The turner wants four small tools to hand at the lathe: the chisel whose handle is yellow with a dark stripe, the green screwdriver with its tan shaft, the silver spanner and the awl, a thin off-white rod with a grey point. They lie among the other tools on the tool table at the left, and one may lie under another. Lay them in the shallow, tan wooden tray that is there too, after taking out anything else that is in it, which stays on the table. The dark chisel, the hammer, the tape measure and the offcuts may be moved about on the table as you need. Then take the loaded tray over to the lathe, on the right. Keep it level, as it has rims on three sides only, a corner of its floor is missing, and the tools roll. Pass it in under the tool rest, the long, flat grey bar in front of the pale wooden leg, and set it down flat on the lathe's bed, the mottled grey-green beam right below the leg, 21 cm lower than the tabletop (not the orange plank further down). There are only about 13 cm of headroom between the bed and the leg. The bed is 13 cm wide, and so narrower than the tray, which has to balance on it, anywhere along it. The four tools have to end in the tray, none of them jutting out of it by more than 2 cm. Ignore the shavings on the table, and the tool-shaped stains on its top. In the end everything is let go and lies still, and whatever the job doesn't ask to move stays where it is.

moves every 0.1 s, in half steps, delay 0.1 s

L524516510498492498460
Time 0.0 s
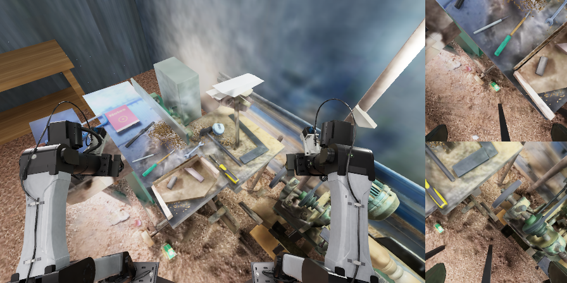C551 R571640340504588548600496499092 L410640340501588547600500498093

L546532518493484497460
L548532518493482495477
L546534520493474495494
L549540526493468495500
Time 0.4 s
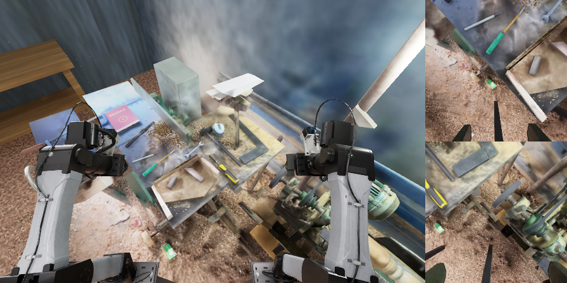C551 R571640340504588548600496499092 L418645343501590544600498501049

L560548530491466496500
L538536521493470497500
L538534521495468497500
L545534524497468496500
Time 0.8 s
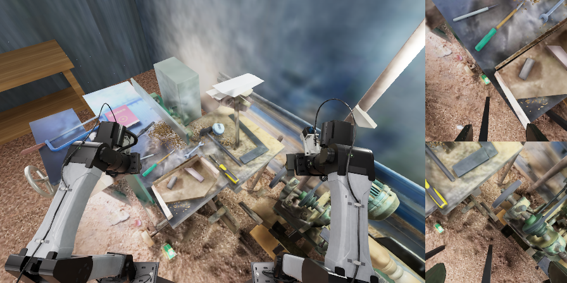C551 R571640340504588548600496499092 L427651346499592539599497511048

L560544530495466497500
L540536521494472499500
L541536523494470499500
L547536526498468498500
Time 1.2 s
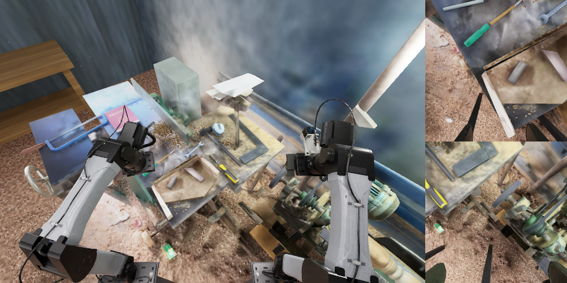C551 R571640340504588548600496499092 L436658350496594535597496522048

L563542531498468498500
L545526526500472498500
L546522528502470498500
L553518535506470497500
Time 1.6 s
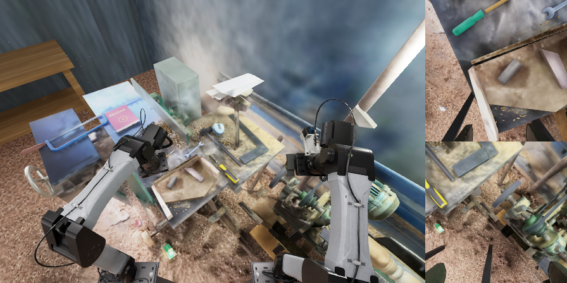C551 R571640340504588548600496499092 L445667352491596527594498535048

L568524540504468497500
L551516533504474497500
L551516533506472499500
L555516535506470499500
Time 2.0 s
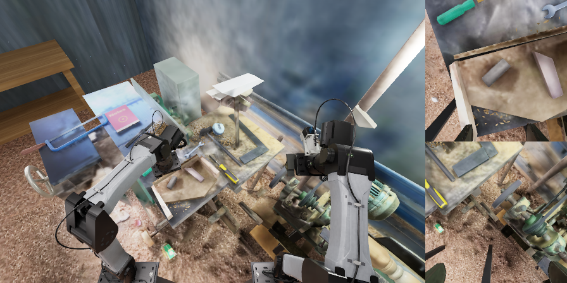C551 R571640340504588548600496499092 L453673356489597524590499544048

L570524538504470499500
L552520529502476500500
L550522530504474499500
L557520532506472499500
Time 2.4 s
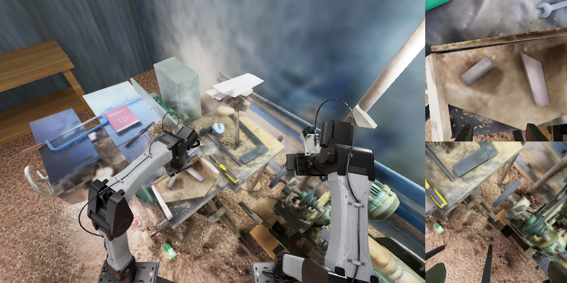C551 R571640340504588548600496499092 L462678360486597520584501554048

L567526535504470499500
L554524527502476502500
L545520524504476501500
L539512525506478501500
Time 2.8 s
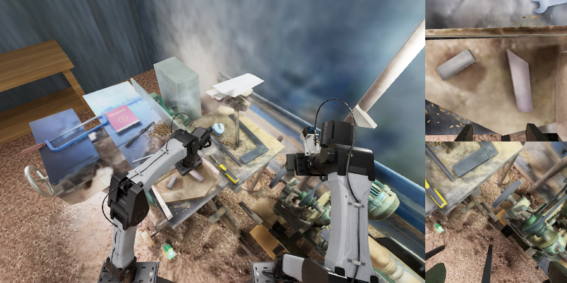C551 R571640340504588548600496499092 L471684364484597517578502563048

L541510525508482501500
L536512520506484501500
L529510515504488501500
L525506516506488501500
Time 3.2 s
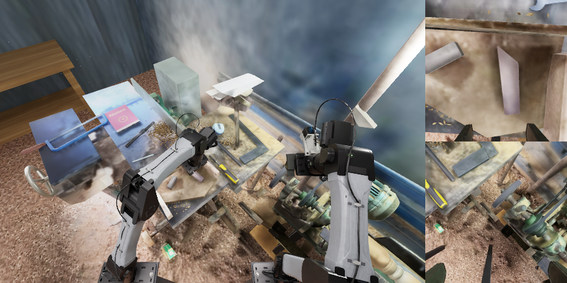C551 R571640340504588548600496499092 L476687366482597515572503570048

L523504516506490501500
L523504514504492501500
L523504512504492501500
L524506512504494501500
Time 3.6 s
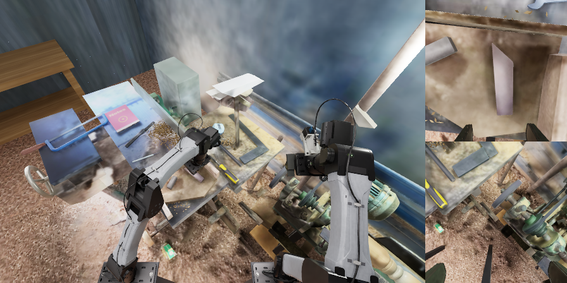C551 R571640340504588548600496499092 L478688368481597514569503572048

L520504509504494501500
L516502507504496501500
L511498506
L509496506
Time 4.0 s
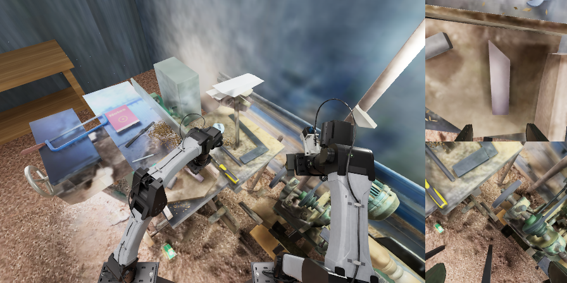C551 R571640340504588548600496499092 L480689368481597514568503574048

L509498506
L509498506
L507500505
L505500503
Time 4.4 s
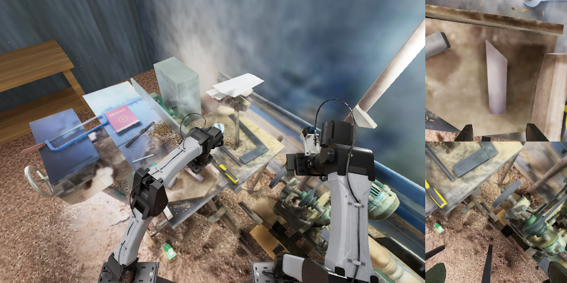C551 R571640340504588548600496499092 L480689369481597515567502574048

hold
hold
hold
hold
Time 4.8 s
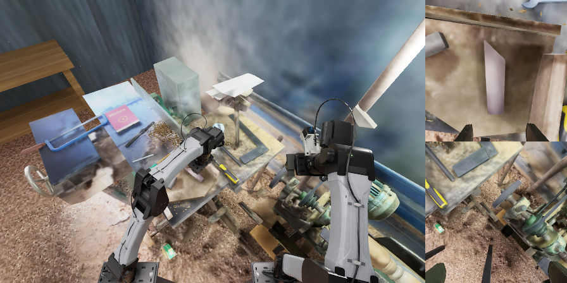C551 R571640340504588548600496499092 L481689369480597515567502574048

hold
L489528498
L479554496
L468568490
L466546494498498500500
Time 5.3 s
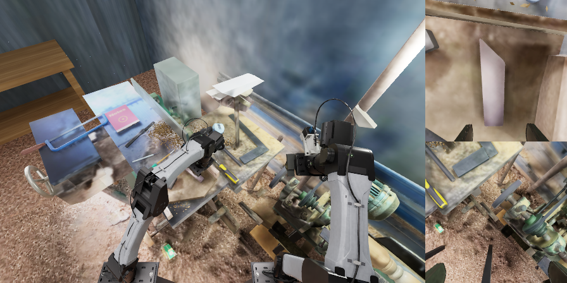C551 R571640340504588548600496499092 L480701368478597513567505574048

L474516503
L477496506505500495500
L477494508505500495500
L479492510505500495500
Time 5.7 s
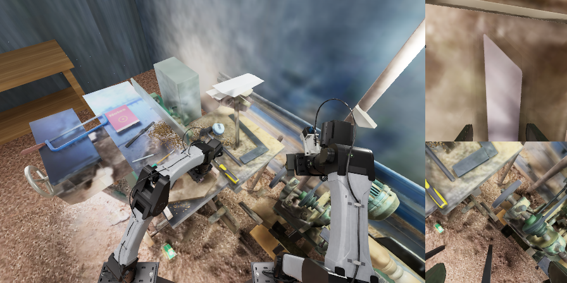C551 R571640340504588548600496499092 L479707368478597513566505575048

L481492509
L481490509
L483494509
L483498507
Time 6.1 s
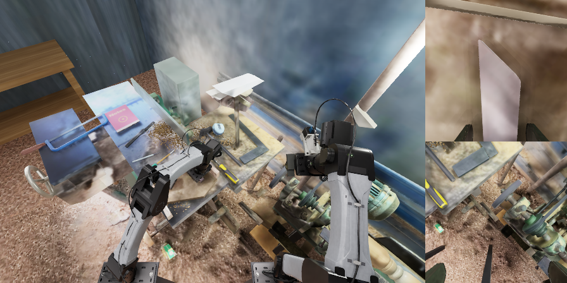C551 R571640340504588548600496499092 L479709370479597515566503575048

L481502507
L479506506
L480504504
L480502500
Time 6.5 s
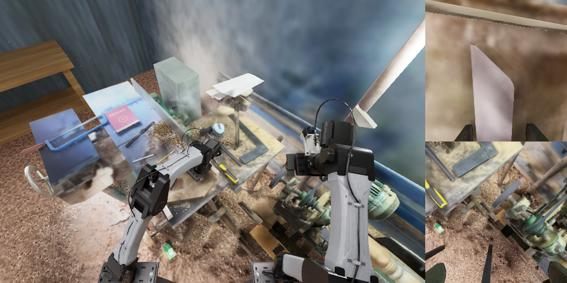C551 R571640340504588548600496499092 L479709371480597516566501575048

L482502499
L482502499
L482502499
L482502499
L484498499
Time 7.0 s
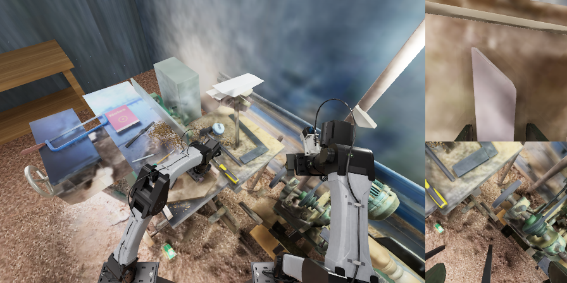C551 R571640340504588548600496499092 L478710371480597516567501574048

L486498499
L489498498
L495498497
hold
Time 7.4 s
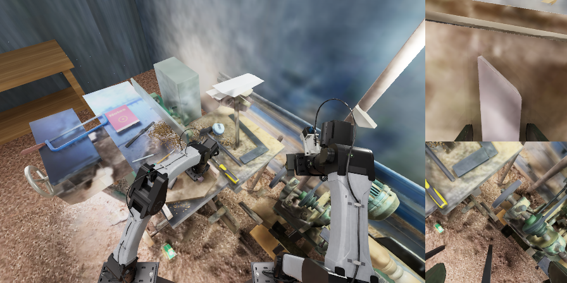C551 R571641340504588548600496499092 L476710371480597515567502575048

hold
hold
hold
L502498500500500500460
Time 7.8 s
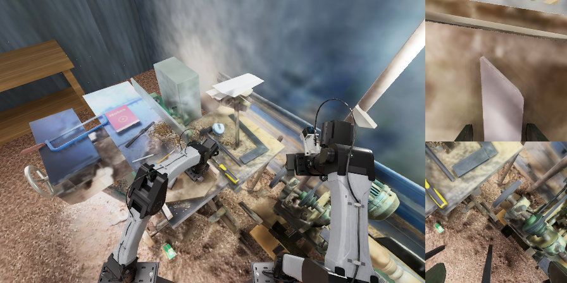C551 R571641340504588548600496499092 L476710371480597515566502575048

L502498500500500500460
L502498502500500500474
L502498502500500500475
L502498502500500500475
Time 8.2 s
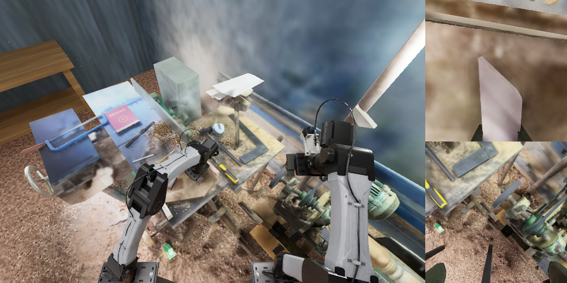C551 R571641340504588548600496499092 L476710371480597515566502575027

L511474504
L522450508
L535420514505500495490
L541412511509500494490
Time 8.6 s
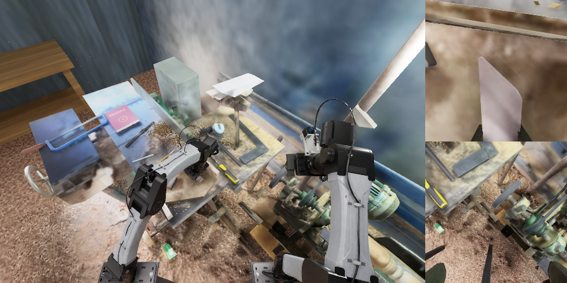C551 R571641340504588548600496499092 L476702371479597513566504575027

L526440508505508495490
L520464511503516495490
L500488512497530496490
L487492519497542494490
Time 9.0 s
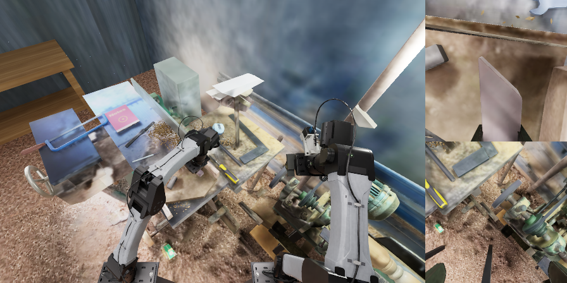C551 R571641340504588548600496499092 L477694371480597514570505571027

L475494519497550492490
L463490519495554495490
L463480523499556492490
L472480527501560492490
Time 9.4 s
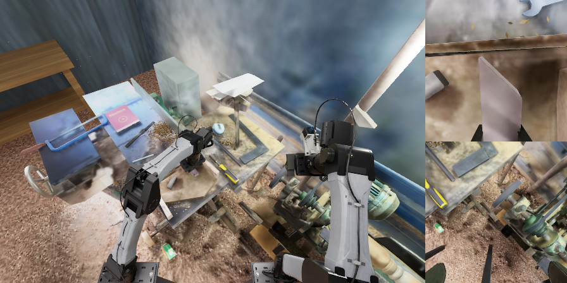C551 R571641340504588548600496499092 L471697373484598514583506556027

L474484525499560492490
L474486527499562494490
L474488527501562494490
L475486529503562493490
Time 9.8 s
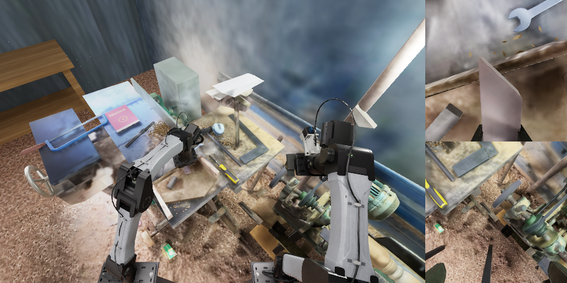C551 R571641340504588548600496499092 L464697378491598515596505529027

L477482529503562493490
L477482531505562493490
L477482531506562491490
L477484531506562491490
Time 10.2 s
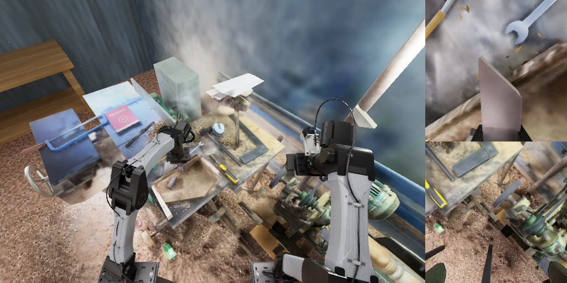C551 R571641340504588548600496499092 L457698382497599516600503502027

L477486529509562492490
L479486532511562492490
L483486528509558492490
L488486524509552492490
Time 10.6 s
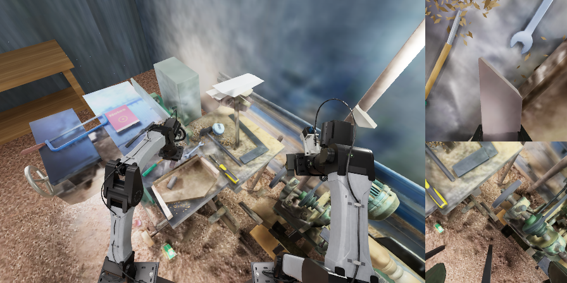C551 R571641340504588548600496499092 L451698386502599517598502478027

L495486527509546492490
L504488524509534492490
L507488527511528492490
L507490527511526492490
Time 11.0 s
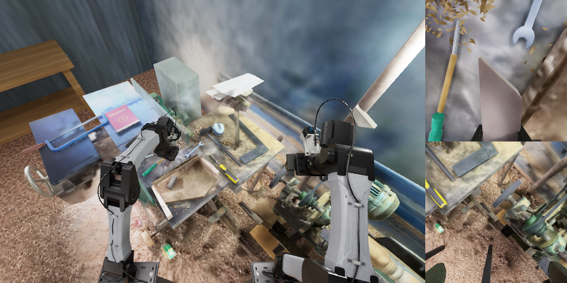C551 R571641340504588548600496499092 L447698387506598516592501460027

L503490530511524492490
L499492529509524494490
L499492531509524494490
L505494530509520492490
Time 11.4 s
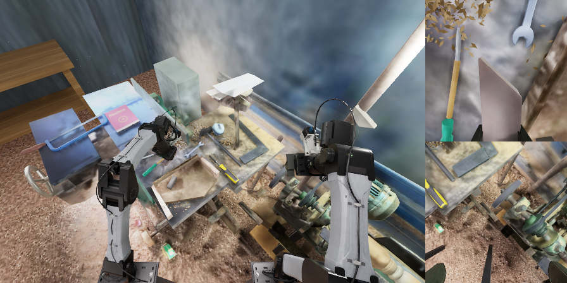C551 R571641340504588548600496499092 L445697388509598518586502450027

L511500525507514493490
L514504520503510493490
L515504518503506493490
L513504518503504493490
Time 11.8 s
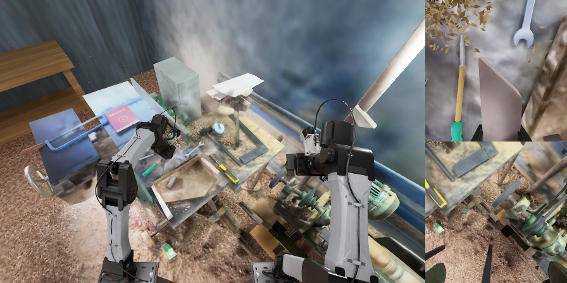C551 R571641340504588548600496499092 L444696389510598519584502446027

L513504516503504493490
L511504514503502495490
L508500511
L505498507
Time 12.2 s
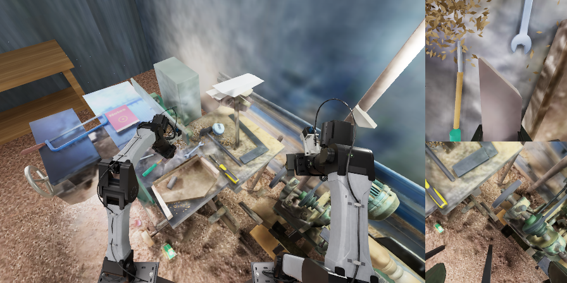C551 R571641340504588548600496499092 L445697390512597519583500445027

L503496506
hold
hold
hold
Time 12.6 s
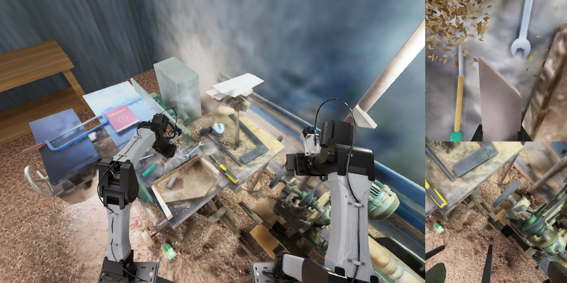C551 R571641340504588548600496499092 L446697391513597520583500444027

hold
L496530491
L491552485
L488568466492498501490
L485544464492498501490
L488528478
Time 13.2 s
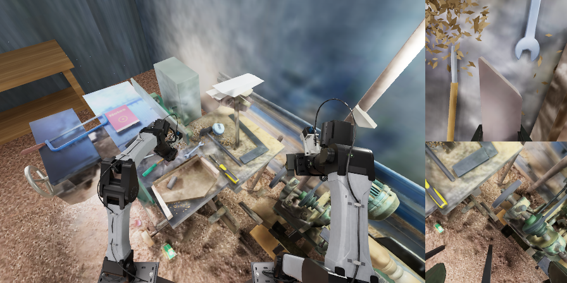C551 R571641340504588548600496499092 L446705391513597521583501444027

L489522486
L491522485
L493522485
L493526483494498501490
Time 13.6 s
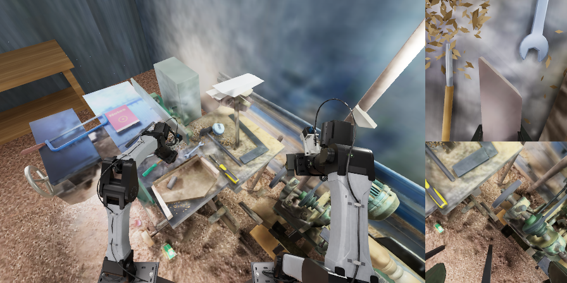C551 R571641340504588548600496499092 L445709392513596523583502445027

L493528483492498501490
L493534481492500501490
L493540481492500501490
L492540479492500501490
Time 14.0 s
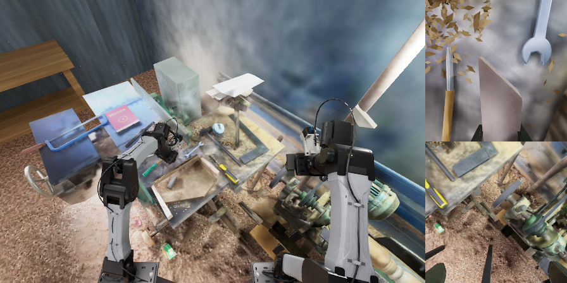C551 R571641340504588548600496499092 L445710393514596524583502445027

L491534475490498502490
L491528475490498502490
L492522477490498502490
L492522477492500501490
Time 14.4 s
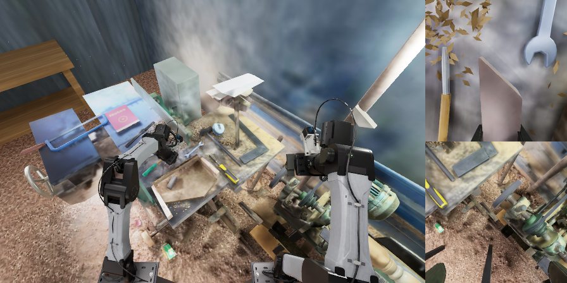C551 R571641340504588548600496499092 L445712392514596524583502445027

L492522479492500501490
L493518483492500501490
L496506491
L497504494
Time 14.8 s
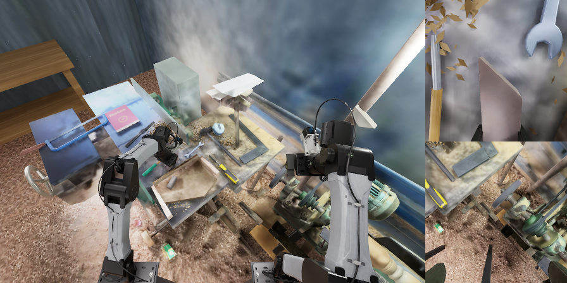C551 R571641340504588548600496499092 L445714391513597521584501445027

L499502494
L499502496
L499502496
hold
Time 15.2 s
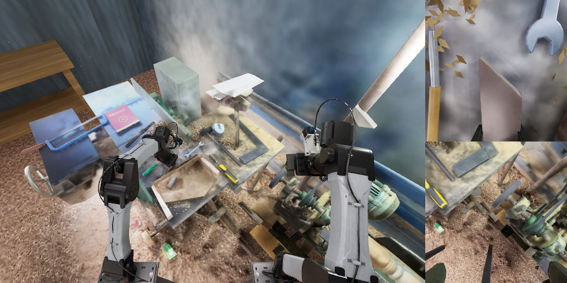C551 R571641340504588548600496499092 L444714390513597520584500445027

hold
L500500500500500500527
L500500500500500500527
L500500500500500500521
hold
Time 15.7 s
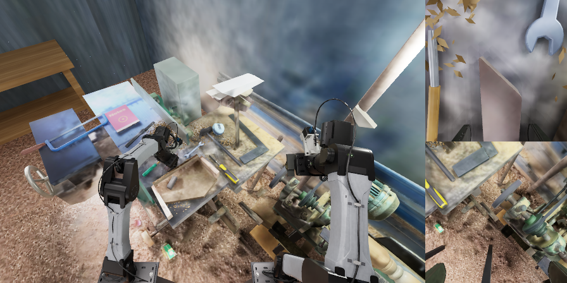C551 R571641340504588548600496499092 L444714390513597520583500445052

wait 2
L501474508
L503448518
L505402530506500499500
L507366537514500498500
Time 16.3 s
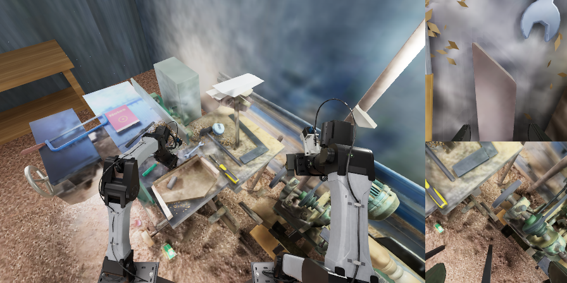C551 R571641340504588548600496499092 L444710388512598513584498445052

L508376523516498497500
L508394511516496497500
L510416476514492498500
L512418455518488497500
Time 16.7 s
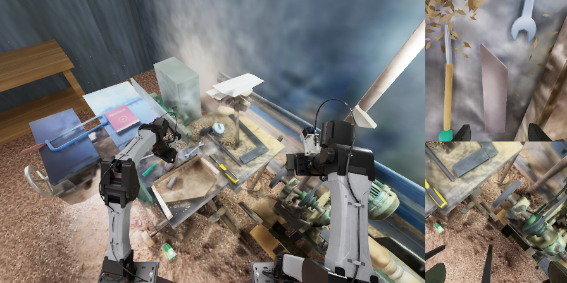C551 R571641340504588548600496499092 L444702387511599512584497445052

L511422435518484499500
L513434428516482499500
L519448423514482499500
L517458424510480500500
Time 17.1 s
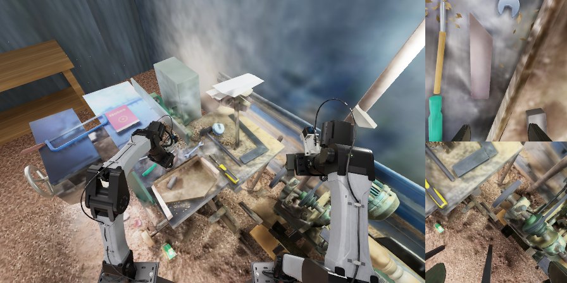C551 R571641340504588548600496499092 L444695374511598516587498451052

L514460443510482500500
L512460455513484502500
L512462463513486502500
L510464466513486502500
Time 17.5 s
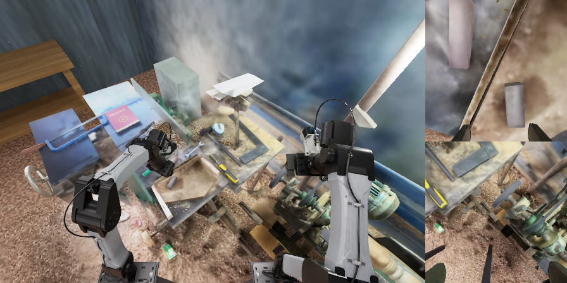C551 R571641340504588548600496499092 L445694364510598516590498457052

L509464474514488499500
L509466480512490500500
L507466484512492500500
L510468488512492500500
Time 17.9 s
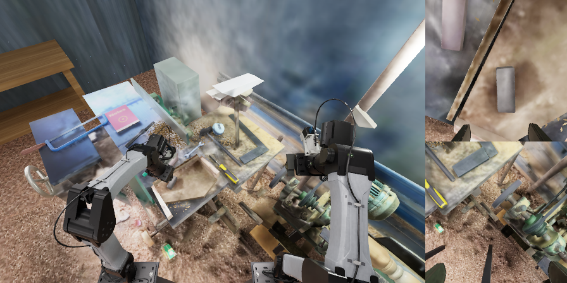C551 R571641340504588548600496499092 L446693358509598517592498461052

L508470488513494502500
L508470488513494502500
L508470490512494500500
L507470495512494500500
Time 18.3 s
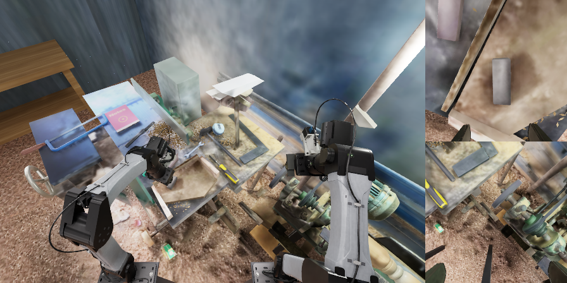C551 R571641340504588548600496499092 L446693355509598517593498462052

L508470501512496500500
L509472504512496500500
L507472505512498500500
L507472505512498500500
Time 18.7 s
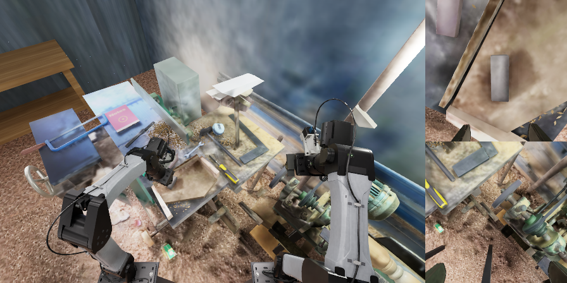C551 R571641340504588548600496499092 L446692354509598517593498464052

L507472505512498500500
L505476505510498500500
L503488504506498501500
L500496502
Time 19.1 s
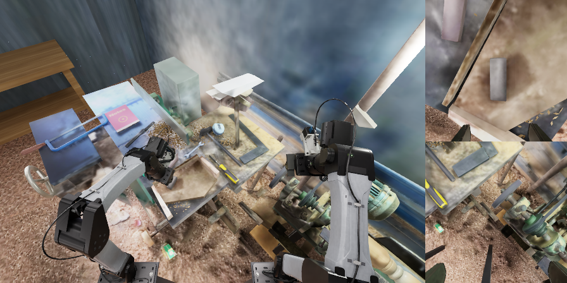C551 R571641340504588548600496499092 L447689354509597522593500464052

hold
hold
hold
L502528502500502500493
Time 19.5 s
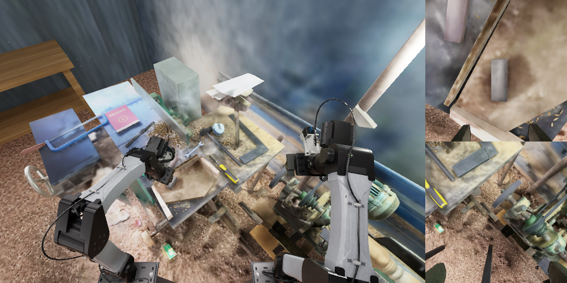C551 R571641340504588548600496499092 L447689355508597523594500465052

L503554504500502500493
L505572503
L505574503492502501500
L505572505491502504500
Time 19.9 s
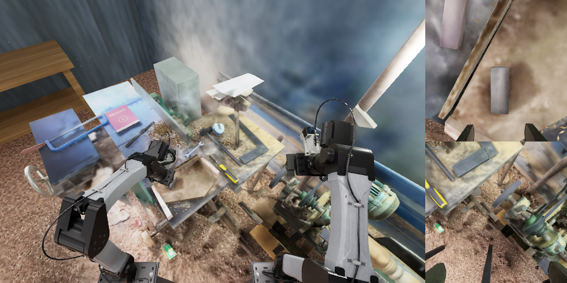C551 R571641340504588548600496499092 L448695357509596527594501465046

L502558500491502504500
L502550502492502503500
L503544504494502501500
L501546504492502501500
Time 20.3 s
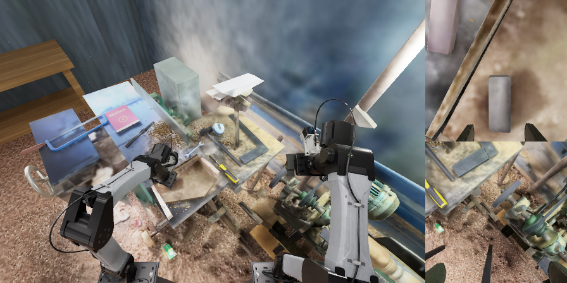C551 R571641340504588548600496499092 L449701359509596527593501464046

L500544500490502502500
L502542502490502502500
L502540502492502501500
L503538504492502501500
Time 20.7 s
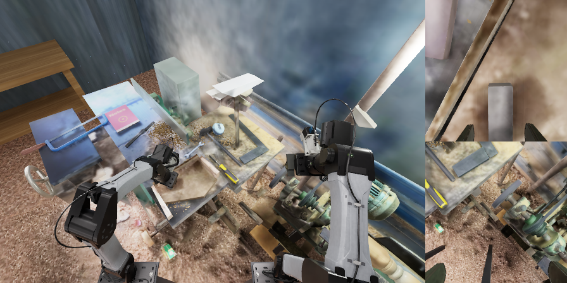C551 R571641340504588548600496499092 L449704359509596526593501464046

L502536502492502501500
L500532500492502501500
L500526500494502501500
L500522498494502501500
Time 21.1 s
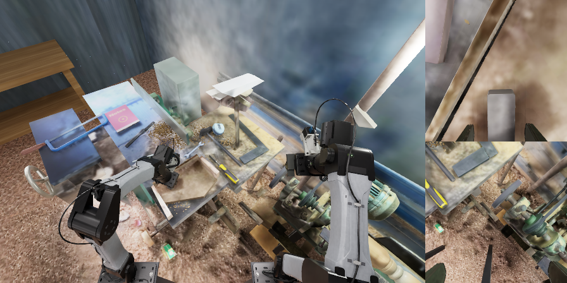C551 R571641340504588548600496499092 L449707360509596525593501464046

L500522498494502501500
L499522496494502501500
L499522496494502501500
L499520496494502501500
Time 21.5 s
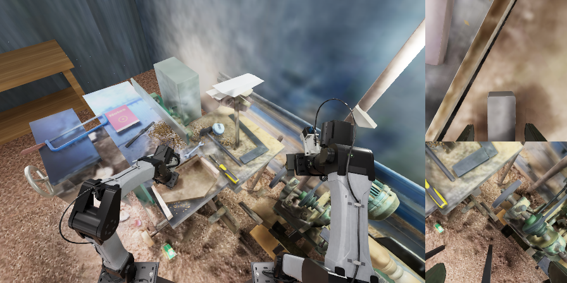C551 R571641340504588548600496499092 L449707360509597525593501464046

L499512496
L500506498
hold
hold
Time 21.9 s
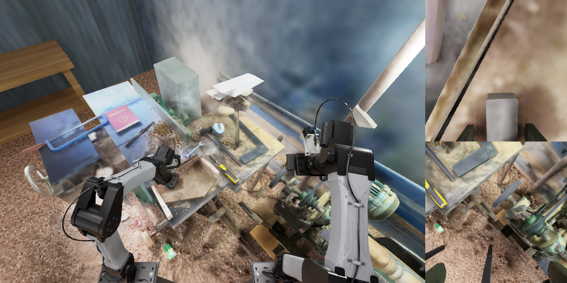C551 R571641340504588548600496499092 L449709360508597523593501464046

L500500500500500500460
L500500500500500500460
L500500500500500500478
L500500500500500500478
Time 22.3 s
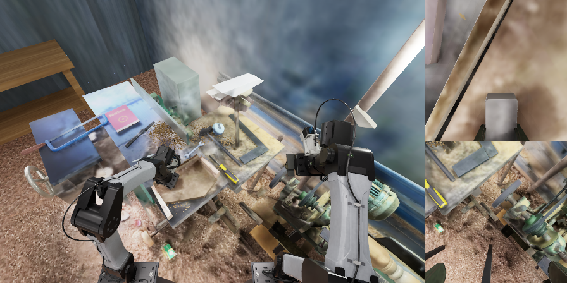C551 R571641340504588548600496499092 L449709360508597523593501464024

L500500500500500500478
L501480504
L501458508
L498424502
L499394504508500499490
L493390518513504496490
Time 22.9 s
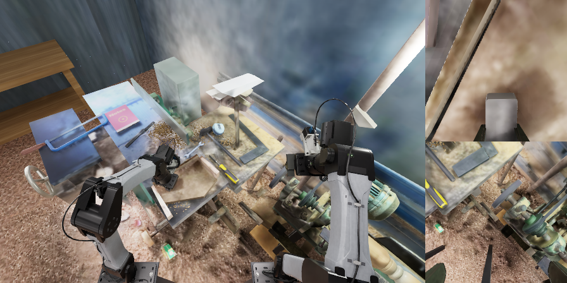C551 R571641340504588548600496499092 L448706355505599514593500464024

L488394533519506494490
L466422547517518493490
L443446553513526494490
L453458545511524496490
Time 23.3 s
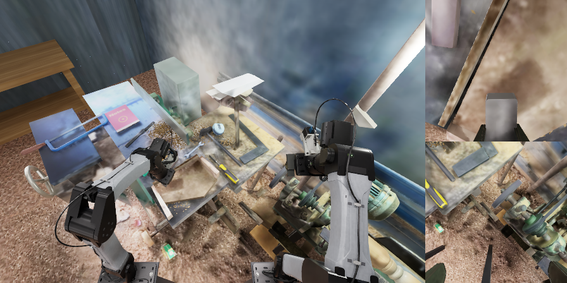C551 R571641340504588548600496499092 L444697358507598517591500459024

L457472544509530496490
L458484540506532497490
L457486540505532495490
L462482537506526497490
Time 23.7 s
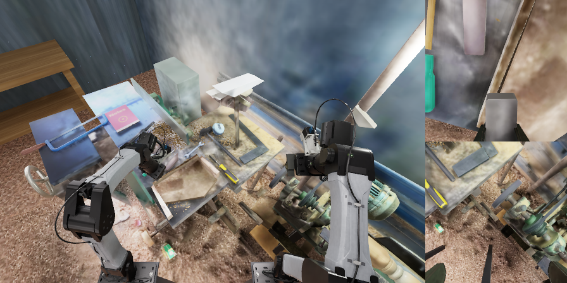C551 R571641340504588548600496499092 L436696363510598518586500448024

L476482535508522497490
L484486533508520497490
L483490530507516495490
L483490528507512495490
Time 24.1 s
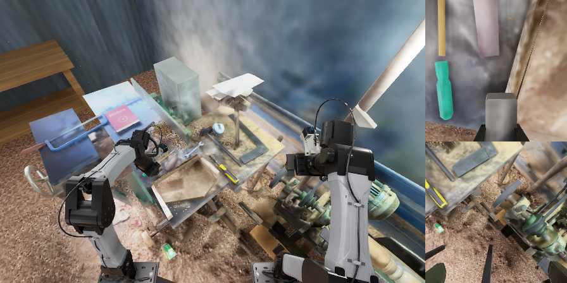C551 R571641340504588548600496499092 L430697367513598516579500439024

L485488527507510495490
L489486528508508497490
L489484528508508497490
L487486529508508497490
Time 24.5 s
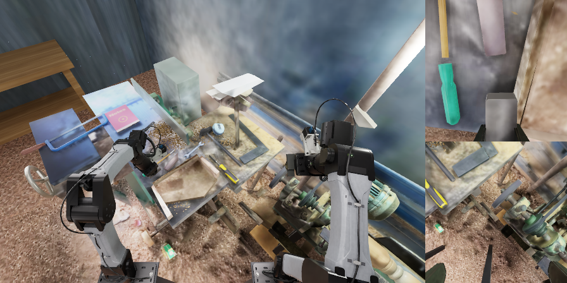C551 R571641340504588548600496499092 L428699368514598515576499436024

L489484526508506497490
L492482522508502497490
L497478519508500497490
L497478519507500495490
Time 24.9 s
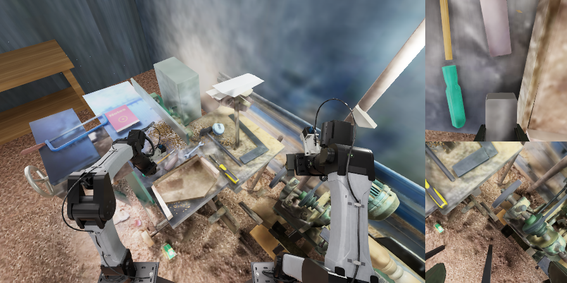C551 R571641340504588548600496499092 L427700369514598515574499433024

L497478519507500495490
L497478519507500495490
L499482514506498497490
L501490506
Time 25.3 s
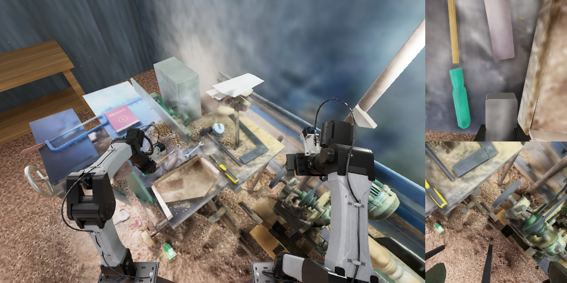C551 R571641340504588548600496499092 L427698371516597518574500433024

L500494502
L500496500
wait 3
L498526498
L495548495
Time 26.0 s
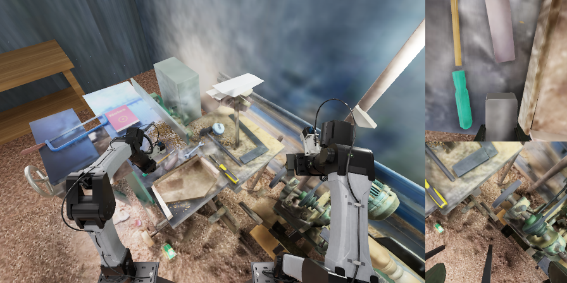C551 R571641340504588548600496499092 L427697372516597519574501433024

L494568487
L495566472490498500490
L498562476490498500490
L499556484492498499490
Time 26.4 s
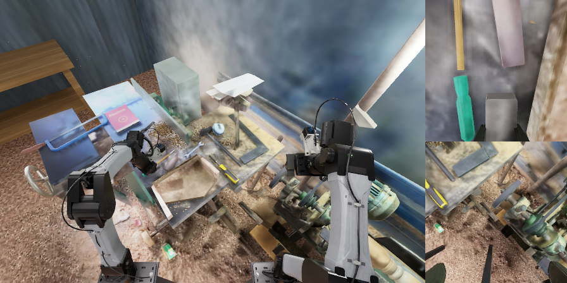C551 R571641340504588548600496499092 L426703373516596522575502434024

L499556484492498499490
L499556482490498500490
L500550480490500500490
L501546482492500499490
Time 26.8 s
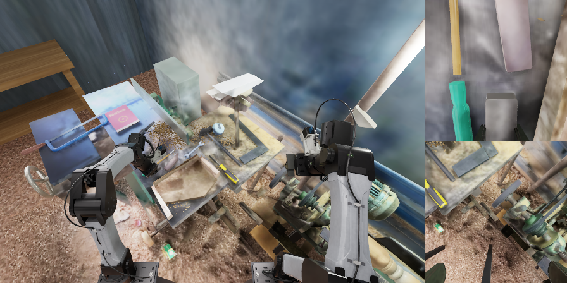C551 R571641340504588548600496499092 L426707374516596521575502434024

L501544482492498499490
L500546480492498499490
L500544480492498499490
L500538478492498499490
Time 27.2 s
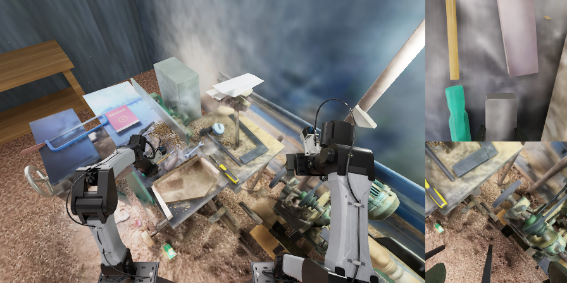C551 R571641340504588548600496499092 L426710374516596522575502434024

L500532478492498499490
L500530480492498499490
L500528480492498499490
L500528480492498499490
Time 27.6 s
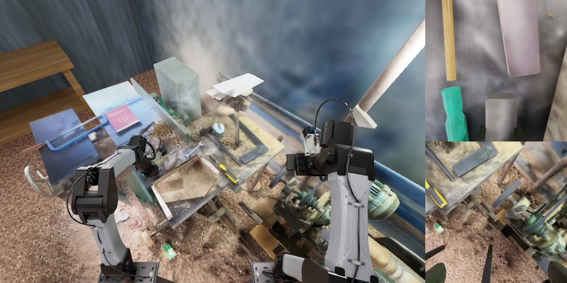C551 R571641340504588548600496499092 L426712374516596521575502434024

L499522482494500501490
L500512490
L499504496
hold
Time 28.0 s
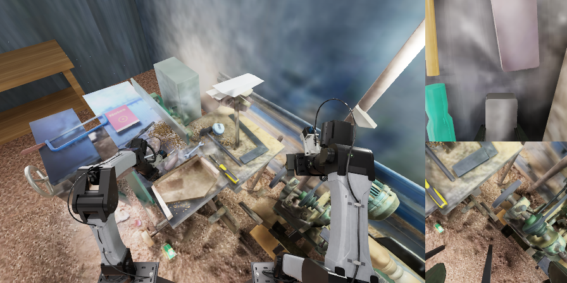C551 R571641340504588548600496499092 L426714372516597519575500434024

hold
L500502500498500500514
L500500498498500500511
L500502500500500500509
hold
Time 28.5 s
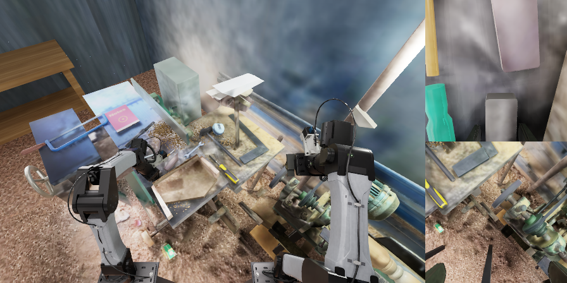C551 R571641340504588548600496499092 L426715372516597518575500434034

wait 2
L499478508
L501456518
L500414524
L498380535510500500500
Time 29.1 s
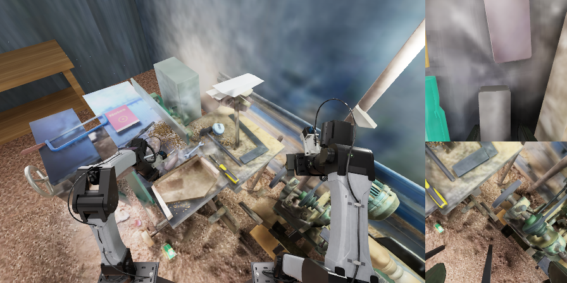C551 R571641340504588548600496499092 L426713370516598514575497434034

L486382535511498502500
L475386539514496501500
L462412539517494503500
L459438532517494503500
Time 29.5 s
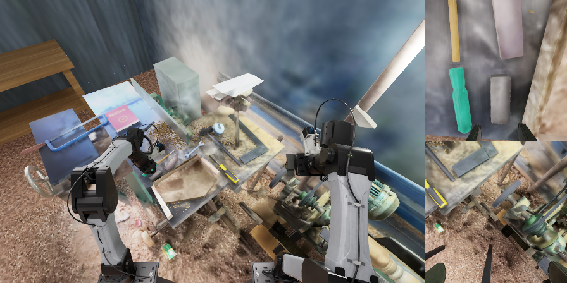C551 R571641340504588548600496499092 L424700373516598512576495436034

L465458521511496502500
L470462516511498502500
L475462519511500504500
L479466518511500504500
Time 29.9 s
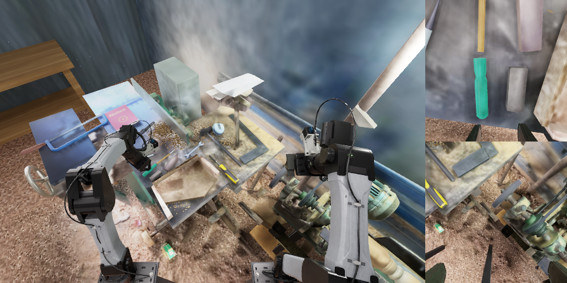C551 R571641340504588548600496499092 L419698374515598514579496439034

L479466520511502504500
L477468518509500503500
L479470518509502503500
L485474517509502503500
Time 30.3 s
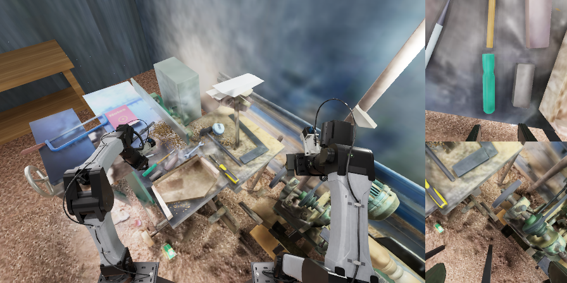C551 R571641340504588548600496499092 L416696374515598515581497441034

L493478516507504503500
L495478515507504503500
L495478515507504503500
L494480513507504503500
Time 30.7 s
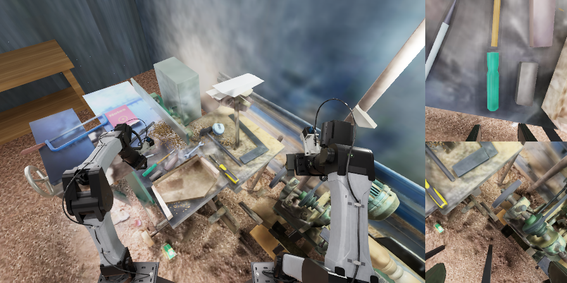C551 R571641340504588548600496499092 L415696375515598516580498441034

L496486511507502503500
L497492505
L496494503
L498492502
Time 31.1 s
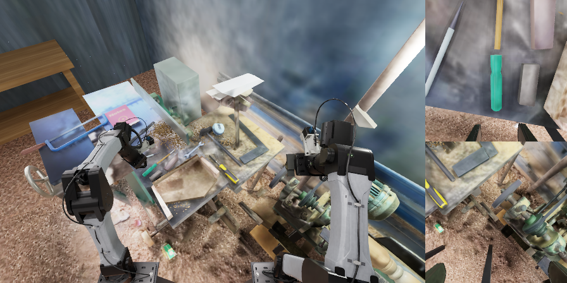C551 R571641340504588548600496499092 L415695376514598517580499440034

L498492502
L501494504
L501494504
L500494502
L500494500
L500494500
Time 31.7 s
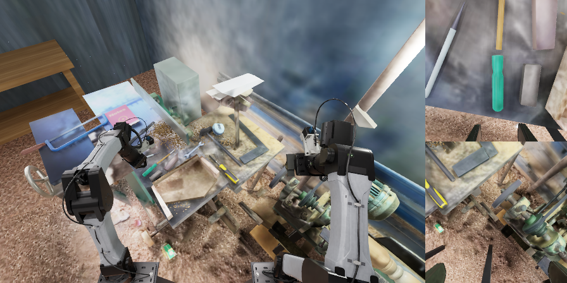C551 R571641340504588548600496499092 L415695376514598518580500440034

L500494500
L500494500
L500494500
L500494500
L500494500
L500496500
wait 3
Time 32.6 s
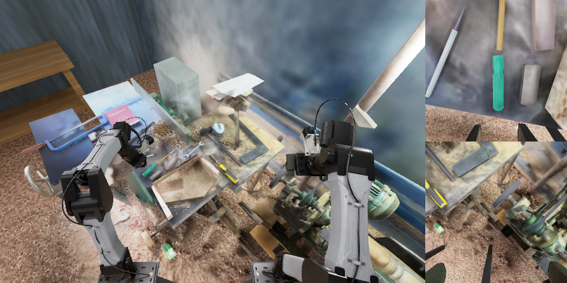C551 R571641340504588548600496499092 L415694376514597518580500440034

hold
L504530499498500500506
L508558499498500500506
L511582492494500499500
L515592483487500498500
L514586485487500498500
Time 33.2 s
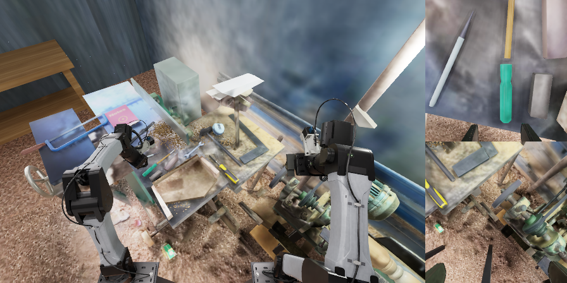C551 R571641340504588548600496499092 L414698379513596524580505440039

L513580481483500497500
L515582481481500497500
L516580485481498497500
L516576485483498497500
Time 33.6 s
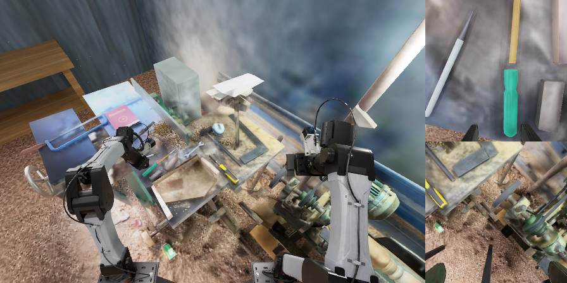C551 R571641340504588548600496499092 L414703381513596525580505440039

L517574483483500497500
L519570482483500497500
L519570482481500497500
L521570482481500497500
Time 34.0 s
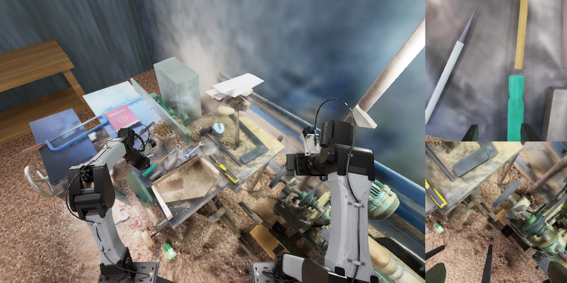C551 R571641340504588548600496499092 L414706382513596525580505441039

L521568484484502499500
L520556486487502498500
L519550482487502498500
L516550479486500499500
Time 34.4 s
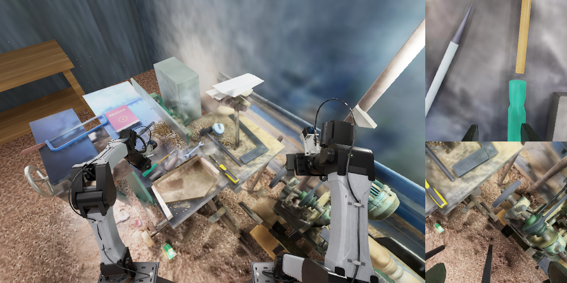C551 R571641340504588548600496499092 L414709383513596524580504440039

L518550476484500499500
L518550476484500499500
L518550478486502499500
L515544479487502498500
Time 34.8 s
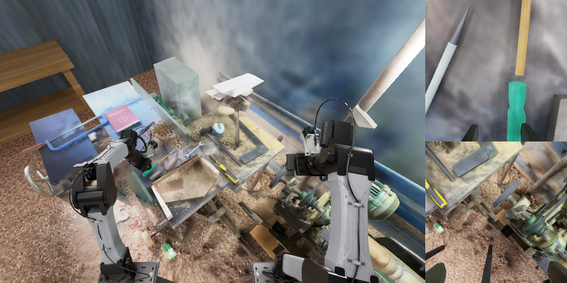C551 R571641340504588548600496499092 L416712382513597522580503440039

L507528484492500499500
L503510495
hold
hold
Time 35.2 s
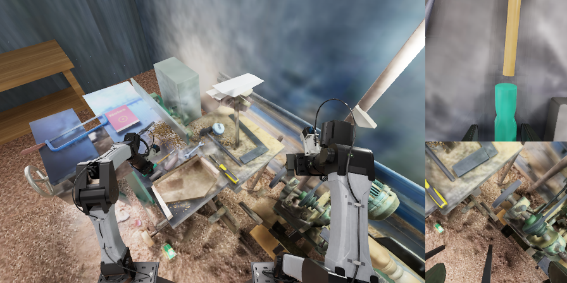C551 R571641340504588548600496499092 L416715380513597518580500440039

L500502500500500500461
L500502500500500500461
L502502500500500500485
L502502500500500500485
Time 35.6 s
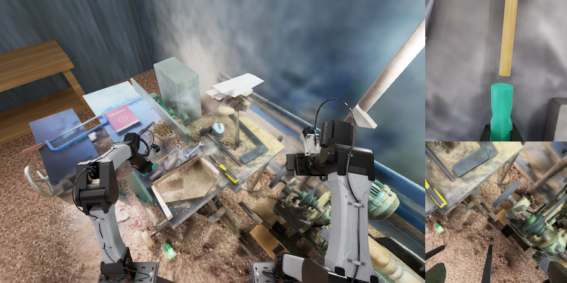C551 R571641340504588548600496499092 L416715380513597518580500440016

L502500500500500500485
L501478508
L501454518
L500412520
L499378527506502501490
L512374520512504500490
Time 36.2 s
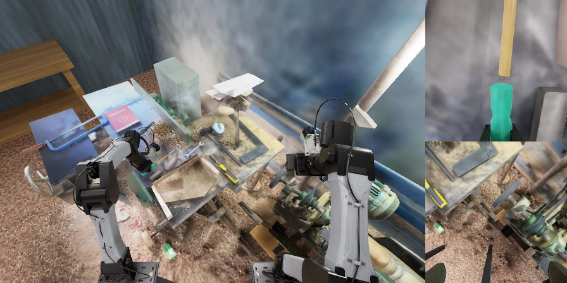C551 R571641340504588548600496499092 L417710378513598512580496440016

L527380513518506499490
L548404487518510499490
L560414475520514498490
L562428462518514499490
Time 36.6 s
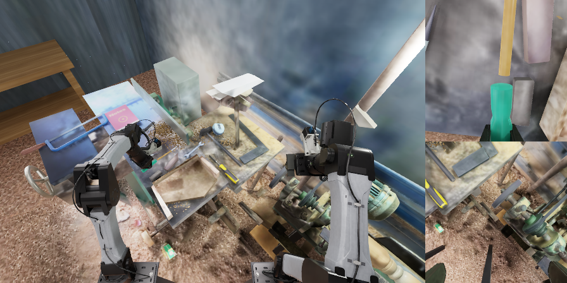C551 R571641340504588548600496499092 L423699376514598512577497436016

L563446454514512498490
L562458450511512496490
L559460453509510496490
L545458467511508496490
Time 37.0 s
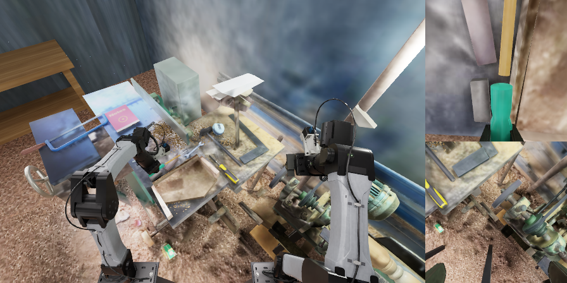C551 R571641340504588548600496499092 L434697366515598511571497430016

L537458479513506496490
L531460482511504496490
L531460482511504496490
L528460487511504496490
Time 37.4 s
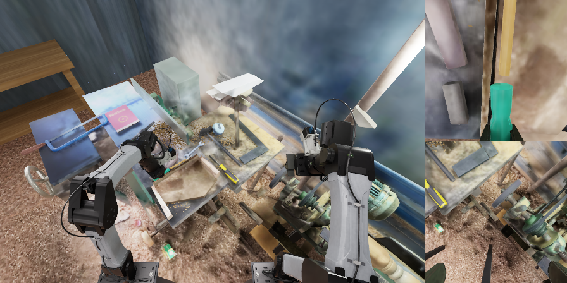C551 R571641340504588548600496499092 L440697362516598511568497427016

L523462490511504496490
L517462495512502498490
L515464495512502498490
L515462495511502496490
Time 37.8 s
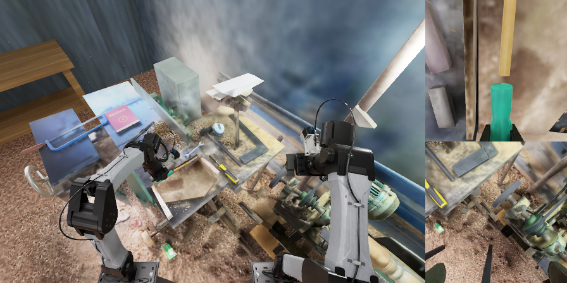C551 R571641340504588548600496499092 L443696359516598511567497426016

L515462495511502496490
L513462496511502496490
L510464500511502496490
L505464503511500496490
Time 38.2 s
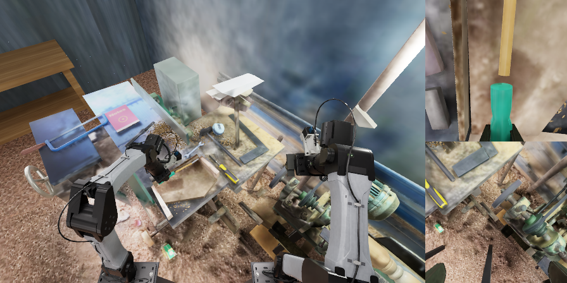C551 R571641340504588548600496499092 L445696358516598511566497425016

L503464506511500496490
L501464506511500496490
L501464506511500496490
L503464506511500496490
L503470506509500496490
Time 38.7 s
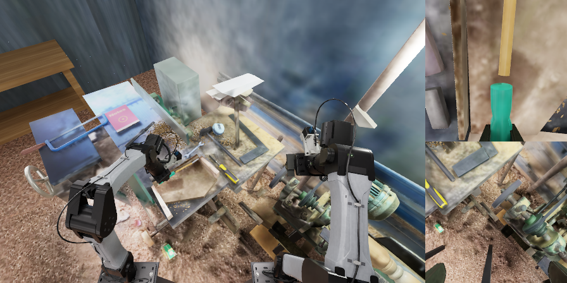C551 R571641340504588548600496499092 L445695358517598512566498425016

L501482504506500497490
L500494502
hold
hold
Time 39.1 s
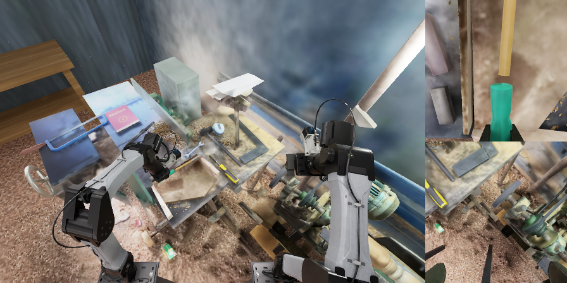C551 R571641340504588548600496499092 L445692358518597515566500425016

L493526505502498500490
L485548509
L480564500496496501490
L481552493492498501490
L485552495492498501490
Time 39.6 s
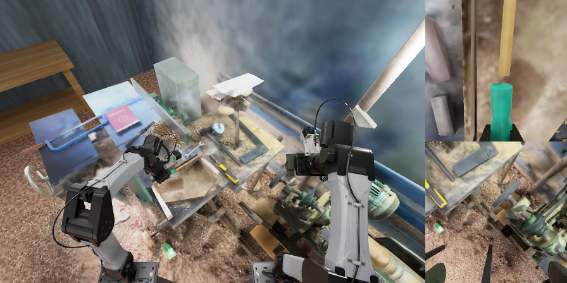C551 R571641340504588548600496499092 L445697360519596520567502425016

L489556498490500502490
L491560496488500502490
L491560494488500502490
L490552492490500502490
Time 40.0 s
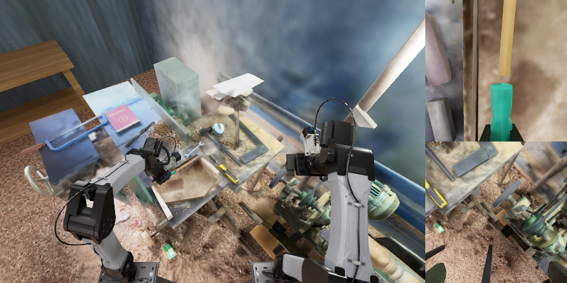C551 R571641340504588548600496499092 L445701361519596520567502426016

L490548492490500502490
L490546492490500502490
L491548494490500502490
L491548494490500502490
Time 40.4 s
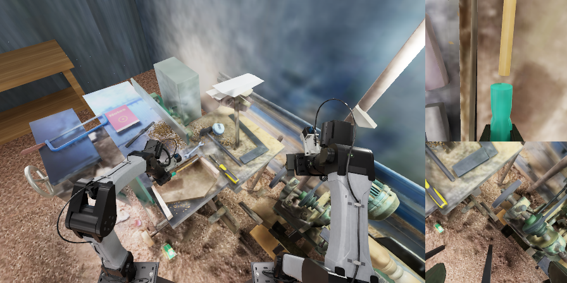C551 R571641340504588548600496499092 L445704361519596520567503426016

L490542492490500502490
L490536490491500504490
L490532490491500504490
L488530490491500504490
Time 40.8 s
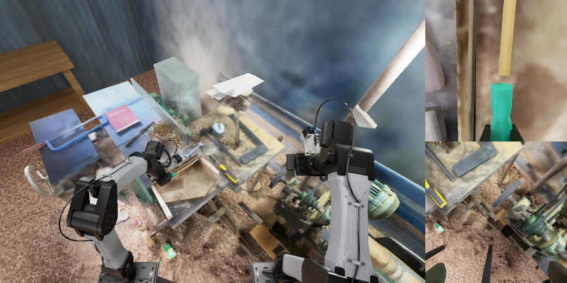C551 R571641340504588548600496499092 L445705362519596520567502426016

L488530490491500504490
L490530492491500504490
L490526492492500503490
L493516493
L493506497
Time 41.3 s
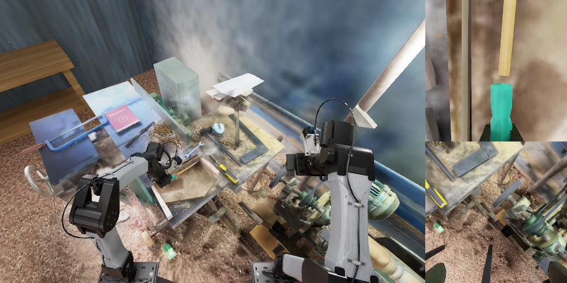C551 R571641340504588548600496499092 L444709360518597517567500426016

hold
hold
hold
hold
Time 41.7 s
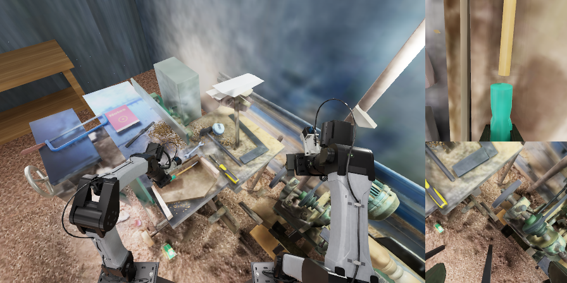C551 R571641340504588548600496499092 L444709360518597516567500426016

L500500500500500500514
L500500502500500500511
L500500500500500500508
hold
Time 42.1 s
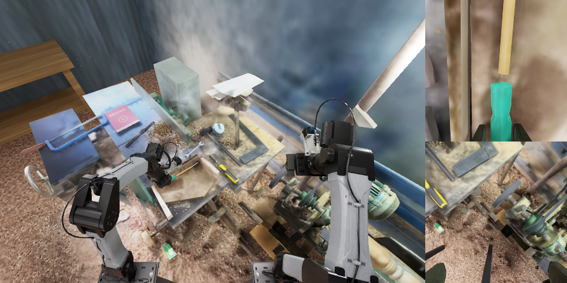C551 R571641340504588548600496499092 L444709360518597516567500426027

hold
hold
L504478509
L505456517
L506422523
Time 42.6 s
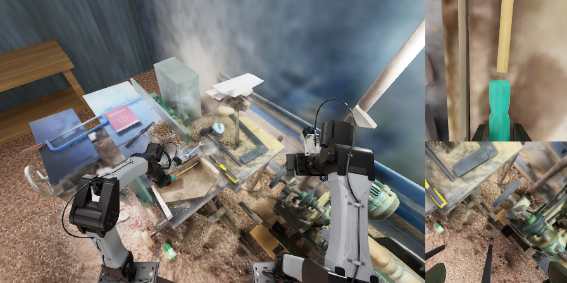C551 R571641340504588548600496499092 L443709359517597514567499426027

L507396529508500499500
L496410531510502498500
L484424537512504498500
L460446548512508498500
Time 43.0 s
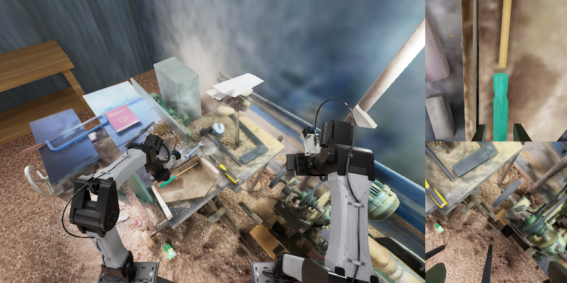C551 R571641340504588548600496499092 L443699362517598512567498425027

L445464555512512500500
L452482547510514500500
L451494543506518501500
L449492546506522499500
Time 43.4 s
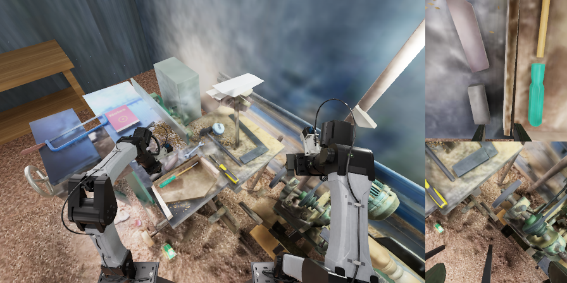C551 R571641340504588548600496499092 L432695369516598515564502423027

L446488552508520499500
L445486555510520498500
L448486558510522498500
L452486560510522498500
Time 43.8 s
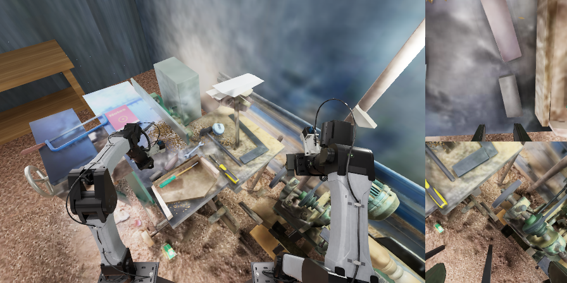C551 R571641340504588548600496499092 L422696376516597516559503420027

L448490560510522500500
L450490560508520501500
L451490556508520501500
L469488542508516499500
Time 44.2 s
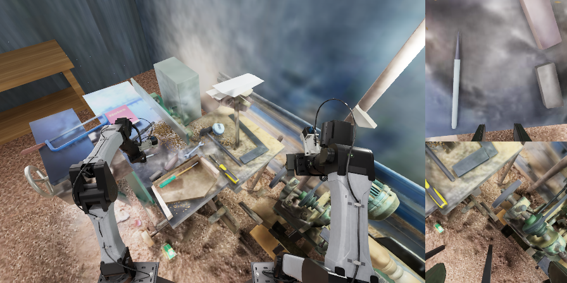C551 R571641340504588548600496499092 L412696385517597517553506415027

L476488535508514499500
L482486534508512497500
L482488534508512497500
L483490528506510497500
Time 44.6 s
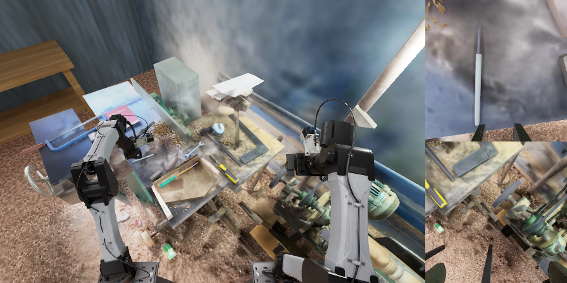C551 R571641340504588548600496499092 L406696390517597518548508412027

L488492523504508497500
L492490522506506497500
L493490519506506497500
L493490518504506497500
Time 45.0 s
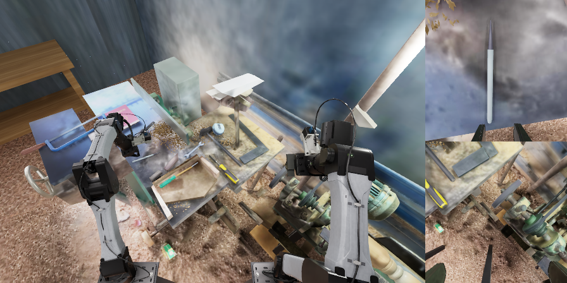C551 R571641340504588548600496499092 L403697393517597518545509411027

L493490518504506497500
L495490517504504497500
L498492513
L502490510
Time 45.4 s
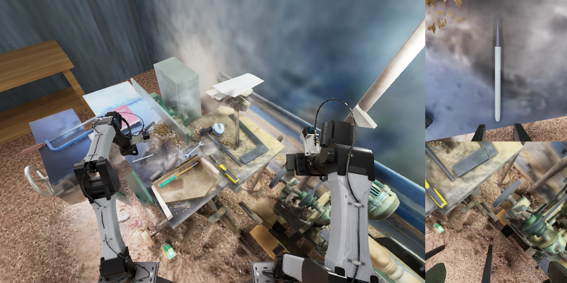C551 R571641340504588548600496499092 L401697395517597518543509410027

L505490505
L507490505
L507490503
L507490503
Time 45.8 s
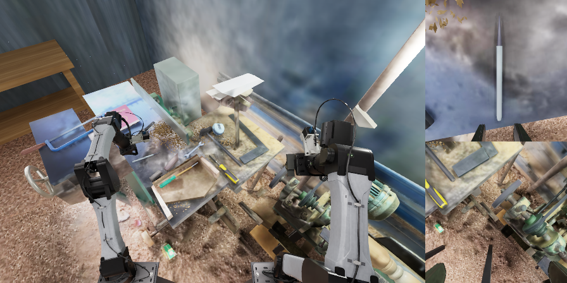C551 R571641340504588548600496499092 L401697395517597518543509410027

L505492505
L503494506
hold
hold
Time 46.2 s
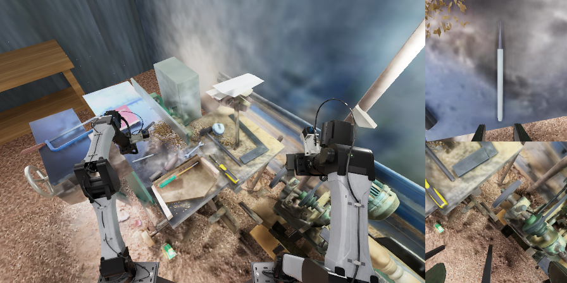C551 R571641340504588548600496499092 L401695396519596519543510410027

hold
hold
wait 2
L506526497
L513554496
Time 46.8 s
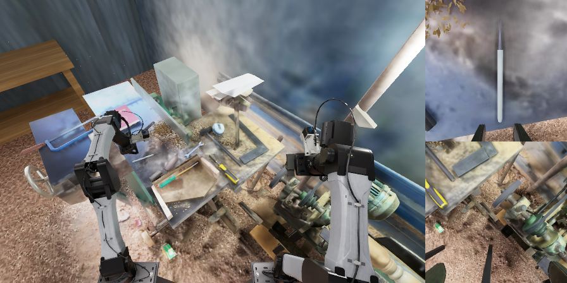C551 R571641340504588548600496499092 L401696397519596521543511410027

L519570491
L521550490
L518530499
L518518497
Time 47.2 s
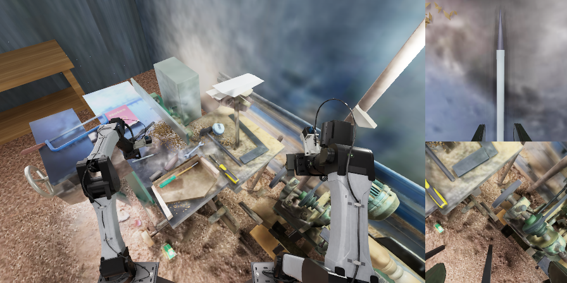C551 R571641340504588548600496499092 L401708397519596519543509410027

L520516498
L521516504
L521524502
L520530500
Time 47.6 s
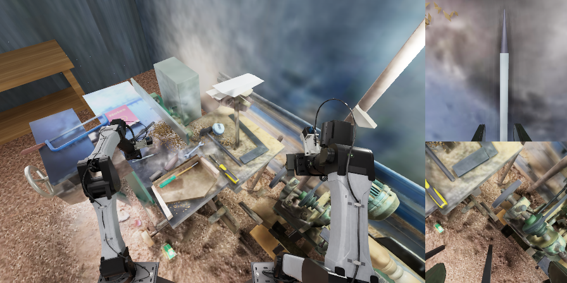C551 R571641340504588548600496499092 L402710398519596521542511410027

L520534500
L518534499
L518530501
L519526503
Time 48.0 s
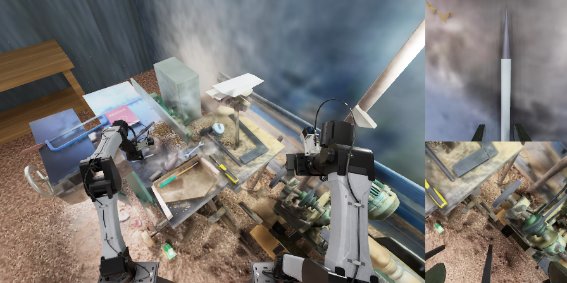C551 R571641340504588548600496499092 L402713399519596520542510410027

L516518501
L516512501
L514508501
L514508501
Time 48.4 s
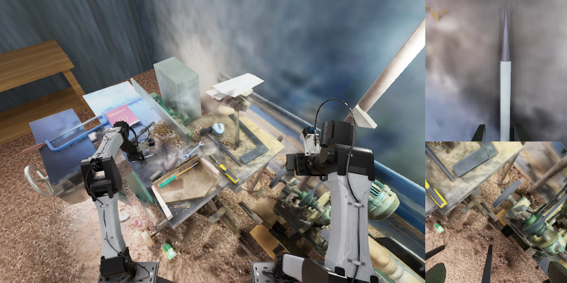C551 R571641340504588548600496499092 L403715399519596519543510410027

L514508501
L514508499
L508508497
L499508494
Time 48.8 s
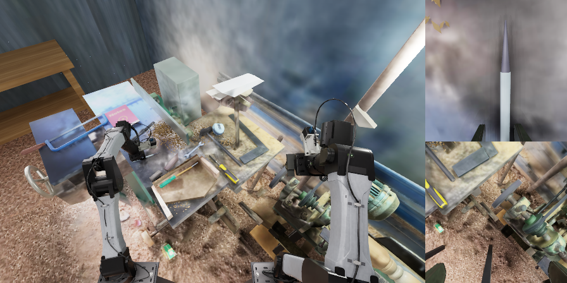C551 R571641340504588548600496499092 L405715400519596520543510410027

L497508494
L497508492
L497508494
L497508492
L497508494
L497508494
L497508494
L497508494
L497508494498500500474
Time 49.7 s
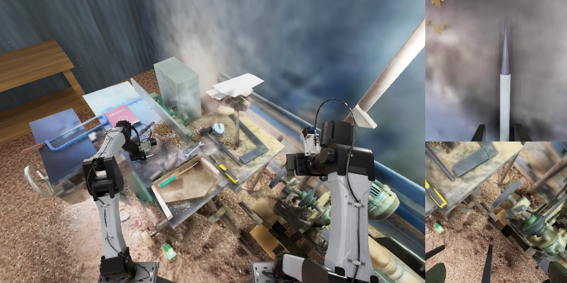C551 R571641340504588548600496499092 L405715400519596520543510410027

L497508494498500502474
L497506494498500502493
L497506492498500502494
L497506494498500502494
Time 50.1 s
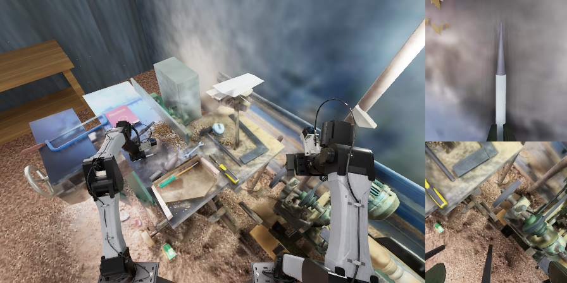C551 R571641340504588548600496499092 L405715400519596520543510410007

L497506494498500502494
L494480503
L494454511500500502494
L495410517507500503494
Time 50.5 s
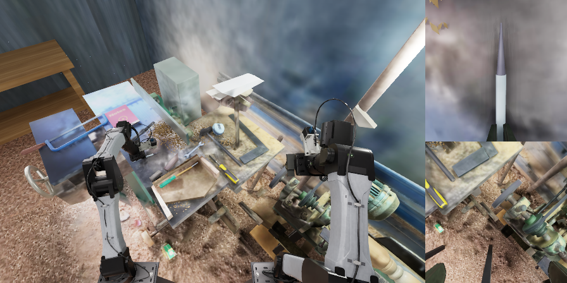C551 R571641340504588548600496499092 L405715399519596518543508410007

L498370525517500503494
L518366511519498503494
L538378495518498501494
L558398473516496501494
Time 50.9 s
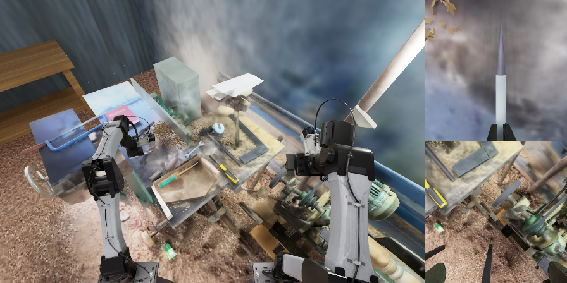C551 R571641340504588548600496499092 L405705398518597517544507410007

L571410463516496499494
L573424452512494500494
L552438464510494498494
L549444465510494498494
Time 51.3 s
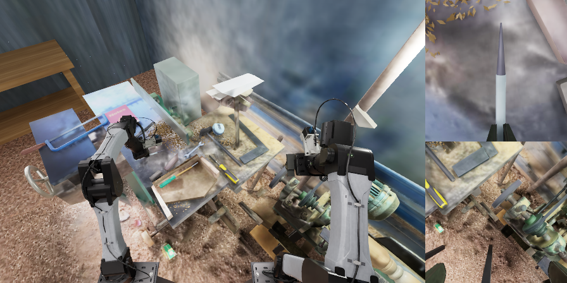C551 R571641340504588548600496499092 L418699390517597518544509411007

L552446462510492500494
L562444452510492500494
L555440466512494500494
L555440468512494498494
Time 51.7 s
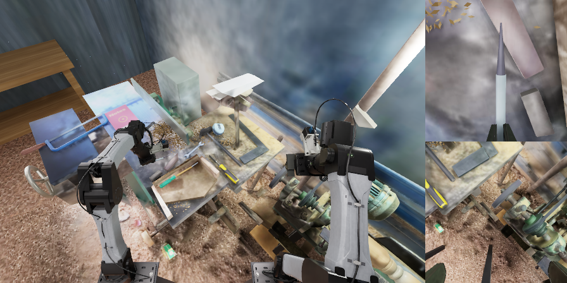C551 R571641340504588548600496499092 L427699382516597518546508412007

L555446466512492498494
L566450458510492498494
L552450472510492498494
L550448475512492498494
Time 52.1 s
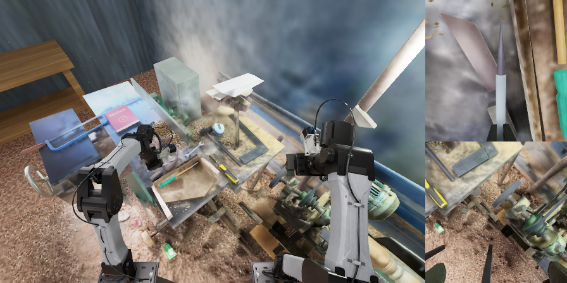C551 R571641340504588548600496499092 L437698374516597517547508412007

L552452470512490498494
L566452458510492498494
L552450472511494496494
L550452473511492496494
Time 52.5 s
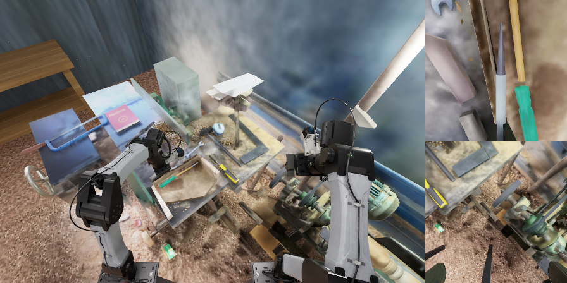C551 R571641340504588548600496499092 L446698367515597517549508413007

L552454470509490496494
L562456460509490496494
L552454472511492496494
L541454478511490496494
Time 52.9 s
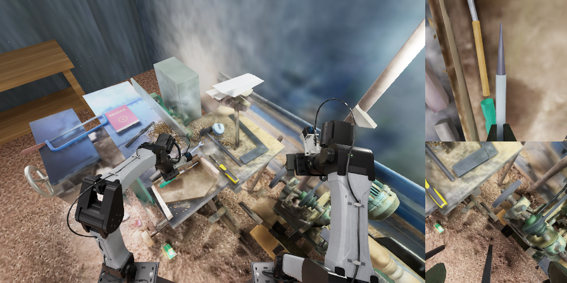C551 R571641340504588548600496499092 L454697362514598517550508414007

L532456484511490496494
L532458484509492496494
L530458486509494496494
L525458491511496496494
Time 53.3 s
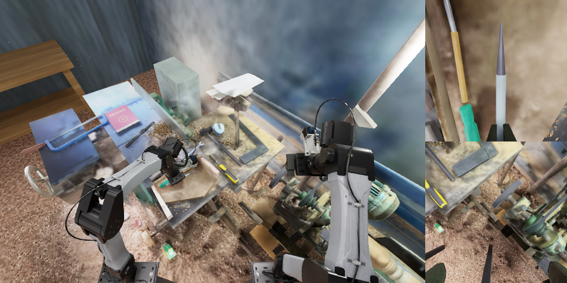C551 R571641340504588548600496499092 L460697358513598517553508416007

L519458493511496494494
L517458495511496494494
L518458497511496494494
L519458494511498494494
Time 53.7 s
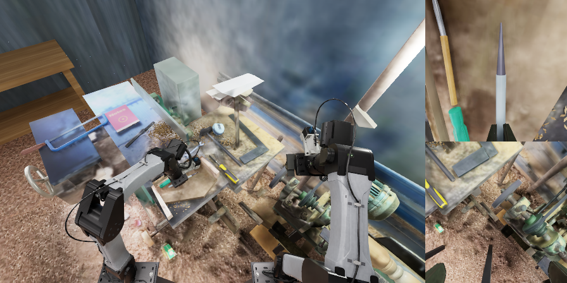C551 R571641340504588548600496499092 L463697355512598517554508416007

L519458494511498494494
L514458499511498494494
L509458504511498496494
L505458505511500496494
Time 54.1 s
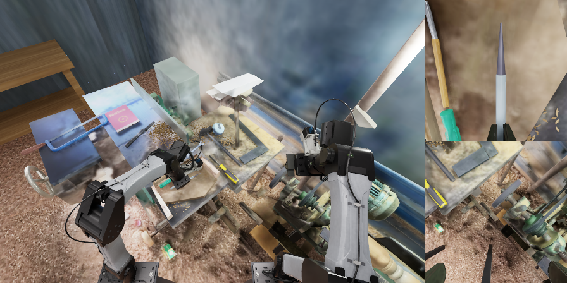C551 R571641340504588548600496499092 L465697354512598517555508417007

L505458507511500494494
L505458507511500494494
L505458505511500494494
L505464505509500494494
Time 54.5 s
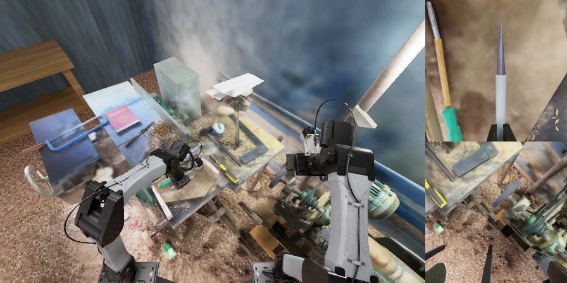C551 R571641340504588548600496499092 L465696354513597519555509417007

L505476505506500497494
L503490504
L503494504
L503494504
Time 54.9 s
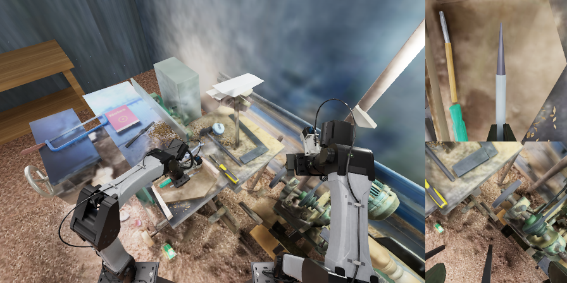C551 R571641340504588548600496499092 L465693354514597521556510417007

L503494506
L503494506
L503498504
hold
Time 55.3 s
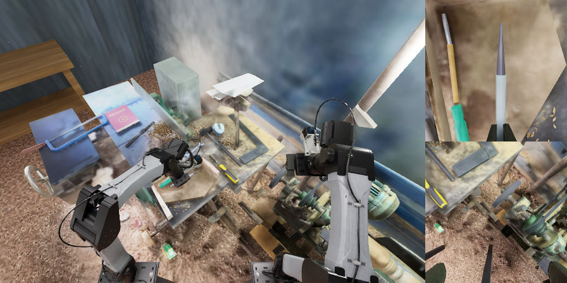C551 R571641340504588548600496499092 L465692355514596522556511418007

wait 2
L499530496
L497554492
L493574485
L487570472491498506494
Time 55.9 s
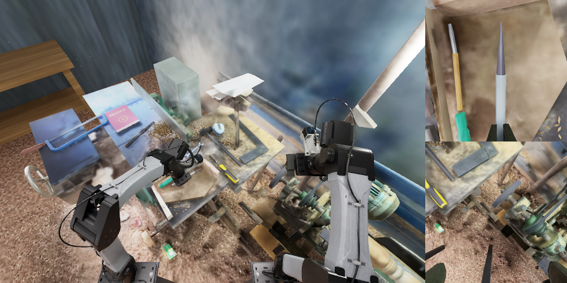C551 R571641340504588548600496499092 L466694356516595526556513418007

L490562479491498506494
L491560485492498503494
L492564487491500504494
L489566482489500506494
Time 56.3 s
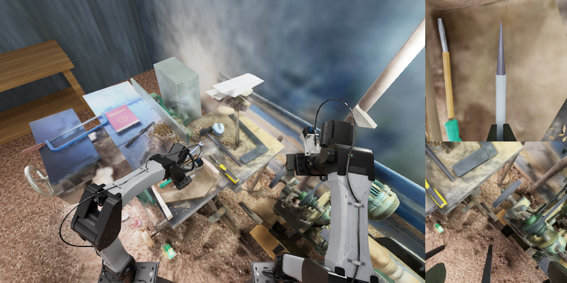C551 R571641340504588548600496499092 L467698356517595527556513418007

L489562484489500506494
L489556482491500506494
L489554484491500506494
L489554482491500506494
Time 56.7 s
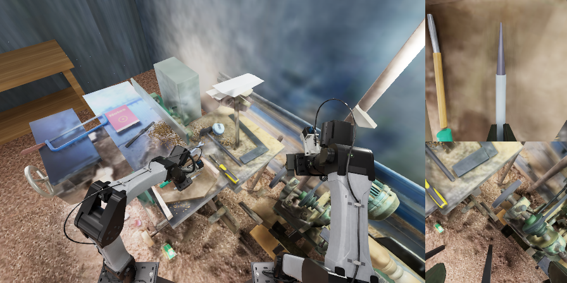C551 R571641340504588548600496499092 L467703356516595526556513418007

L489554482491500506494
L486548480491500506494
L486542480491500506494
L489538482491500506494
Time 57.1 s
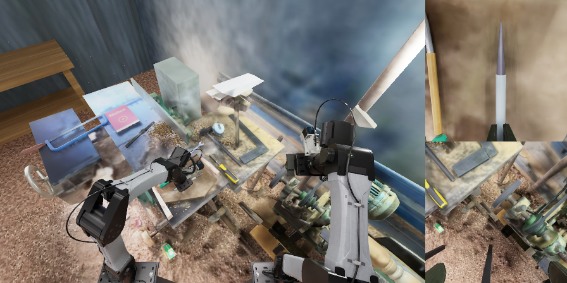C551 R571641340504588548600496499092 L467705357516595526556513418007

L489538482491500506494
L489538482491500506494
L489530484493500505494
L492516491
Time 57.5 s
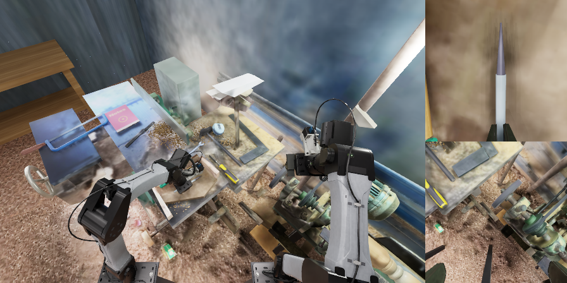C551 R571641340504588548600496499092 L466708355515596523556511418007

L498506498
hold
hold
hold
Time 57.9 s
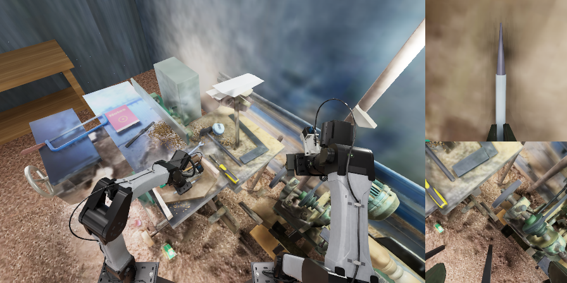C551 R571641340504588548600496499092 L466709354514596522556511418007

L500500498500500500527
L500500498500500500527
L500500500500500500517
hold
hold
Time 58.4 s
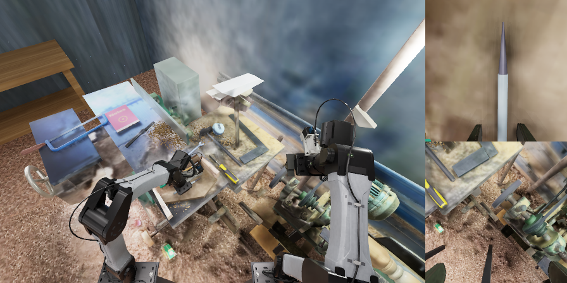C551 R571641340504588548600496499092 L465710355514596523556512418032

hold
L505476505
L509452515
L512416520
L518388531509500494500
L514402544511498492500
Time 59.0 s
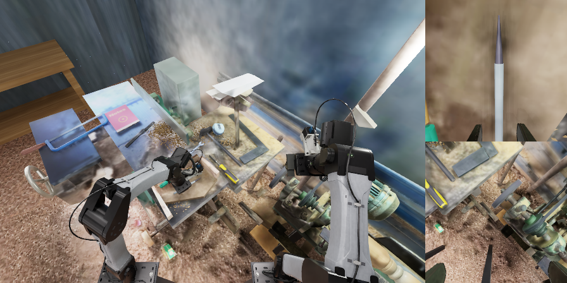C551 R571641340504588548600496499092 L465705353511598517556509417032

L513420559512496488500
L504444581512490486500
L494470592508486486500
L487490584502486489500
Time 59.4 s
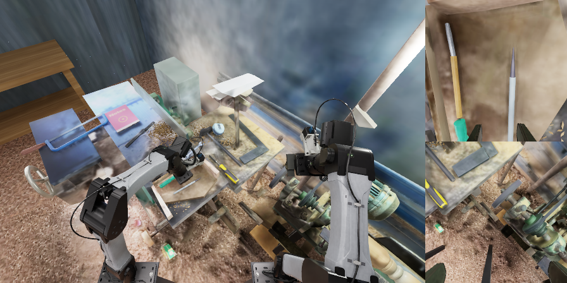C551 R571641340504588548600496499092 L467695363515596522559510420032

L484494582502486489500
L490486589504486487500
L490482591506486487500
L488484594503486485500
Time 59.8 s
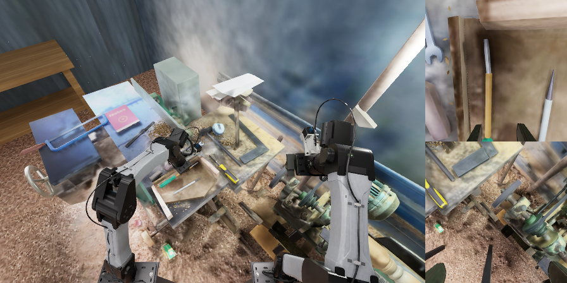C551 R571641340504588548600496499092 L465697375516596523564507424032

L490486593501484486500
L492486593503484485500
L492486570504488489500
L492484558504490489500
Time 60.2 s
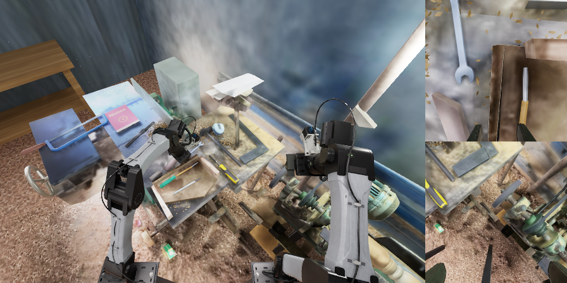C551 R571641340504588548600496499092 L464698387518596523569504427032

L494482554504490489500
L494482556504490489500
L490484548503490491500
L491486542503492493500
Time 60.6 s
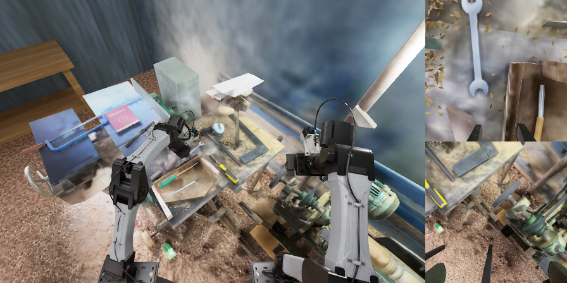C551 R571641340504588548600496499092 L464698394520595523571502430032

L491484538505492493500
L492484536505494493500
L490484532503494493500
L490486532503492493500
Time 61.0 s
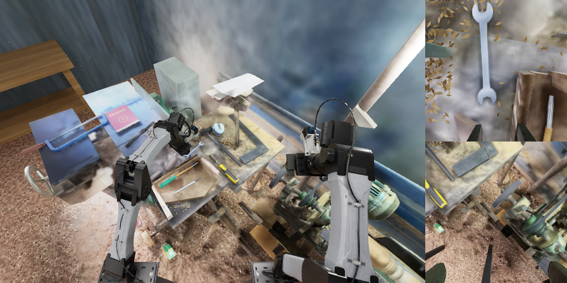C551 R571641340504588548600496499092 L464698397521595524572501431032

L490486532505492493500
L491486526505494493500
L489484518503496493500
L489484516503496495500
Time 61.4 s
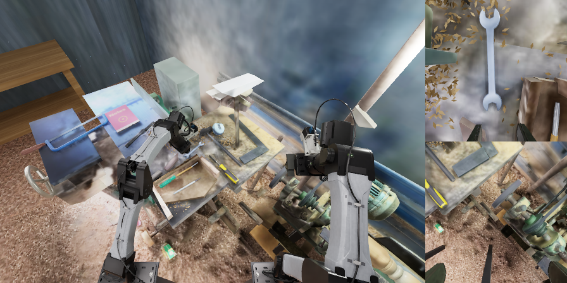C551 R571641340504588548600496499092 L464699400521595524573501432032

L491484516503496495500
L491486516503496495500
L490486514503496495500
L492488512
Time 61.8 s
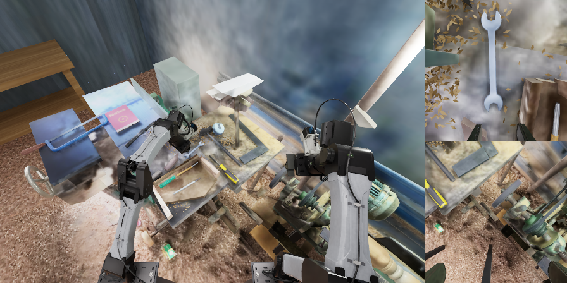C551 R571641340504588548600496499092 L463698401522594525574500432032

L495492507
L501496504
hold
hold
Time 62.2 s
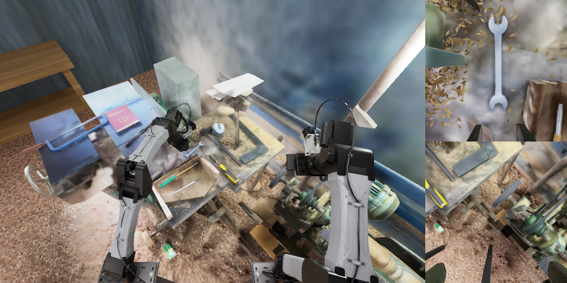C551 R571641340504588548600496499092 L462697402523594526575500434032

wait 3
L504524501500500500495
L509550503500500500495
L513572504
L511584496491500504500
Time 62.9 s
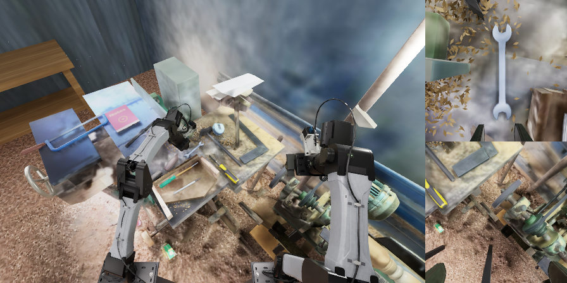C551 R571641340504588548600496499092 L463700405524593529575501434028

L510576498492500503500
L509556496494500503500
L512540498
L512536498
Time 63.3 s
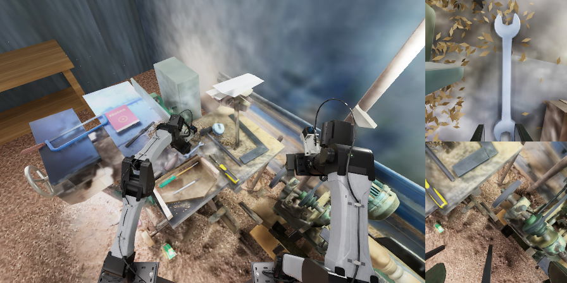C551 R571641340504588548600496499092 L463708406523593527576500435028

L514536501
L517530503
L518518507
L520510511
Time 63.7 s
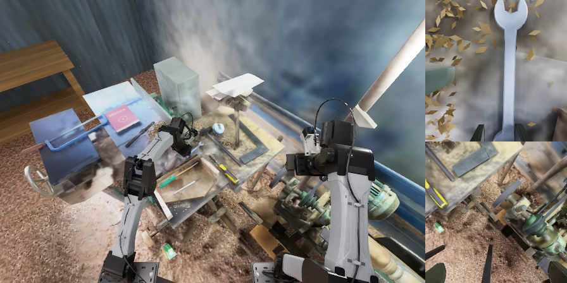C551 R571641340504588548600496499092 L464714406523594525576499435028

L520516509
L518520507
L516520501
L513520496
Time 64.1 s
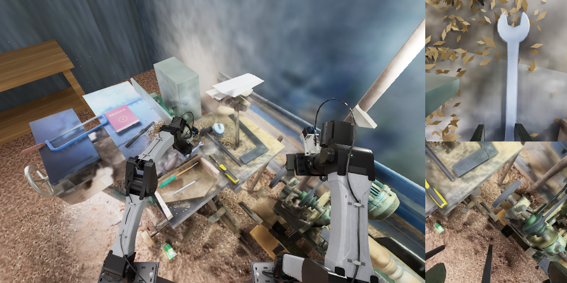C551 R571641340504588548600496499092 L465714408524593527576499435028

L511520494
L513520494
L511520494
L511520494
L511520492
L507520493
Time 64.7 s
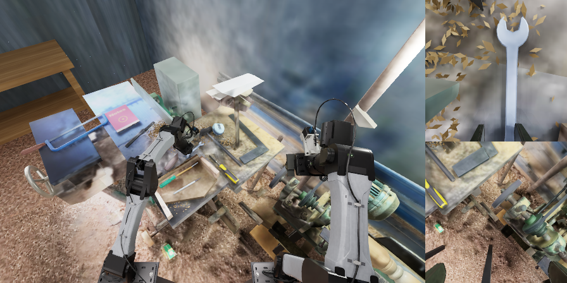C551 R571641340504588548600496499092 L466714409524593528576500435028

L503520491
L498518490
L498518490
L499518492
L500518490
L501518492
L501518492
L501518492
L501518492
L501518492
L501518492
L501518492494500501473
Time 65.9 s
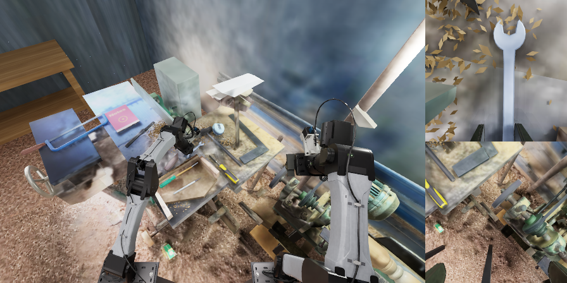C551 R571641340504588548600496499092 L466714409523593528575501434028

L501518492494500501473
L493518493496500503492
L491518494
L490518492
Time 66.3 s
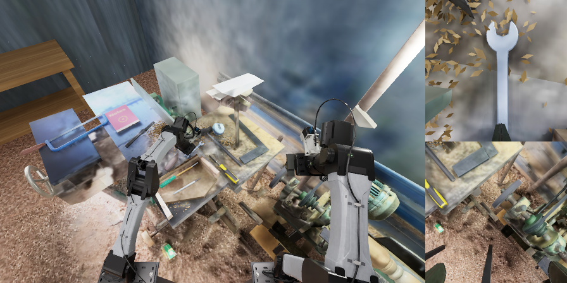C551 R571641340504588548600496499092 L468714409524593528575501434000

L490518492
L494496501498498500500
L496472509502498500500
L498430511509498496500
L498388511517498493500
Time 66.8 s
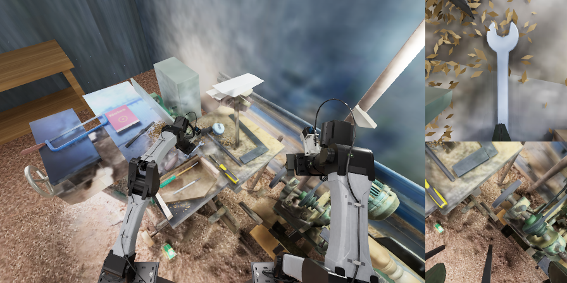C551 R571641340504588548600496499092 L468714409523593528575501434000

L497348505523498492500
L497350505523498492500
L500354512525498491500
L501328508531500490500
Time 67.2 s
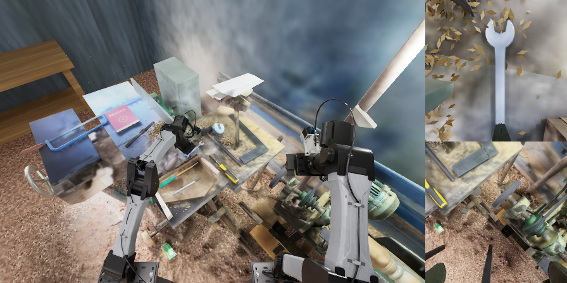C551 R571641340504588548600496499092 L467710408523593528575501434000

L501346506527500491500
L499358508525500491500
L500348480525502491500
L501336449523506494500
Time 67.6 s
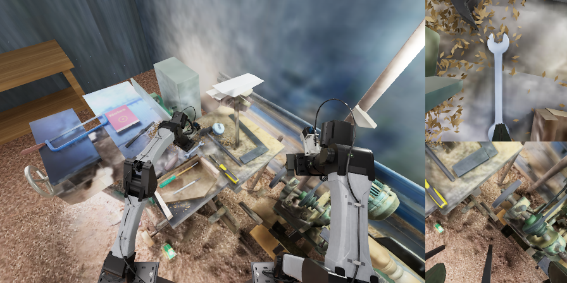C551 R571641340504588548600496499092 L467703407524592530575502434000

L503336459525506491500
L506346489531504490500
L504376475525506491500
L500404443514510498500
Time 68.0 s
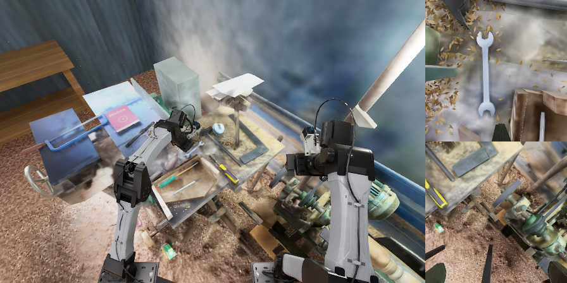C551 R571641340504588548600496499092 L468693400525591532574504433000

L502404422512512498500
L505392448519512494500
L505388450521512494500
L504396444517514495500
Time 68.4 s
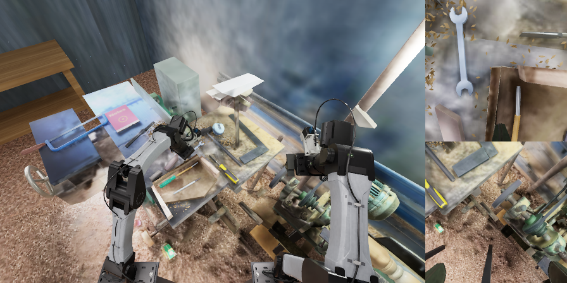C551 R571641340504588548600496499092 L469693388524593527571502429000

L508408430514516498500
L510414423511518496500
L507418417511518496500
L506420420511516496500
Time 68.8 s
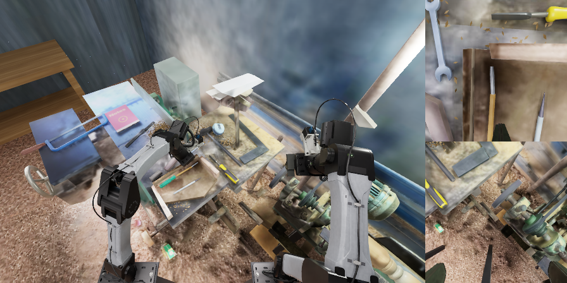C551 R571641340504588548600496499092 L470691376524595522566501425000

L506430422511516494500
L509442425511516494500
L508452431511514494500
L506448456515510491500
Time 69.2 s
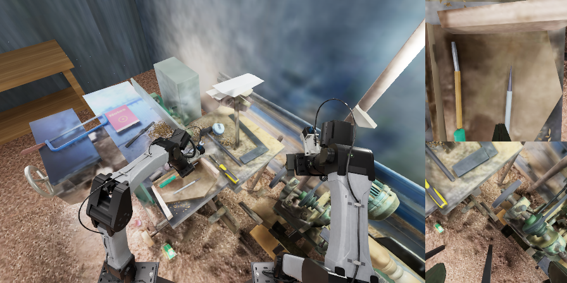C551 R571641340504588548600496499092 L471692360523596515559498419000

L505450471517508491500
L504452479516508489500
L504456479515508491500
L505454483514508489500
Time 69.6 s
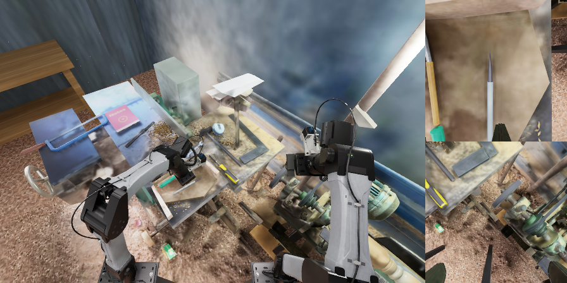C551 R571641340504588548600496499092 L472695354522597512557497418000

L506450489516506489500
L507446493518506489500
L507444495518506489500
L507444495516506489500
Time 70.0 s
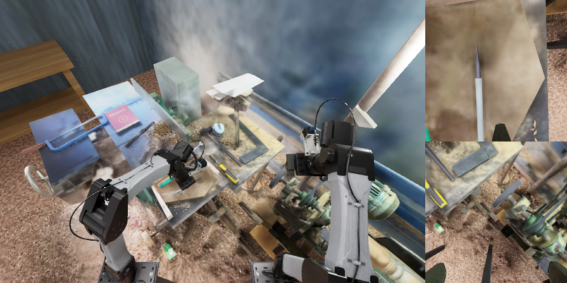C551 R571641340504588548600496499092 L472698351522597511555497417000

L505446495516504489500
L506446497518504487500
L504442501518504487500
L505438507518504487500
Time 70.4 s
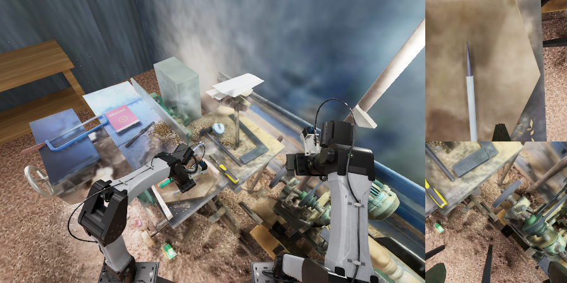C551 R571641340504588548600496499092 L472699349522597510554497416000

L508436509518504487500
L508436509518504487500
L506436509518502487500
L506442509516502489500
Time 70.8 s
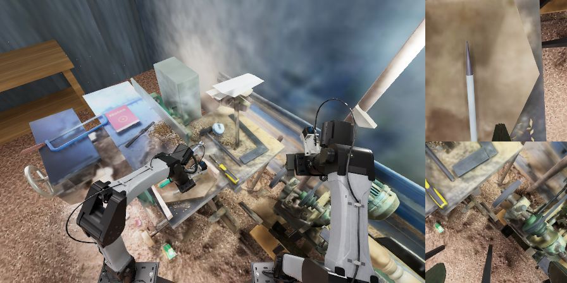C551 R571641340504588548600496499092 L472697349524596513554498416000

L503456506511502492500
L501476504505502495500
L500488502
L499494504
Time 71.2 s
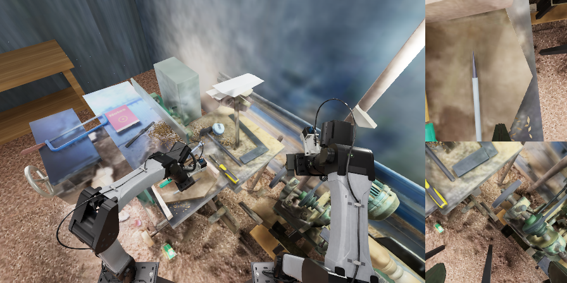C551 R571641340504588548600496499092 L473692349527595517553500415000

L499494504
L498494502
L500494502
L500494502
L500496502
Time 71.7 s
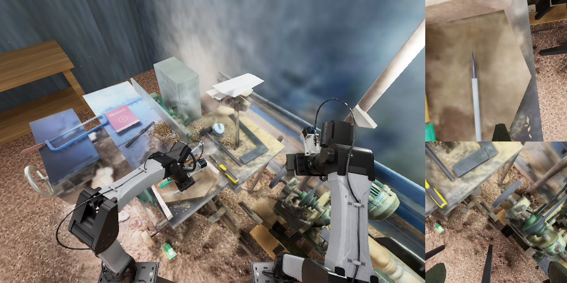C551 R571641340504588548600496499092 L473692349528595517552500415000

hold
hold
L500496502
L503496504
L503496504
L501498504
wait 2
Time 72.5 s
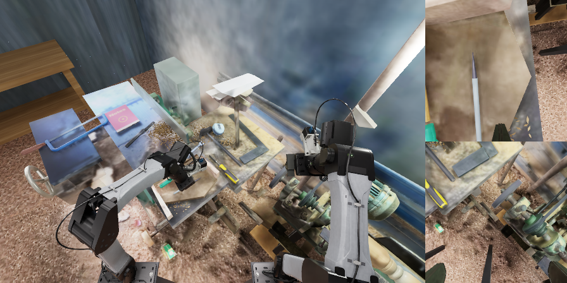C551 R571641340504588548600496499092 L473692349528595517552500415000

L495502529500494500533
L488504559500490500533
L485510562500490500519
L479532563494488503500
L479538565492488503500
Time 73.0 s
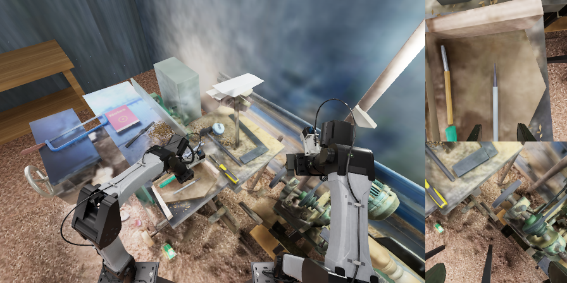C551 R571641340504588548600496499092 L472688358529593522556502417033

L478536579492486503500
L481534552492490503500
L483534554492490503500
L483534562492490503500
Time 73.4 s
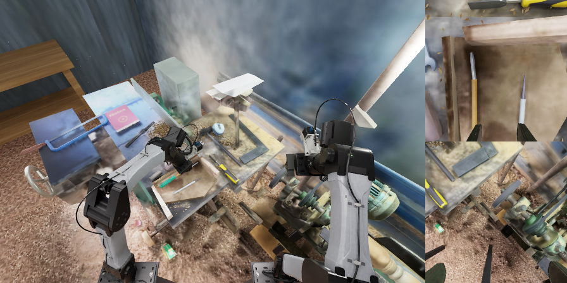C551 R571641340504588548600496499092 L470690369527593523561502421033

L478536581494486501500
L477540555492490501500
L479540553492490501500
L482536560492488501500
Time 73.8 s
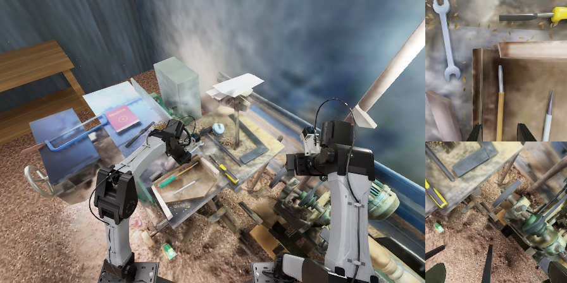C551 R571641340504588548600496499092 L467690380526593525566502425033

L481538573494486501500
L481542554492488501500
L482544544492488501500
L485542539492490501500
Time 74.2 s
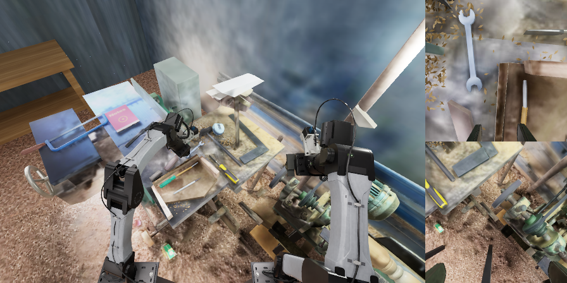C551 R571641340504588548600496499092 L465690391525593527569502428033

L484540537492490501500
L483544531490490502500
L485544527490490502500
L488544523490490502500
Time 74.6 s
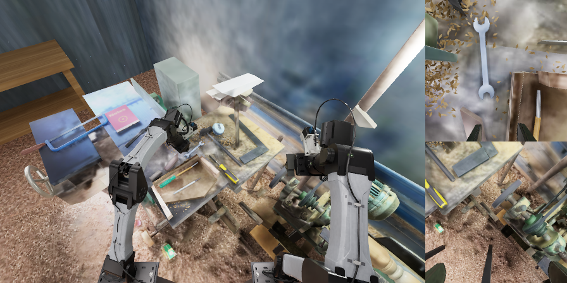C551 R571641340504588548600496499092 L464690397525593528571502430033

L489544518492492501500
L487544517492492501500
L487544517490492502500
L487544517490492502500
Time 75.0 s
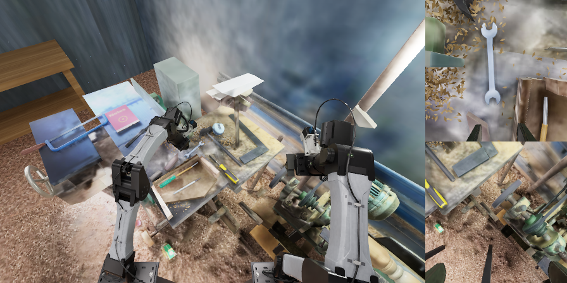C551 R571641340504588548600496499092 L464690400525592529572502431033

L488546512490492502500
L489548506490494502500
L490546502490494502500
L492544499490494502500
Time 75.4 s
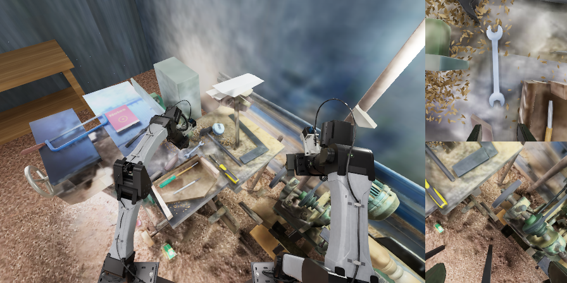C551 R571641340504588548600496499092 L463691402524592529573502432033

L492544499490494502500
L492544499490494502500
L492540499492496501500
L494526501494498501500
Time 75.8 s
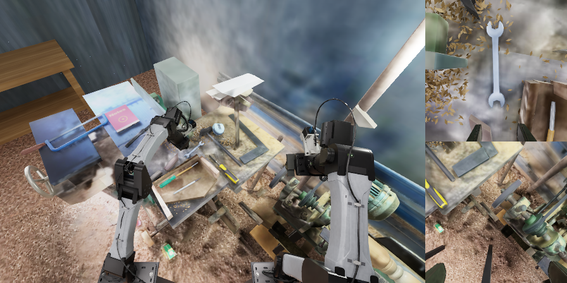C551 R571641340504588548600496499092 L463694402524593527574501433033

L496512501
L500506500
hold
L500496500
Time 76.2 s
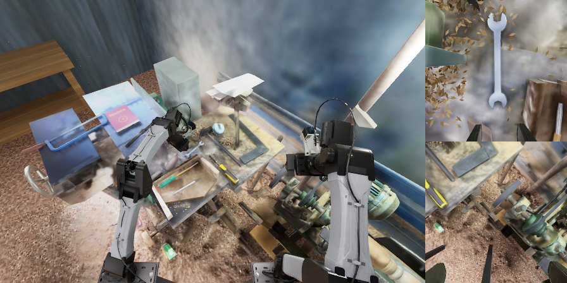C551 R571641340504588548600496499092 L462697402523594525575500434033

L500496500
L500496500
L500496500
L500496500
L500496500
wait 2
L506522501
L515548503
L519572503
L518580497492498503500
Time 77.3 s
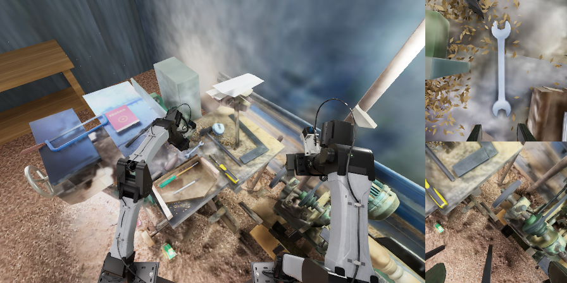C551 R571641340504588548600496499092 L463699405524593529575501434033

L516580497491498504500
L515570491491498504500
L517560493492500503500
L520548496494500503500
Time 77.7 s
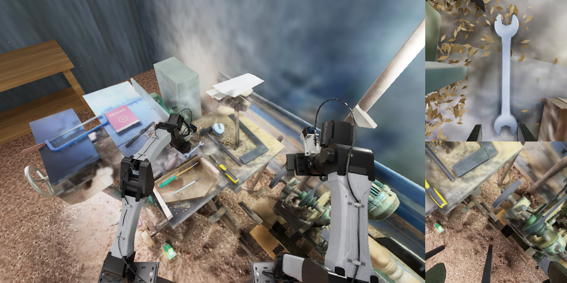C551 R571641340504588548600496499092 L463706406524593528576500435033

L522548496494502503500
L520544500
L521530504
L522520508
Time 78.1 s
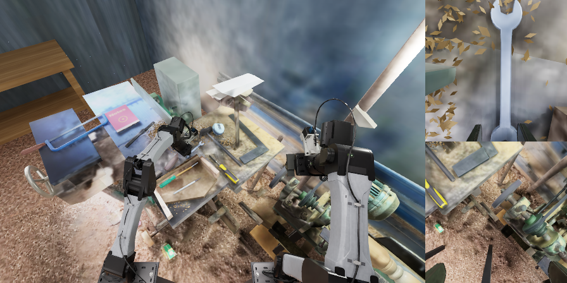C551 R571641340504588548600496499092 L464713406523594525576499435033

L522518510
L524522508
L521522502
L518518499
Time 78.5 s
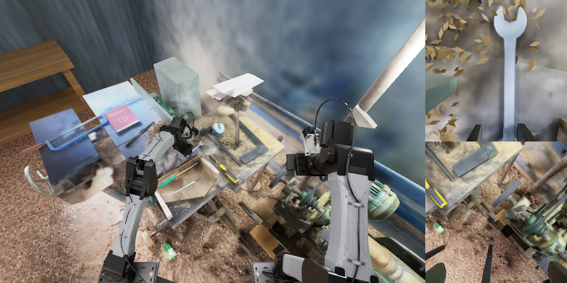C551 R571641340504588548600496499092 L465715408523594526576499435033

L516512499
L516510499
L516512497
L516512497
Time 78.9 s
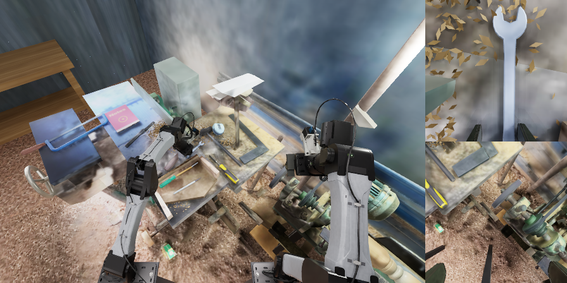C551 R571641340504588548600496499092 L465715408523594526576499435033

L514510498
L509510496
L504510497
L500510498
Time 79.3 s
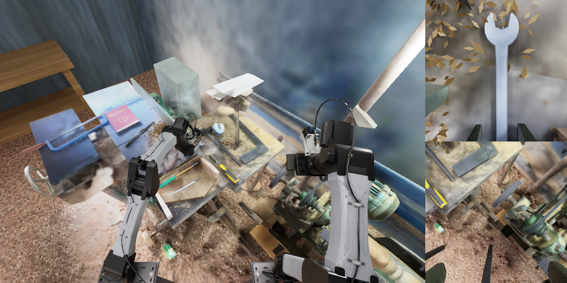C551 R571641340504588548600496499092 L467715408523594527575500434033

L497510496
L497510496
L497508496
L497508496
L497508496
L497508496
L497508496
L497508496
L497508496498500500468
L497508496498500500468
L499508494498500500489
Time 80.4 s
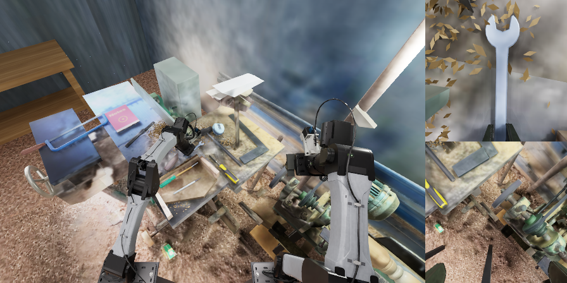C551 R571641340504588548600496499092 L467715408523593527575501434012

L499508494496500501489
L499508494496500501489
L503482504502500500490
L504456511506498497490
L507412515515498493490
L507368517523498492490
L507326515531498490490
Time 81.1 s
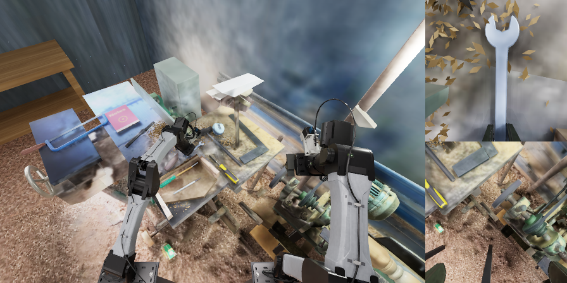C551 R571641340504588548600496499092 L467715408523594526576500435013

L507328515531498490490
L508338521531498490490
L507320517534500488490
L506346513531500490490
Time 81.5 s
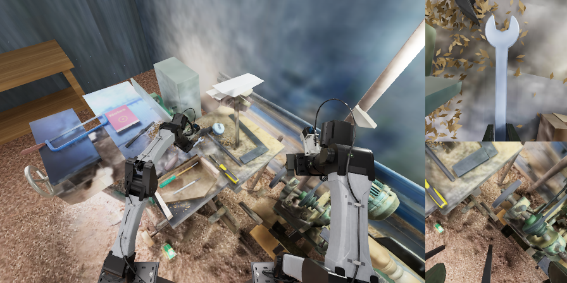C551 R571641340504588548600496499092 L467705408524592530576502435013

L506358513529500491490
L507340493529502491490
L507356493527502491490
L508332478531504490490
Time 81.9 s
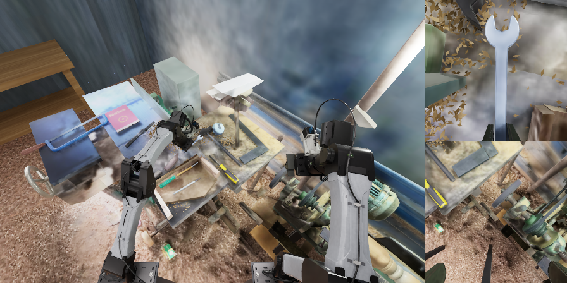C551 R571641340504588548600496499092 L466699406524592532576502435013

L512344488533504490490
L514360463527508493490
L514378445523510494490
L513394428518514497490
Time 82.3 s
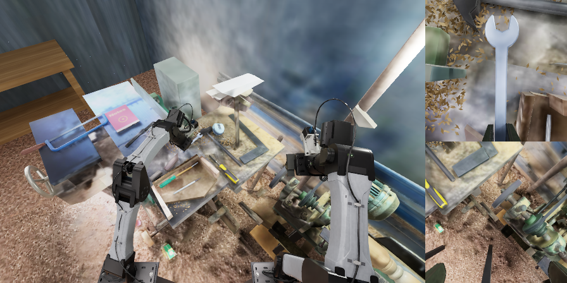C551 R571641340504588548600496499092 L467692401525590534575504434013

L515404428518516497490
L518412430518516497490
L517422428516518499490
L516420456518514497490
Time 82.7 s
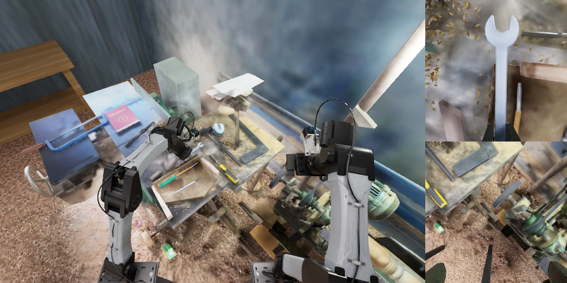C551 R571641340504588548600496499092 L467692386525592529572502430013

L515424459518514497490
L513430449516514497490
L514436432514518498490
L517428460519514494490
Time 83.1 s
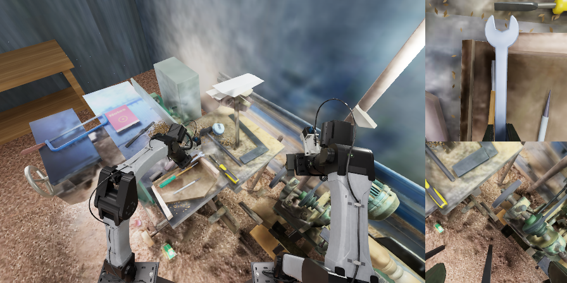C551 R571641340504588548600496499092 L468695373524595521567500425013

L515430461519514494490
L514438453517514493490
L516444440513516496490
L517438460515516493490
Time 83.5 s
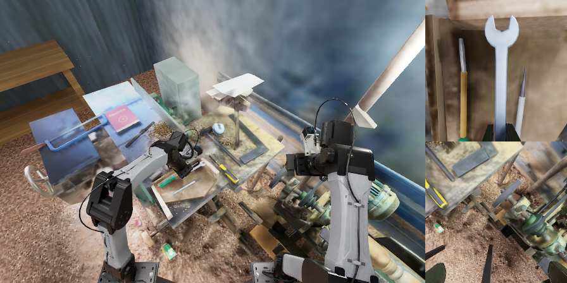C551 R571641340504588548600496499092 L469697364523596518563499422013

L517438470517514493490
L514438475517512491490
L516440475517512491490
L519438480517510491490
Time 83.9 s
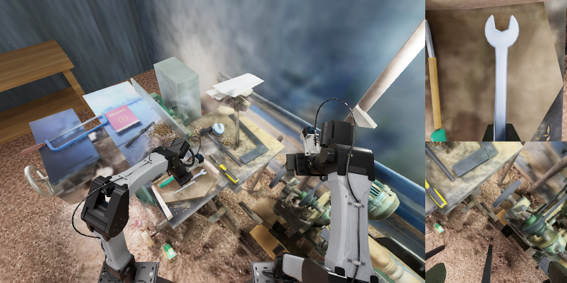C551 R571641340504588548600496499092 L469698356523597513559497419013

L518438487518510489490
L517438493518508489490
L515438495518508489490
L518438497518508489490
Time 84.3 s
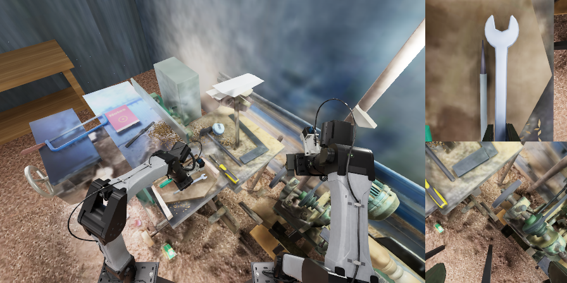C551 R571641340504588548600496499092 L470699351522597511557497418013

L517440495518508489490
L518440497518508489490
L517438503518508489490
L516436509518506489490
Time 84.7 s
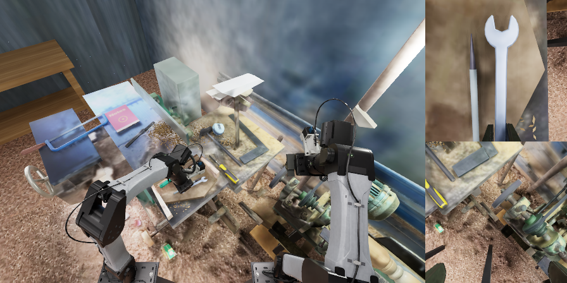C551 R571641340504588548600496499092 L470700349522597510556496417013

L514436512518506489490
L516436511518506489490
L514436512518506489490
L514436512518506489490
L514440512518504489490
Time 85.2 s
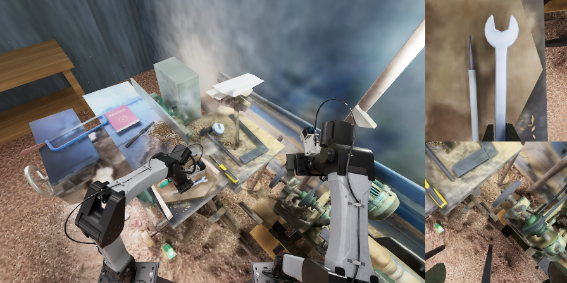C551 R571641340504588548600496499092 L470698349523597511555497417013

L512454510513504492490
L510472508509502494490
L506486509506500497490
L506490509
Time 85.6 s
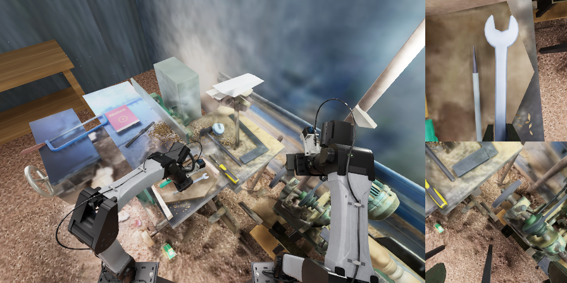C551 R571641340504588548600496499092 L471693349526595516553499415013

L503490508
L503492508
L501494504
hold
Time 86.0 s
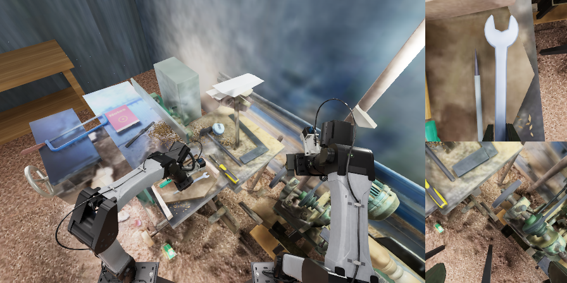C551 R571641340504588548600496499092 L472692350527595517553500415013

hold
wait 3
L499530496
L499552494
L492574479494498503490
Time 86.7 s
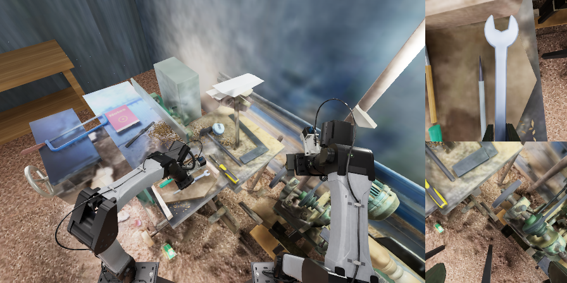C551 R571641340504588548600496499092 L473691352529593521553503415013

L484574466487498506490
L487568472487496506490
L490566479487496506490
L488570478485496507490
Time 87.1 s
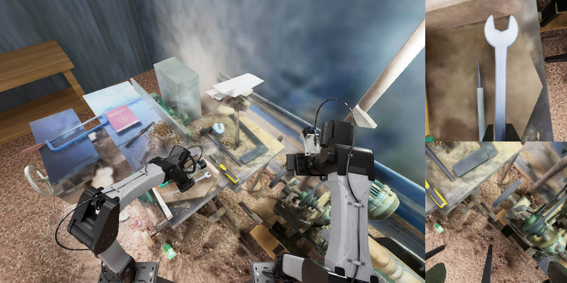C551 R571641340504588548600496499092 L474696352531592523553504415013

L486576476483498509490
L485578474483498509490
L485574474483498509490
L485572474483498509490
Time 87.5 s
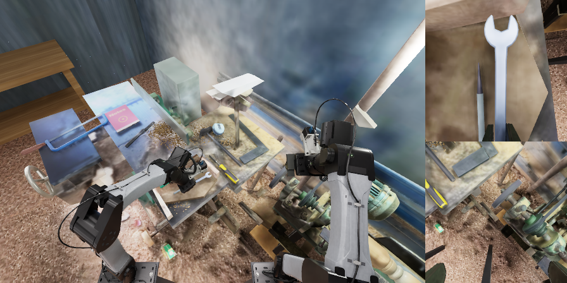C551 R571641340504588548600496499092 L474700353531592524553504416013

L485572474483498509490
L485572472483498509490
L484566470483498509490
L482560471483498509490
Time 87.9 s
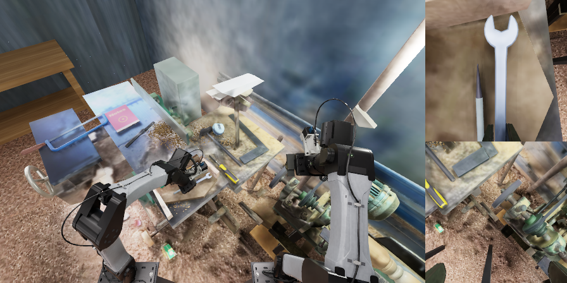C551 R571641340504588548600496499092 L475702353531592524553504416013

L482554471483498509490
L482554471483498509490
L483554473483498509490
L483554473483498509490
L486544476487498506490
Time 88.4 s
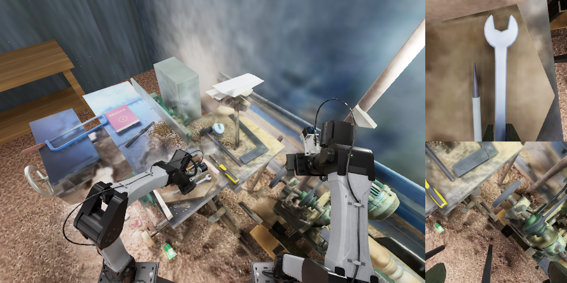C551 R571641340504588548600496499092 L474705352530593522553503415013

L491524485492498503490
L497508494
hold
hold
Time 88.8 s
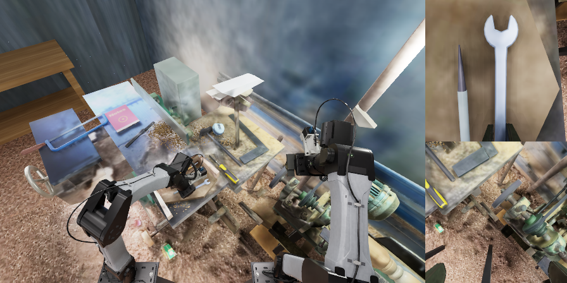C551 R571641340504588548600496499092 L473709350528594518554500416013

R481520509498492498460 L498502500500500500517
R461542521497484494460 L500502500500500500517
R460548517495484495479 L498502500500500502513
R460552513493484493500
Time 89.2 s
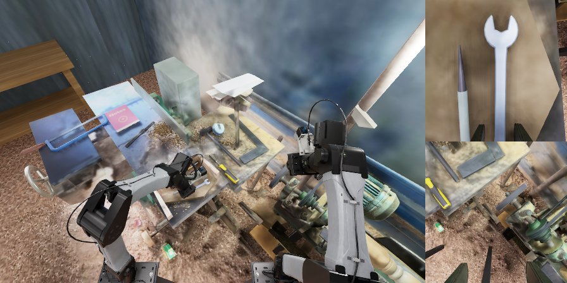C551 R566645343501588547600496507051 L473709350528594518554500416028

R458552518494484491500
R451560521494482489500
R468548512494490491500
R470550514492490491500 L503486504
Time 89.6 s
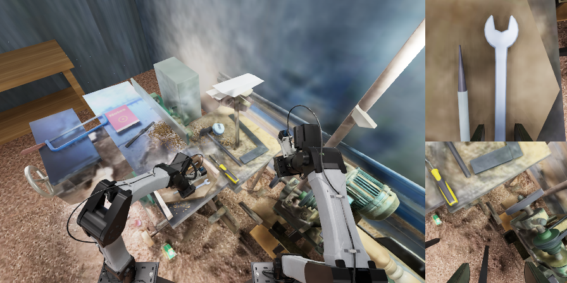C551 R558653346499589546598492518050 L473709350527594518554500416028

R465558521494486491500 L506468509
R454572525492482489500 L511452516
R468560514490488492500 L518448529507500495500
R468558514490486490500 L517432527509500494500
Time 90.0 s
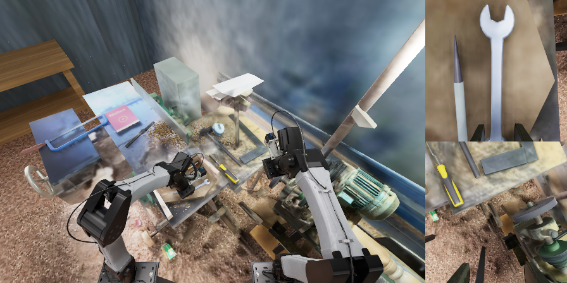C551 R552660350497589545596490526050 L472707349525596515554499416028

R463558521494484489500 L509418517506500497500
R452570525492478489500 L510398521507500495500
R468560514490484490500 L515408526513500492500
R468560514490484490500 L500414522517500491500
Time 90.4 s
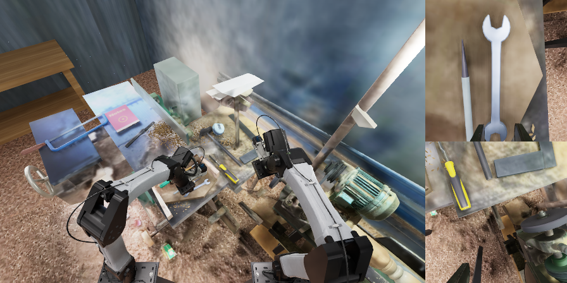C551 R544669354496590542592487536050 L472700349524596512554497416028

R461560519494480489500 L484420513513500492500
R451572523494476489500 L472416511513500492500
R467562510492482489500 L481426518515500491500
R469560510492482489500 L464432515515502491500
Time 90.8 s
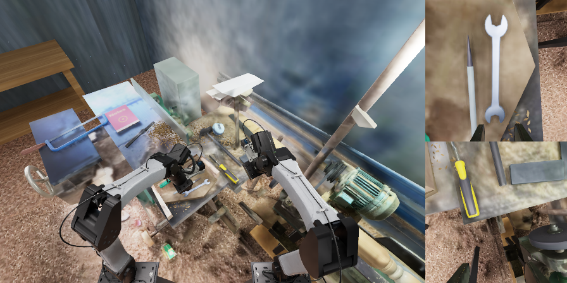C551 R536677358494591541588486545050 L469694348523596512555497417028

R462560517494480489500 L446440504513504492500
R451572523494476489500 L424444495513504492500
R466562512492480489500 L441458490509506492500
R469560510492480489500 L442468484507508495500
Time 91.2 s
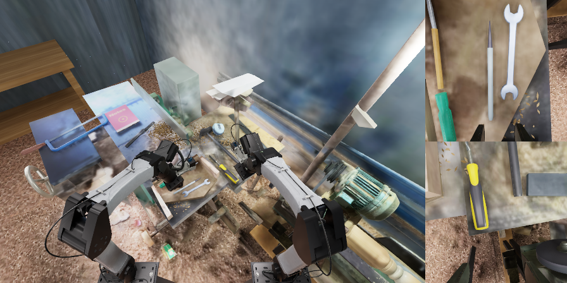C551 R529685362492592539582484554050 L459689348524596516557500418028

R464560515494478491500 L436472481505508495500
R451570521494474489500 L420470476505506495500
R462558513494480491500 L440468484507506495500
R479530508497488494500 L444468484509508494500
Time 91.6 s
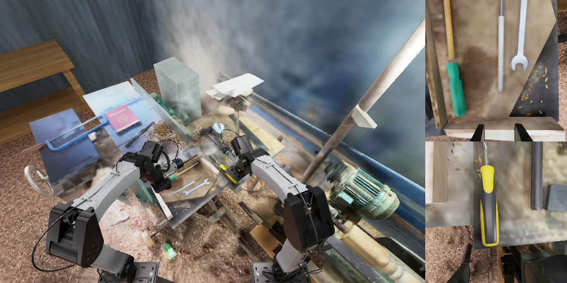C551 R524693364492593535577483562050 L449688345524596515557499418028

R491504508504494497500 L436470483507510495500
R496498509 L421470480507508495500
R495500507 L420468484509508494500
R497500505 L421468482509510494500
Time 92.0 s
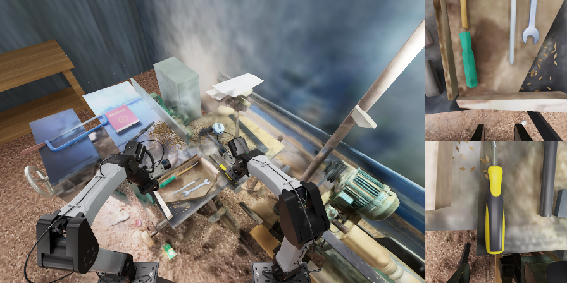C551 R522695365492593535575483564050 L435686342525596515558498418028

R497500505 L423470481509512494500
R498500502 L424468483509512494500
L422466486511512496500
L428462493514512498500
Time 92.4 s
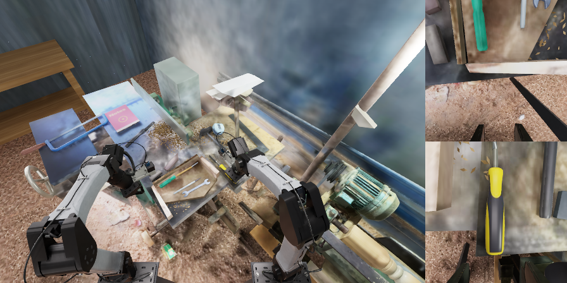C551 R522695365492593536574482565050 L420685338526596512558494419028

L450460505518512497500
L459460509518512497500
L463464507514510498500
L461468507514508498500
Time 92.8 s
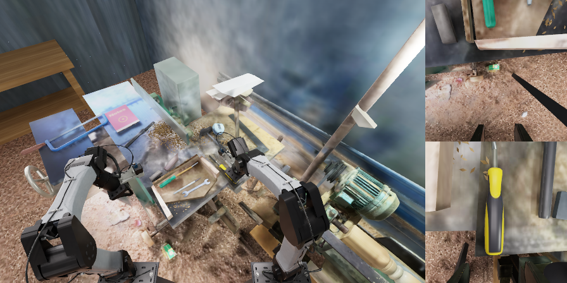C551 R522695365492593536574481565050 L413683336527595514557496418028

L465472508512508498500
L473474509512506498500
L477474510512506498500
L479474510512504498500
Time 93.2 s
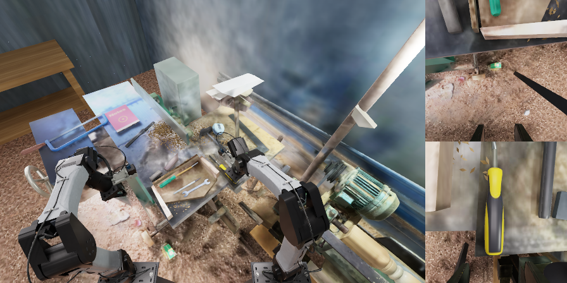C551 R522695365492593536574481565050 L408682335527595514555497417028

L479474510510504498500
L479474510510504498500
L479474510510504498500
L486474511510504498500
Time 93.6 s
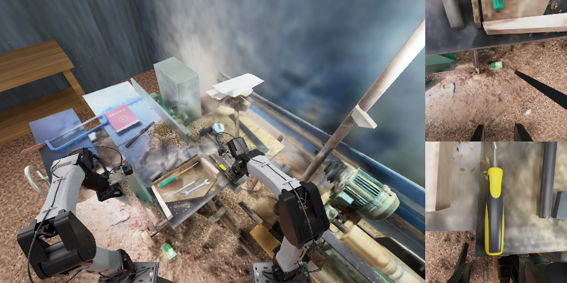C551 R522695365492593536574481565050 L405682335527595514555497416028

L492476512510502498500
L494476511510502498500
L494478511510502498500
L494478511510502498500
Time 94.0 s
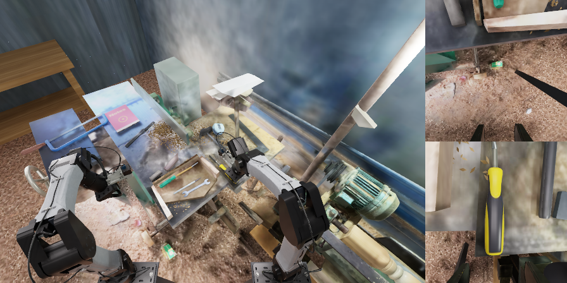C551 R522695365492593536574481565050 L404682335527595514554497416028

L496476511510500498500
L497480509508500497500
L499488506
L501492504
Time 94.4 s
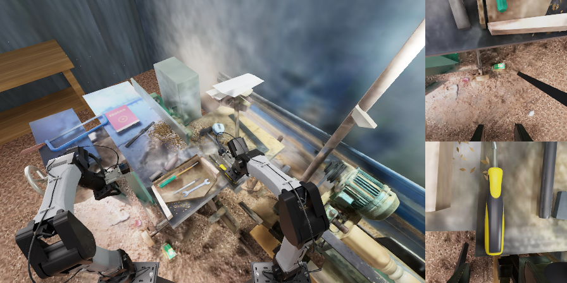C551 R522695365492593536574481565050 L403680336528595517554499416028

L500496502
hold
hold
hold
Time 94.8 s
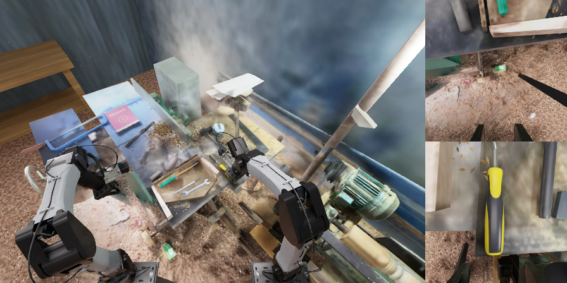C551 R522695365492593536574481565050 L403679336529594518554500416028

hold
R497530505500502500500
R494556509
R498576500493504497500
R507568482489506496500
R508556488491506496500
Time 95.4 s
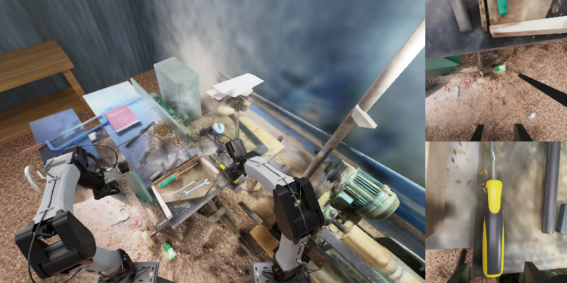C551 R520703368492592537574481565050 L403679336529594518554500416028

R506544499495504497500
R504546501495504497500
R506544497493504497500
R506536497494504499500
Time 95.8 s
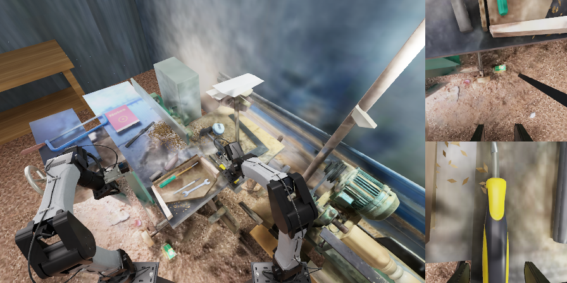C551 R520708370492592537574480564050 L403679336529594518554500416028

R506530497496504499500
R506528497
R506526497
R506526497
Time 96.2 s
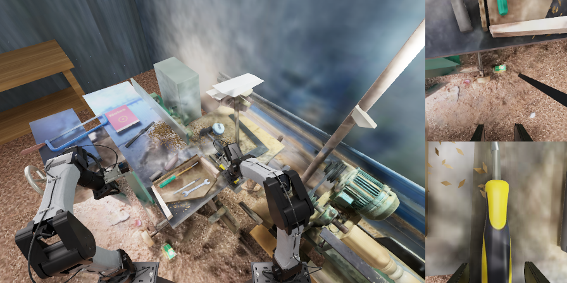C551 R519711371492593537574481564050 L403679336529594518554500416028

R508524497496504499500
R507518495
R507512495
R507508495
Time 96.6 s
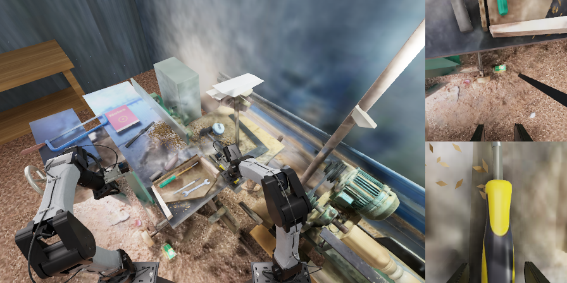C551 R519713372492593537574481564050 L403679336529594518554500416028

R507510493
R509510492
R509508494
R509510492
R507508493
R507508493
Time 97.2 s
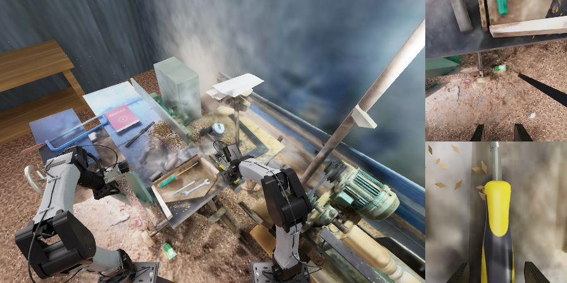C551 R519713372492593537575481563050 L403679336529594518554500416028

R505506495
R503504495
R502504498
hold
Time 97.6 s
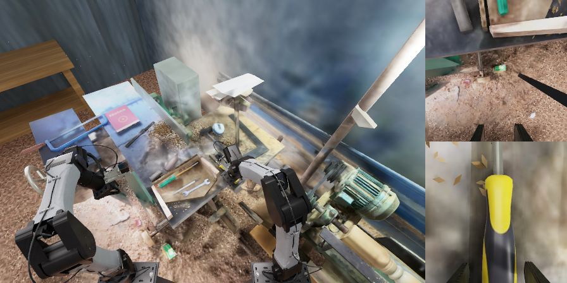C551 R519714371493593536575481563050 L403679336529594518554500416028

hold
hold
hold
R500500500500500500460
R500500500500500500460
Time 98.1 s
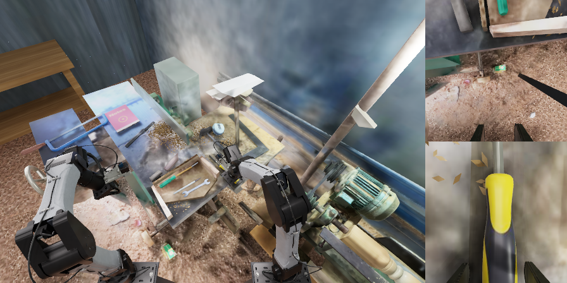C551 R519715371493593536575481563039 L403679336529594518554500416028

R500498500500500500472
R500498500500500500473
R500500500500500500473
hold
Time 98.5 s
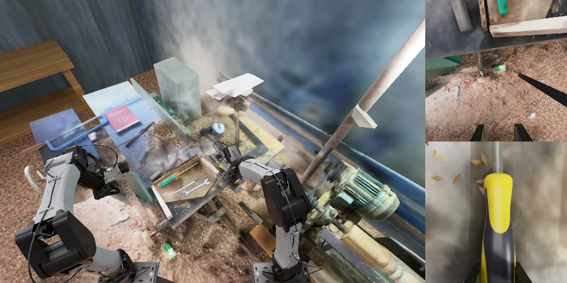C551 R519715371493593536575481563028 L403679336529594518554500416028

R497474509
R493448516
R491404520
R490368524507498503490
R484338533515496505490
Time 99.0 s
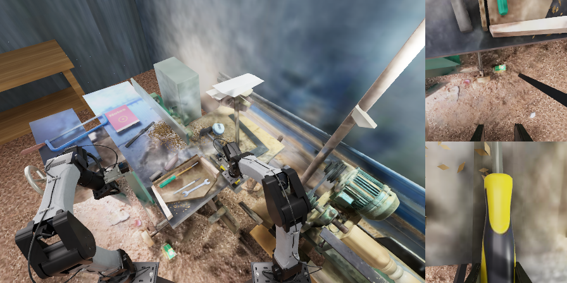C551 R521711368497596528575484565028 L403679336528594518554500416028

R479358542522496508490
R477346541524494510490
R472360525518482507490
R463364519518470507490
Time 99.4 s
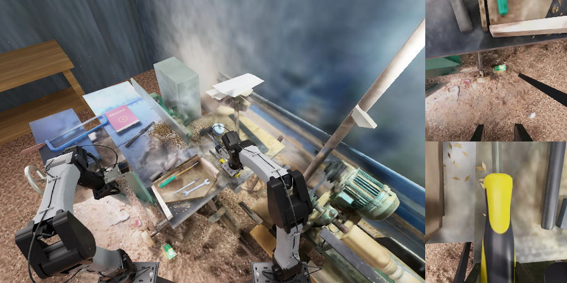C551 R520696370497597526574485565028 L403679336528594518554500416028

R450388517518458507490
R439410509513448506490
R430434509509444506490
R427456511507440507490
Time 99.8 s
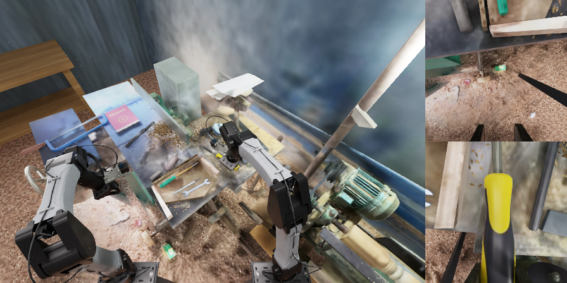C551 R516684371494596527562482576028 L403679336528594518554500416028

R429478511505440507490
R430488507503440506490
R428486509503438508490
R425482510506438509490
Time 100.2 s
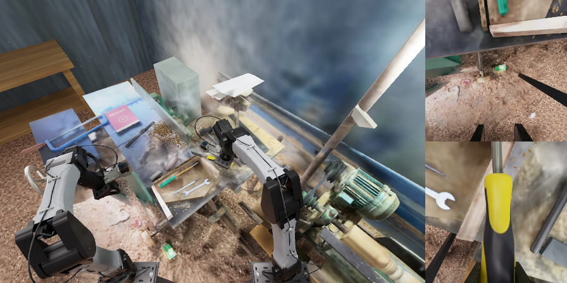C551 R508685371488597522540484590028 L403679336528594518554500416028

R425482510508438511490
R426484505508438513490
R426486505506438513490
R426486505507438515490
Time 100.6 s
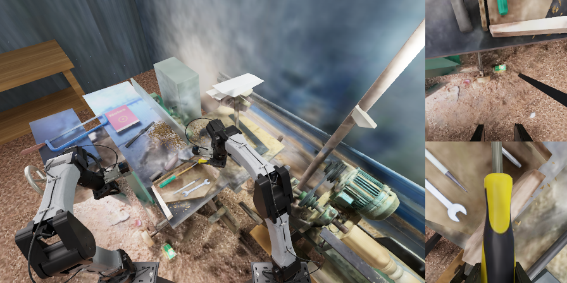C551 R499688372482597517514485598028 L403679336528594518554500416028

R424486506509438517490
R423486504509438517490
R423484502509438517490
R423484502511438518490
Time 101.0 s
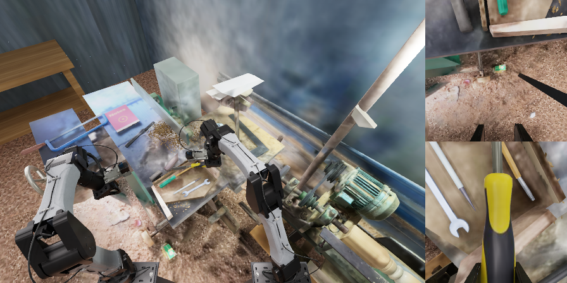C551 R490692374475596510484485598028 L403679336528594518554500416028

R441480500509454517490
R445478500509458517490
R445476502509460519490
R443476502509460519490
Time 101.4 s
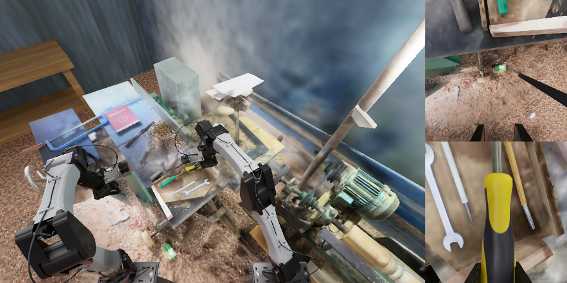C551 R484694374470595507466482592028 L403679336528594518554500416028

R453476496507468515490
R457476496507472515490
R459474497507474517490
R459474499507474517490
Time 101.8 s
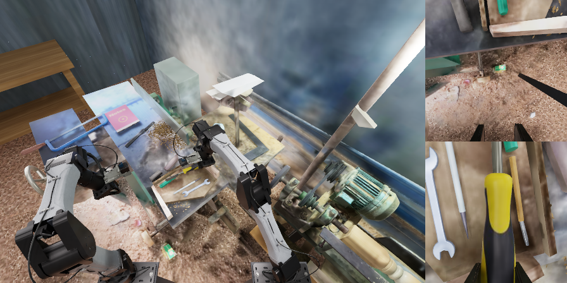C551 R481695374467594504455480587028 L403679336528594518554500416028

R459476497505474515490
R457478496505474515490
R457478498507476517490
R465474496507482515490
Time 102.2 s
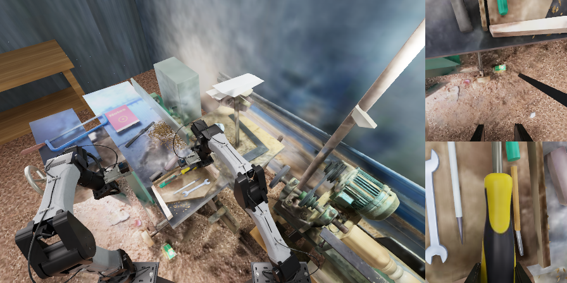C551 R478696375466594502449479583028 L403679336528594518554500416028

R471470497505486515490
R473468499504490513490
R473468499504492513490
R475470496504492513490
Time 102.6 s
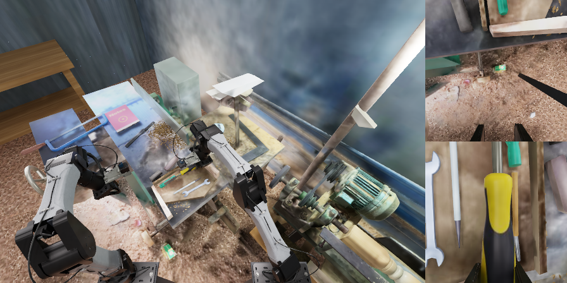C551 R477696375464593501446478581028 L403679336528594518554500416028

R477472496504492511490
R479474498504494511490
R484476499504496509490
R492484499
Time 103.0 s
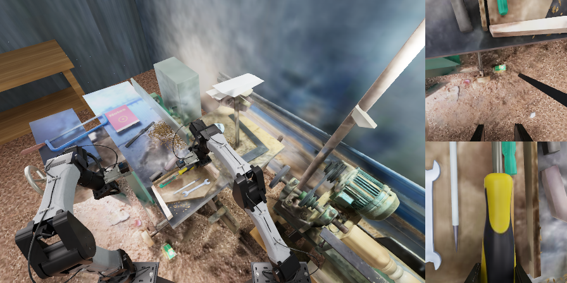C551 R475694374461592501444476579028 L403679336528594518554500416028

R496486503
R499486504
R500490502
R502494502
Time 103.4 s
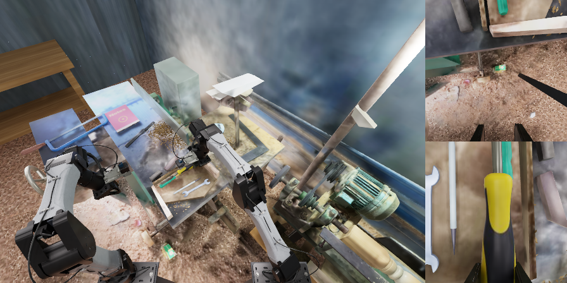C551 R474693374459591501444474579028 L403679336528594518554500416028

R504496499
R504496497
R504496497
R504496497
R504496497
R504496497
R504496499
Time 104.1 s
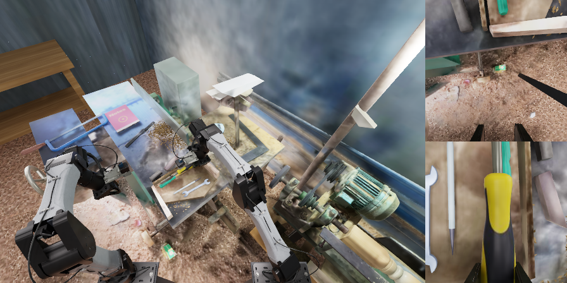C551 R474693374459591501444474579028 L403679336528594518554500416028

R502496500
R502496500
R502496500
hold
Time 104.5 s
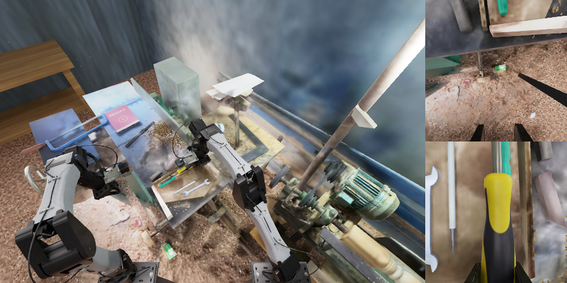C551 R474692374459591502444473579028 L403679336528594518554500416028

hold
hold
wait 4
R497528496
R494550491
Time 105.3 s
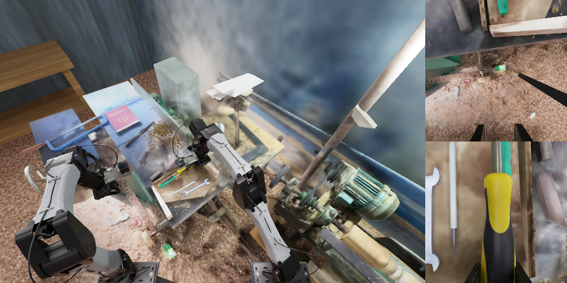C551 R474693374459591502444473579028 L403679336528594518554500416028

R495562485
R497548482
R494538489
R493528497
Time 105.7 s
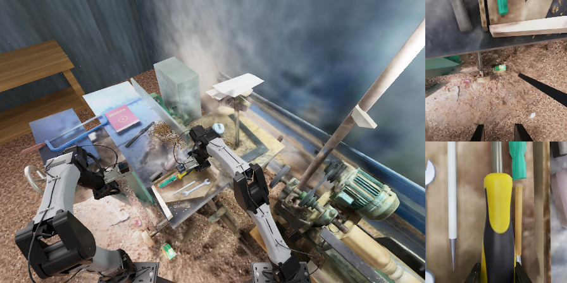C551 R474702373459591501444474578028 L403679336528594518554500416028

R494524501
R496524499
R496524499
R496526499
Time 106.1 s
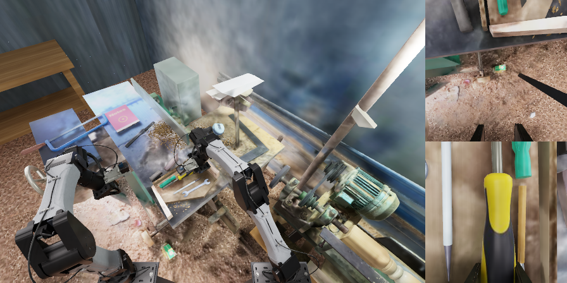C551 R473705373459591502444473578028 L403679336528594518554500416028

R496526499
R496530499
R497534496
R497532494
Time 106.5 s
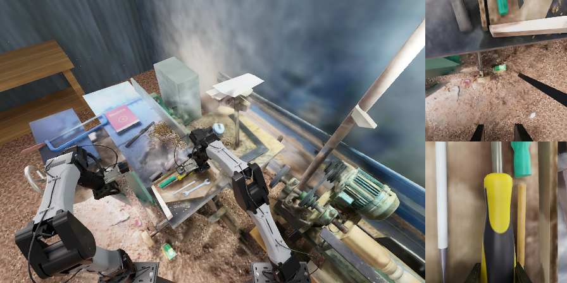C551 R473706374458591503444472578028 L403679336528594518554500416028

R499528494
R497524494
R497524494
R497524494
R497524494
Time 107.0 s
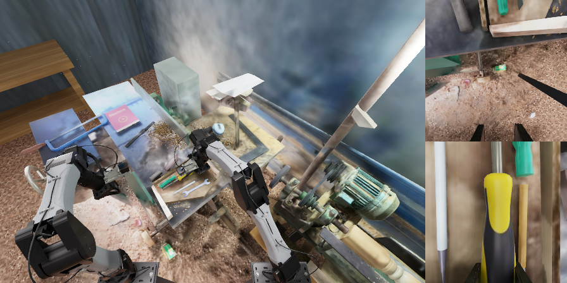C551 R473707374458591503444472578028 L403679336528594518554500416028

R499522494
R501522496
R502518498
R502516500
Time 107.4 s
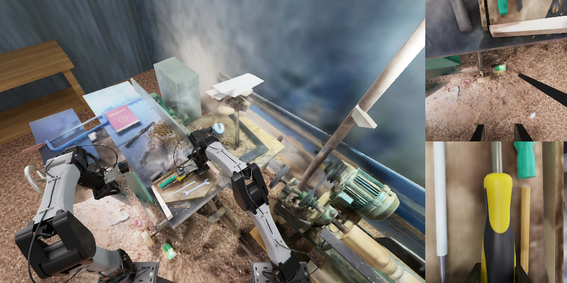C551 R472708373458591503444472578028 L403679336528594518554500416028

R502514500
R502514500
R502514500
R500510500
R500506500
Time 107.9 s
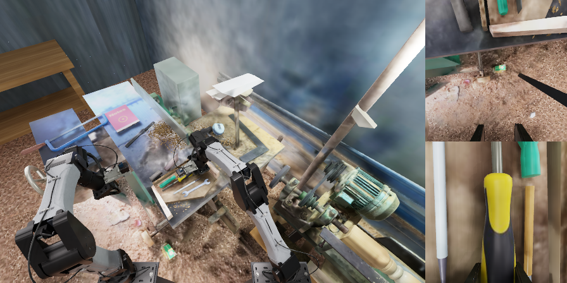C551 R473709373459591502444474579028 L403679336528594518554500416028

hold
hold
R500500502500498500523
R500500502500498500523
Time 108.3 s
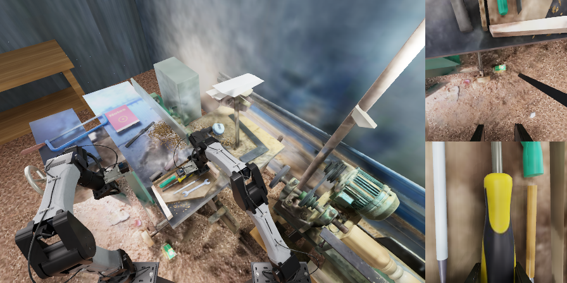C551 R473710373459591502444474579029 L403679336528594518554500416028

R500498502500498500519
hold
hold
hold
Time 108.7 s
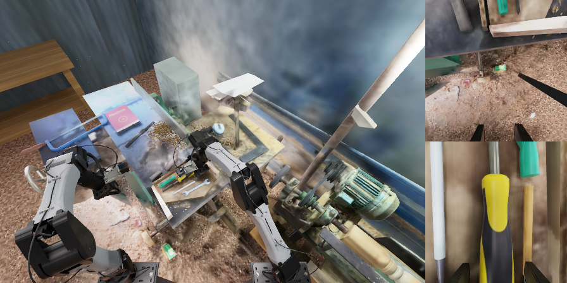C551 R472709373459591502445473579050 L403679336528594518554500416028

R495478507
R488452514
R485424519
R487404519509500504500
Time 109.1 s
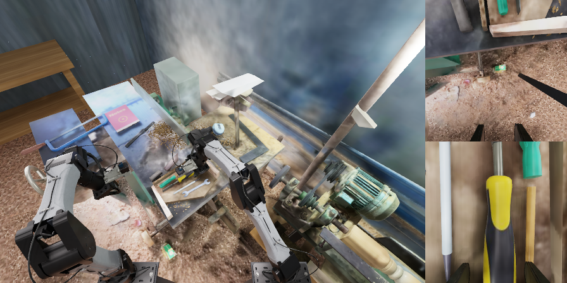C551 R472706373461592498443478580050 L403679336528594518554500416028

R501420506505510503500
R512446500502518502500
R520468498495530495500
R521456506493542495500
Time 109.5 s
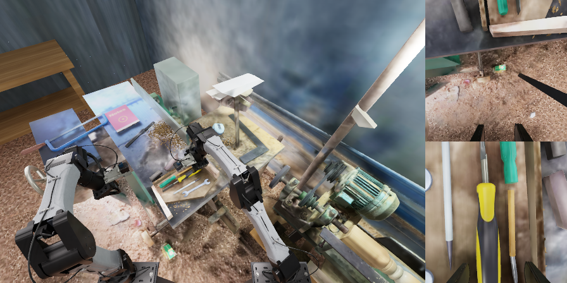C551 R472700373462592498446479582050 L403679336528594518554500416028

R526444508495550495500
R526446509497554496500
R532450508497556494500
R534446508497556494500
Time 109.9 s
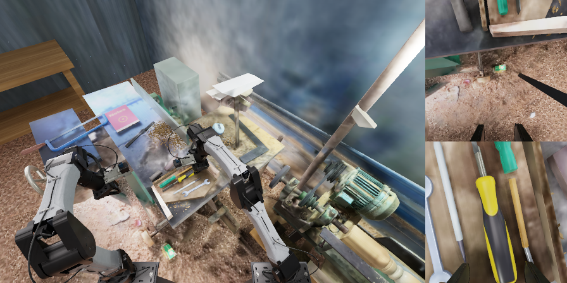C551 R475700372467594498463489592050 L403679336528594518554500416028

R535444512499558494500
R537446514497558494500
R537448514497560494500
R539448511499560494500
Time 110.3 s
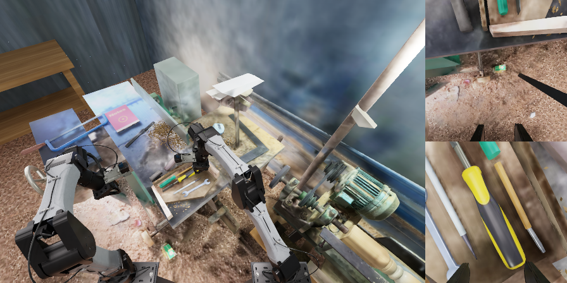C551 R478699373472596501486495599050 L403679336528594518554500416028

R537446514501560496500
R539444511501560496500
R537444512501560496500
R539448511501560496500
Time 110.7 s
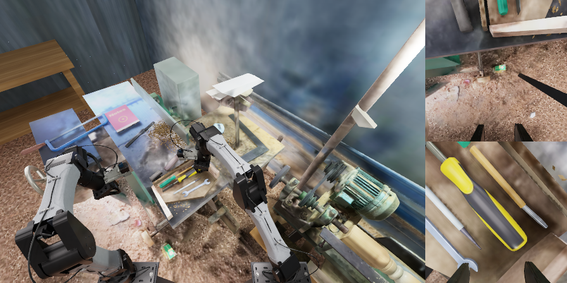C551 R482698373477597503513500599050 L403679336528594518554500416028

R540450509501560494500
R540448509503560495500
R540448509505560495500
R540446509506560497500
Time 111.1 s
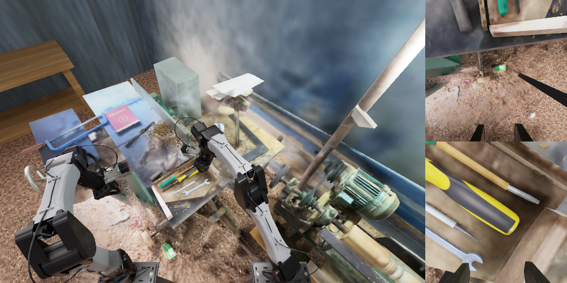C551 R486697373484599505541503591050 L403679336528594518554500416028

R530448511508546499500
R528450511508542499500
R530452511508542499500
R530450509508540499500
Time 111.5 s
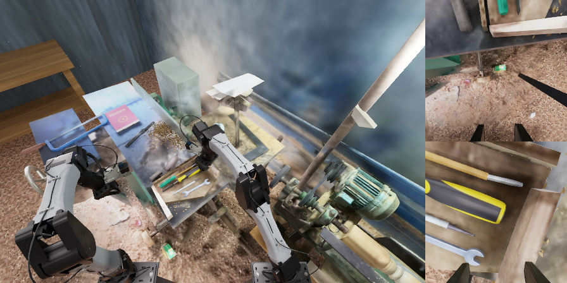C551 R488697374487599506557502582050 L403679336528594518554500416028

R534450508510542498500
R536448508509544496500
R532448508510542498500
R526450509510530500500
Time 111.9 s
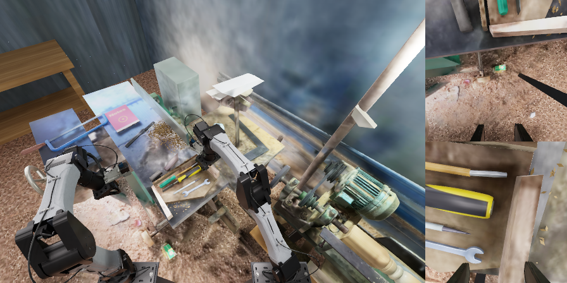C551 R491696374490599507570502571050 L403679336528594518554500416028

R522450508510520500500
R519450507512512500500
R518450507513510502500
R516450507513508502500
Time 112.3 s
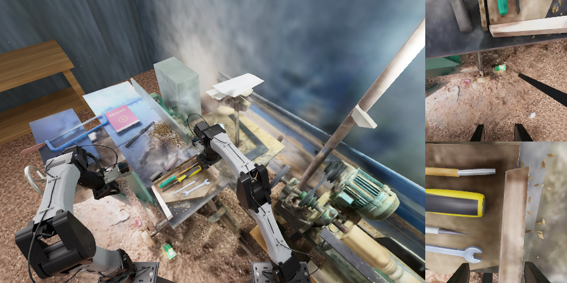C551 R492696374492599507576502565050 L403679336528594518554500416028

R514450508513506502500
R512456508513506502500
R509470504508504501500
R504488501
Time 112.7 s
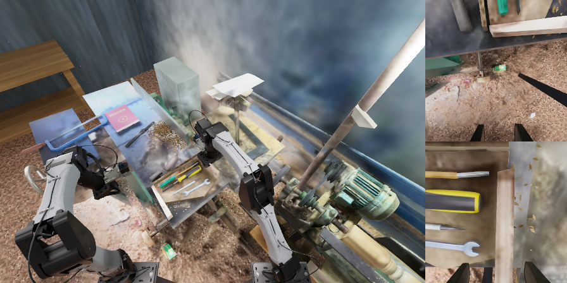C551 R493689375491599513578499563050 L403679336528594518554500416028

hold
R500508498
R500508498
R500508498
R500508498
R500508498
R500508498
R500508498
R500508498
R500508498
R504532499
R508558499
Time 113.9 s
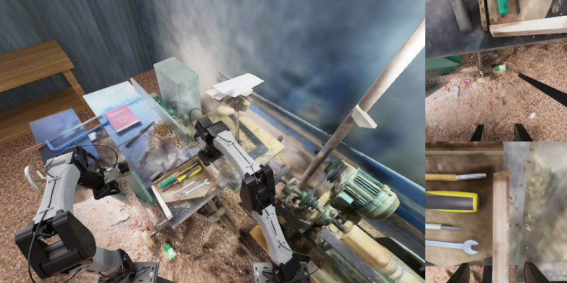C551 R494691376491599514578498563050 L403679336528594518554500416028

R506564501
R503542506
R496520513507500505500
R496506511505500505500
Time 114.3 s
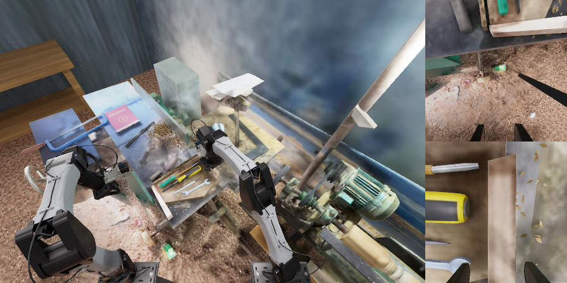C551 R494704375493599511578498562050 L403679336528594518554500416028

R496504511
R493506516
R493512516
R492518514
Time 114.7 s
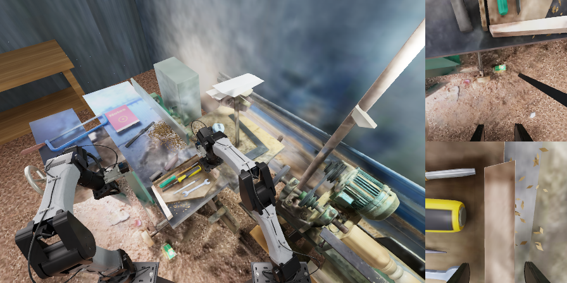C551 R494704376492599513578498562050 L403679336528594518554500416028

R494524511
R492528512
R494532511
R492528514
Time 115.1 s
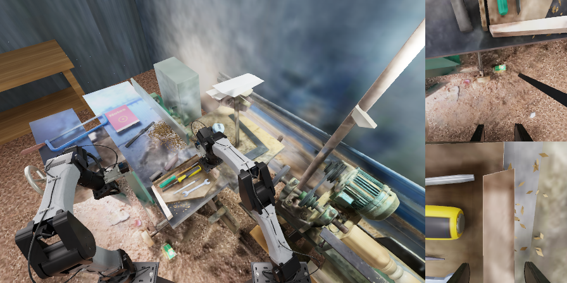C551 R493707377492599513578498562050 L403679336528594518554500416028

R492520512
R492512512
R492506512
R492506512
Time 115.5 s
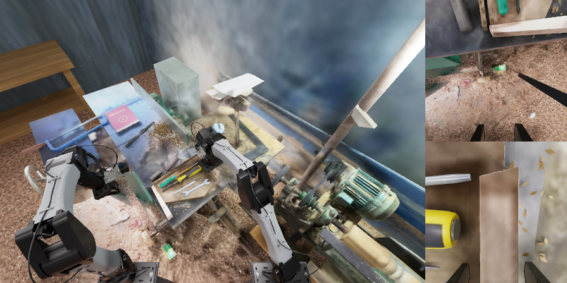C551 R493708377492599512578498562050 L403679336528594518554500416028

R492506512
R492506512
R496504509
R496500509
R496494509
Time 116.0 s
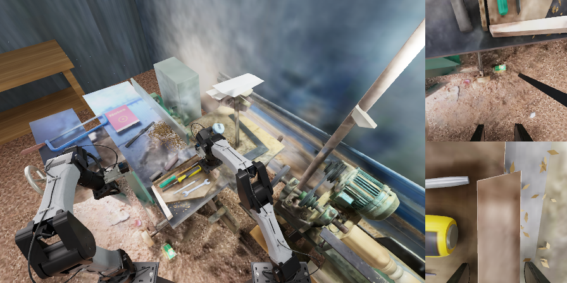C551 R493710378492599512578498562050 L403679336528594518554500416028

R497494507
R498498502
hold
hold
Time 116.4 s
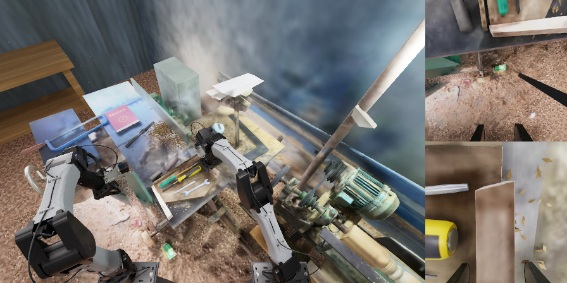C551 R493709379492599514578498562050 L403679336528594518554500416028

hold
R500500498500500500460
R500500498500500500460
R500500498500500500471
R502500500500500498482
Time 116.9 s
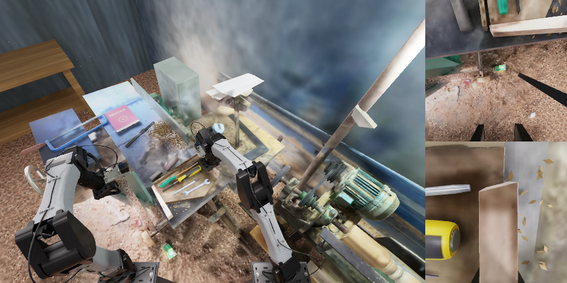C551 R492709379491599514578499562019 L403679336528594518554500416028

R502500500500500498481
R502500500500500498481
R497488507
R493474516
R492456514498500502490
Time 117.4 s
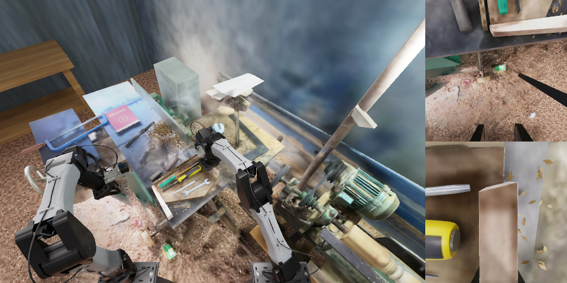C551 R492709379492599512578499562020 L403679336528594518554500416028

R494440513
R494424511504502509490
R492408514506502513490
R491396506507500517490
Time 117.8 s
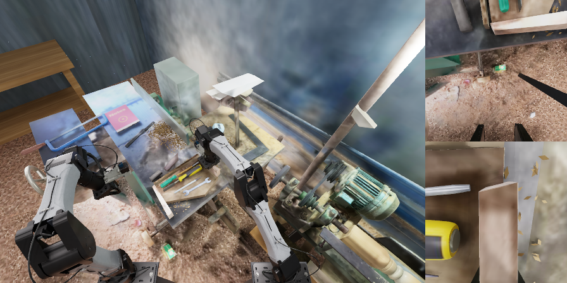C551 R494706379497600508578497562020 L403679336528594518554500416028

R486390501508500523490
R477404496509498525490
R469416496507498525490
R467420496507498527490
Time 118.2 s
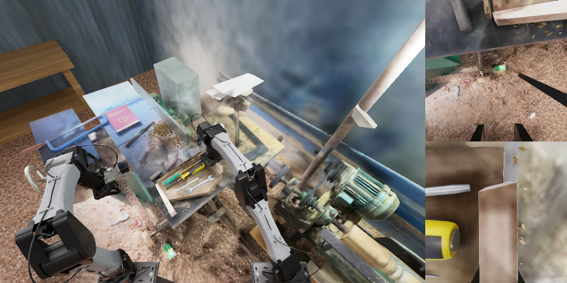C551 R497702380500600507579495562020 L403679336528594518554500416028

R465422498509498527490
R463428499509498527490
R465430496507498527490
R466430494507498525490
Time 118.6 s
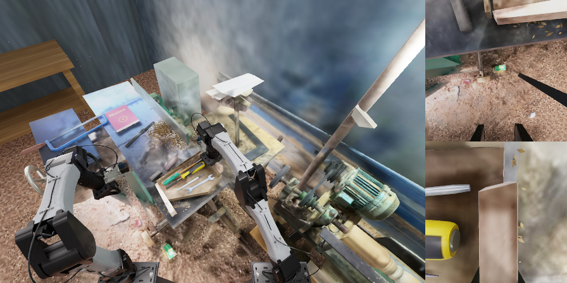C551 R497701380500600508578495562020 L403679336528594518554500416028

R469432496506498523490
R473432497508500521490
R479440498507500517490
R485458497504500511490
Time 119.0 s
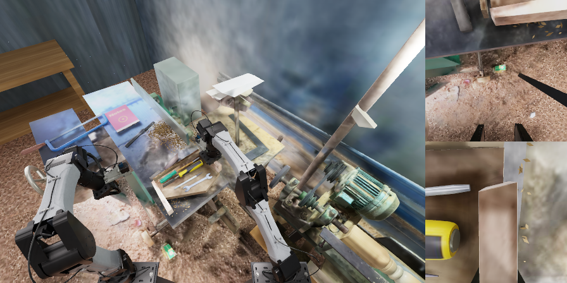C551 R494696380493599509578500562020 L403679336528594518554500416028

R491484497501500506490
R499510496
R504522497495502497490
R506522497495502495490
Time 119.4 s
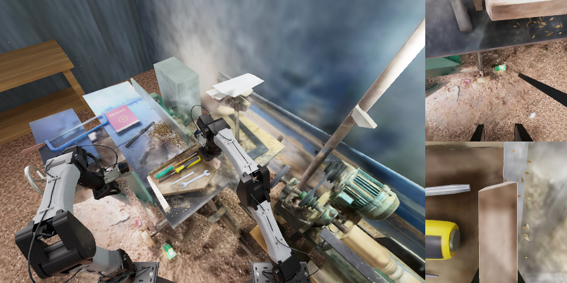C551 R493690380487598513578502563020 L403679336528594518554500416028

R506522497495502497490
R506520497495502497490
R504520497495500497490
R502510498
R502508500
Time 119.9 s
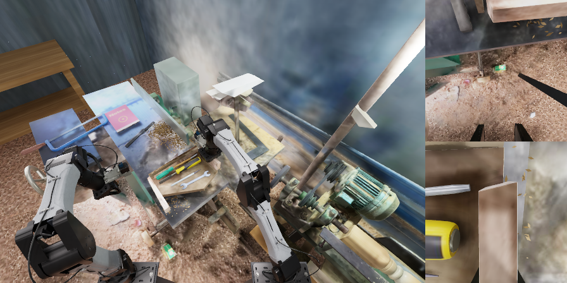C551 R493691379488599511578502562020 L403679336528594518554500416028

R502508500
R502508500
R502508500
R502506500
R502506500
R502506500
R502506500
R502506500
R502506500
R524506486500510498490
R546506471500518498490
R569490457500528498490
R580454459507534503490
R578430470516536507490
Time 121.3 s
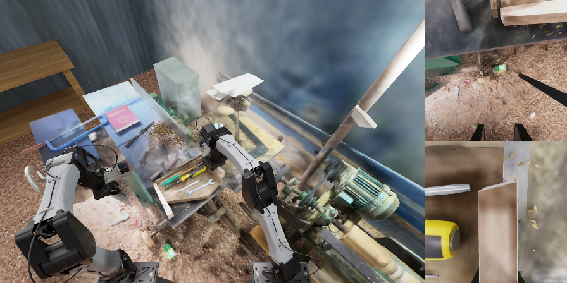C551 R500701372494600505583503556020 L403679336528594518554500416028

R550430485516528507490
R549446481513528506490
R554468472511528504490
R569478457506532501490
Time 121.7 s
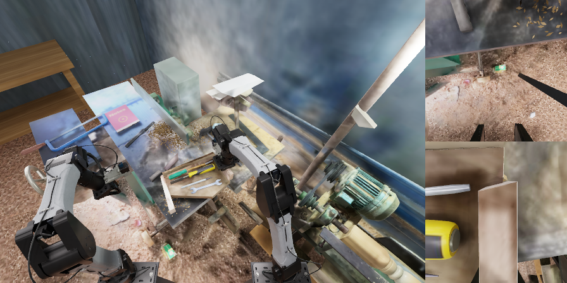C551 R510695368493599511590502543020 L403679336528594518554500416028

R558474471506526501490
R558466481511528502490
R559466479513532504490
R569470467511534502490
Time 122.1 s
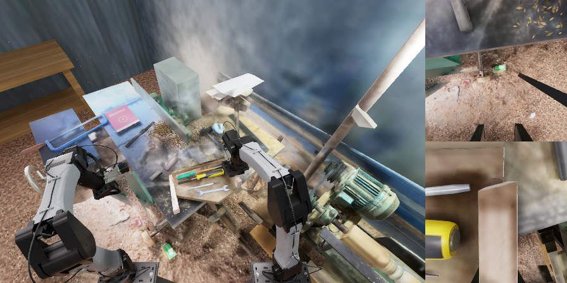C551 R522695360495599510596502528020 L403679336528594518554500416028

R555472478511528502490
R556476482512528500490
R559478477511530502490
R573480466508534501490
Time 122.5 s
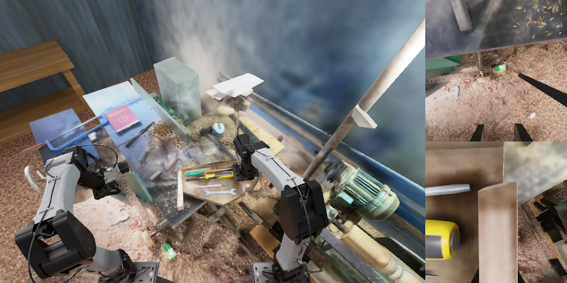C551 R530693355496599511599502516020 L403679336528594518554500416028

R557480479510526500490
R558480481510526498490
R561484477510528498490
R573486466510532498490
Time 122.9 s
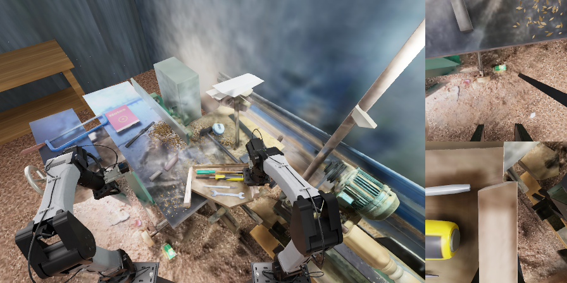C551 R540692348498599512600502501020 L403679336528594518554500416028

R557486479510526498490
R558484483510526498490
R561488479508528499490
R573490466508532499490
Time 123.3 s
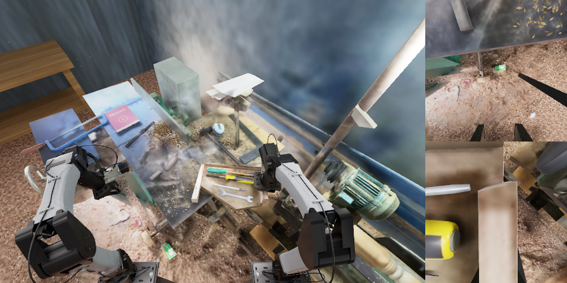C551 R550692342500599513599502487020 L403679336528594518554500416028

R557490476508526499490
R557490476508526497490
R562492471506526497490
R574494462504532497490
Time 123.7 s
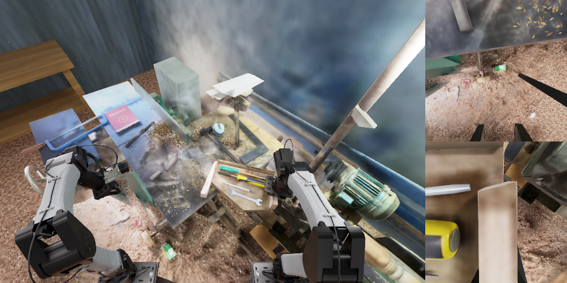C551 R560691336502599514596502472020 L403679336528594518554500416028

R556494474504524497490
R554494472504522497490
R559496465504524497490
R569496453504528497490
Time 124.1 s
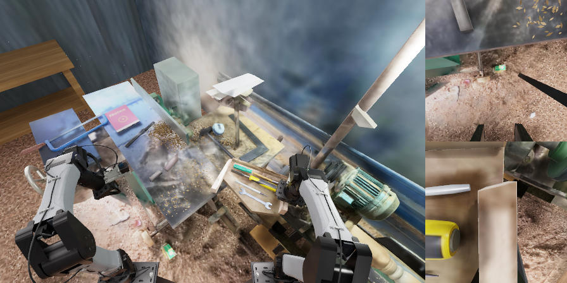C551 R570690330504599514590502457020 L403679336528594518554500416028

R553496466503520495490
R551496466503518495490
R554498460502520498490
R564500448500524498490
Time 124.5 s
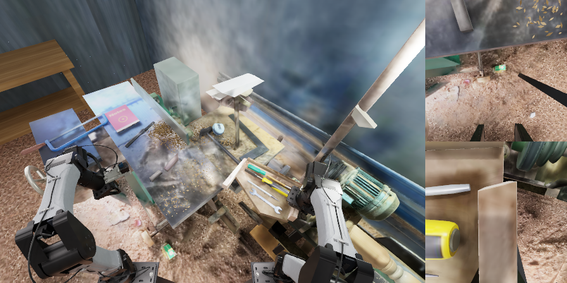C551 R580690323507599514582502443020 L403679336528594518554500416028

R550498462501518496490
R546498463502516498490
R551500454502518498490
R559500443500524498490
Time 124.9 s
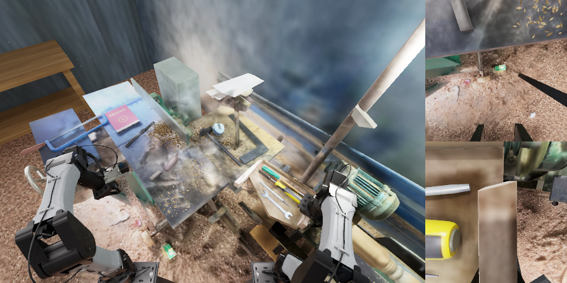C551 R589690315509599513573502432020 L403679336528594518554500416028

R545500457500516498490
R541502458500514498490
R542502450500516500490
R550502438500522500490
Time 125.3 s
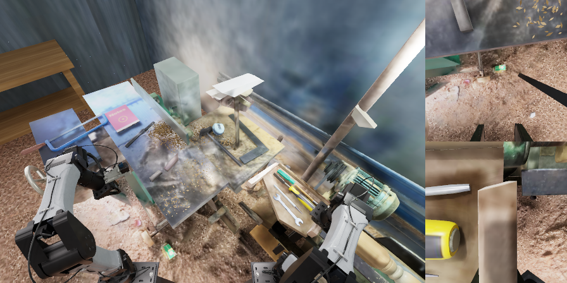C551 R597689306511599511562502422020 L403679336528594518554500416028

R538502454500516500490
R535502455500514500490
R540502450502516500490
R547502437502520500490
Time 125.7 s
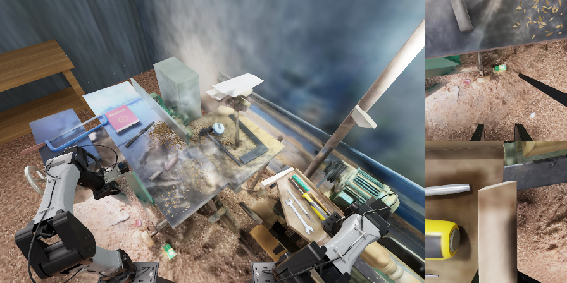C551 R604689296513599509551501414020 L403679336528594518554500416028

R537502455500514500490
R539502458502512502490
R545502455502514502490
R552500450502518500490
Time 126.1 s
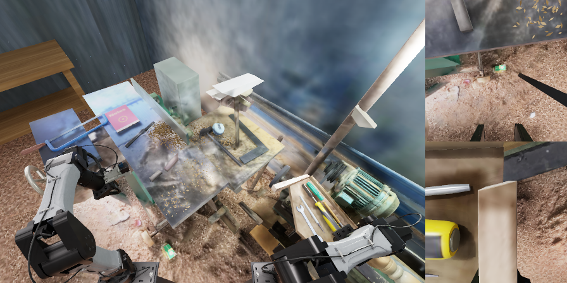C551 R609690286513599507539501408020 L403679336528594518554500416028

R553494458502516498490
R551488466501512496490
R550486475503508495490
R545486480503506493490
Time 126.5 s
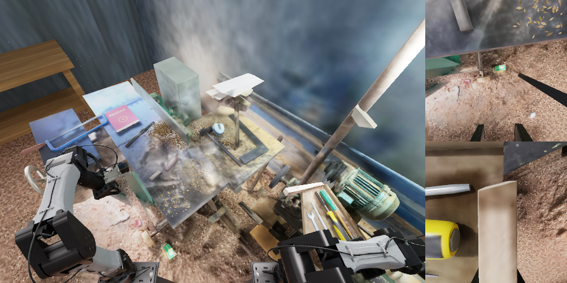C551 R613691277512599505527501404020 L403679336528594518554500416028

R542488484503504495490
R536488487503502495490
R537488489503502495490
R535488492503502495490
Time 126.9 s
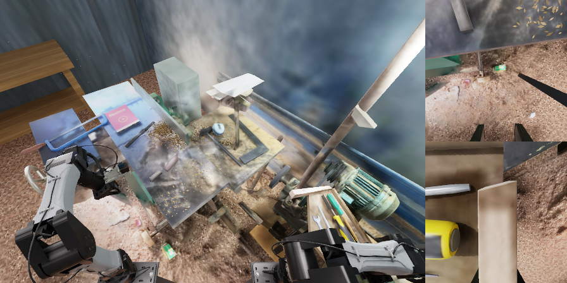C551 R615691274513599504523501403020 L403679336528594518554500416028

R537488491503504495490
R537488491503504495490
R534488496503502495490
R531488501503500495490
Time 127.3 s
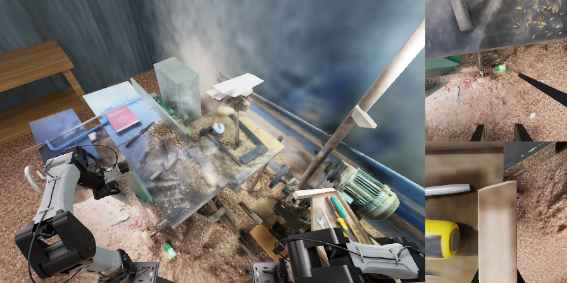C551 R617691271513599504520501402020 L403679336528594518554500416028

R529490503503498495490
R527490503503498495490
R527490503503498495490
R527490503503498495490
R521490502503500495490
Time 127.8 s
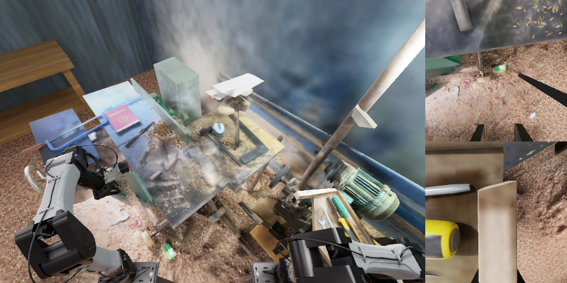C551 R618691271513599504521501402020 L403679336528594518554500416028

R513494502
R505498503
hold
hold
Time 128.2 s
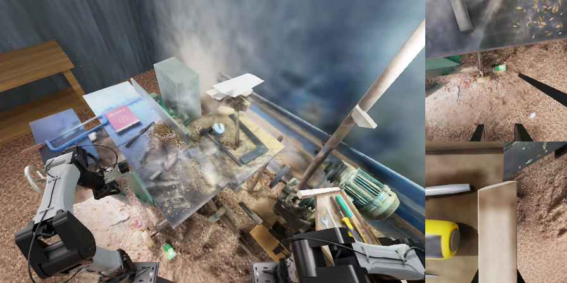C551 R620690272515599505521502402020 L403679336528594518554500416028

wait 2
R503500473
R505502446
R508502423
R507502415
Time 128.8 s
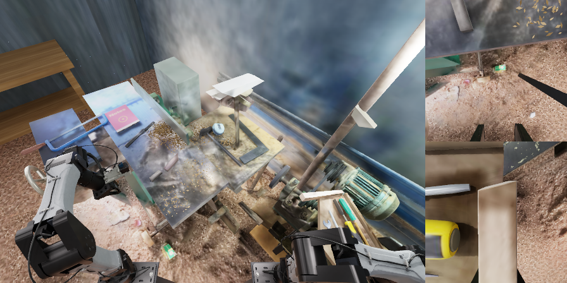C551 R621690264515599505517503401020 L403679336528594518554500416028

R507504417500492500490
R503504449500490500490
R501504451500490500490
R500504443502492502490
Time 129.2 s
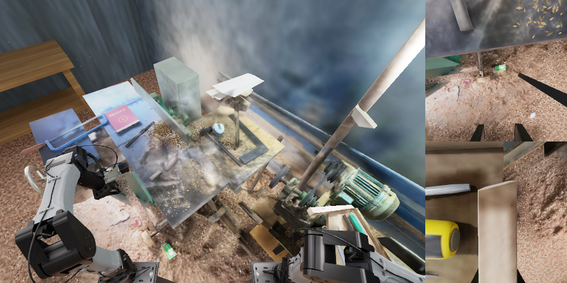C551 R623690252516599504517501402020 L403679336528594518554500416028

R501506425502494502490
R496506444501496504490
R495508448501492504490
R496508444503492504490
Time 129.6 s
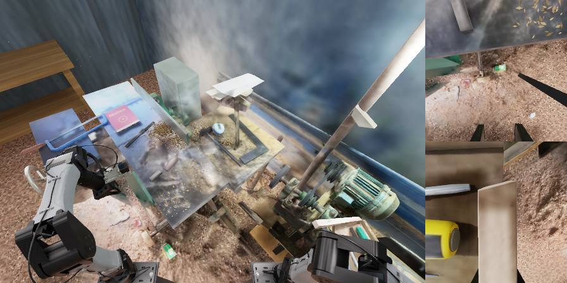C551 R625690241517598504517501401020 L403679336528594518554500416028

R497510427503496506490
R491510449501496506490
R491508451501496506490
R490508445503494506490
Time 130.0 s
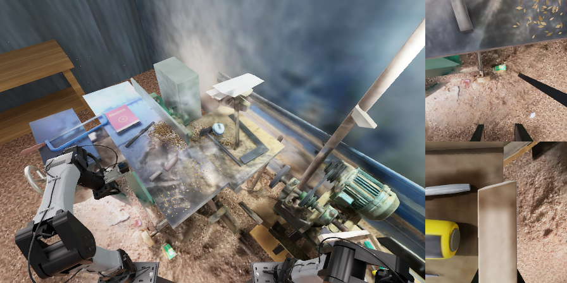C551 R627690228519598504518500402020 L403679336528594518554500416028

R493510428503496508490
R487512450503498508490
R488512453503496508490
R487512450504496509490
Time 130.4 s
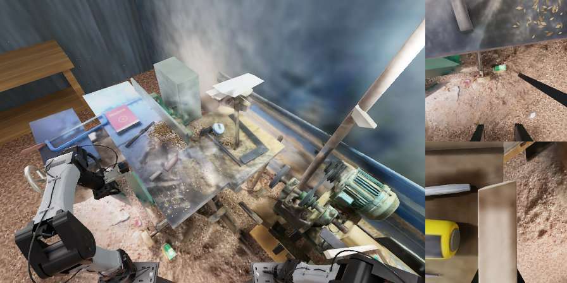C551 R628691217519598503518500402020 L403679336528594518554500416028

R492512432503498508490
R487512450503500508490
R484512454506498509490
R485512452506498509490
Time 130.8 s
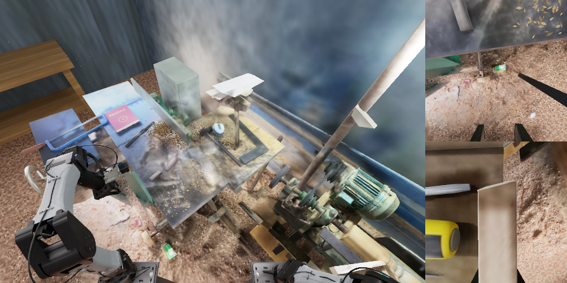C551 R629691205519598503518500402020 L403679336528594518554500416028

R490514435505498507490
R485512452504500509490
R484520454506500509490
R486526454506498511490
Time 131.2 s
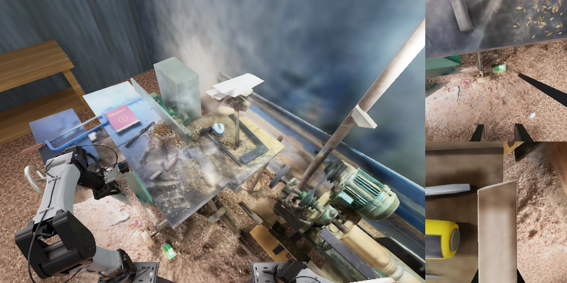C551 R630692193520598503517500402020 L403679336528594518554500416028

R489532441506498509490
R484552444506500509490
R479566453506500511490
R482566471506500511490
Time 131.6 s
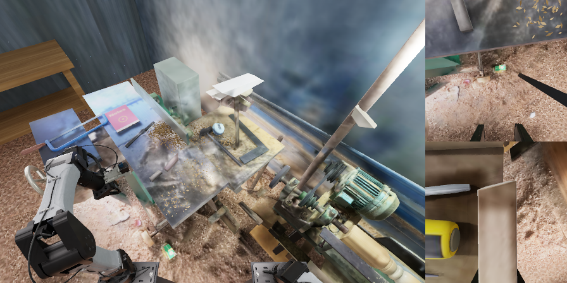C551 R632697182520598503517500402020 L403679336528594518554500416028

R485574486506500509490
R483580497506500509490
R477590508506500511490
R468580524513502514490
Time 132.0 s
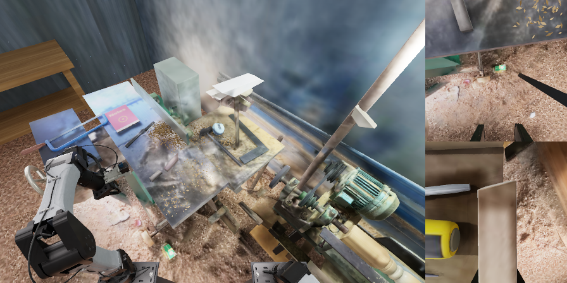C551 R635707174523597499518494402020 L403679336528594518554500416028

R462594535517502517490
R462600535515502516490
R465610531513502514490
R462590535515502516490
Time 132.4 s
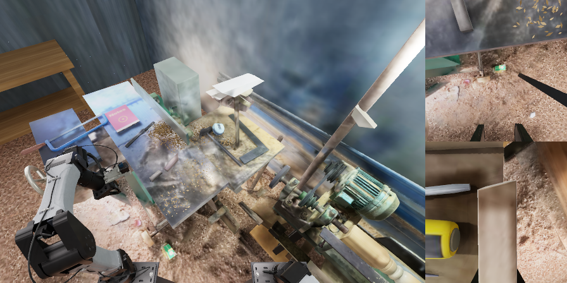C551 R635719174523597499518495402020 L403679336528594518554500416028

R458592540515502518490
R462596537513502516490
R466608535511502514490
R461590542515502518490
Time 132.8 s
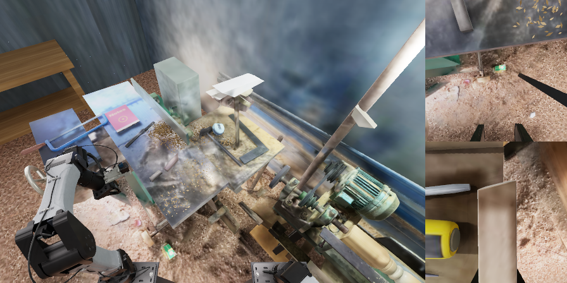C551 R635729174523597500519495402020 L403679336528594518554500416028

R463592551518508519490
R473592554515514518490
R477588553513516516490
R490582567515528518490
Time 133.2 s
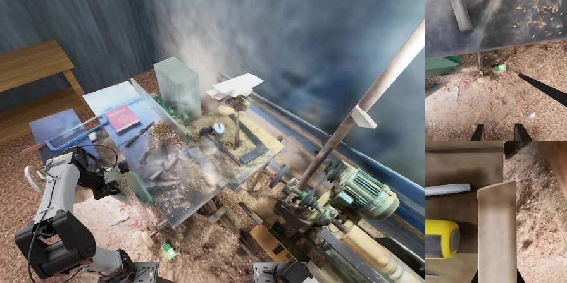C551 R635740174523597500516496401020 L403679336528594518554500416028

R503574583516538520490
R517560594516548520490
R526546597515556518490
R521534594515562518490
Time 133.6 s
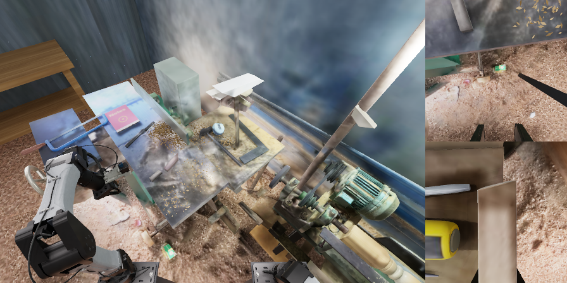C551 R643749182521598498500498400020 L403679336528594518554500416028

R518528586513566516490
R518524578511568514490
R519520574509568515490
R521516571508568513490
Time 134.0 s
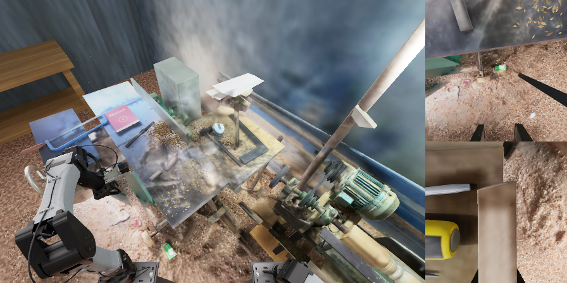C551 R652751192519598496473501404020 L403679336528594518554500416028

R525516571506568511490
R529516568506566509490
R530518566503566508490
R538520562501562506490
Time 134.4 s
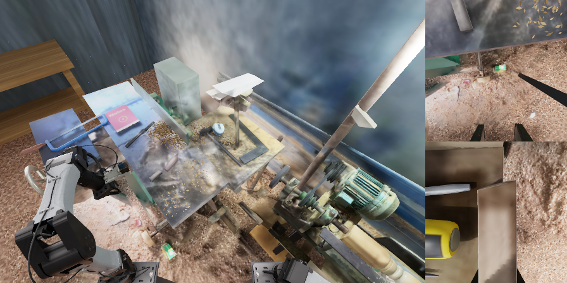C551 R659751201516599494450503414020 L403679336528594518554500416028

R544516553499558504490
R541506533494546503490
R536502522494536501490
R531500513492528501490
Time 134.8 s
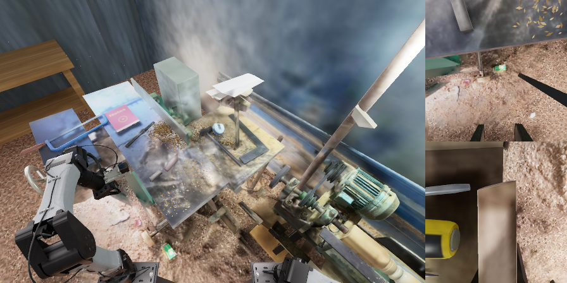C551 R667756212513599494432504427020 L403679336528594518554500416028

R526504508490522502490
R519504505491518504490
R513506502489512504490
R508506499489508504490
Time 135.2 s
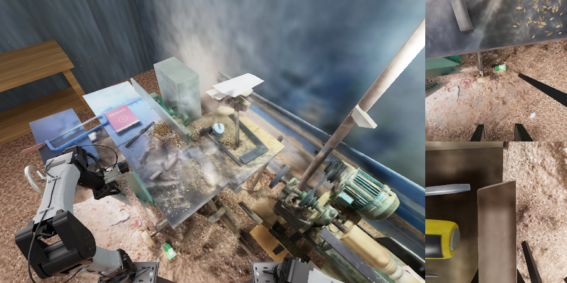C551 R671758215512599494426505433020 L403679336528594518554500416028

R505506493487506504490
R506504489487506504490
R508502486486506502490
R506504487487506504490
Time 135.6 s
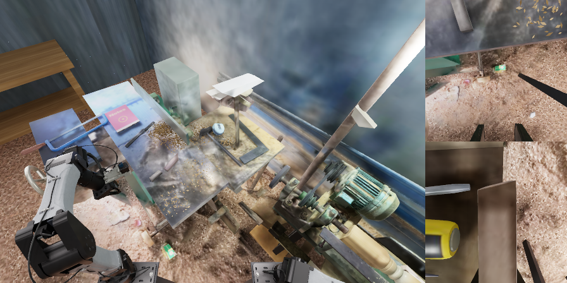C551 R672761216511599493425504434020 L403679336528594518554500416028

R500506490487504504490
R496504491487504506490
R493504493487504506490
R493502493487504506490
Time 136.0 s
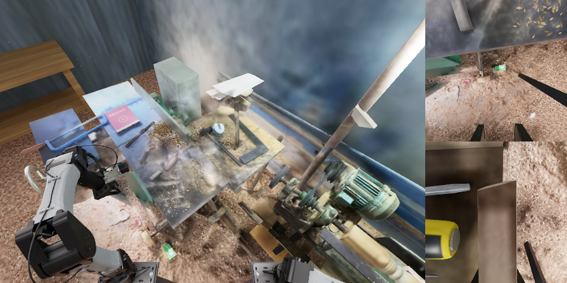C551 R673761216512599493424504435020 L403679336528594518554500416028

R491502494487504506490
R490502492487502506490
R490502492487502506490
R490504492489502506490
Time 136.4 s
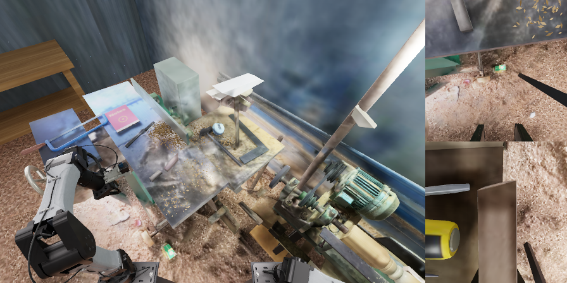C551 R673761216512599491424503435020 L403679336528594518554500416028

R490502492491502506490
R488504492495504505490
R489504494497504505490
R489504494
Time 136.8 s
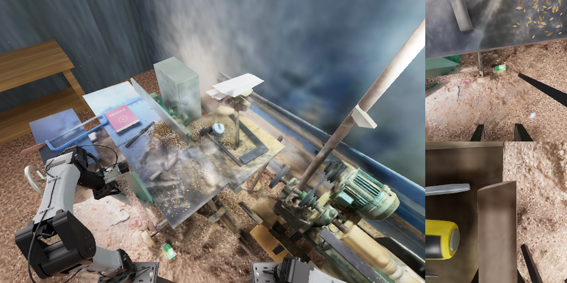C551 R673761216511599489424501435020 L403679336528594518554500416028

R489504494
R489504494
R491504497
R492504499
R492504499
R492504499
R492504499
R492504499
R492504499
R494502499
R494502499
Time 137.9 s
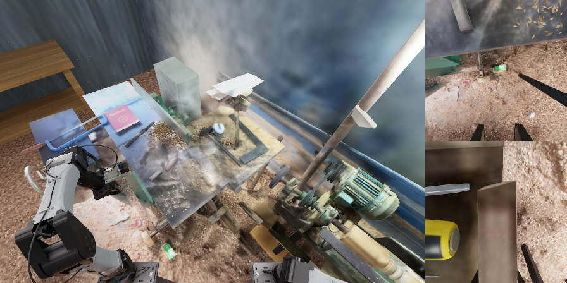C551 R673761216510599488424500435020 L403679336528594518554500416028

R494502499
R494502499
R494502499498500502533
R494502499498500502533
R494502499498498502524
R496502501
R496502503
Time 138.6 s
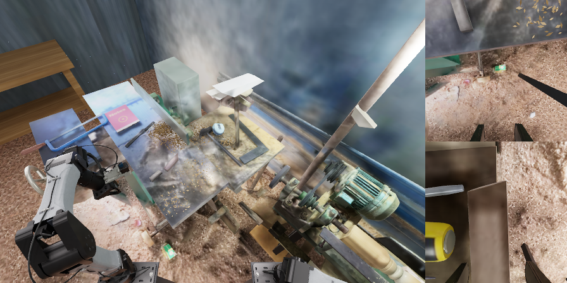C551 R673761215509599487422499437051 L403679336528594518554500416028

R498502502
R502492500504494497500
R508480497505494493500
R509464496510496490500
R516448497512496486500
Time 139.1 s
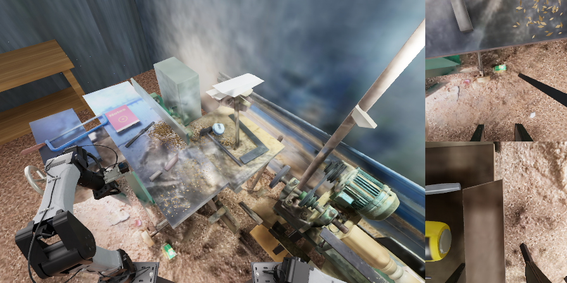C551 R671762215509599489423499436052 L403679336528594518554500416028

R522424498513496479500
R524412500512496477500
R523406502514494475500
R519406505516494477500
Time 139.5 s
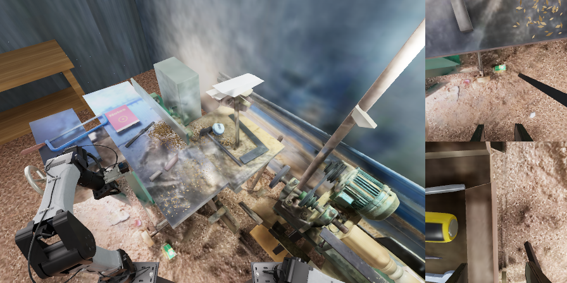C551 R672752213515599493423507436052 L403679336528594518554500416028

R512410508516494477500
R508412511516494477500
R490428502514494475500
R478446490513494473500
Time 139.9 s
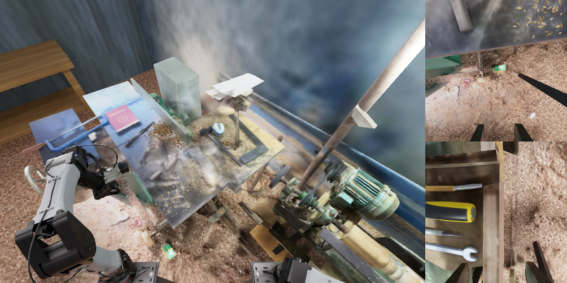C551 R671741213524597499424518437052 L403679336528594518554500416028

R466458480511494474500
R466466480512494476500
R475466486510492476500
R495466497506490479500
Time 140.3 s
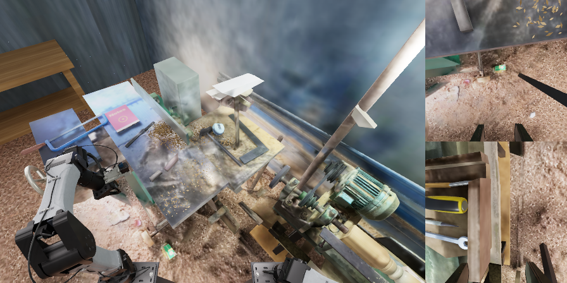C551 R663739209531595503425526439052 L403679336528594518554500416028

R502466500505490481500
R504466499505490481500
R501468496503492481500
R501468494503494483500
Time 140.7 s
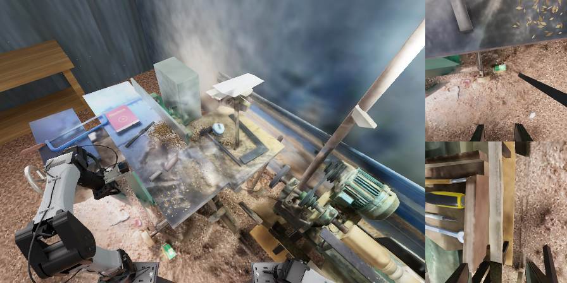C551 R659737208536593505428531439052 L403679336528594518554500416028

R501470496503494483500
R504470497503494483500
R503470495503494483500
R506470497501494486500
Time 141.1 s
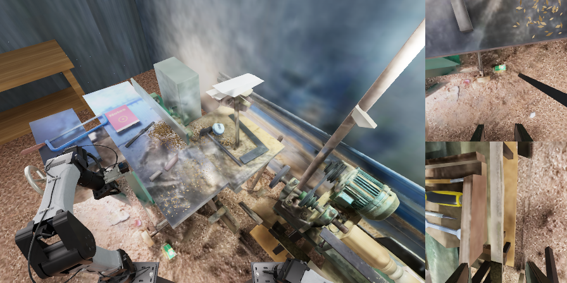C551 R656736206539592507429535439052 L403679336528594518554500416028

R510472498501494486500
R514474501500494488500
R517474503500494488500
R517476503500496488500
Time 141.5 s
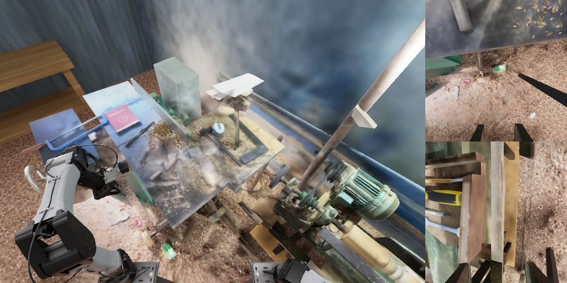C551 R656736206540591507429536439052 L403679336528594518554500416028

R516476501500496488500
R515476503500496490500
R513478502501496492500
R508486501501496494500
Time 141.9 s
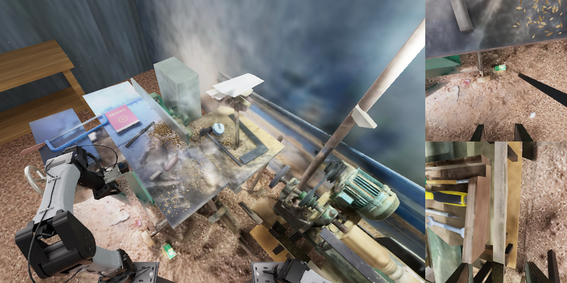C551 R657734206543590508431538438052 L403679336528594518554500416028

R504494501
hold
hold
hold
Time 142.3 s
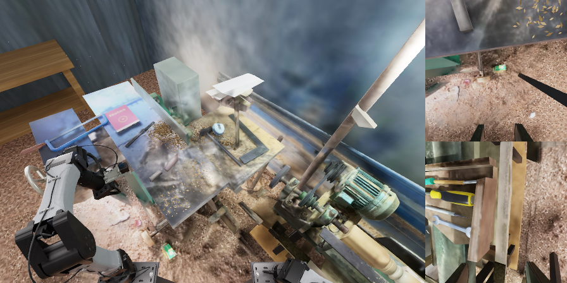C551 R658732206545589509433540437052 L403679336528594518554500416028

hold
hold
hold
hold
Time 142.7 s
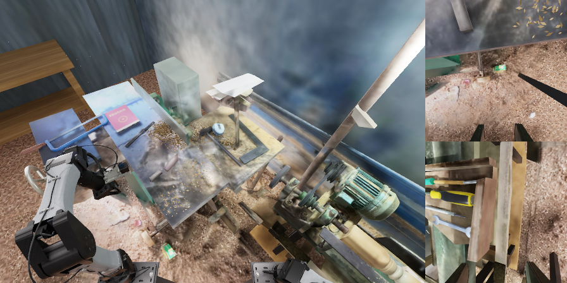C551 R658732206545589509433540437052 L403679336528594518554500416028

hold
hold
hold
hold
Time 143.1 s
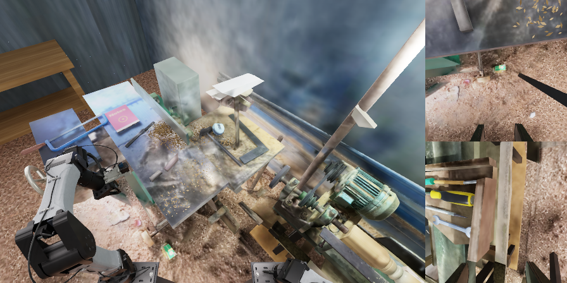C551 R658732206545589509433540437052 L403679336528594518554500416028

hold
hold
hold
hold
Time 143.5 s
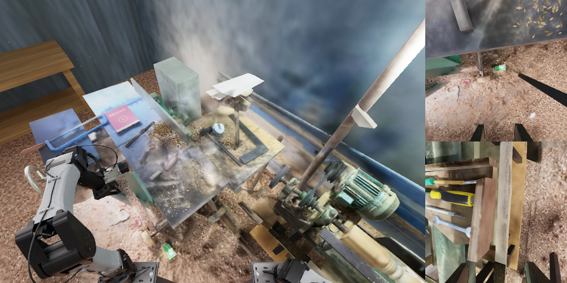C551 R658732206545589509433540437052 L403679336528594518554500416028

done
